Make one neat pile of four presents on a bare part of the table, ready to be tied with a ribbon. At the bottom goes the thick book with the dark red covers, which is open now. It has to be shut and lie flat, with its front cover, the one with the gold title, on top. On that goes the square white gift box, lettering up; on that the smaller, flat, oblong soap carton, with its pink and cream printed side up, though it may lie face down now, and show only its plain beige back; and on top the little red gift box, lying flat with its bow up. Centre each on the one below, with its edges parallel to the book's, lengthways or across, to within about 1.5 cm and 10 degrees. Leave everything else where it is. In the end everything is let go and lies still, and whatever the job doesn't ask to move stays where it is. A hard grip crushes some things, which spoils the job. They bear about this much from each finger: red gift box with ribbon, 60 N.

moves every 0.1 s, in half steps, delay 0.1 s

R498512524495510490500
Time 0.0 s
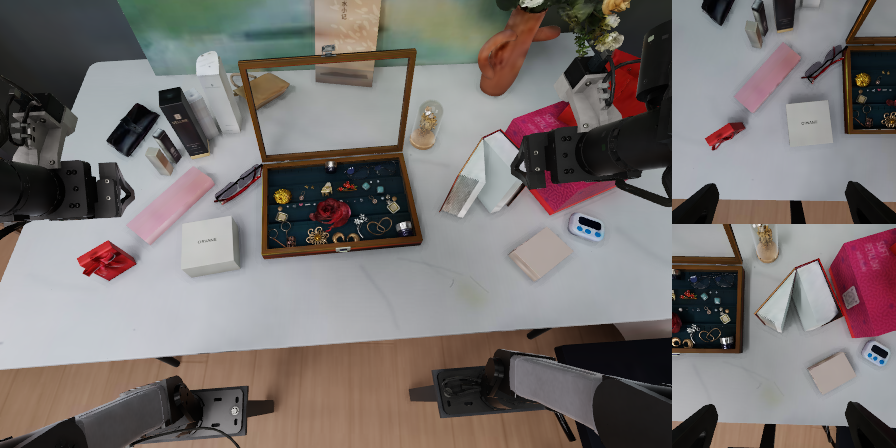C562 R576602326495587549600500509092 L414603315496588548600501507092

R495522548491520477500
R478540589484528463500
R472544620483536453500
R473544637487538449500
R477546633489540447500
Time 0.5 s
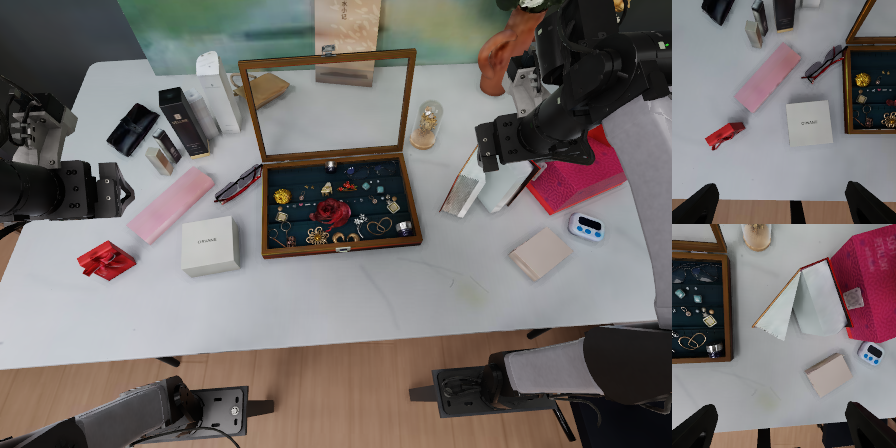C562 R568611340512592537599485506092 L414603315496588548600501507092

R502548596493532459500
R518548565494524470500
R532536524497518480500
R531520512501512486500
R526508506503510490500
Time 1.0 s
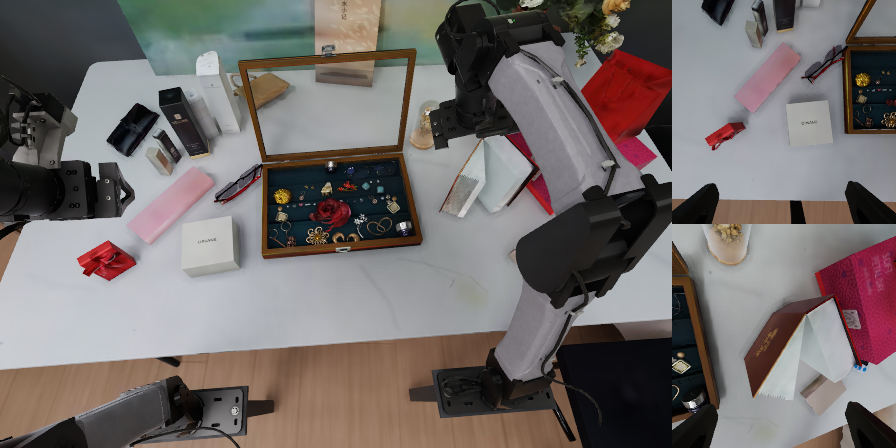C562 R564624358533590528594467497092 L414603315496588548600501507092

R522508501501508492500
R520502501500508494500
R518502499500506494500
R516502499500506494500
R516502499500506494500
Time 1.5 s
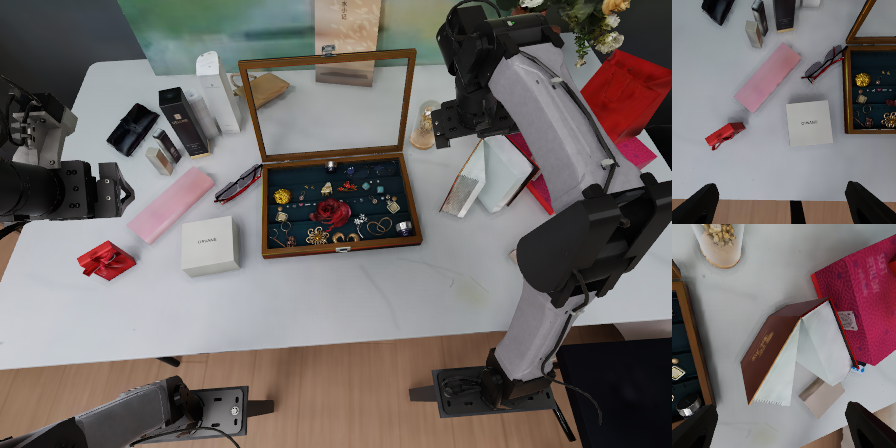C562 R565624359535590528594465495092 L414603315496588548600501507092

R512502499500506496500
R510502499
R506502498
R502502498
hold
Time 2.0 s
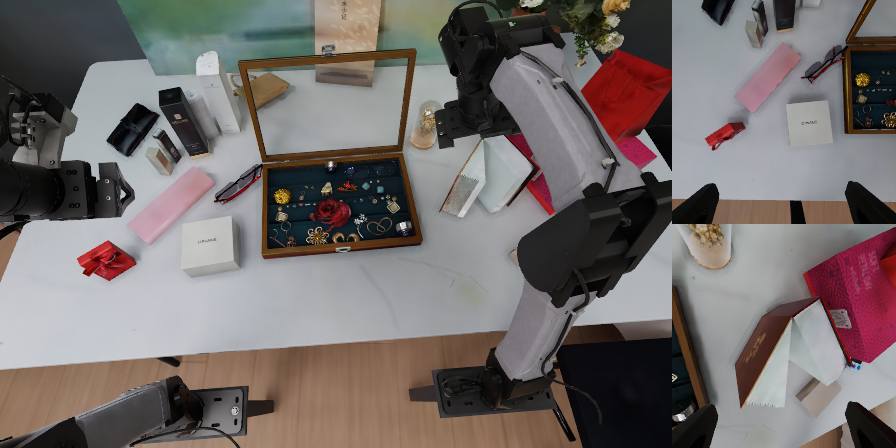C562 R567624359537589528593464492092 L414603315496588548600501507092

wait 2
R505518508
R513534519502498500500
R520552525
R524556532
R524548536508490501500
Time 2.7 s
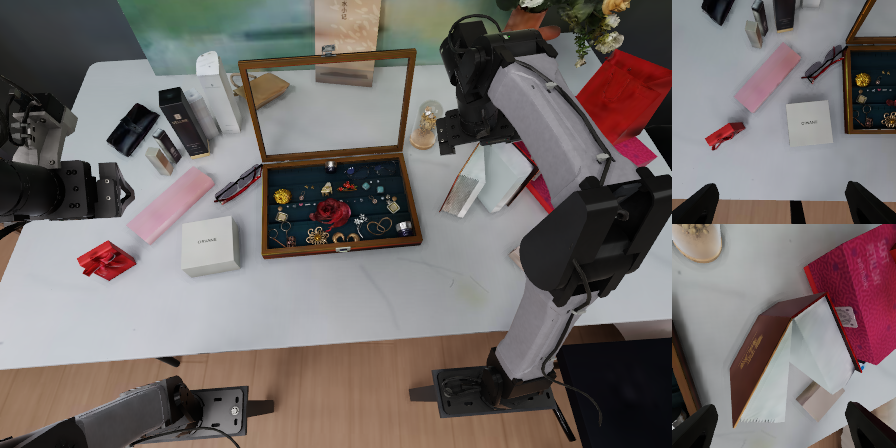C562 R570632359538589525592463491092 L414603315496588548600501507092

R521544539508486503500
R526526530508468503500
R530508524510452505500
R533490514512438507500
R531466516518428507500
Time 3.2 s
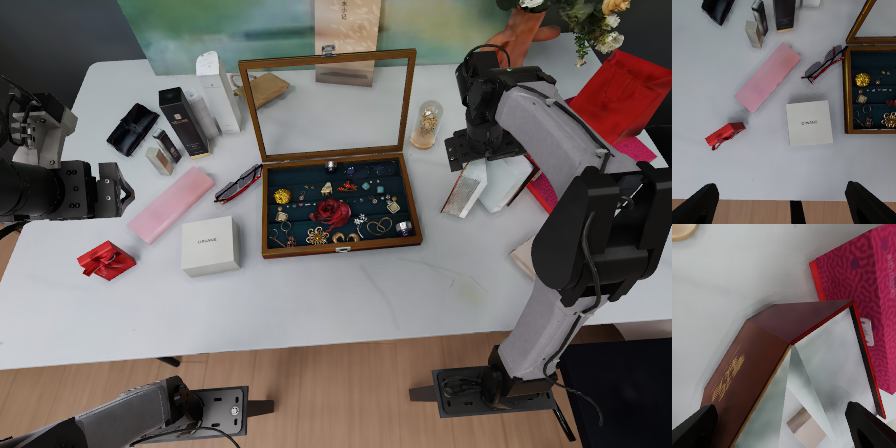C562 R579645361537590525592461502092 L414603315496588548600501507092

R526454526520426507500
R522458534518424507500
R512468535516438505500
R504474528514450505500
R488474523514464505500
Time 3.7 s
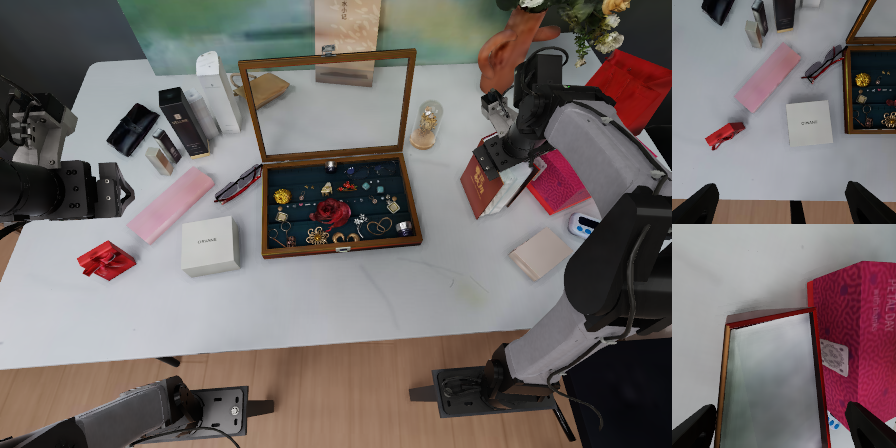C562 R589644361525590537588463530092 L414603315496588548600501507092

R481468521514472505500
R479466519514480505500
R481466515514484507500
R481466513514488507500
R483466513514488507500
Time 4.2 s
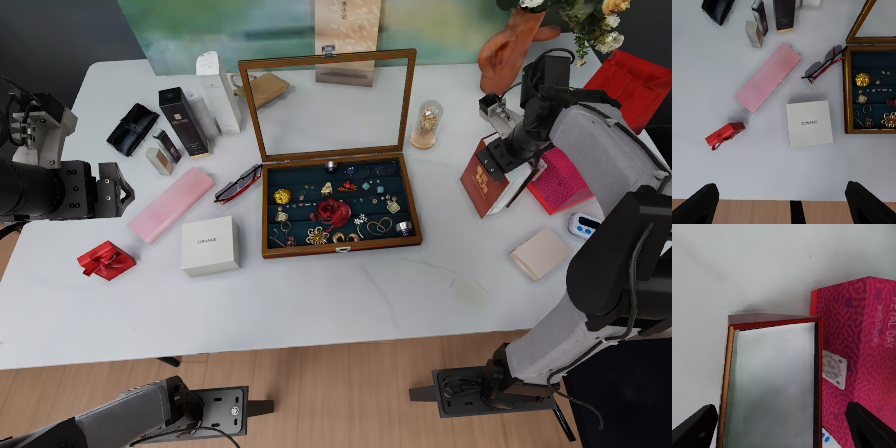C562 R589644362521590539585464538092 L414603315496588548600501507092

R487470511512492505500
R491482507508494503500
R496494506
hold
hold
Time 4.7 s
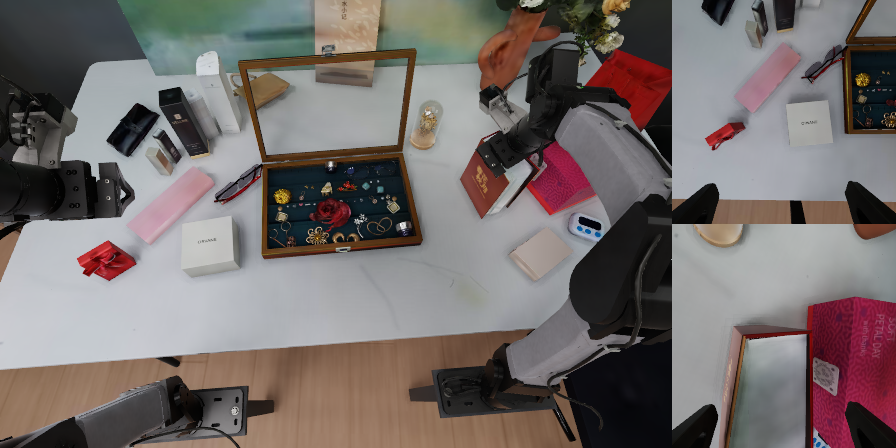C562 R587640364517588545584463540092 L414603315496588548600501507092

hold
hold
R492518495491498517500
R484532493482496535500
R484546495473496548500
R482556497466496554500
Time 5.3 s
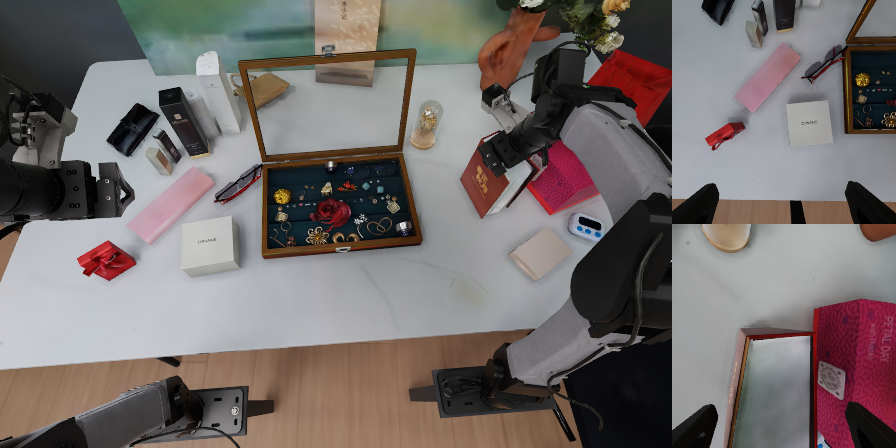C562 R587641364509589544586471541092 L414603315496588548600501507092

R480556495467496548500
R479550491471496542500
R483532489478496529480
R489520491485496517480
R495514492487498511465
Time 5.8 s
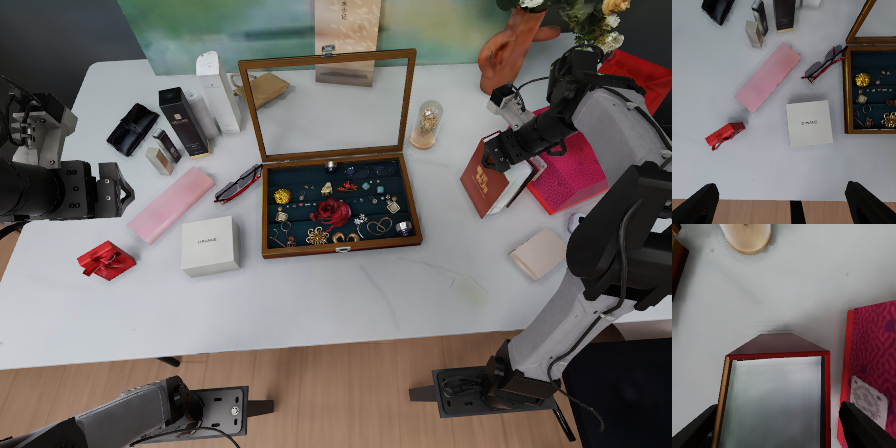C562 R587647366489593534590495543078 L414603315496588548600501507092

R498514494488498507475
R500518494488498507460
R500518494488498505460
R498518494490500505460
R498518494490500503460
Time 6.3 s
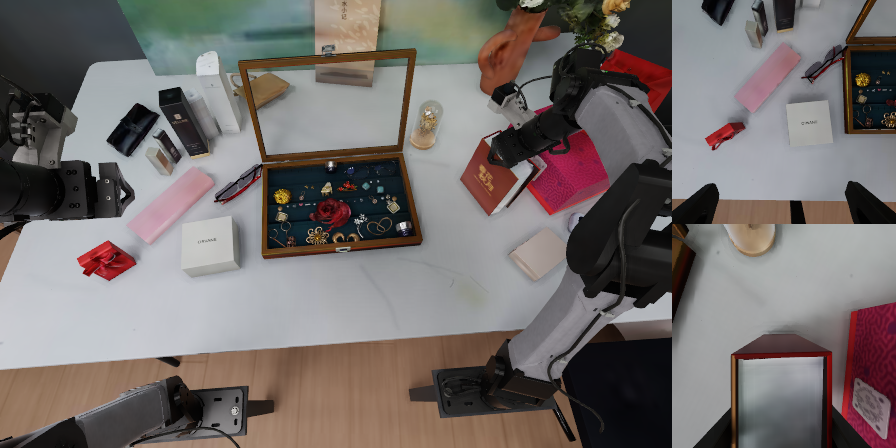C562 R587647366486593534590497544055 L414603315496588548600501507092

R498518494490500503490
R497492488486500505490
R493464482484500507490
R474426470485504511490
R456390461489506513490
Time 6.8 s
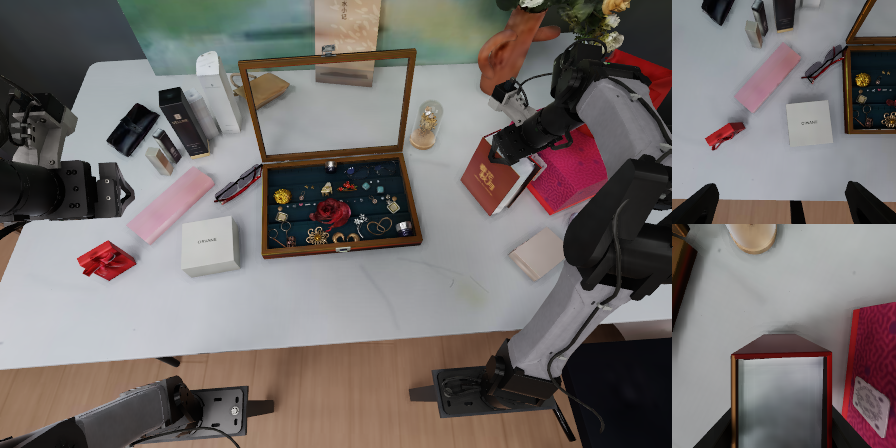C562 R587645366485594529590501544055 L414603315496588548600501507092

R408392442492510526490
R367408423492514536490
R328430401489516543490
R313436387487518547490
R317446390489520549490
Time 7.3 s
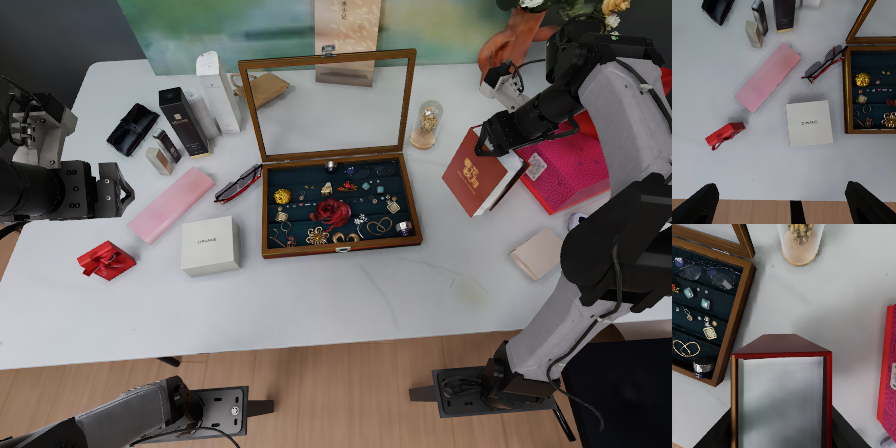C562 R570632357474593525591514539055 L414603315496588548600501507092

R326456398489524549490
R328468406491526549490
R329470419495526550490
R327470424497526552490
R326466428498528554490
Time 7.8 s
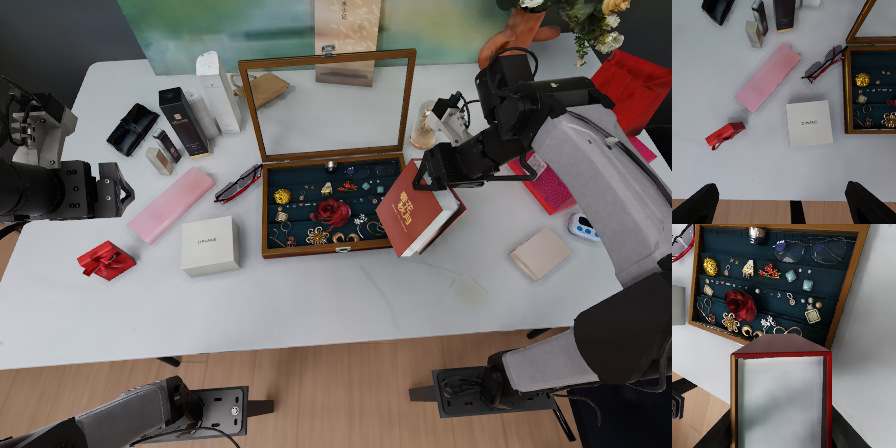C562 R537630335455588518588539528055 L414603315496588548600501507092

R326468432498528556490
R326468434500528558490
R324474438500528562490
R323476442500528562490
R335484449502528560490
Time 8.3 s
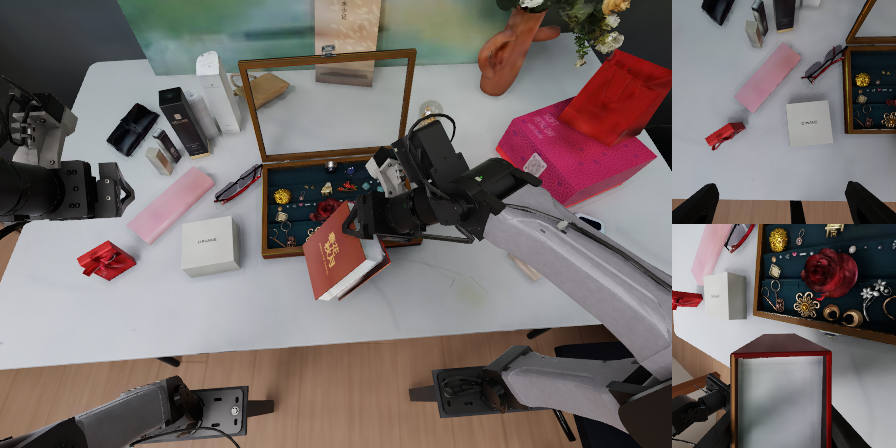C562 R504635314438577516579560516055 L414603315496588548600501507092

R340484457504528560490
R381498480509524551490
R412510500511520543490
R445514520512516533490
R464510526512514525490
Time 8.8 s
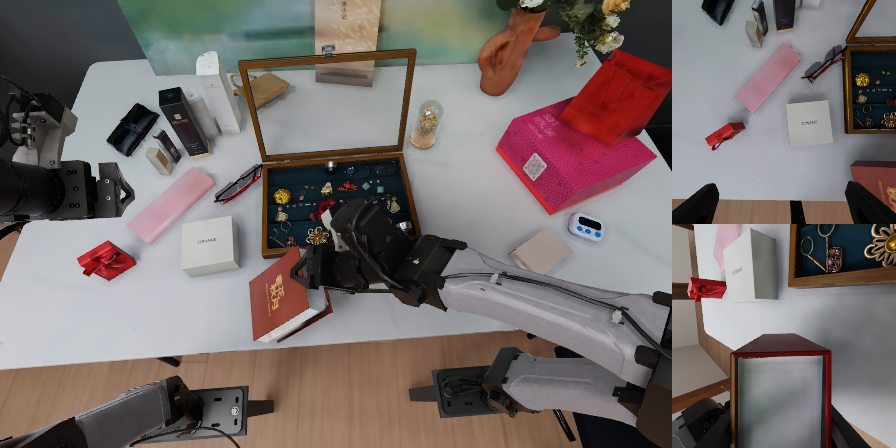C562 R484648300428568515569572507055 L414603315496588548600501507092

R468480524514510525490
R468460522514506525490
R471460518513504523490
R473460514513504521490
R475462514511504519490
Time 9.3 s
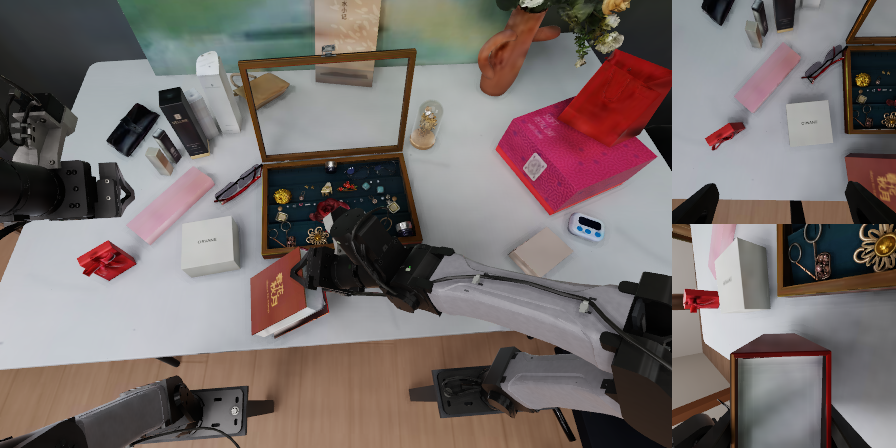C562 R483652302427566519568573505055 L414603315496588548600501507092

R477462513511504519490
R477464513511502519490
R479468511511502517490
R483470509509502513490
R487474509509500511490
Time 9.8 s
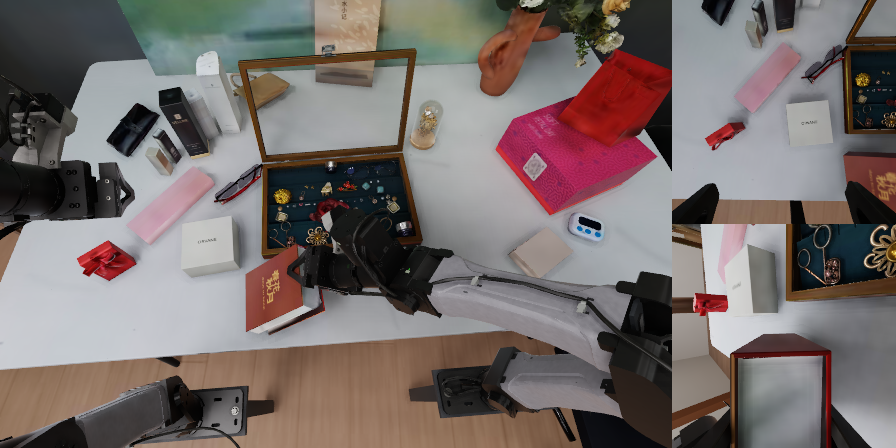C562 R482651303425563521565576505055 L414603315496588548600501507092

R491478507507500509490
R496484506506500504490
R500490502
R502494500
R502494500
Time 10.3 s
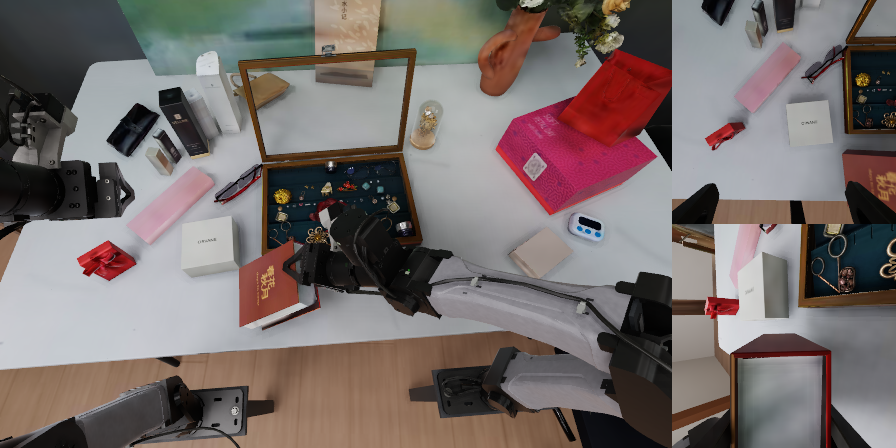C562 R480648304423559523562578507055 L414603315496588548600501507092

R502494500
hold
hold
hold
hold
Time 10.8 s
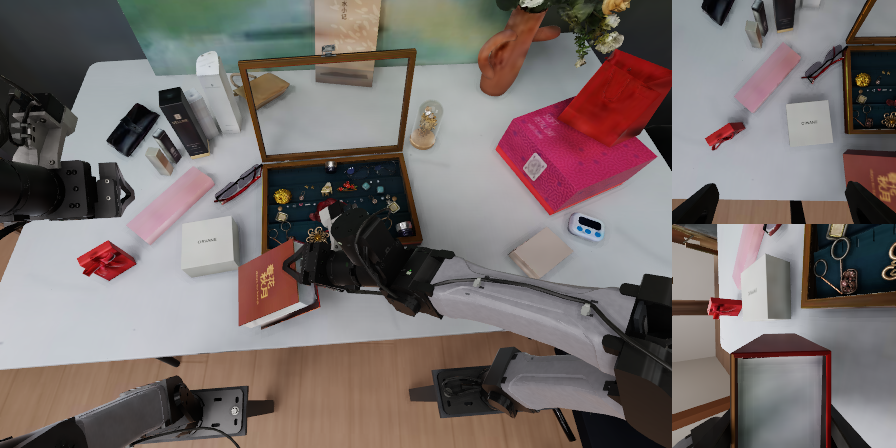C562 R480647304422558523561579508055 L414603315496588548600501507092

R506514502
R510524505500498500490
R514536503
R514542501
R508530505498498502507
R500516504
R494508504
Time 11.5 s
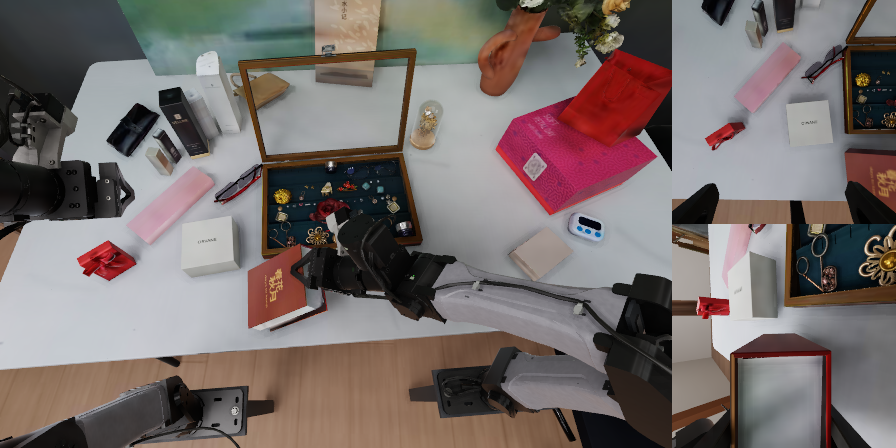C562 R483652304423560524563577507055 L414603315496588548600501507092

R494510500
R496512500
R500522500498496502514
R504532502498496502513
R512552501498498498527
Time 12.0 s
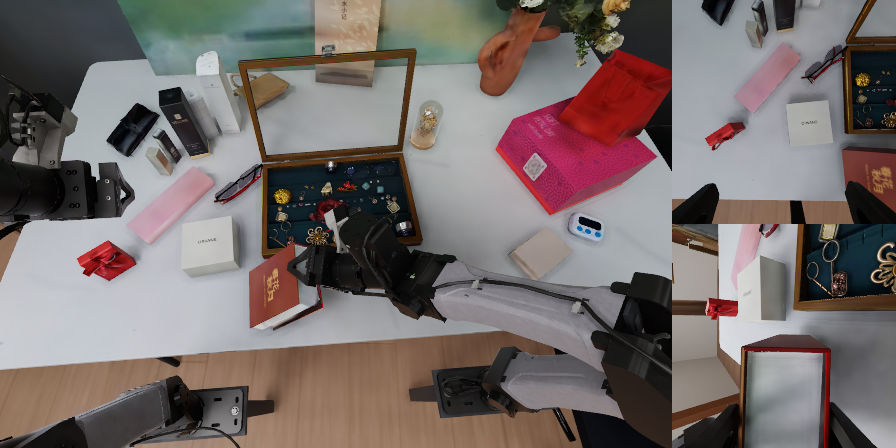C562 R482650305421556524559580509063 L414603315496588548600501507092

R520572497496498494519
R524582494495498490516
R525582492495498490507
R533572492495498492500
R541568493495496492500
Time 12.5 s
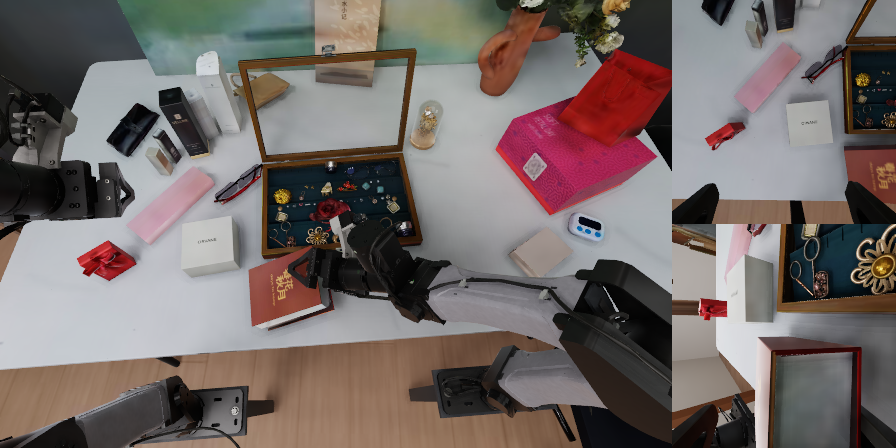C562 R484659305420555524558581510092 L414603315496588548600501507092

R559554494493496489500
R571546495491496487500
R577522489489496487500
R577498483489496487500
R560460474487496483485 L499526508497502492488
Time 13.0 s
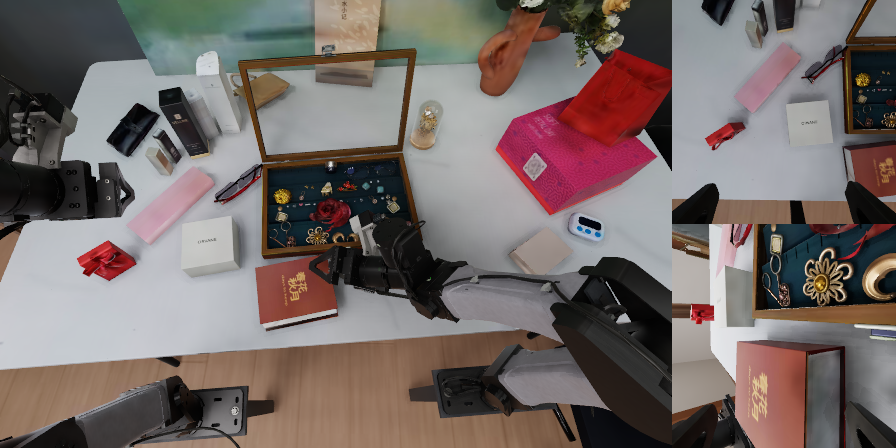C562 R494661309420553526557581510092 L414603315496588548600501507092

R544442467481496477485 L499550516495504486488
R501438490488496465473 L494590524490506475473
R467438520499496456481 L496612536488508467479
R433492546506496438472 L495622542488510463469
R416550561511496423481 L497624544489512461479
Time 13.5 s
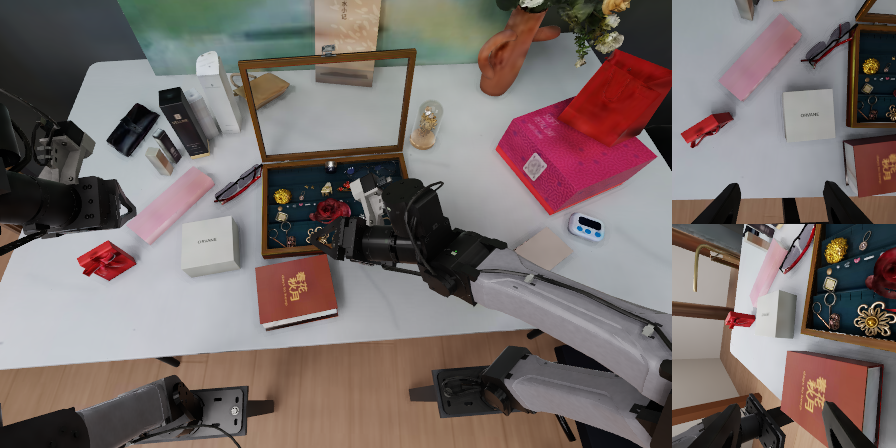C562 R490636314419551529557580520055 L412619316506593537599490509056

R411588570514498413472 L497620542491512461470
R415592575520500411481 L499618542493510461479
R420580561521500423479 L502604536494510464478
R423578549518502433488 L504592530494508468488
R443590518508504446490 L505564522498506474492
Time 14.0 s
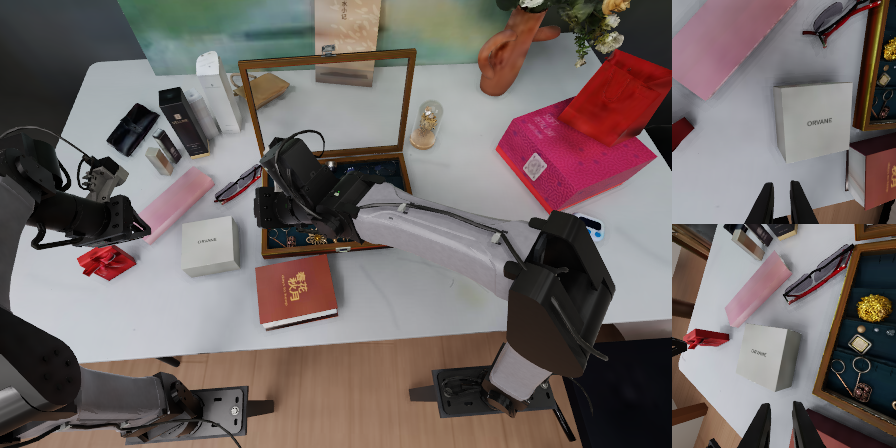C562 R461638330436568535577554534014 L409645321527593524595470510010

R454598501501504454495 L507546514499506478500
R483596485495506462500 L509522509501504484500
R497584486494506466500 L512510505503504488505
R517568487494506470500 L514502501503504488505
R525556492494506474500 L514502499501504488505
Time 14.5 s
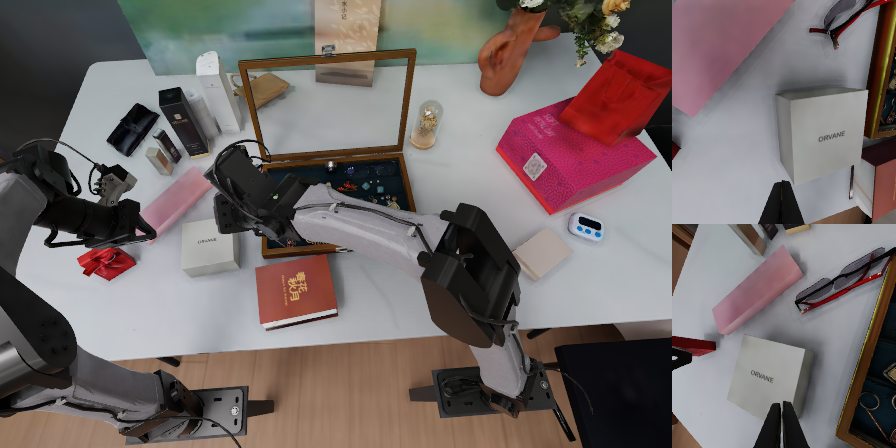C562 R446646332443573538581544538003 L408652324533592522593465509001

R529554492494508474500 L514502497501502488500
R529554490492506473500 L514502497501502490500
R529554490492506473500 L510504499501502492500
R529554490492506473500 L508504499498502494500
R529554488492506475500 L504502498
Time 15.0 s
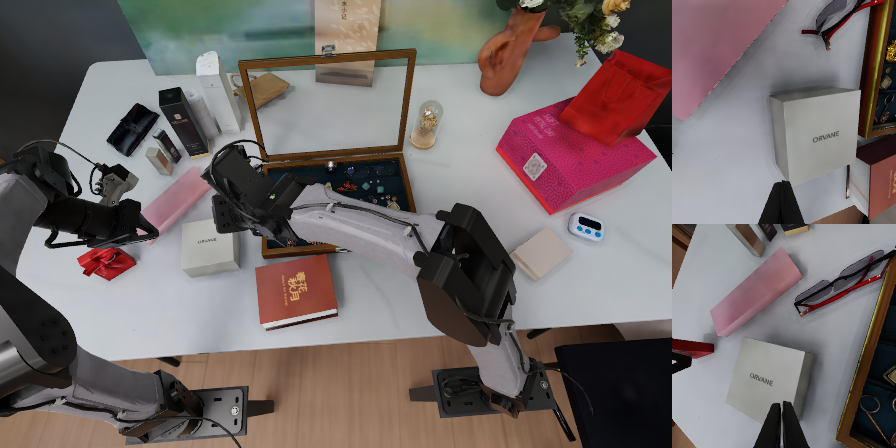C562 R446646333444573539582543538003 L409652324536591523592462508001

R527544486491504479500
R523528487493502486500
R517514491495502490500
R510506495496500494500
R504502496
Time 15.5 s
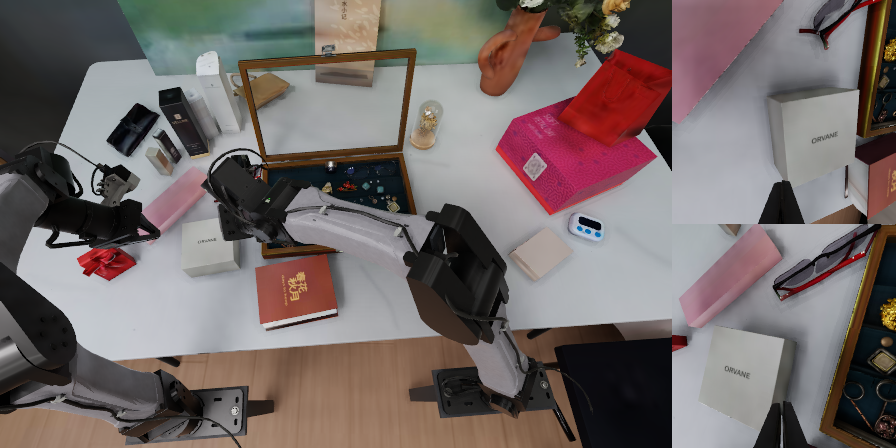C562 R450652331452579538587535535003 L409652324537590522592461507001

hold
hold
hold
hold
hold
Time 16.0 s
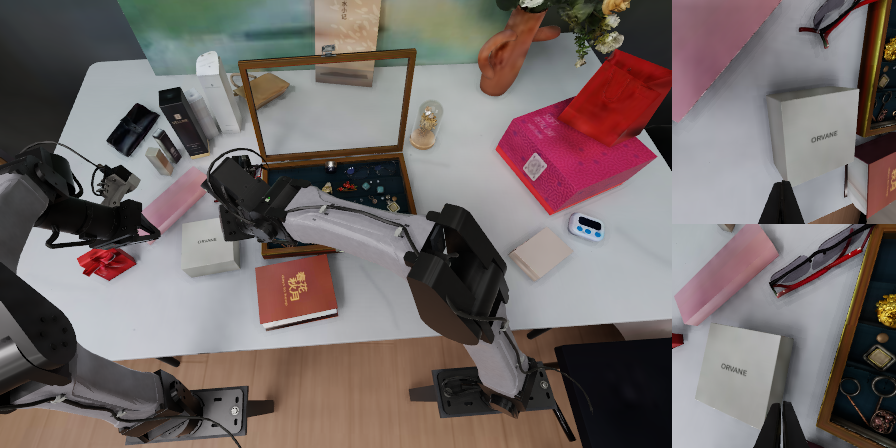C562 R450653331453580537587535534003 L410652324537590522591460508001

hold
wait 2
R495532492 L502518500500498502500
R489564483498496502500 L504538500
R487590481 L510564499
R491604483 L514582501
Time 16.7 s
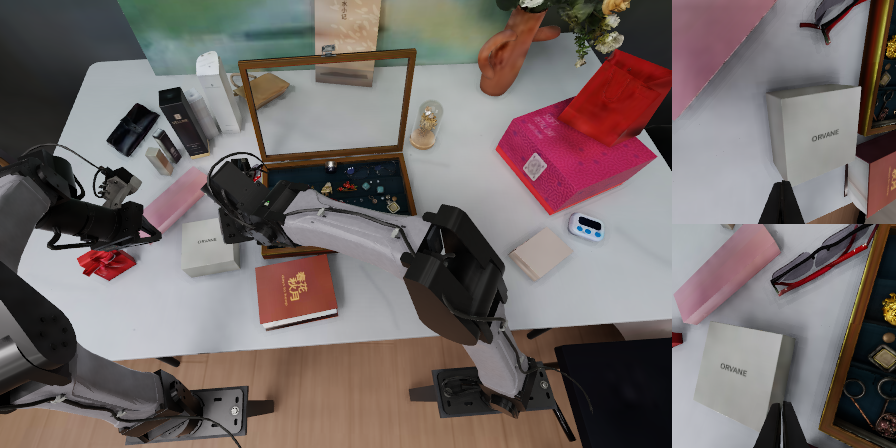C562 R449656330453580537587535535003 L410654323538590521591460508001

R491596487 L512586507500496504500
R489580491500498506500 L511584511502496504500
R472542496501498510500 L515564513502496506500
R460514499503498512500 L517546511504496506500
R464504496501498508500 L517524515506496506500
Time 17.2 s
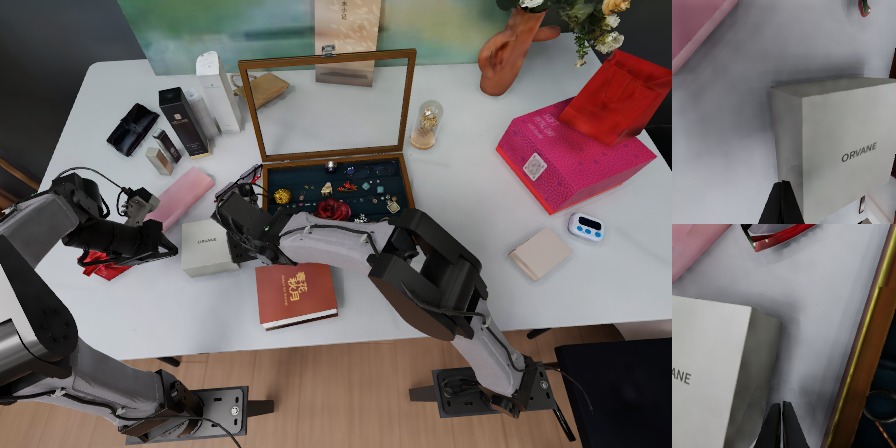C562 R448673327455582535587533536003 L413667321539590519591459510001

R468496494500500506500 L517512513505498508500
R470486496499498508500 L515504511504498504500
R476486496499498510500 L514502507
R469480490499494514500 L522498503504500496500
R457472483501492520500 L532496502505502492500
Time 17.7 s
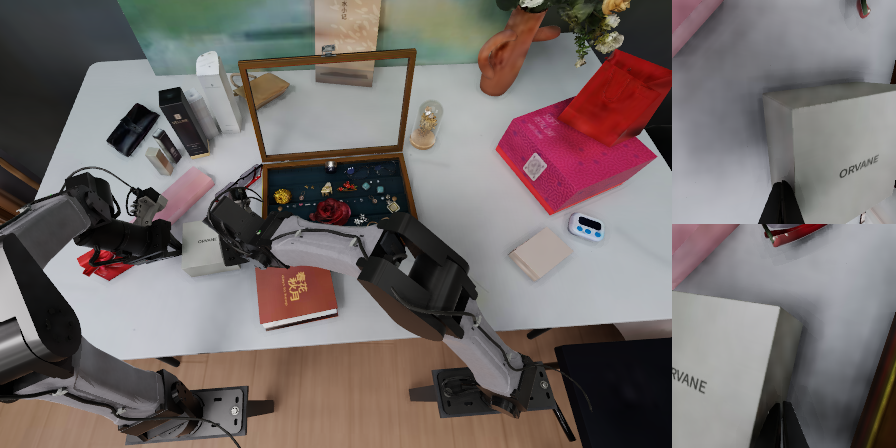C562 R444673327453581534587534537003 L416669322538590519591460510001

R443462478500488524500 L540494501505502488500
R434452474502486528500 L548494499505504484500
R435452476502486528500 L546494499503504486500
R435452478502486528500 L544494499505504486500
R437452478502486528500 L544492499505502486500
R437452478502486528500 L544494499503502486500
R437452478502486528500 L542494499503502486500
R437454478502486528500 L542492499503504486500
R437454478502488528500 L542492499503504486500
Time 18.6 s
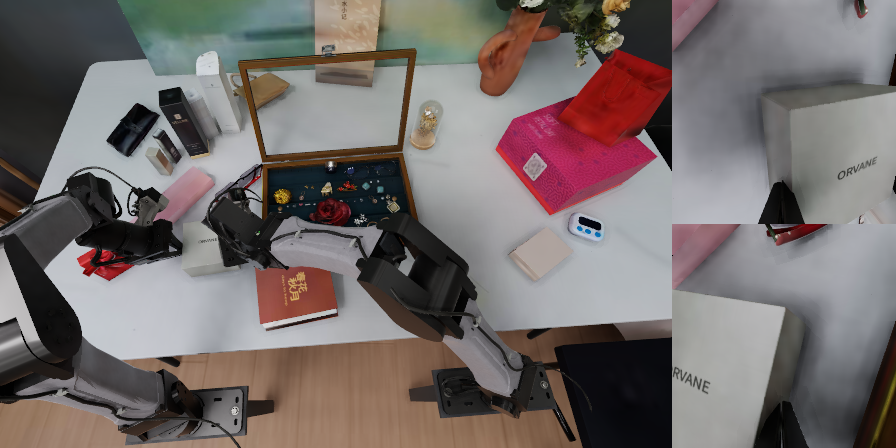C562 R444673326453581534586534537002 L416669322538590520591459510001

R437454478502488528500 L542492499503504486500
R433398484506488534500 L541460489497502486500
R429344489509488541500 L540430477491502485500
R433318488509488539500 L541400479493502486500
R437298486509488539500 L541382483495502486500
R464304472510488537500 L560386474495500486500
R491318459508488535500 L576396465495500484500
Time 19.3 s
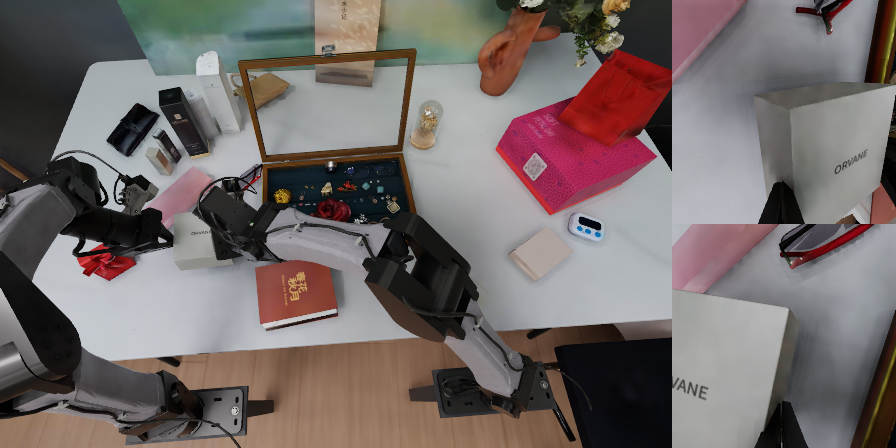C562 R443665327453581535586535536002 L416657323536591521592461510001

R522338447510488537500 L606432449497500486500
R540358442511488541500 L624464440497498488500
R556386438511488541500 L637486433497498486500
R556400444511490543500 L634494439499494488500
R551408451513490545500 L627490454505494488500
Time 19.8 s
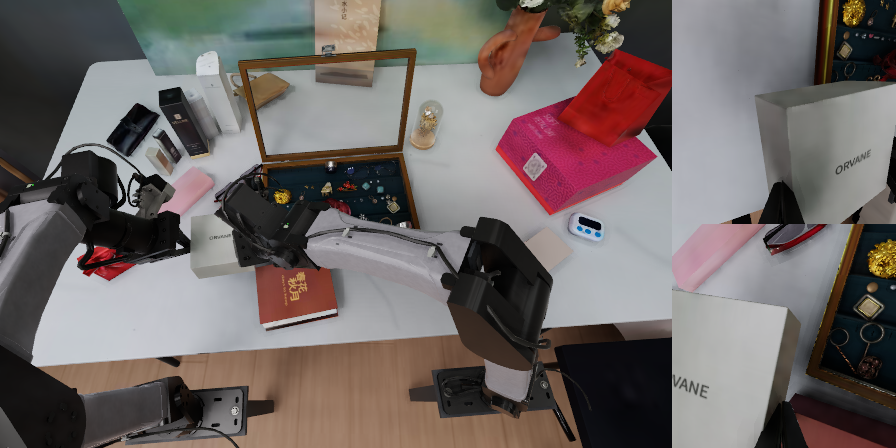C562 R460653317454582534587534536002 L433647313537591520592461508001

R549410457513490545500 L623488464509492489500
R538416464513492545500 L612490475511492487500
R532424470513492545500 L605492485515490487500
R522434471513490545500 L599496492515490485500
R518444473513490543500 L596498500517492485500
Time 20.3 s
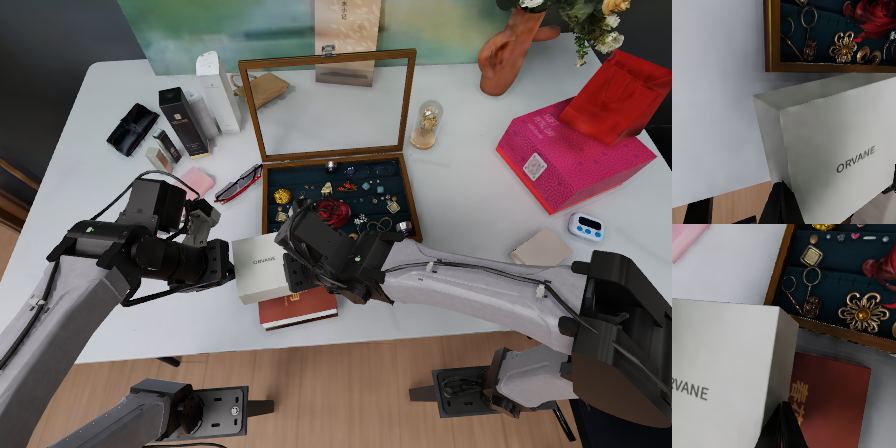C562 R482653306454582534587534536002 L454647300537591518592461508001

R503442480513490543500 L582494509519494485500
R491440487513490541500 L569490517519496485500
R470434500513490541500 L548484527521494483500
R457430507513490541500 L536480534521496483500
R451430511513490541500 L530478538521496485500
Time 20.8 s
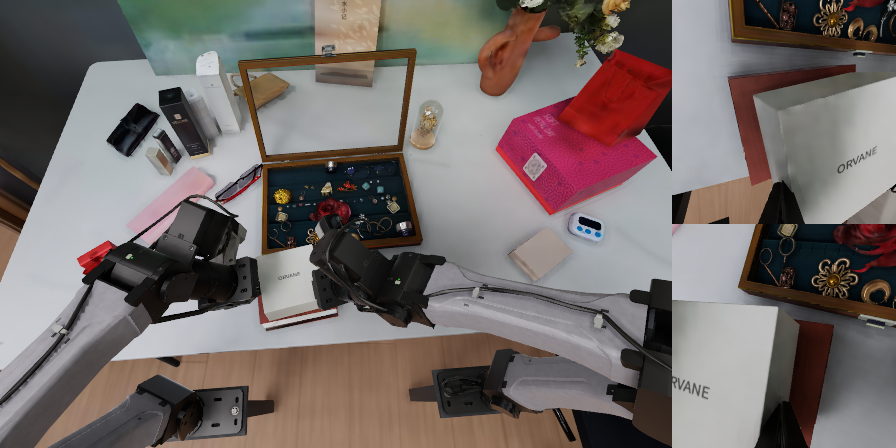C562 R491655301453582534586535536002 L464650294537591517592461509001

R451430511513490541500 L531476540523500485500
R451430509511490541500 L532476538523500485500
R451432509511492539500 L532476538523502485500
R451432507511492539500 L532474538523502483500
R451432507511492539500 L532474538523504483500
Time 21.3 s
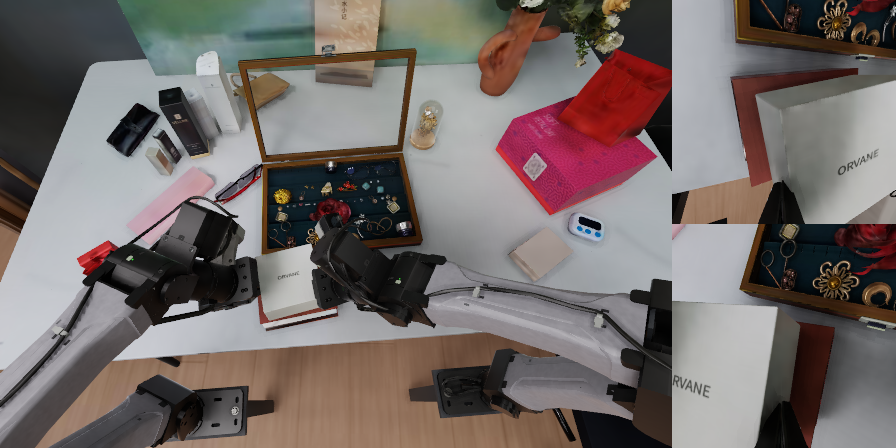C562 R491655301452581534586535536002 L464650295536591518592462511001

R451432507511492539500 L532474538523504483500
R456448497508490537500 L534490538517504485500
R461466485504488534500 L534504538513504487500
R461484485504488532500 L534512538513504487500
R461496489504488528500 L534516538515504485500
R460494491504490526500 L534510536517504485500
R462494494502490526500 L534508536517504485500
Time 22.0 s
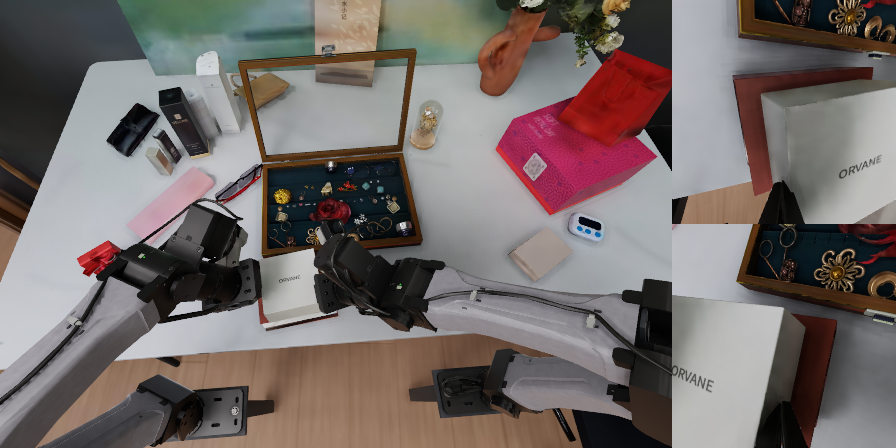C562 R491658300451581533585537537002 L464655295535592516592463512001

R462486496502490526500 L534500536517504485500
R462486494502490524500 L534498536517504485500
R462484494502490524500 L534492536517504485500
R462484494502490524500 L534492536517504485500
R464484494502490524500 L534490534517504485500
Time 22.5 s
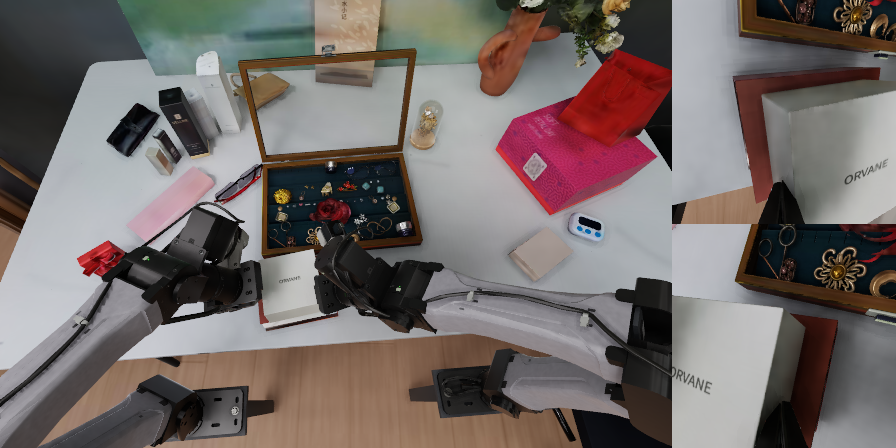C562 R491659300450580533585537537002 L464656295535592516592463512001

R464482494502490524500 L534490534517504485500
R464482492502490524500 L534490536517504485500
R464482492503490522500 L534490536517504485500
R480480499503492520500 L514492527515502489500
R496478502505494516500 L497492518512500493500
R514494501502496506500 L486498503506500498500
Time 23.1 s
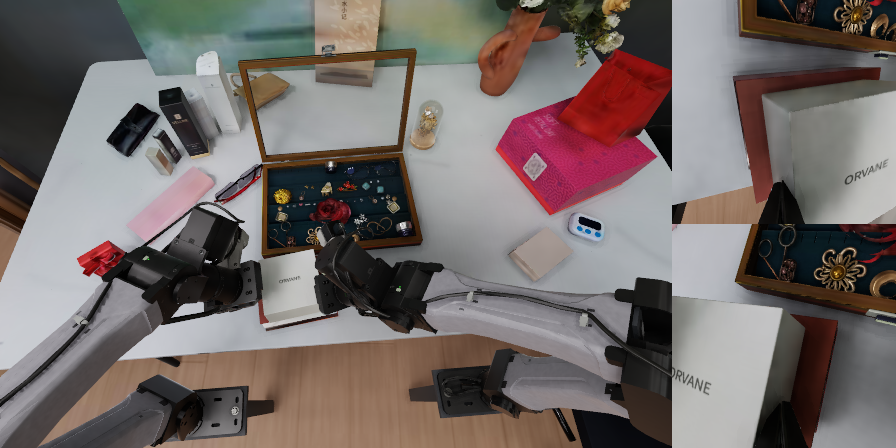C562 R491659300450580533585537537002 L464656295535592515592463512001

R534508498498498498500 L477504488500502502500
R538500500 L473496488
R544492503 L468488492
R548490503 L470486494502502502500
R550496499498500494500 L472484496
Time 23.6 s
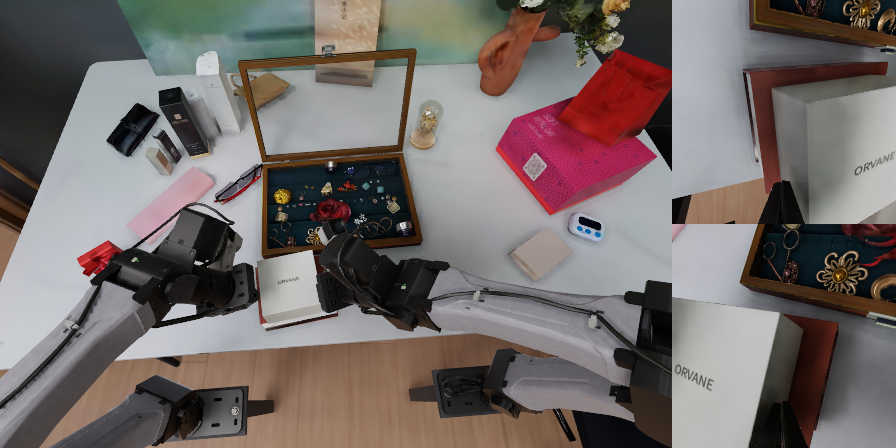C562 R492658301448579532583539539002 L461656293536592513592462513001

R554480496497502490500 L476452498504502500500
R561462494495502488500 L476422502504502498500
R590432502495516486507 L498382524511492479514
R615404512497528488507 L520362537515484461514
R655438514497550482517 L555378552516474439525
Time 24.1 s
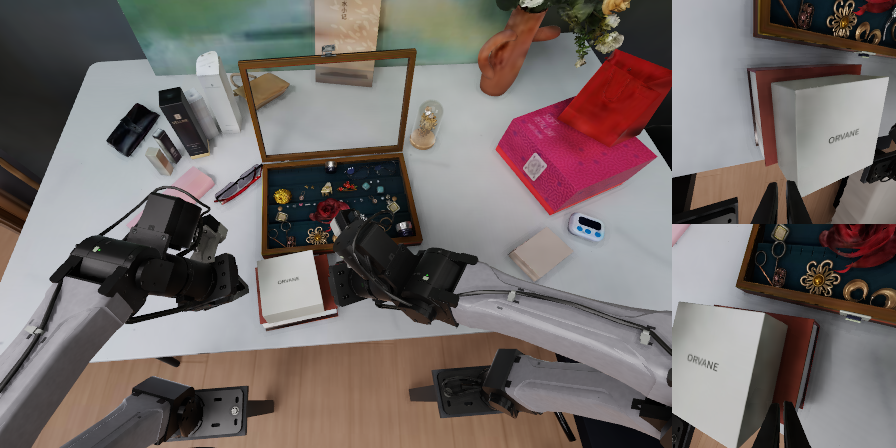C562 R499649301450580533585538535006 L458644294541590515589457515011

R688486512492568473514 L582398566515466423519
R708532508488580465522 L592420568513464419526
R718552506484584463515 L593426578517462419517
R722560501485586461522 L587426576519464423522
R721556498484586463514 L583418578523466427514
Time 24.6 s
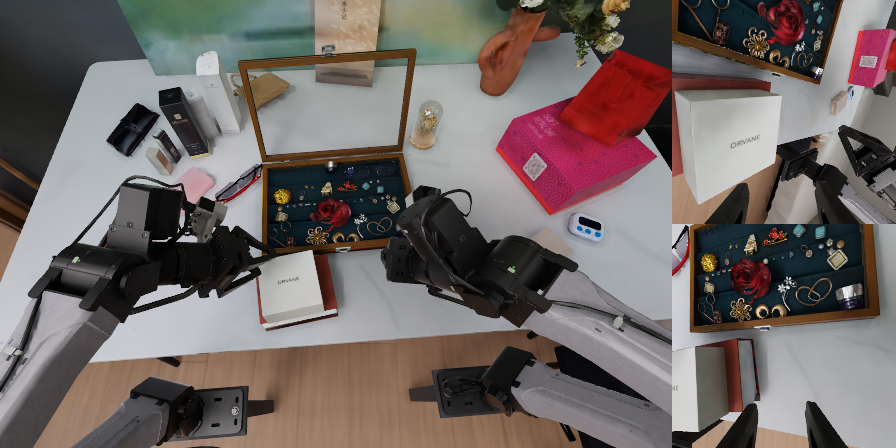C562 R527641307472584547595532498039 L472631301570566528560425529052

R713552494486584463521 L573410579525466429519
R709550492486582465515 L569404579529466430512
R707546490484580465522 L563406574529466432518
R703544487484580465515 L557404572528466434512
R689546488484572467517 L546418567526468446512
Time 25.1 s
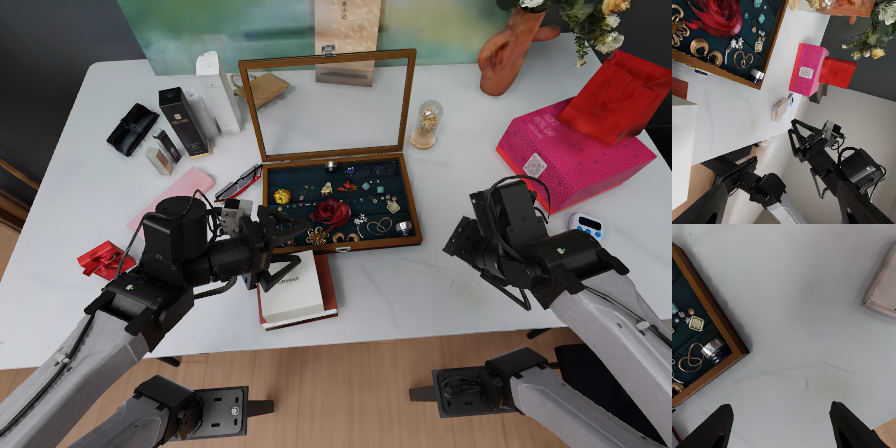C562 R565646312512588547581518445074 L487626308584538540524409534083

R675550489484564469510 L534434558521470457507
R639558495490546475509 L515442547520474469500
R608562499493530480505 L499446540520478477500
R571560493493516484500 L492452536519480483500
R551552489493508488500 L490462529517482487500
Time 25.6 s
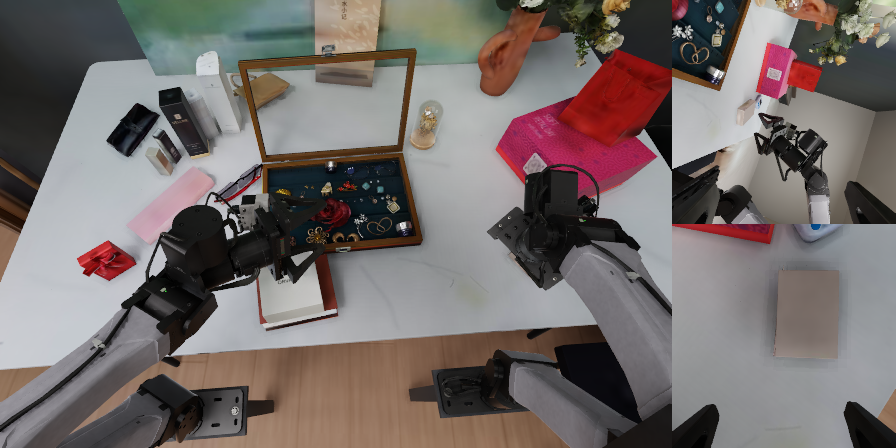C562 R592656314536588531557505418091 L493622313585522547506406533091

R535532486495504490500 L490468527517484489500
R527520480497504490500 L490472525515486491500
R520516475495504492500 L493474522514488493500
R518516471493504491500 L495474518512490495500
R518516469492504493500 L495478512510494495500
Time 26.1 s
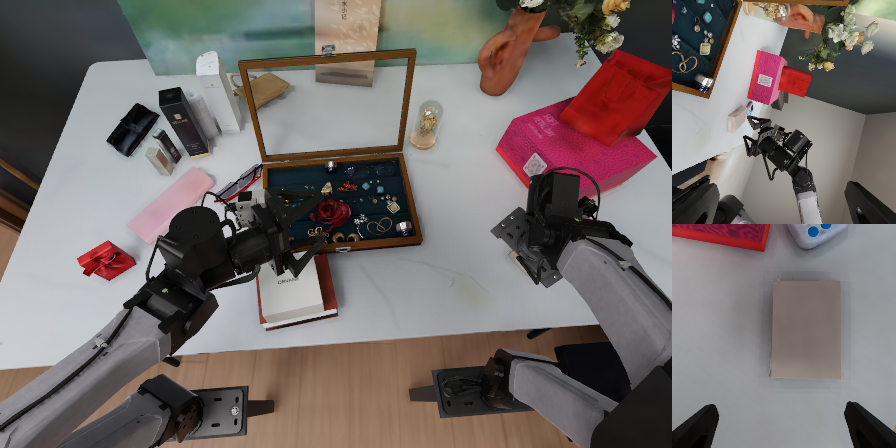C562 R595659316537587531557505418091 L493620315583518552502405530091

R518516469492504493500 L498484506508498497500
R514512473494504494500 L500492502
R509502485496502494500
R506496494
R504496498
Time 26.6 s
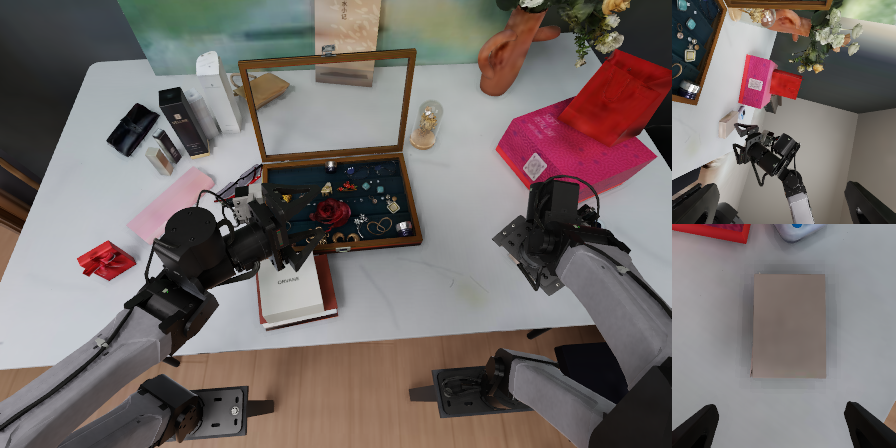C562 R597661312540587528556501417091 L492617317583514555499403526091

hold
hold
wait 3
R511510509502500500500
R525522520
R526534524
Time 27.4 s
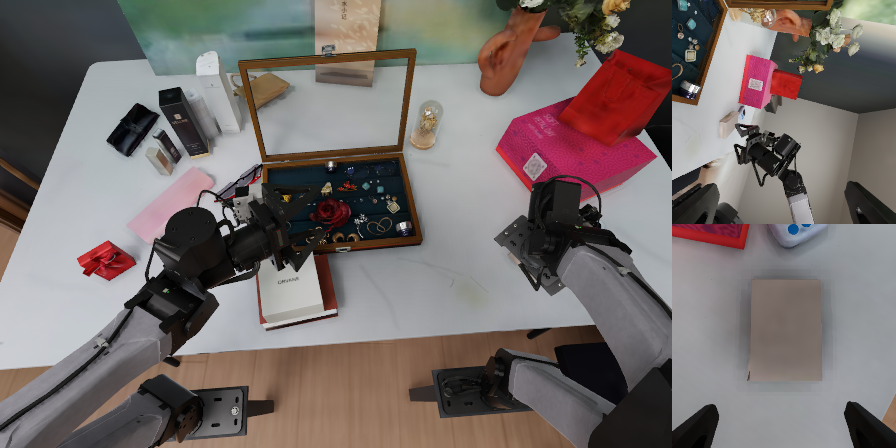C562 R599661312542587528555500416091 L492617317583514555499403526091

R520544525502498502500
R512546525
R512544527506496504500
R510546529504496504500
R510548529504496504500
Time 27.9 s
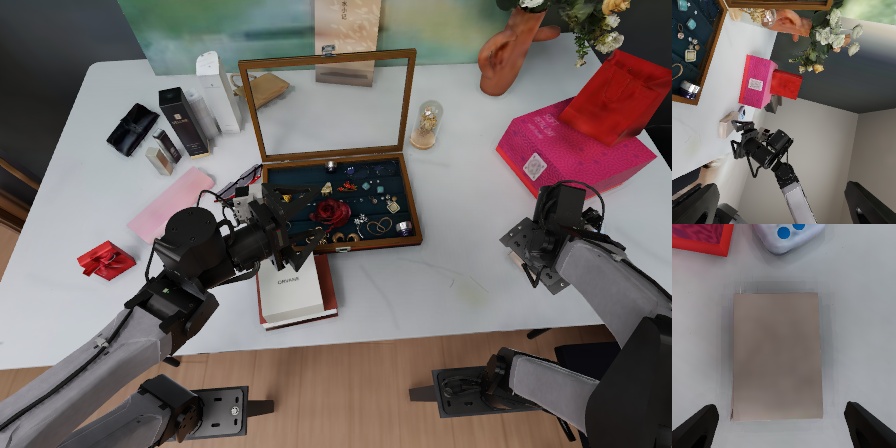C562 R604668314544586526553499415091 L492617317583514555499403526091

R506544524504496506500
R505542516502496506500
R501528514504496506495
R495520514504494506495
R491514511504494506491
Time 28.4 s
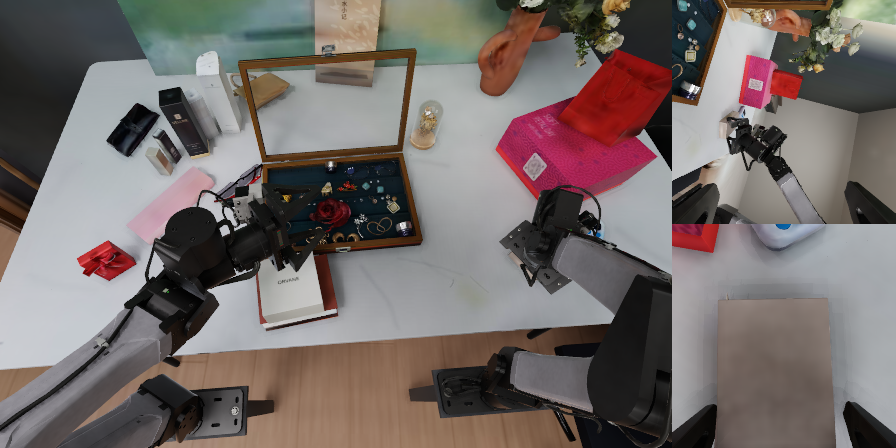C562 R607674316544586525553498415088 L492617317583514555499403525091

R489514509502496506491
R490516505500496506491
R490516505500496506491
R490514503500496506491
R492508503500498504491
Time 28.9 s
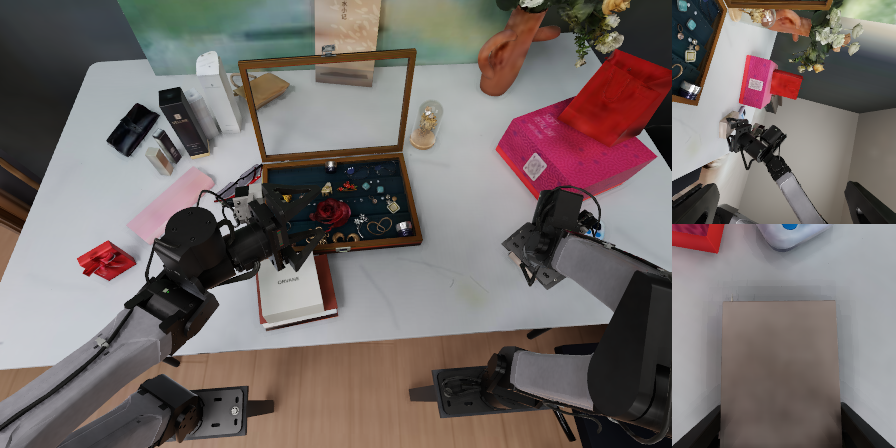C562 R607674317543586527554499416074 L492617317583514555499403525091

R492508501500498504495
R492506501500498504495
R490482493496498506495
R487456485491498507506
R463418486497494520500
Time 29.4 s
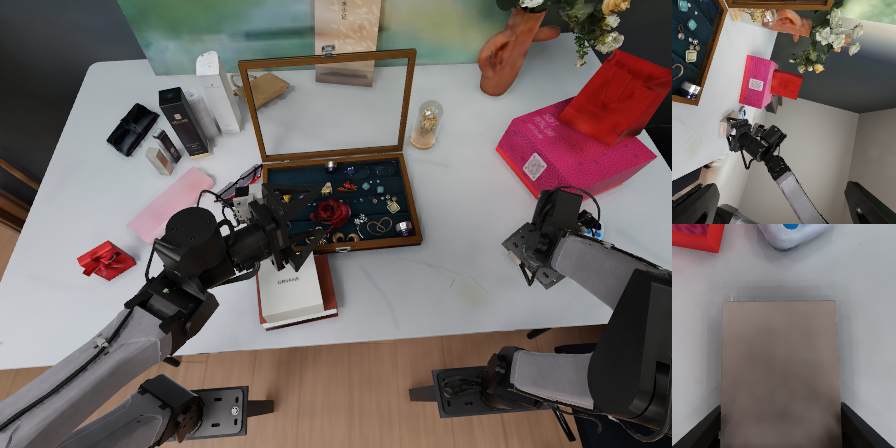C562 R607675317543586527554499416074 L492617317583514554499403526091

R443384488502492528500
R398374493515486547500
R360382495522480564500
R329398487523474578500
R317404482523472584500
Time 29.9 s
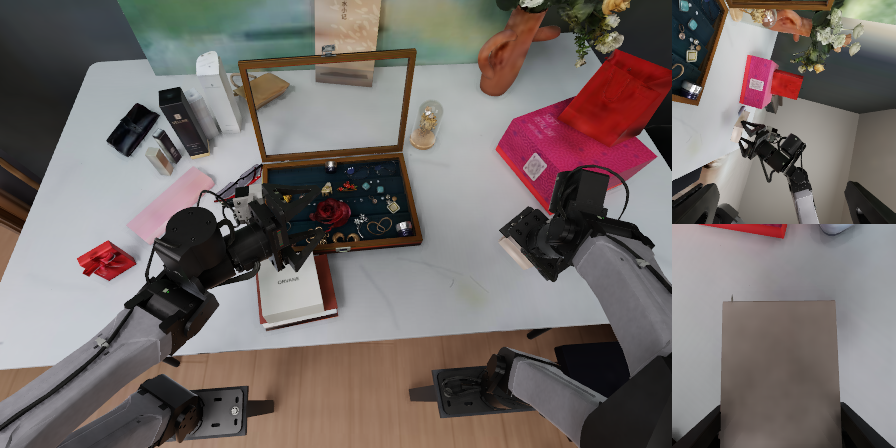C562 R591658318517591538561521423074 L492617317583514554499403526091

R315396486526474586500
R314386492530474588500
R316376496532474588500
R320372500534474588500
R319368502536474591500
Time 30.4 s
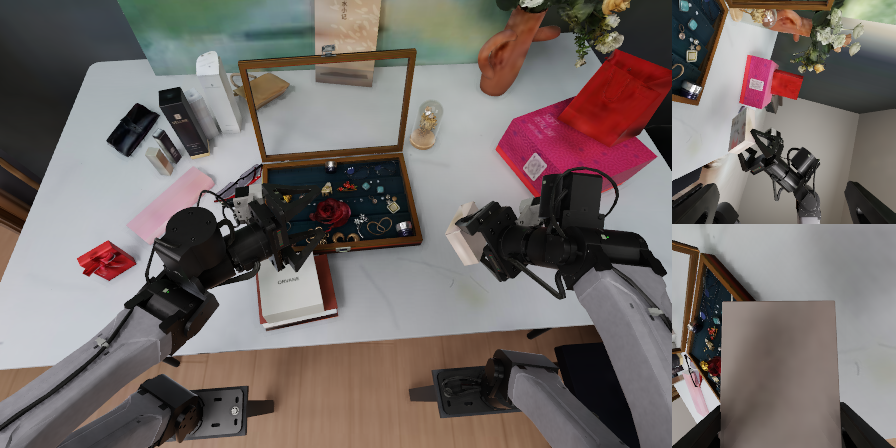C562 R557644316464579549553561441074 L492617317583514554499403526091

R321364506540474591500
R329370503538474591500
R337364503538474589500
R363370505537480579500
R383372506537484571500
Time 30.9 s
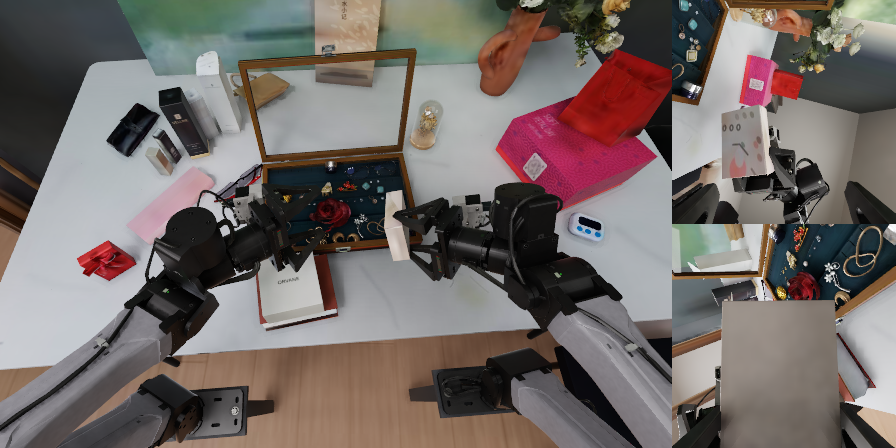C562 R523632313423544546525587458074 L492617316583514554499403526091

R417390509531490554500
R443410510525494542500
R471420512522500530500
R487432511521502521500
R495440508519504515500
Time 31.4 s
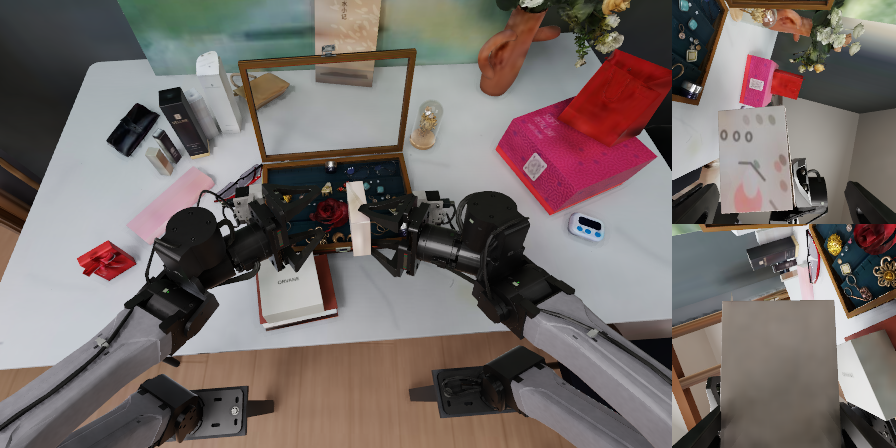C562 R509624313411522541507593465074 L492617316583514554499403526091

R496448506517504511500
R498454504515502509500
R498456506515504509500
R500458506513504509500
R500464504512504507500
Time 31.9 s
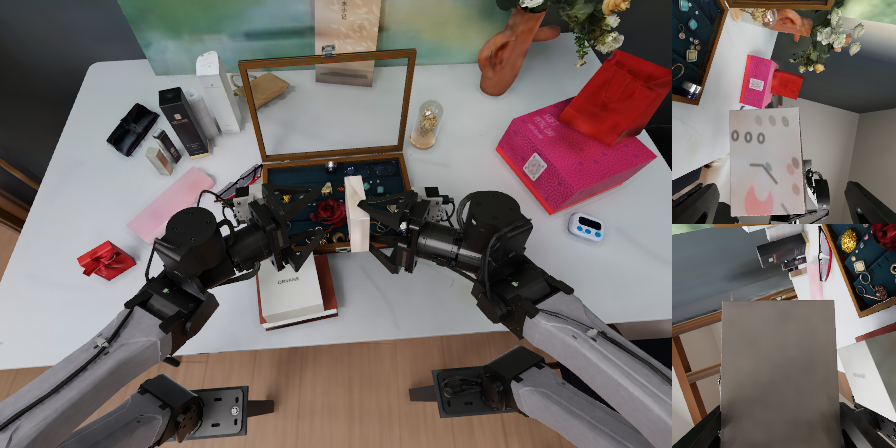C562 R508621313411518542504595468074 L492617316583514554499403526091

R502474502510502505500
R502482502506502502500
R502490504
R500494502
R500496502
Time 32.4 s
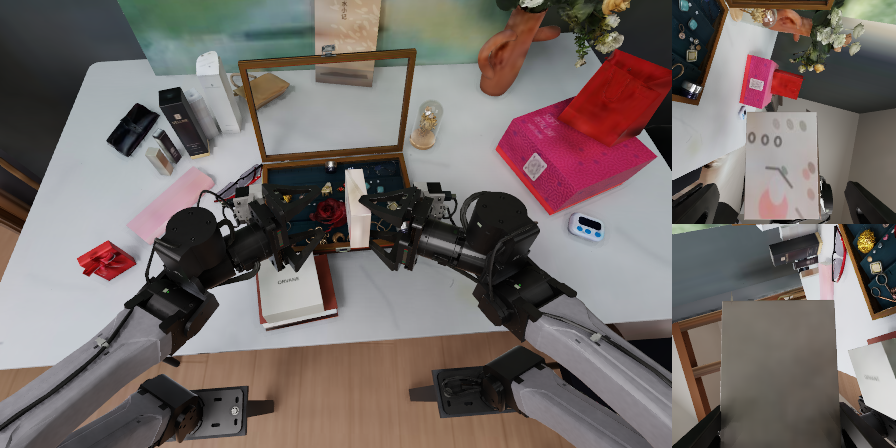C562 R508618313411514543501596472074 L492617316583514554499403526091

R500496502
R500496502
R500496502
R500496502 L511498511
R500496500 L523496522500498500500
L530494528
L536474530506496494500
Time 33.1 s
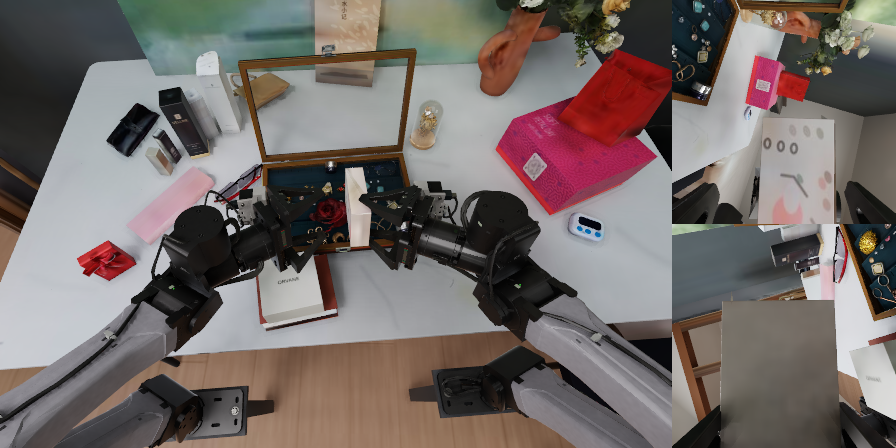C562 R508617314411513543501596473074 L494622317583519553502405530091

L536458532512496493500
L534452536515494491500
L532450538515492489500
L534452538515492489500
L534454538513492489500
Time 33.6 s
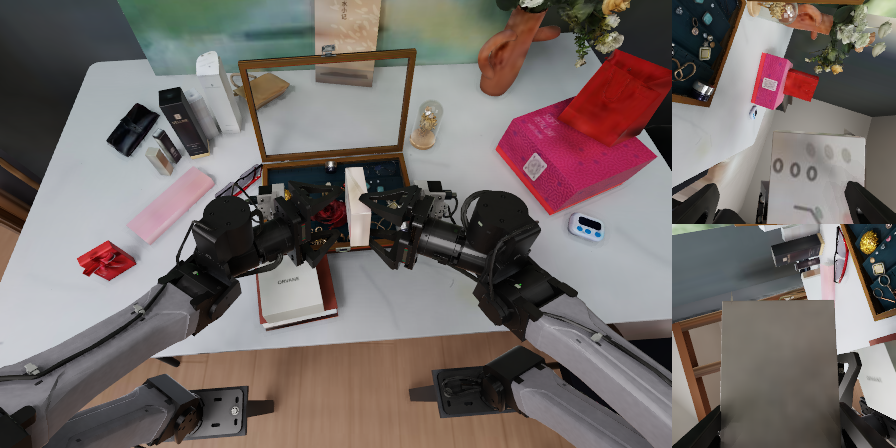C562 R508617314411513543501596473074 L500625321583521551505405532091

L536454538513492489500
L532452534511492489500
R496500494 L532454530511494491500
R493500488498492500500 L525454522511494491495
R491500485498490500500 L519452517511496489495
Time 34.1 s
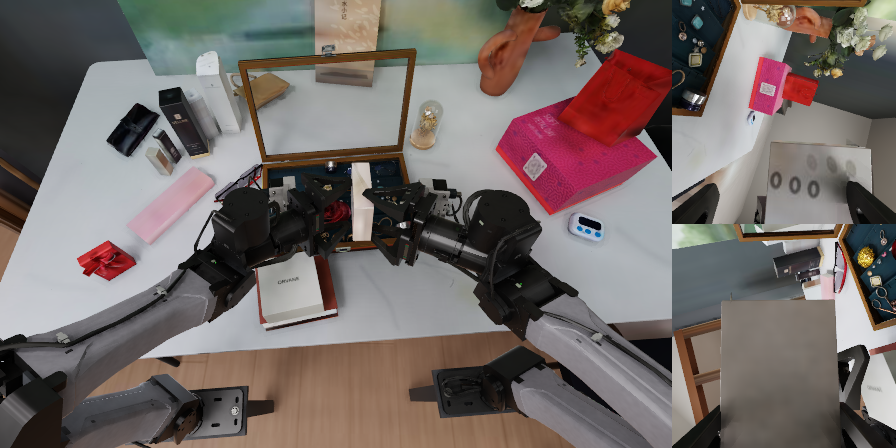C562 R510617316413514548500596473074 L505625325582521553504405531091

R489502485498490502500 L515454513511496489491
R491500485500490502500 L515456511511498489491
R493500489500492502500 L515458511509498491491
R495502492 L515460509509498491491
R496502496 L512464507507498490491
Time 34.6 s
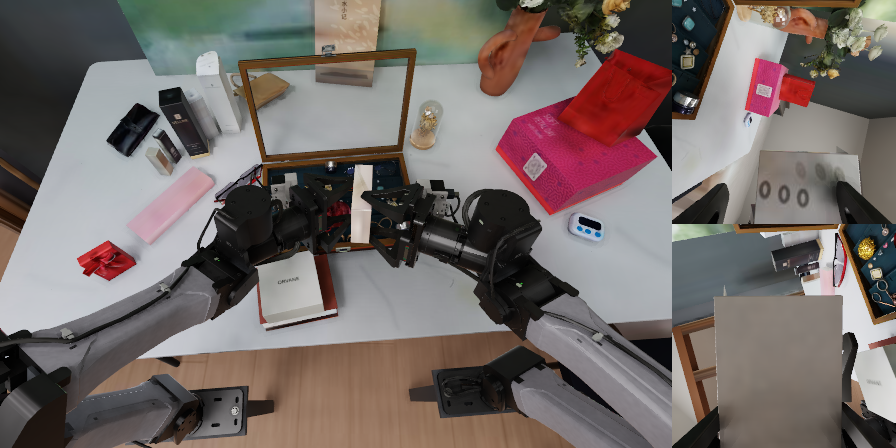C562 R509617315412514545501596472074 L506624326582519554503405530076

L508468505507498492491
L506474504506500494491
R502504504 L504482502504500496491
R502506504 L502490500504502498491
R502510504 L500494498502502498491
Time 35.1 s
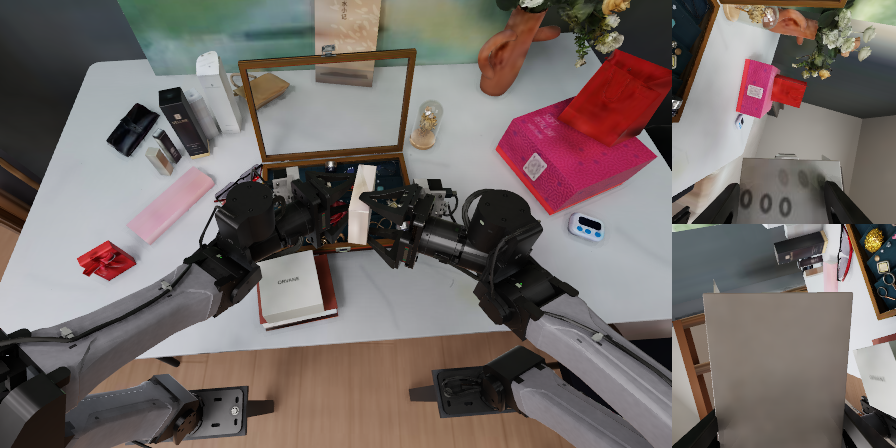C562 R508616314410512543500597474074 L507620327582516555500404528059

R504510504 L500496498502502498491
R504514504496504496500 L500496498502502500491
R504516504494504496500 L500496498502502500491
R504516504494504496500 L500496498502500498491
R504518504492504495500 L500494498502500498491
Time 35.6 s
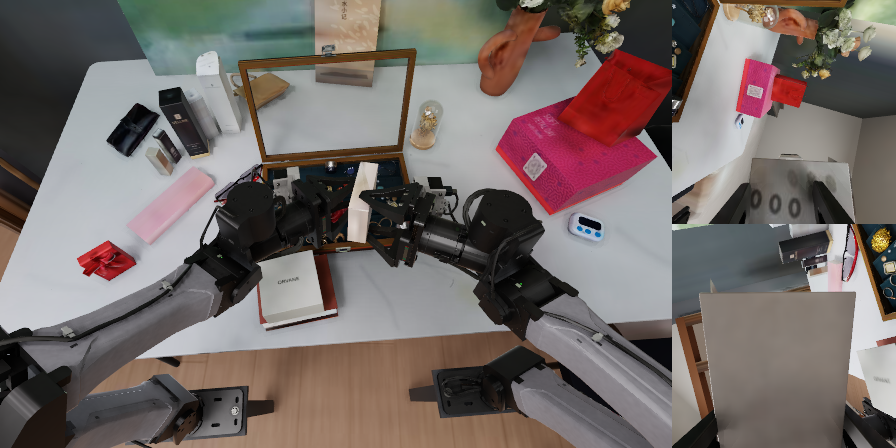C562 R508615314410510543499597476074 L507620327582516555500404528043

R504520502492504495500 L500494498502500498491
R504520502492502495500 L498492498502500498491
R502514502494502496500 L498494498502500498491
R502504504 L498498498500500500491
R502494506 L498504498498500502491
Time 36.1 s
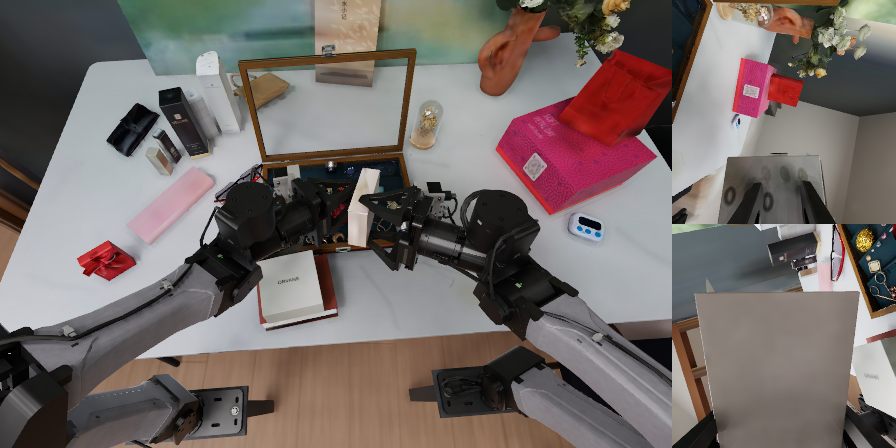C562 R508618313411515542502596471074 L507619328582514555499403526027

R502492506506502502500 L498506498498500502491
R502490506506502502500 L498506498498500502491
R502490506506502502500 L498506498498500502492
R502490504506502502500 L498506498498500502493
R502488504506502502500 L498506498498500502495
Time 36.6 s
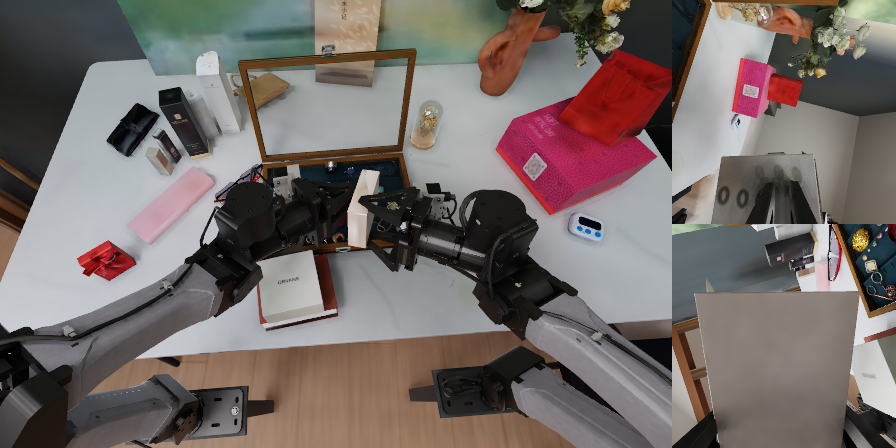C562 R508619313411516542502595470074 L507619328582514555499403526011

R502490504506502502500 L498506498498500502495
R502490504506502502500 L498506498498500502495
R502492502 L498506498
R502494502 L498508498
L498510498
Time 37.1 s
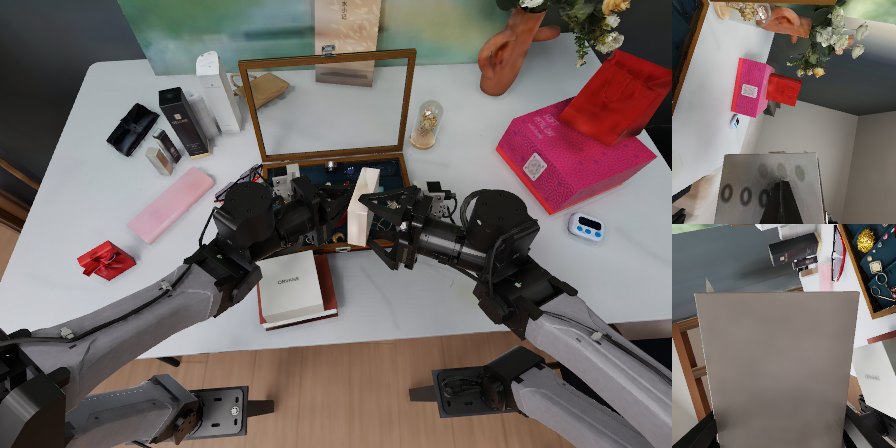C562 R508618314411514543501596471074 L507618327582513556498403525000

L500512498496500504506
L500512498
L500512500
L500510500
L500508500
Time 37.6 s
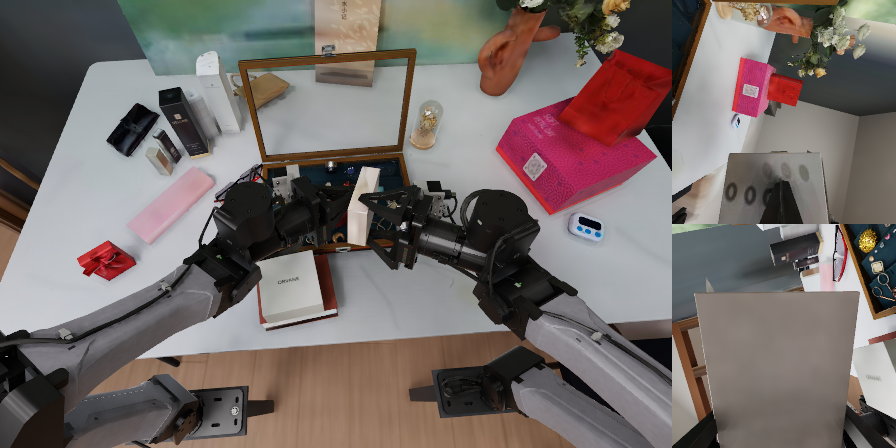C562 R508617314411514543501596472074 L507619327582514555499403526000

L500504500
hold
hold
hold
hold
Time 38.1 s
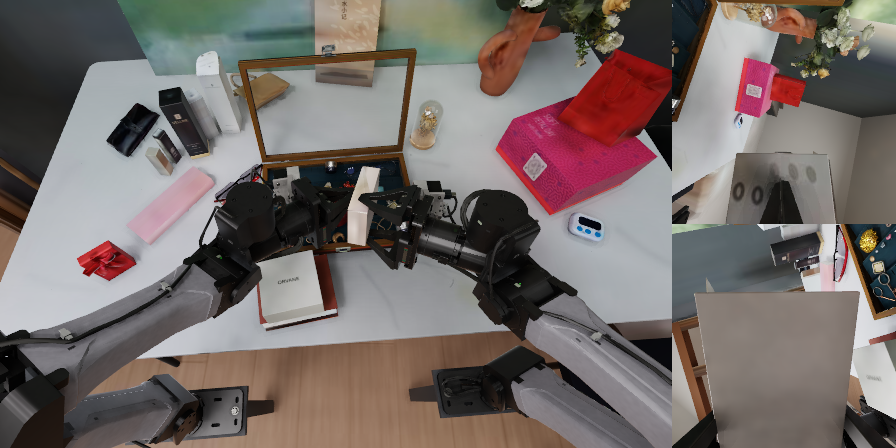C562 R508617314411513543501596472074 L507620327582515555500404527000

hold
L489496491502504498519
L477494480502506498519
L474494474502518494532
L476500472500530494521
L475506484501536492533
L479506487503540490523
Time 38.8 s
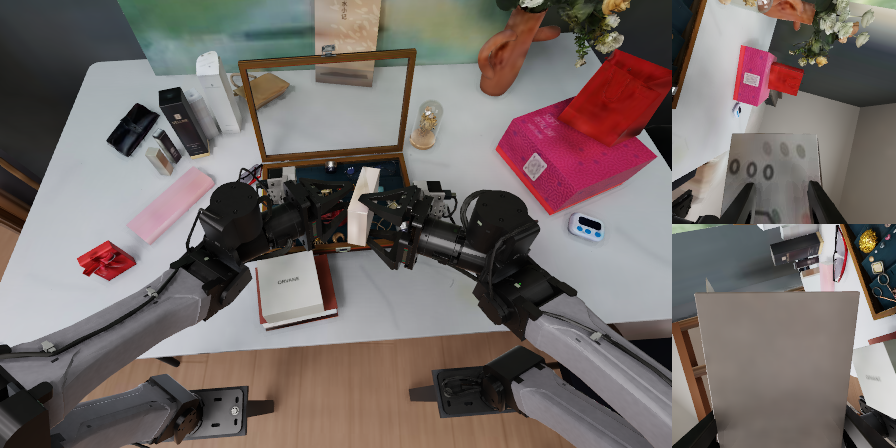C562 R508618314411513543501596472074 L504617324587513548499404527044

L485508489503542490533
L487514491503542490522
L498508498503534490520
L510498505505526490510
L521490509505516492505
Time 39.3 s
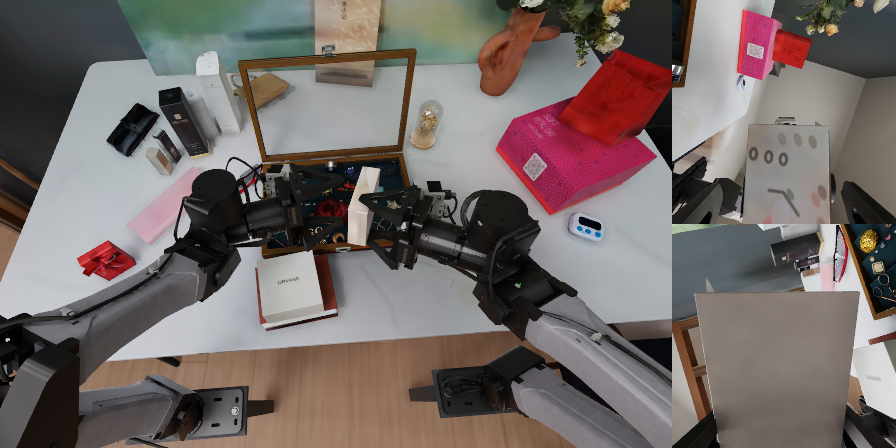C562 R508617314411513543501596472074 L501620323596509528501404528089

L525488514504508494500
L517492513502504494500
L509498511
L503502510
L503502510
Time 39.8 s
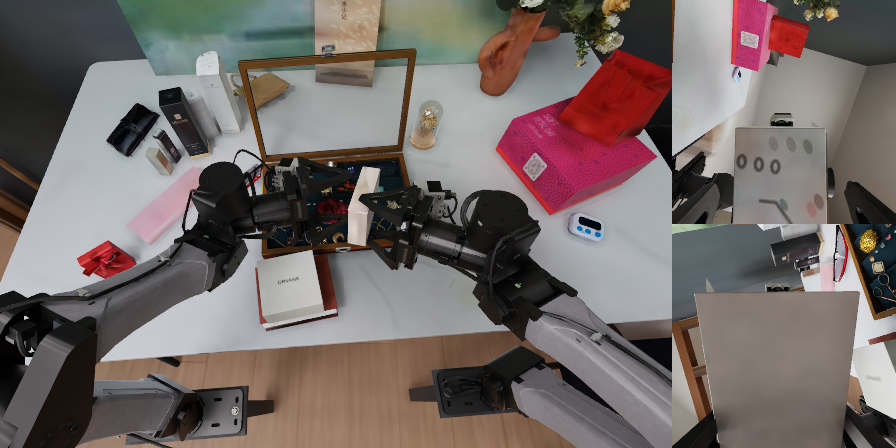C562 R508617314411513543501596472074 L504618324597506523500403526091

L501502510
L501504510
L501502508
L500498506
L500496504
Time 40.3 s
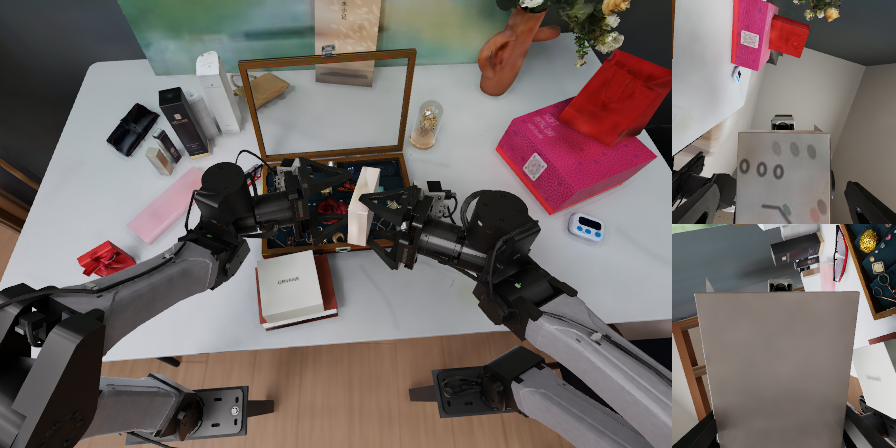C562 R508617314411513543501596472074 L504619324597506523499404527091

L498498504
hold
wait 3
L510502501500498502500
L520502501
L526502506
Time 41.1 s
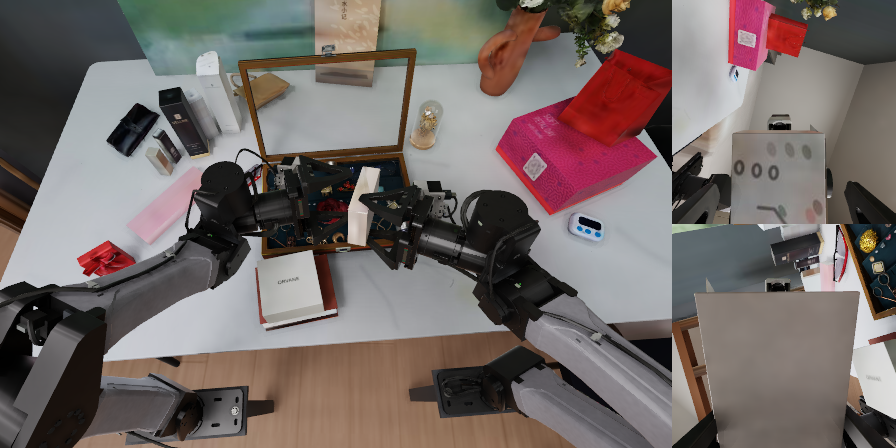C562 R508617314411513543501596472074 L505618324597505523499403526091

L532506508
L531508512500494502500
L529510516500492502500
L525508514500492502500
L521504513500492502500
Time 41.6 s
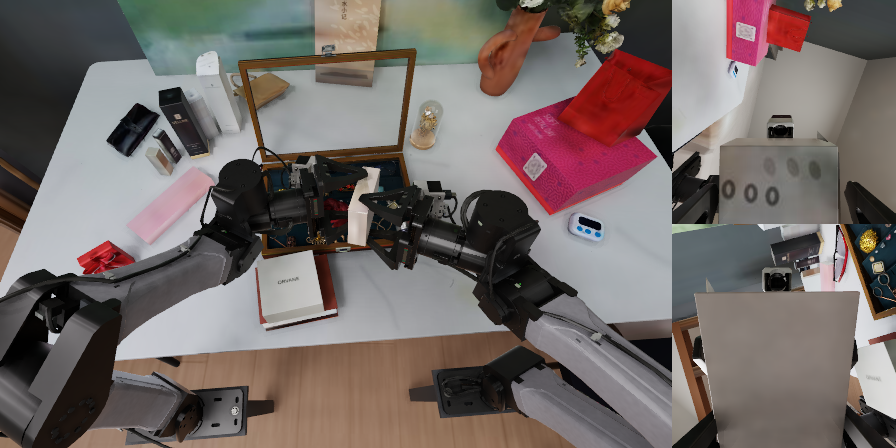C562 R508617314411513543501596472074 L511619324598505520500404526091

L513500513500492500495
L507500512500492500495
L503504510500492502491
L501502508500492500491
L501502508500494500491
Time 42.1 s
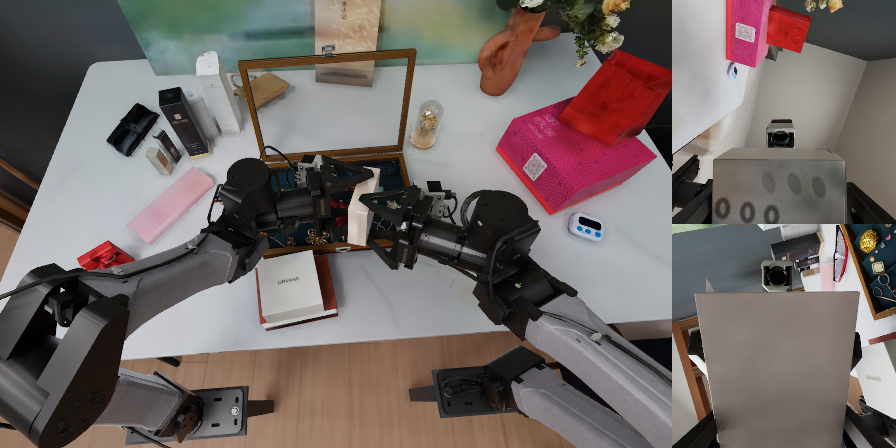C562 R508617314411513543501596472074 L513619325598505521499404526082

L502502506500494500491
L500502506500496500491
L500498504500496500491
L498498504500498500491
L498498504502498500491
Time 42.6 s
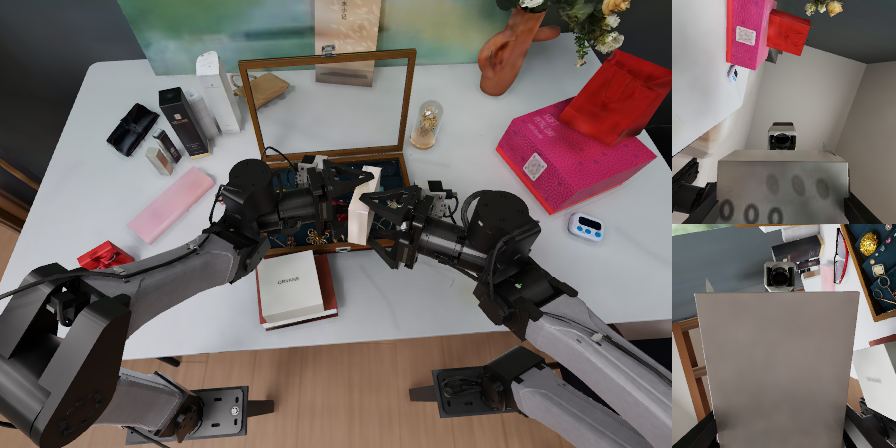C562 R508617314411513544501596473074 L513619326597505522499404526069

L498500504500498500491
L498498504500498500495
L498498504500498500495
L498498502500498500495
L500498502500498500506
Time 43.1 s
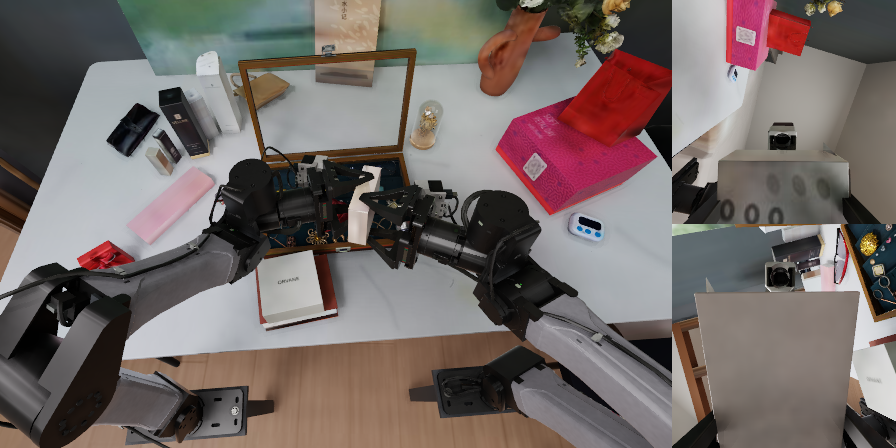C562 R508617314411513544501596473074 L513619326597505522499404526068

L498500502
L498500502
L500500502
L498500502
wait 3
R498502500498500500519
R498502500500500500519
R500502500500500500512
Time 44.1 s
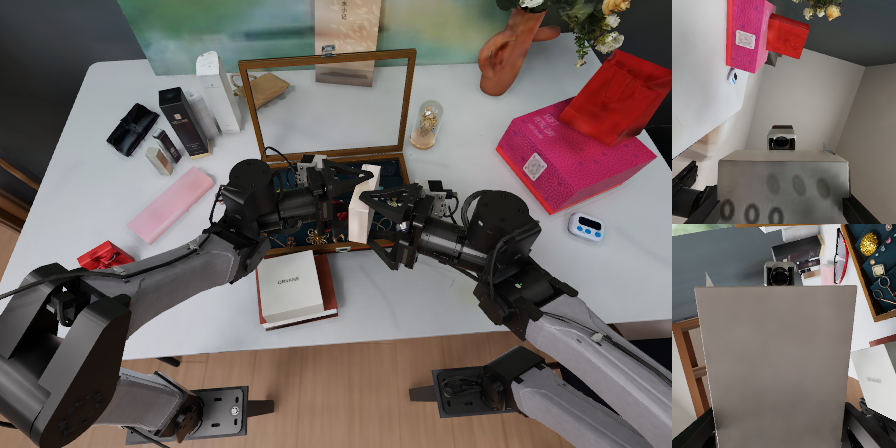C562 R508617314411513544501596473086 L513619327597505525499404526068

L503500490500506500500
L503500488500508500500
L503500488500508500500
R515504489498498500500 L503498488500506500500
R532508476496496498500 L503498488500506500500
R553504463496496498500 L503500490
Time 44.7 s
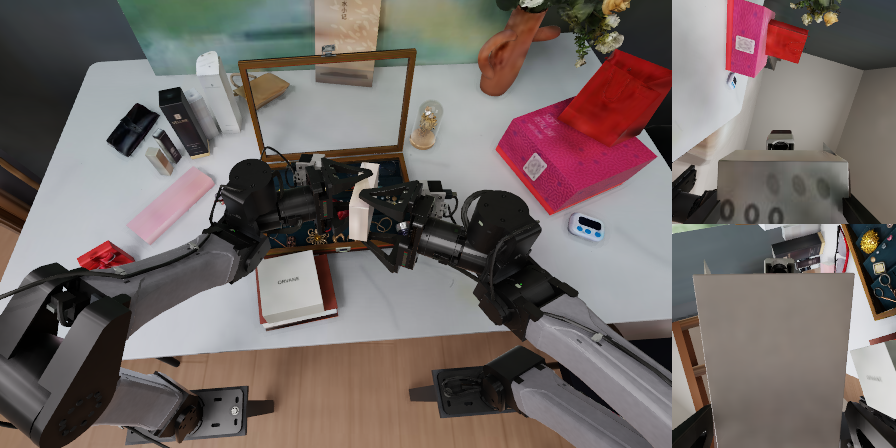C562 R509617313411513543501596473091 L513619327596506526498403526068

R567508456494496498500 L501500492
R559522456492494495500 L487518487501502520500
R545534459488492493500 L471538480499500542500
R548542467489496485500 L458538473504498556500
R562538476491502479500 L452526473510498561500
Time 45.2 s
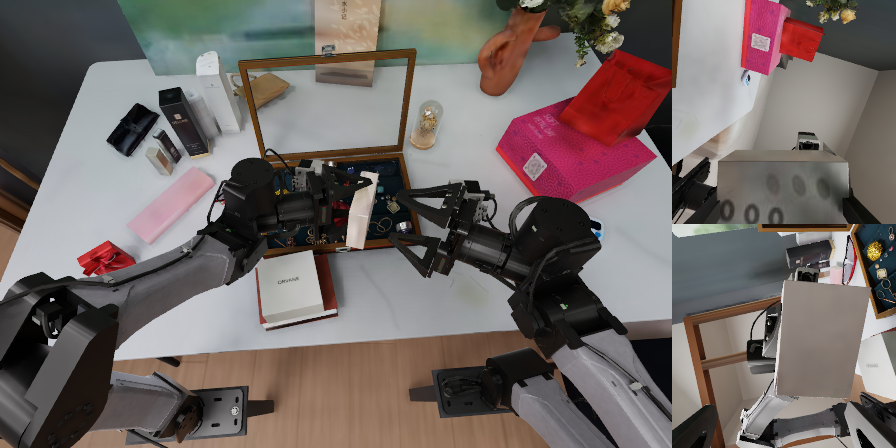C562 R521611309411509545499597478092 L512623324596516523509405528068

R568514508504514466500 L443528478512494565500
R560488534517518455500 L437542482509490571500
R538482535517514459500 L423554477509488583500
R528502534508514466500 L414556472510490593500
R521526519499512478500 L400552465513490603500
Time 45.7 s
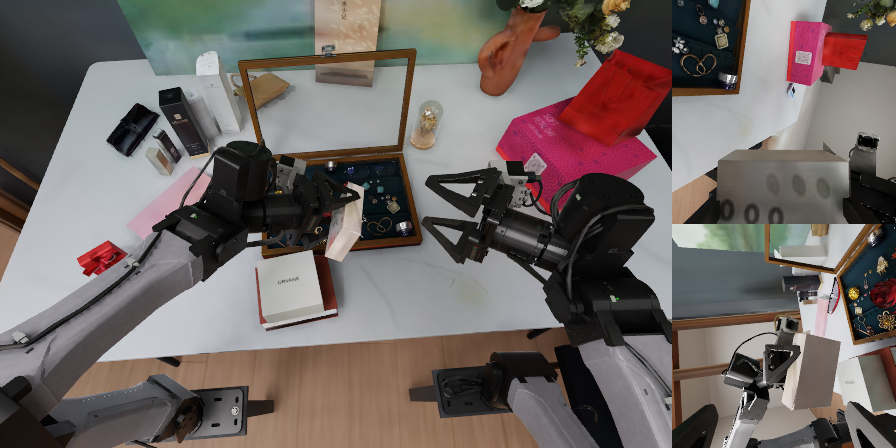C562 R531605313418519554514598488092 L503624320583548528542412523068

R517528509497510484500 L395548457515492611500
R514522503497508490500 L387548452514490615500
R512518503495506492500 L379544454516488619500
R510516503496506494500 L375540458518488617500
R510514503496506494500 L374530462520486618500
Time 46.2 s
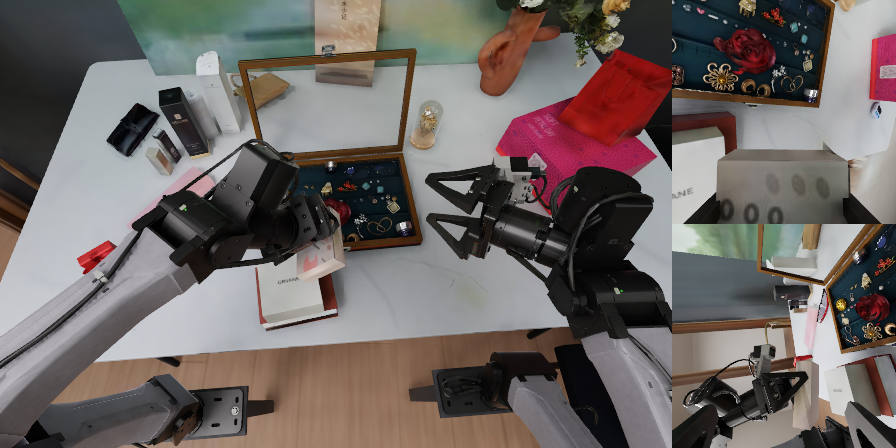C562 R533607315421524557520597488092 L491630312543583536584449518068

R508512503496504496500 L390544473517488603500
R506508500 L405560482516488589500
R502504500 L424570491510490567500
L438572494505490548500
L450548499502492532500
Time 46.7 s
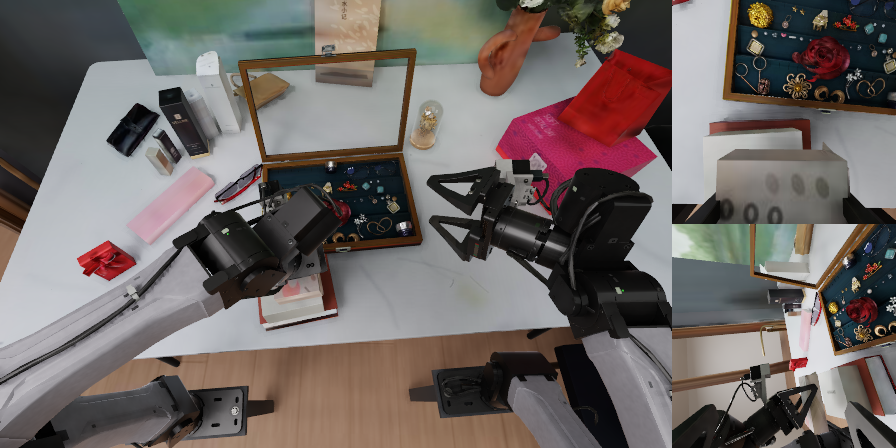C562 R534609315423527558522596485092 L480638306502590543598490516068

L464526504502492524500
L474514506505494518500
L476512506505494516500
L476512504505494516500
L476512504505494516500
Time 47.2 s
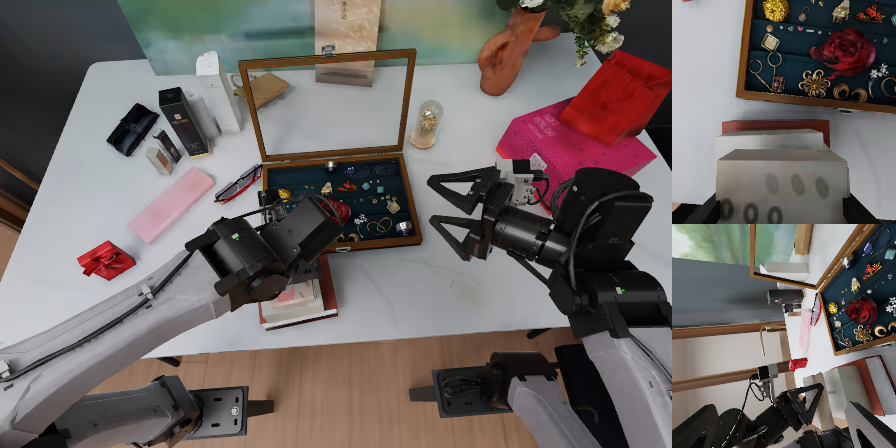C562 R534609315423527558522596485092 L477641305497590543598495517068

L478512503503496516500
L482510501501498512500
L488504499501498508500
L490502497
L494500496
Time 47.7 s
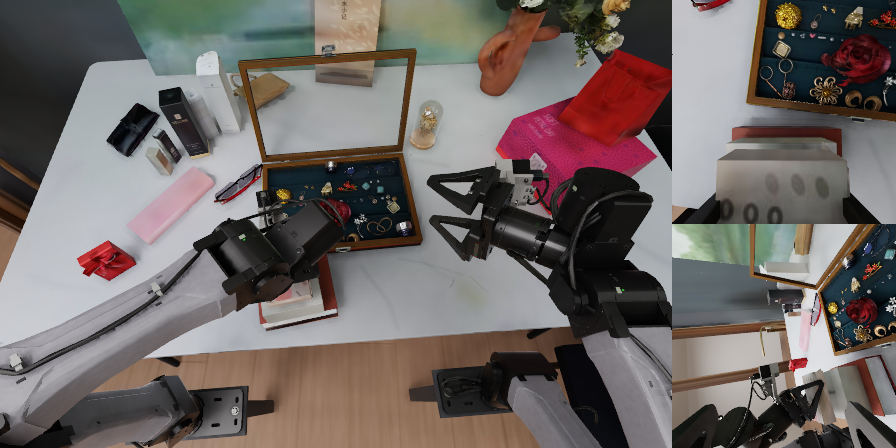C562 R534609315423527558522596485092 L475643306491589545598500519068

L496502496
L498502496
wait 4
L502510498
L504522498
L504528498
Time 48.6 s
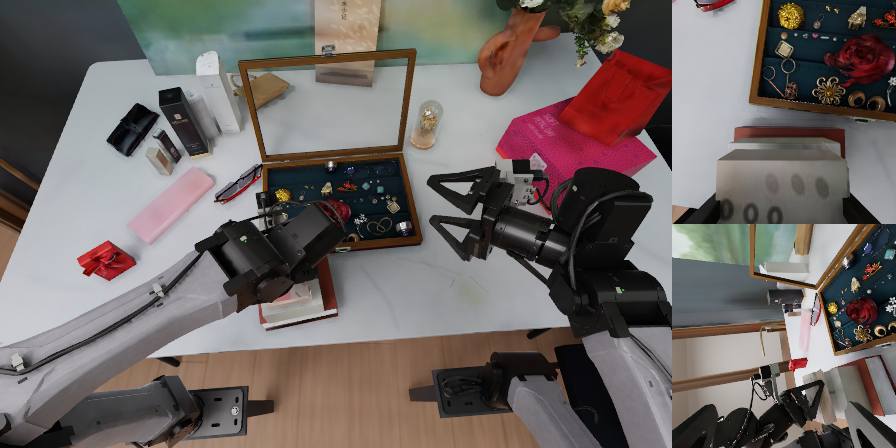C562 R534609315423527558522596485092 L474644306489589545598502520068

L506526502
L511514509
L515504513505500492500
L517498513505500492500
L515498513505500492500
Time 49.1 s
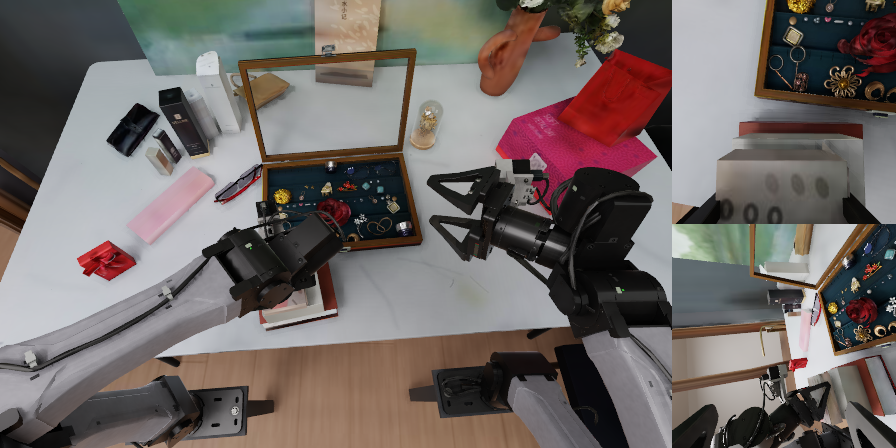C562 R534609315423527558522596485092 L473648304487590543598505520068

L513498511504502494500
L513500511504502494500
L511500509
L508500507
L504500504
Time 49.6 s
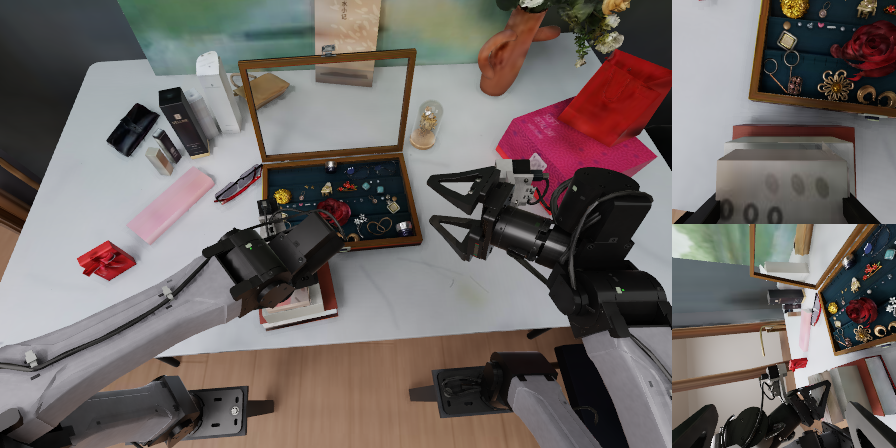C562 R534609315423527558522596485092 L474647305489589544598502520068

hold
hold
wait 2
L500506498
L500512498
L500512498498500500525
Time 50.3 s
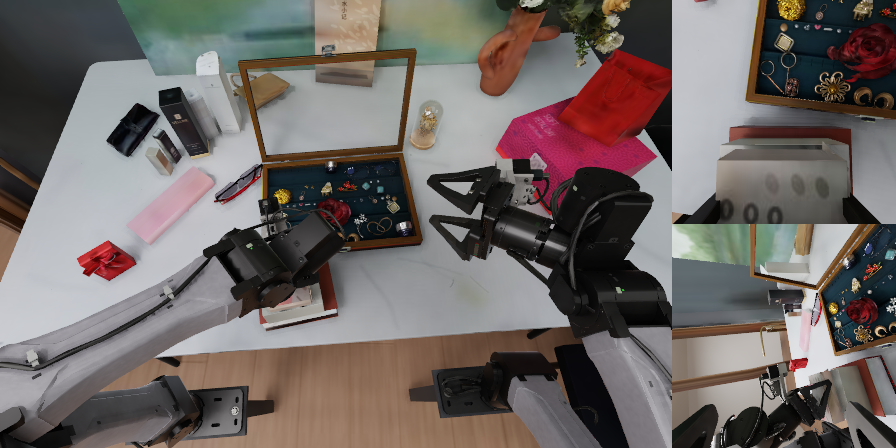C562 R534609315423527558522596485092 L475648306490589545598501519068

L500506500498500500525
L502502500500500498514
hold
hold
hold
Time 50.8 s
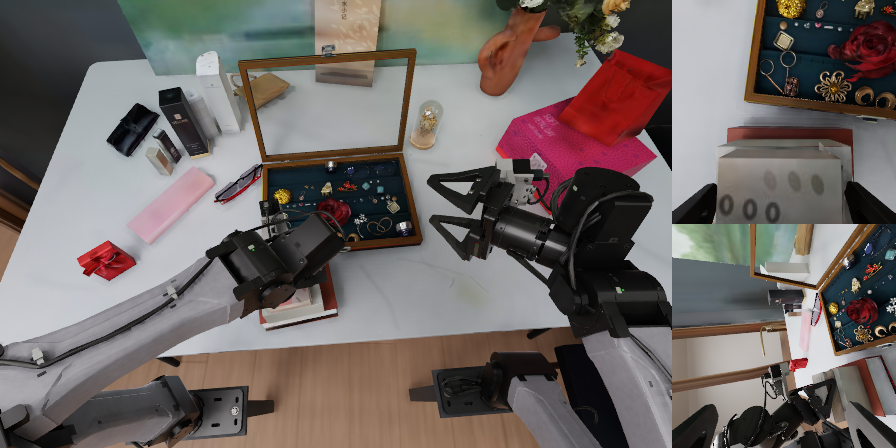C562 R534609315423527558522596485092 L475649306490589545598501519091

L497486492496500502500
L495470488
L493446482496500504500
L493426478496498504500
L486388473
L474362470500496504500
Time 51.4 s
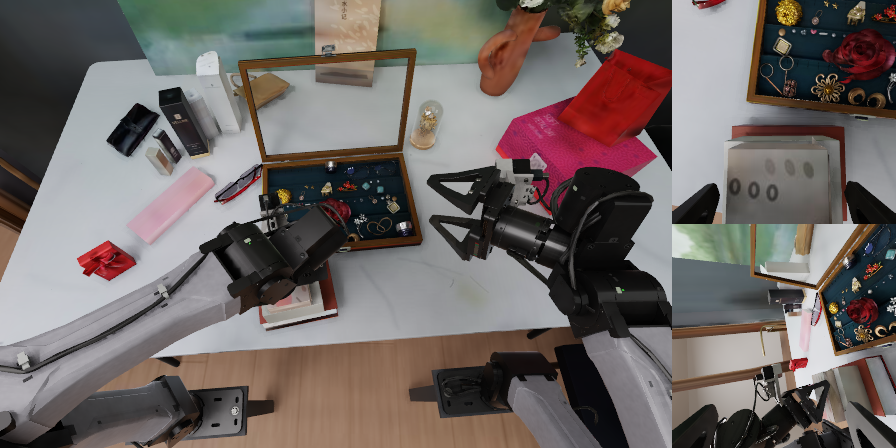C562 R534609315423526558522596486092 L476642305490589545598502519091

L419400477506488502500
L365452479510482505500
L319500482509478511500
L310518492509478515500
L326522501511482513500
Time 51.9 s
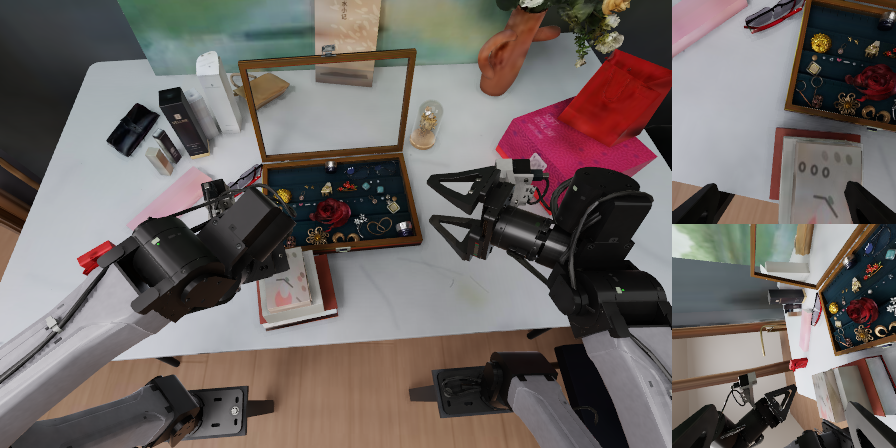C562 R534609315423526558522596486092 L457631303486587547596499529091

L339520509515488511500
L347516516520490507500
L354514520522494505500
L356512527524496506500
L358510533526500506500
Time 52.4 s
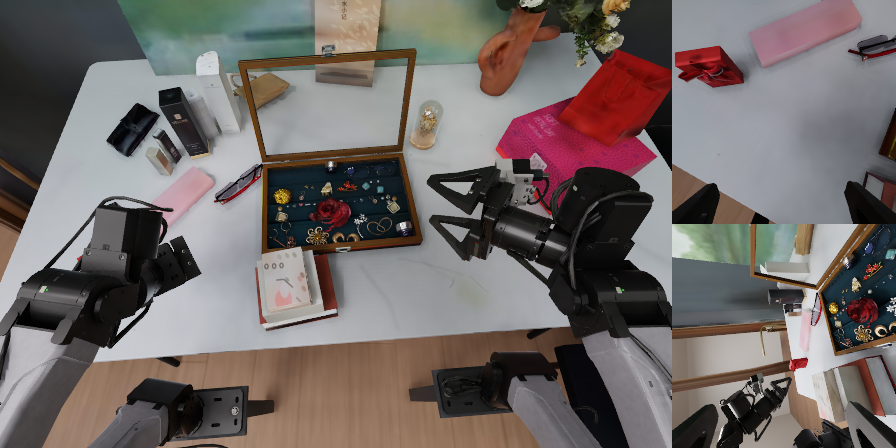C562 R534609315423526558522596486092 L418639300469584545586505551091

L363510539526500508500
L369506545527502510500
L400516558526506508500
L424524565522510507500
L456522561518512505500
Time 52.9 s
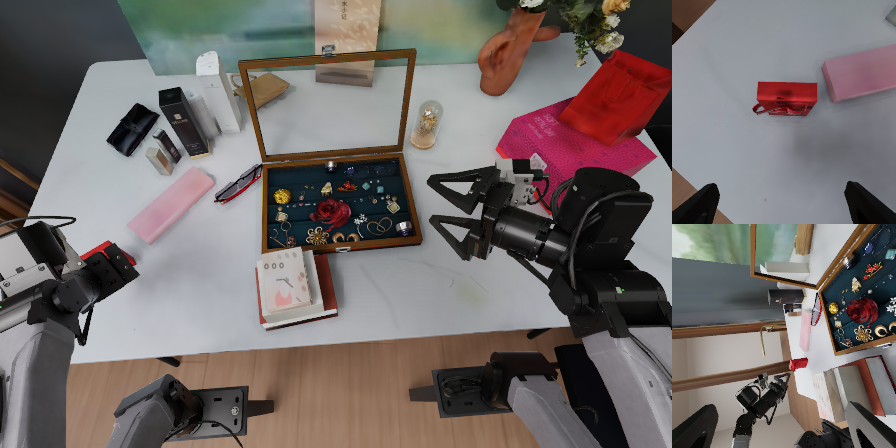C562 R534609315423526558522596486092 L389648300460581543577504564091

L472508554518510505500
L483490541518508505500
L490486531516506503500
L494482524514504501500
L497484520512504501500
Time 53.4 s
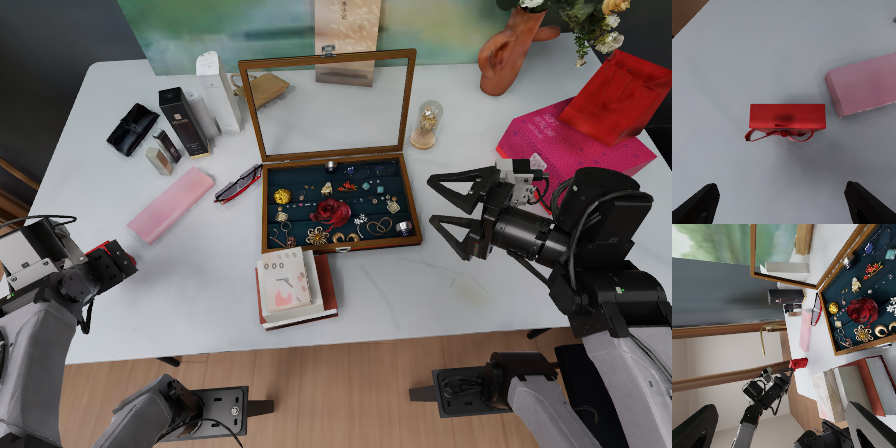C562 R534609315423526558522596486092 L385653305460580546579504561091

L499486518512504501500
L499486518512504501500
L499488514510504501500
L499492510506502500500
L502494504
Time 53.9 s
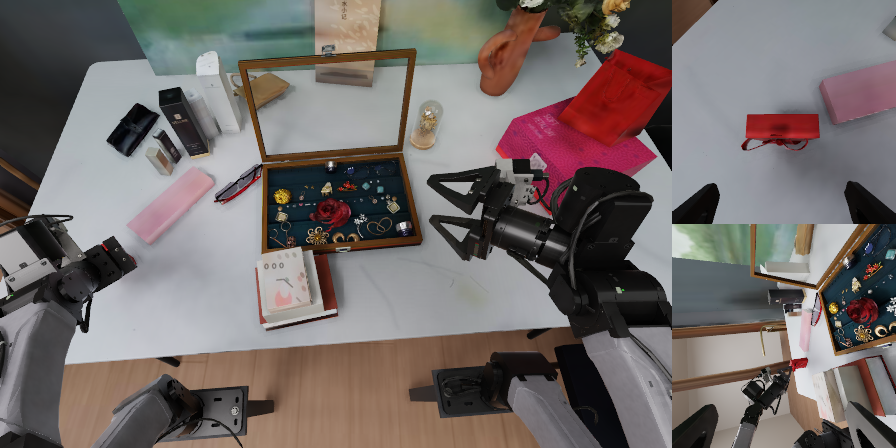C562 R534609315423526558522596486092 L385651307461578549580502560091

L502498502
hold
hold
L491506511
L480512523502498500500
L478522527
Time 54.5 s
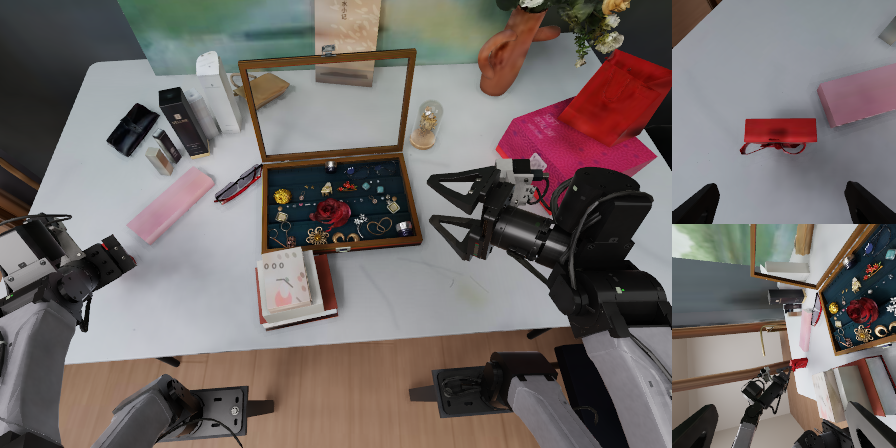C562 R534609315423526558522596486092 L384652308461577550580501560091

L478522525
L480518523
L481520521
L481524521
L481526519
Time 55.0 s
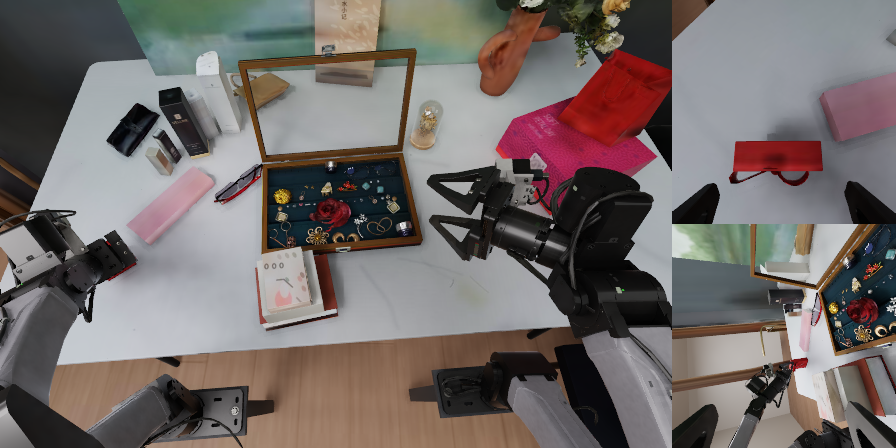C562 R534609315423526558522596486092 L381656313461577551580501560091

L481528521
L480532523
L483532519
L485530513500500500500
L489518509500500500495
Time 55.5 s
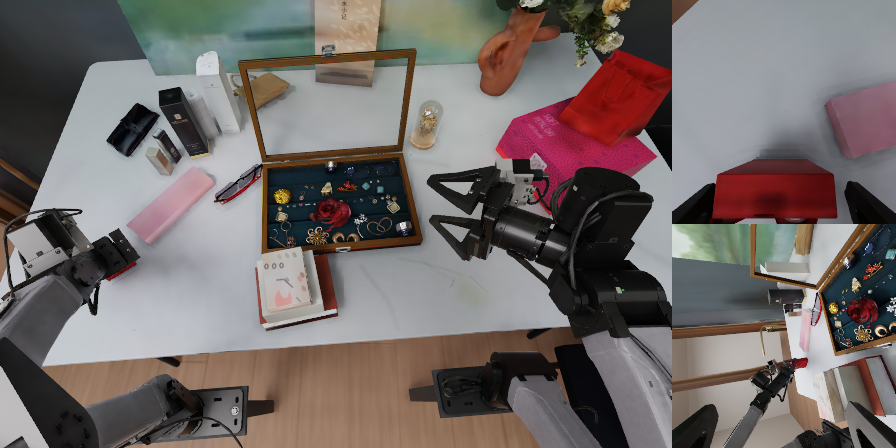C562 R534609315423526558522596486092 L379662316461577550580501560091

L492510505500500500495
L494506502498500500491
L496506500498498500491
L496506500498498500491
L496506500498498500491
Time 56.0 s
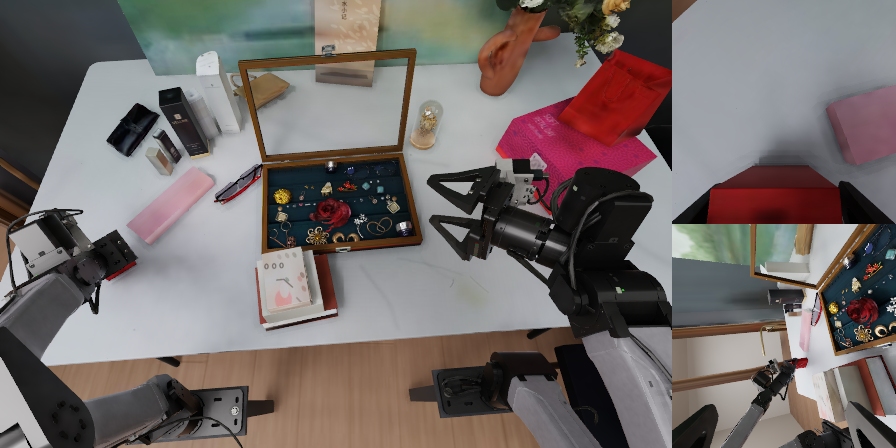C562 R534609315423526558522596486092 L378663317461577551580501560079

L496506500498498500491
L496502500498498500491
L496500500500498500491
L496496500500498500491
L496496500500498500491
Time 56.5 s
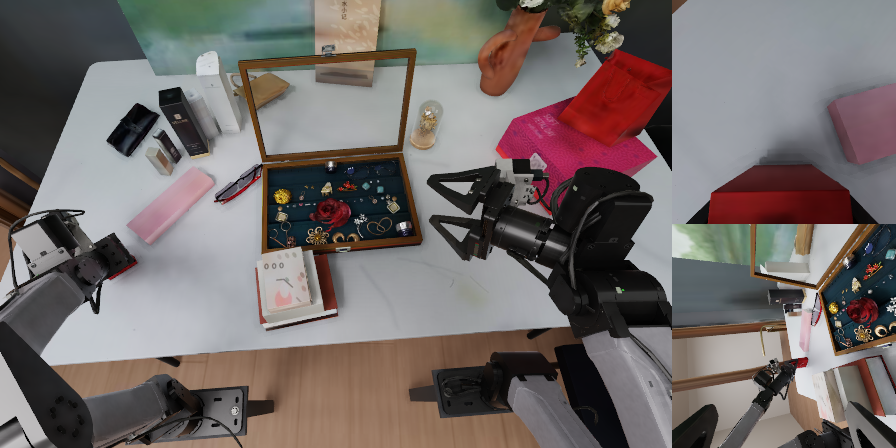C562 R534609315423526558522596486092 L378664317462578550580501560065

L496496500500500500495
L498496502500500500495
L502474496496500500495
L507452490494502498506
L522418495488512503500
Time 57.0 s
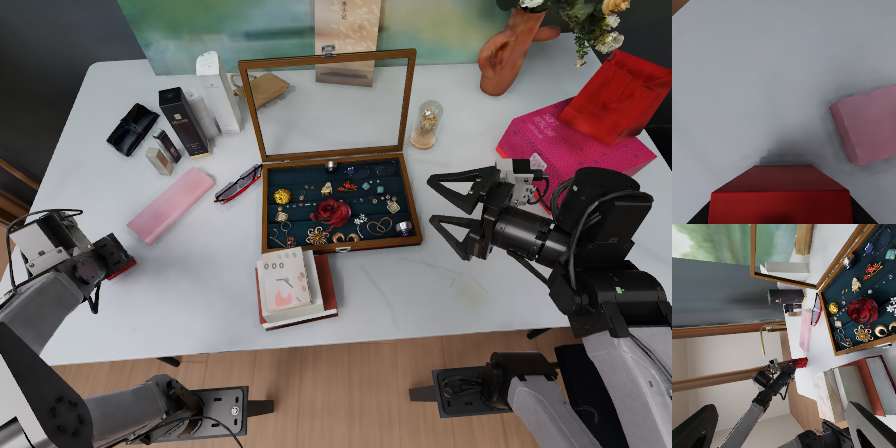C562 R534609315423526558522596486092 L377663317462578549580501560065

L538392499483524511500
L570404507474546522500
L598432508462564532500
L614466500452574535500
L613476493449576541500
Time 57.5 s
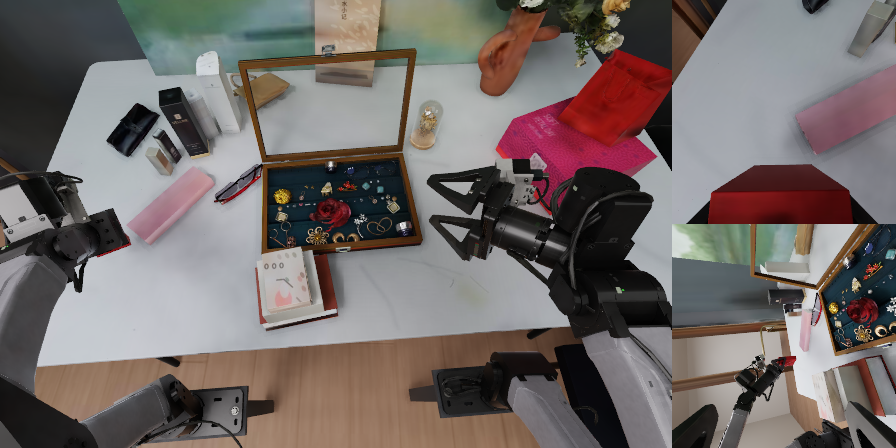C562 R534609315423526558522596486092 L387645323465578553591514539065

L605470489453576545500
L599464486459578547500
L593462482461578550500
L590464476463578550500
L590466472465578552500
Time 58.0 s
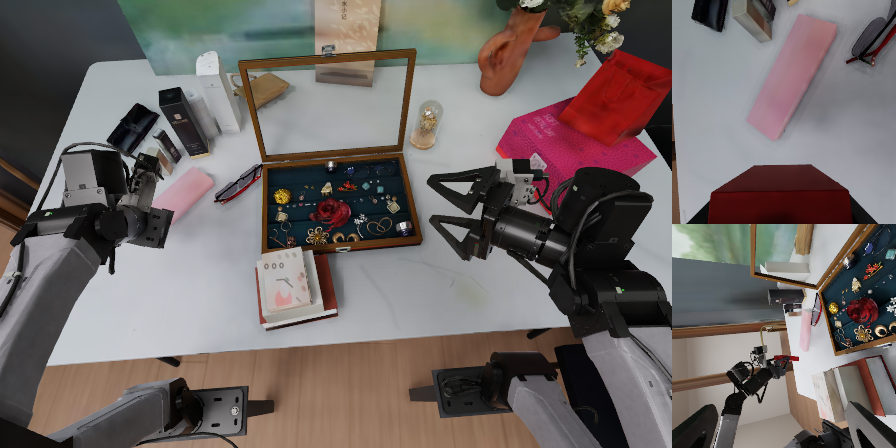C562 R534609315423526558522596486092 L410641327473582549590540483065

L586470468466578554500
L581472463468578556500
L575472459470576556500
L571472457472576558500
L567470454472576560500
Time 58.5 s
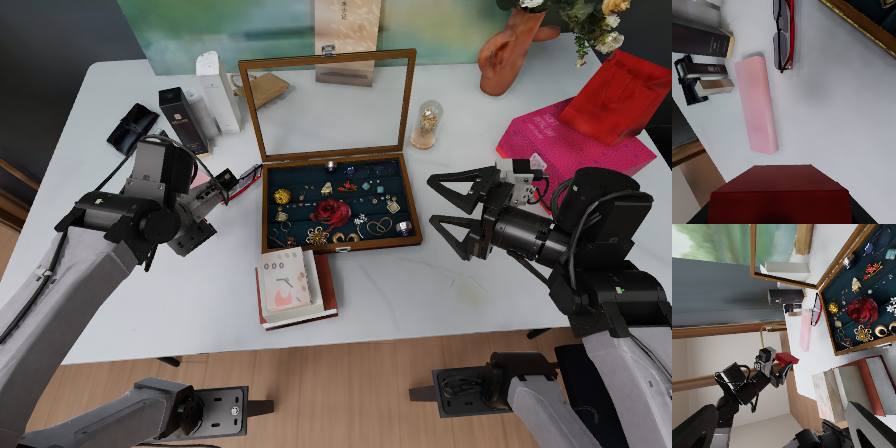C562 R534609315423526558522596486092 L431636325475583550553555435065

L563472452474576562500
L559474450476576563500
L554480445478576565500
L550484445478576567500
L546484443481576569500
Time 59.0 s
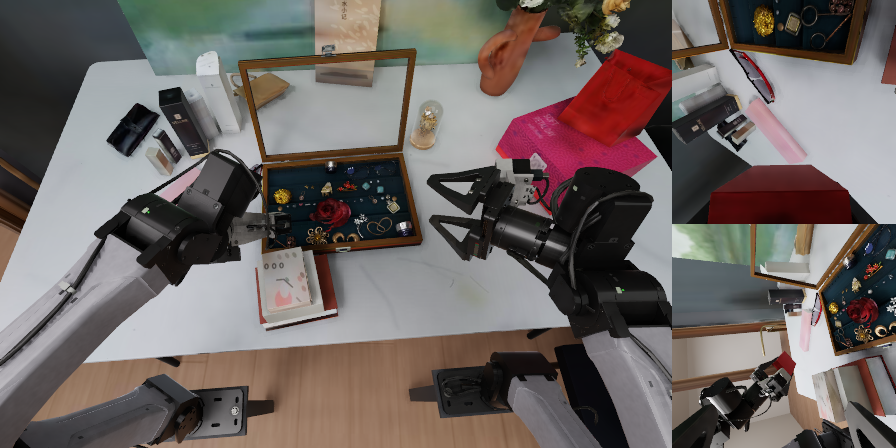C562 R534609315423526558522596486092 L449631318477581555496555417065

L544482445483576571500
L542482443487578571500
L538482444489576571500
L534484444493576574500
L532486444495576574500
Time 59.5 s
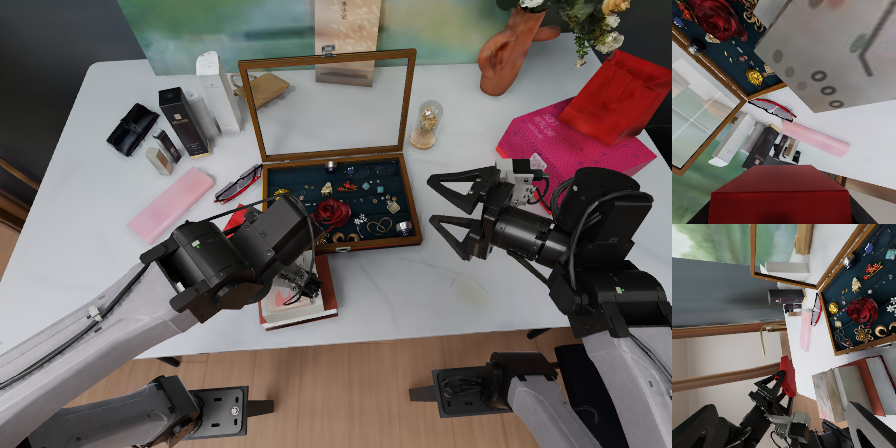C562 R534609315423526558522596486092 L465628309481577562438540432065

L532488444499576574500
L530490444501576572500
L519514453504564562500
L508538462504550554500
L487554477503530544500
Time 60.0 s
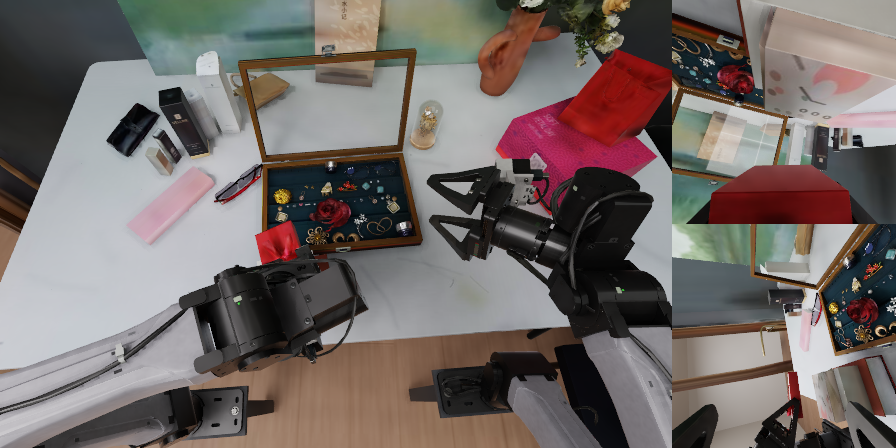C562 R534609315423526558522596486092 L477629299489572569406514470065

L483550489504516530500
L482528497505508520500
L484512499507506516500
L486502499507506514500
L482502499505504514500
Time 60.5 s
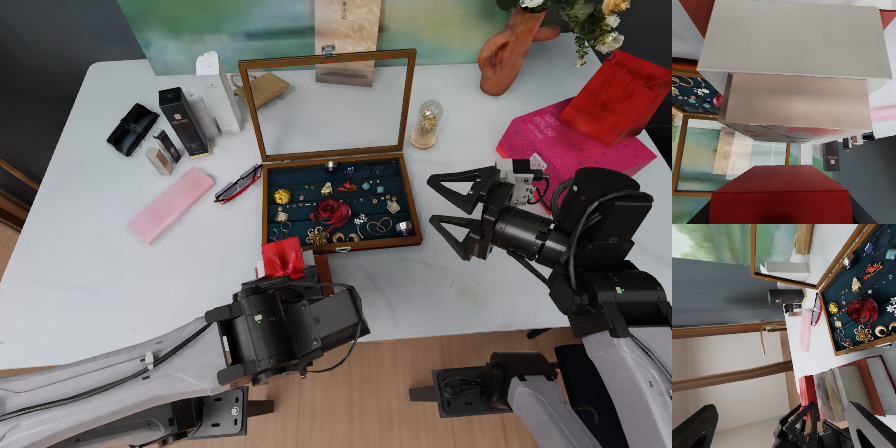C562 R534609315423526558522596486092 L477635297488571569402504479065

L480504497505504516500
L480504497505504516500
L482502497503502514500
L486500497501502510500
L488500497501500508500
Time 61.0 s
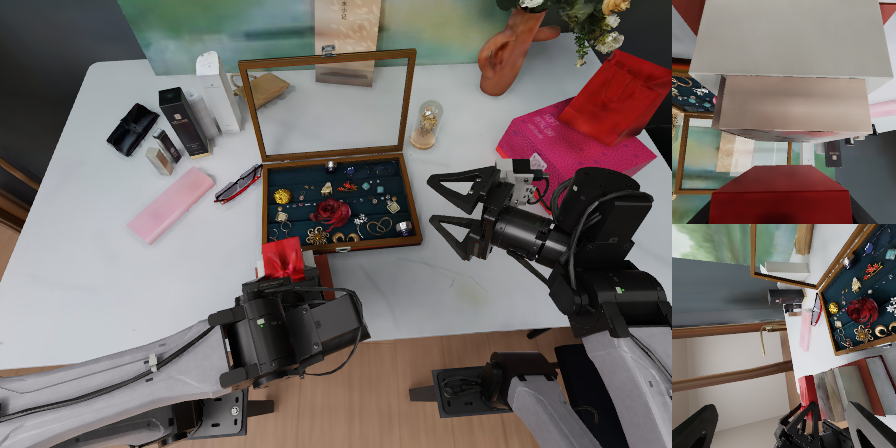C562 R534609315423526558522596486092 L477636297487569571402502480065

L488502497500500506500
L490502497
L492502497
L496500498
hold
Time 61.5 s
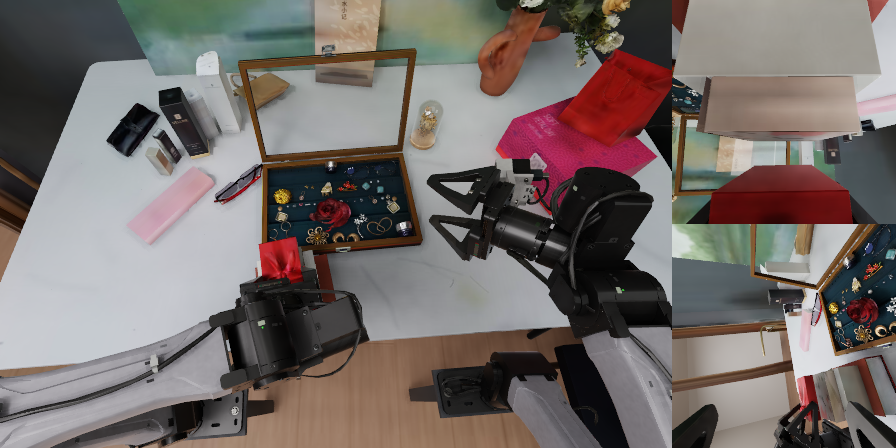C562 R534609315423526558522596486092 L476636296485568572402499481065

hold
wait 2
L504512496
L508524495
L508530495
L512528497
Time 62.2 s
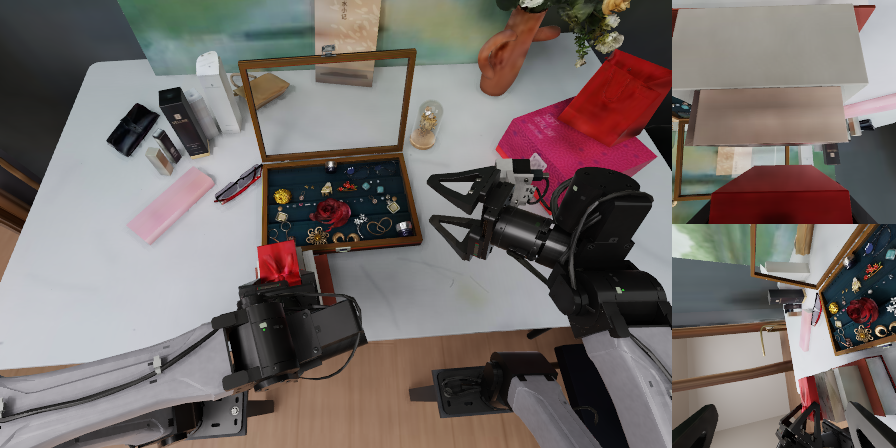C562 R534609315423526558522596486092 L475638296484569571402496481065

L516520501503498492500
L518512503503498490500
L518506505503498490500
L518504505503498492500
L516504503503498492500
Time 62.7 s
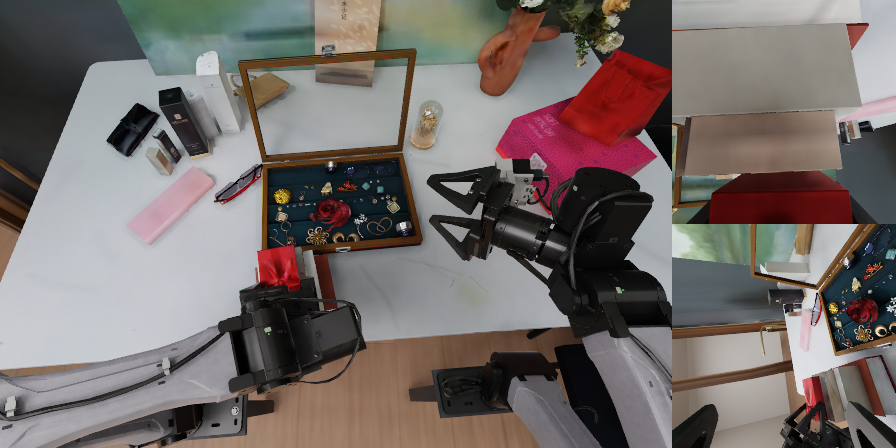C562 R534609315423526558522596486092 L474640295483569571402495482065

L516504503503498492500
L514502503503498492500
L510502503
L506500502
hold
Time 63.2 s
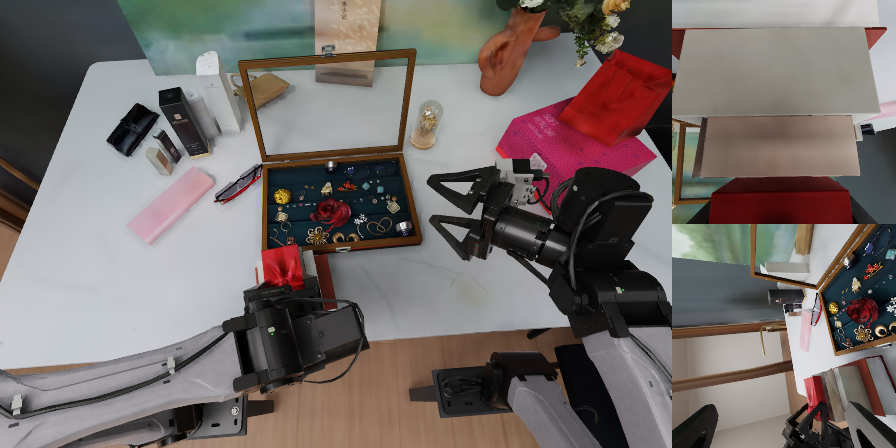C562 R534609315423526558522596486092 L476641295485569571402498481065

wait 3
L500506500
L500510500
L498510500500500502528
L498506500500500500528
L500502500500500500516
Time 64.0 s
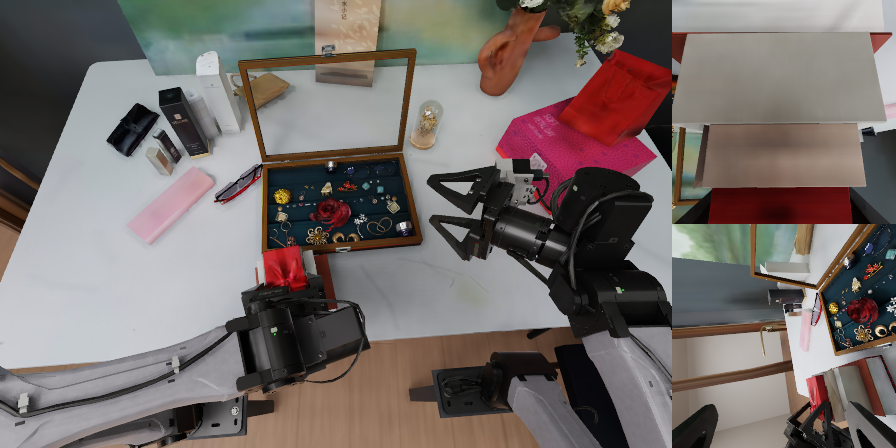C562 R534609315423526558522596486092 L476642295485568571402499481084

hold
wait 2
L497488492
L493472486498500504500
L491448479
L487426477498496504500
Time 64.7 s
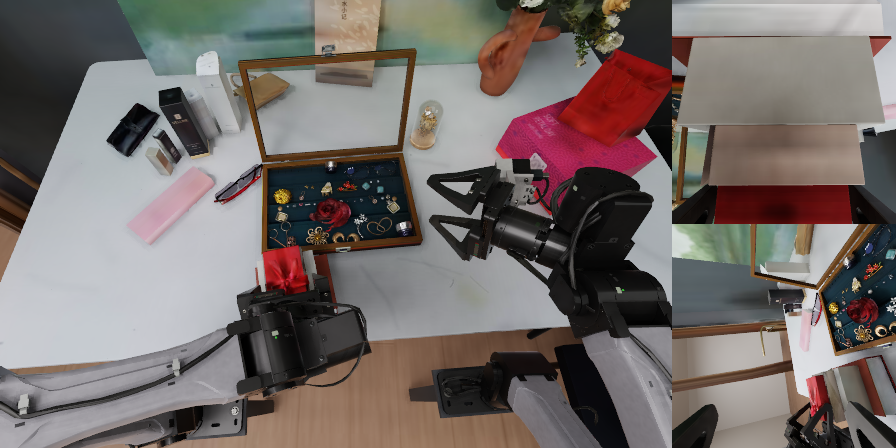C562 R534609315423526558522596486092 L477641294485568571402499481091

L486394471498490494500
L480374467499484488500
L461400477496464470500
L441438488491448455500
L424478495487438449500
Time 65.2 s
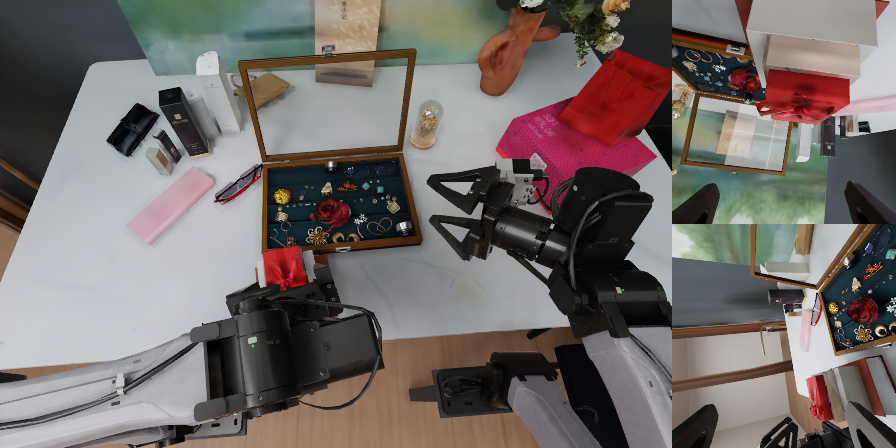C562 R534609315423526558522596486092 L479622291489569572405513473091

L424486497484432441500
L430490497484432437500
L434494496484434435500
L442498494484440441500
L449500491486448445500
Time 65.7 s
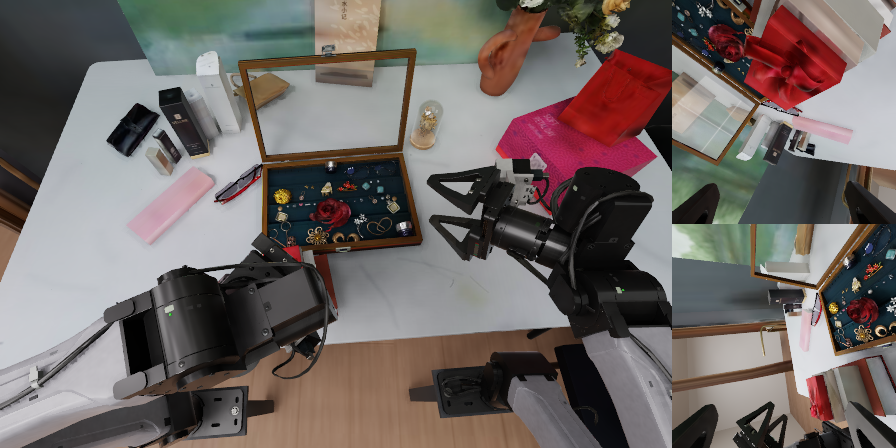C562 R534609315423526558522596486092 L466619294487575565434542438091

L465504490487462457500
L477504490488472467500
L491504489491484477500
L497504488491492483500
L499502488493496488500
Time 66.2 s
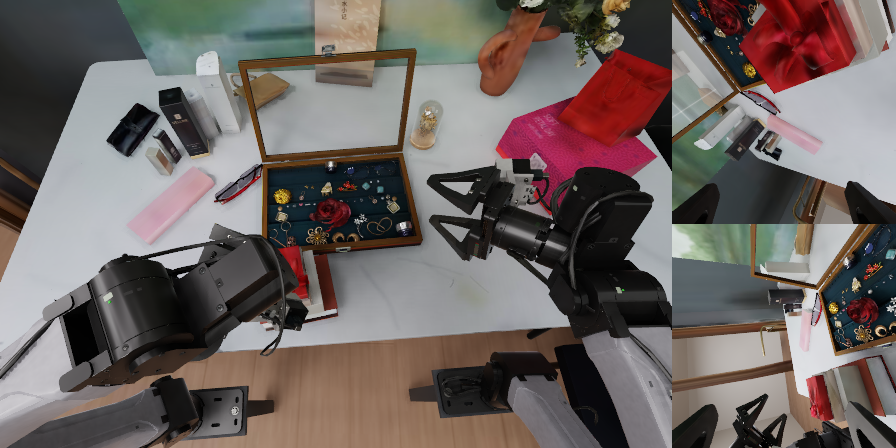C562 R534609315423526558522596486092 L459619294488579560457550425091

L499500488495498488500
L499500490495498490500
L497500490495498490500
L499500492495498492500
L500500494496500494500
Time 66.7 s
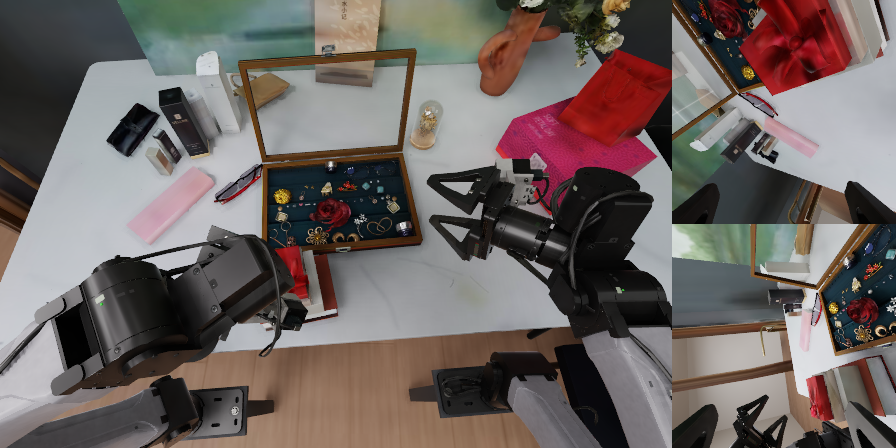C562 R534609315423526558522596486092 L459619293490581558460550424091

hold
hold
hold
hold
hold
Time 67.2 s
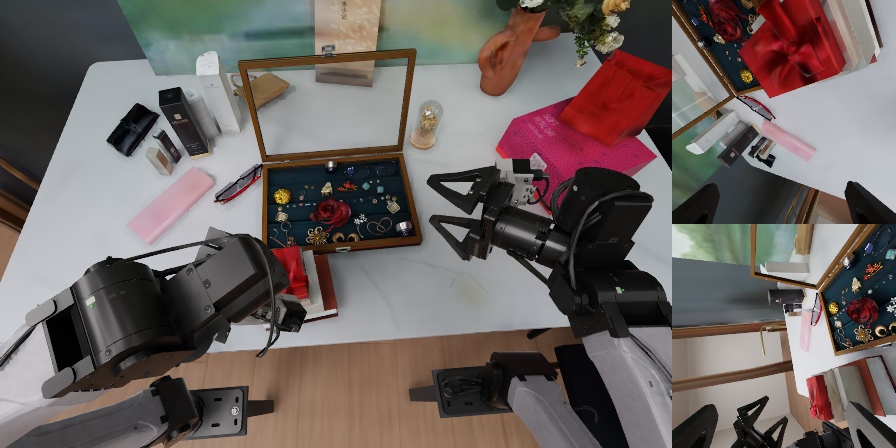C562 R534609315423526558522596486092 L460619292492582557461550423091

hold
hold
hold
hold
hold
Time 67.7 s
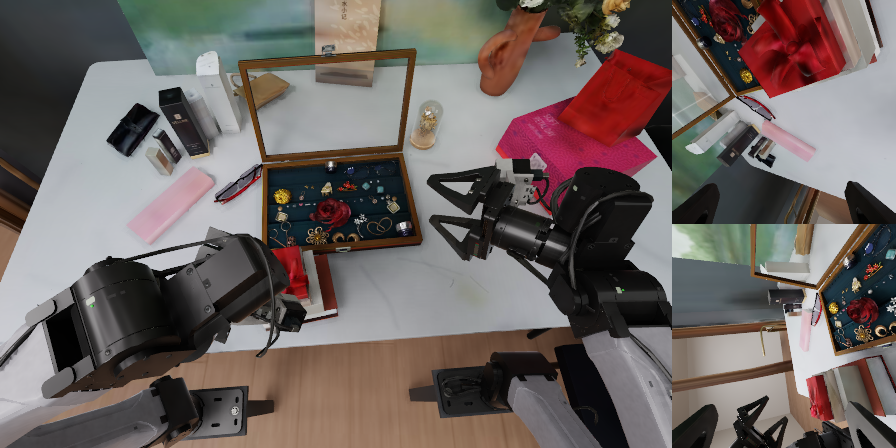C562 R534609315423526558522596486092 L460619292492582557461550423091

hold
hold
hold
hold
hold
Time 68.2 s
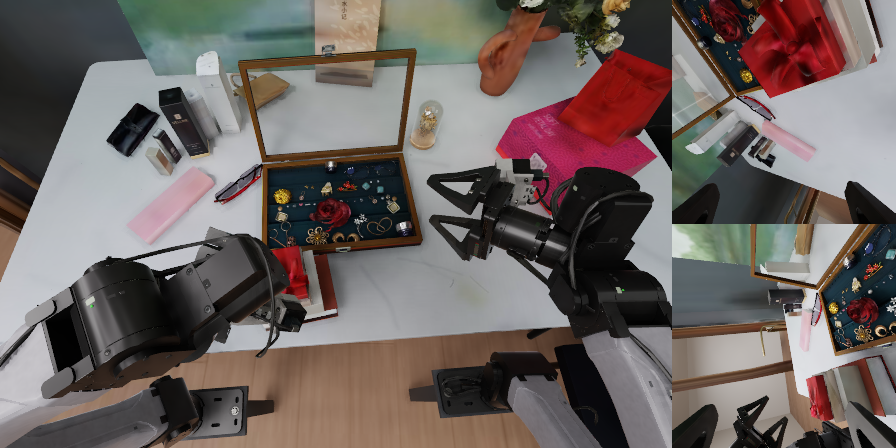C562 R534609315423526558522596486092 L460619292492582557461550423091

done
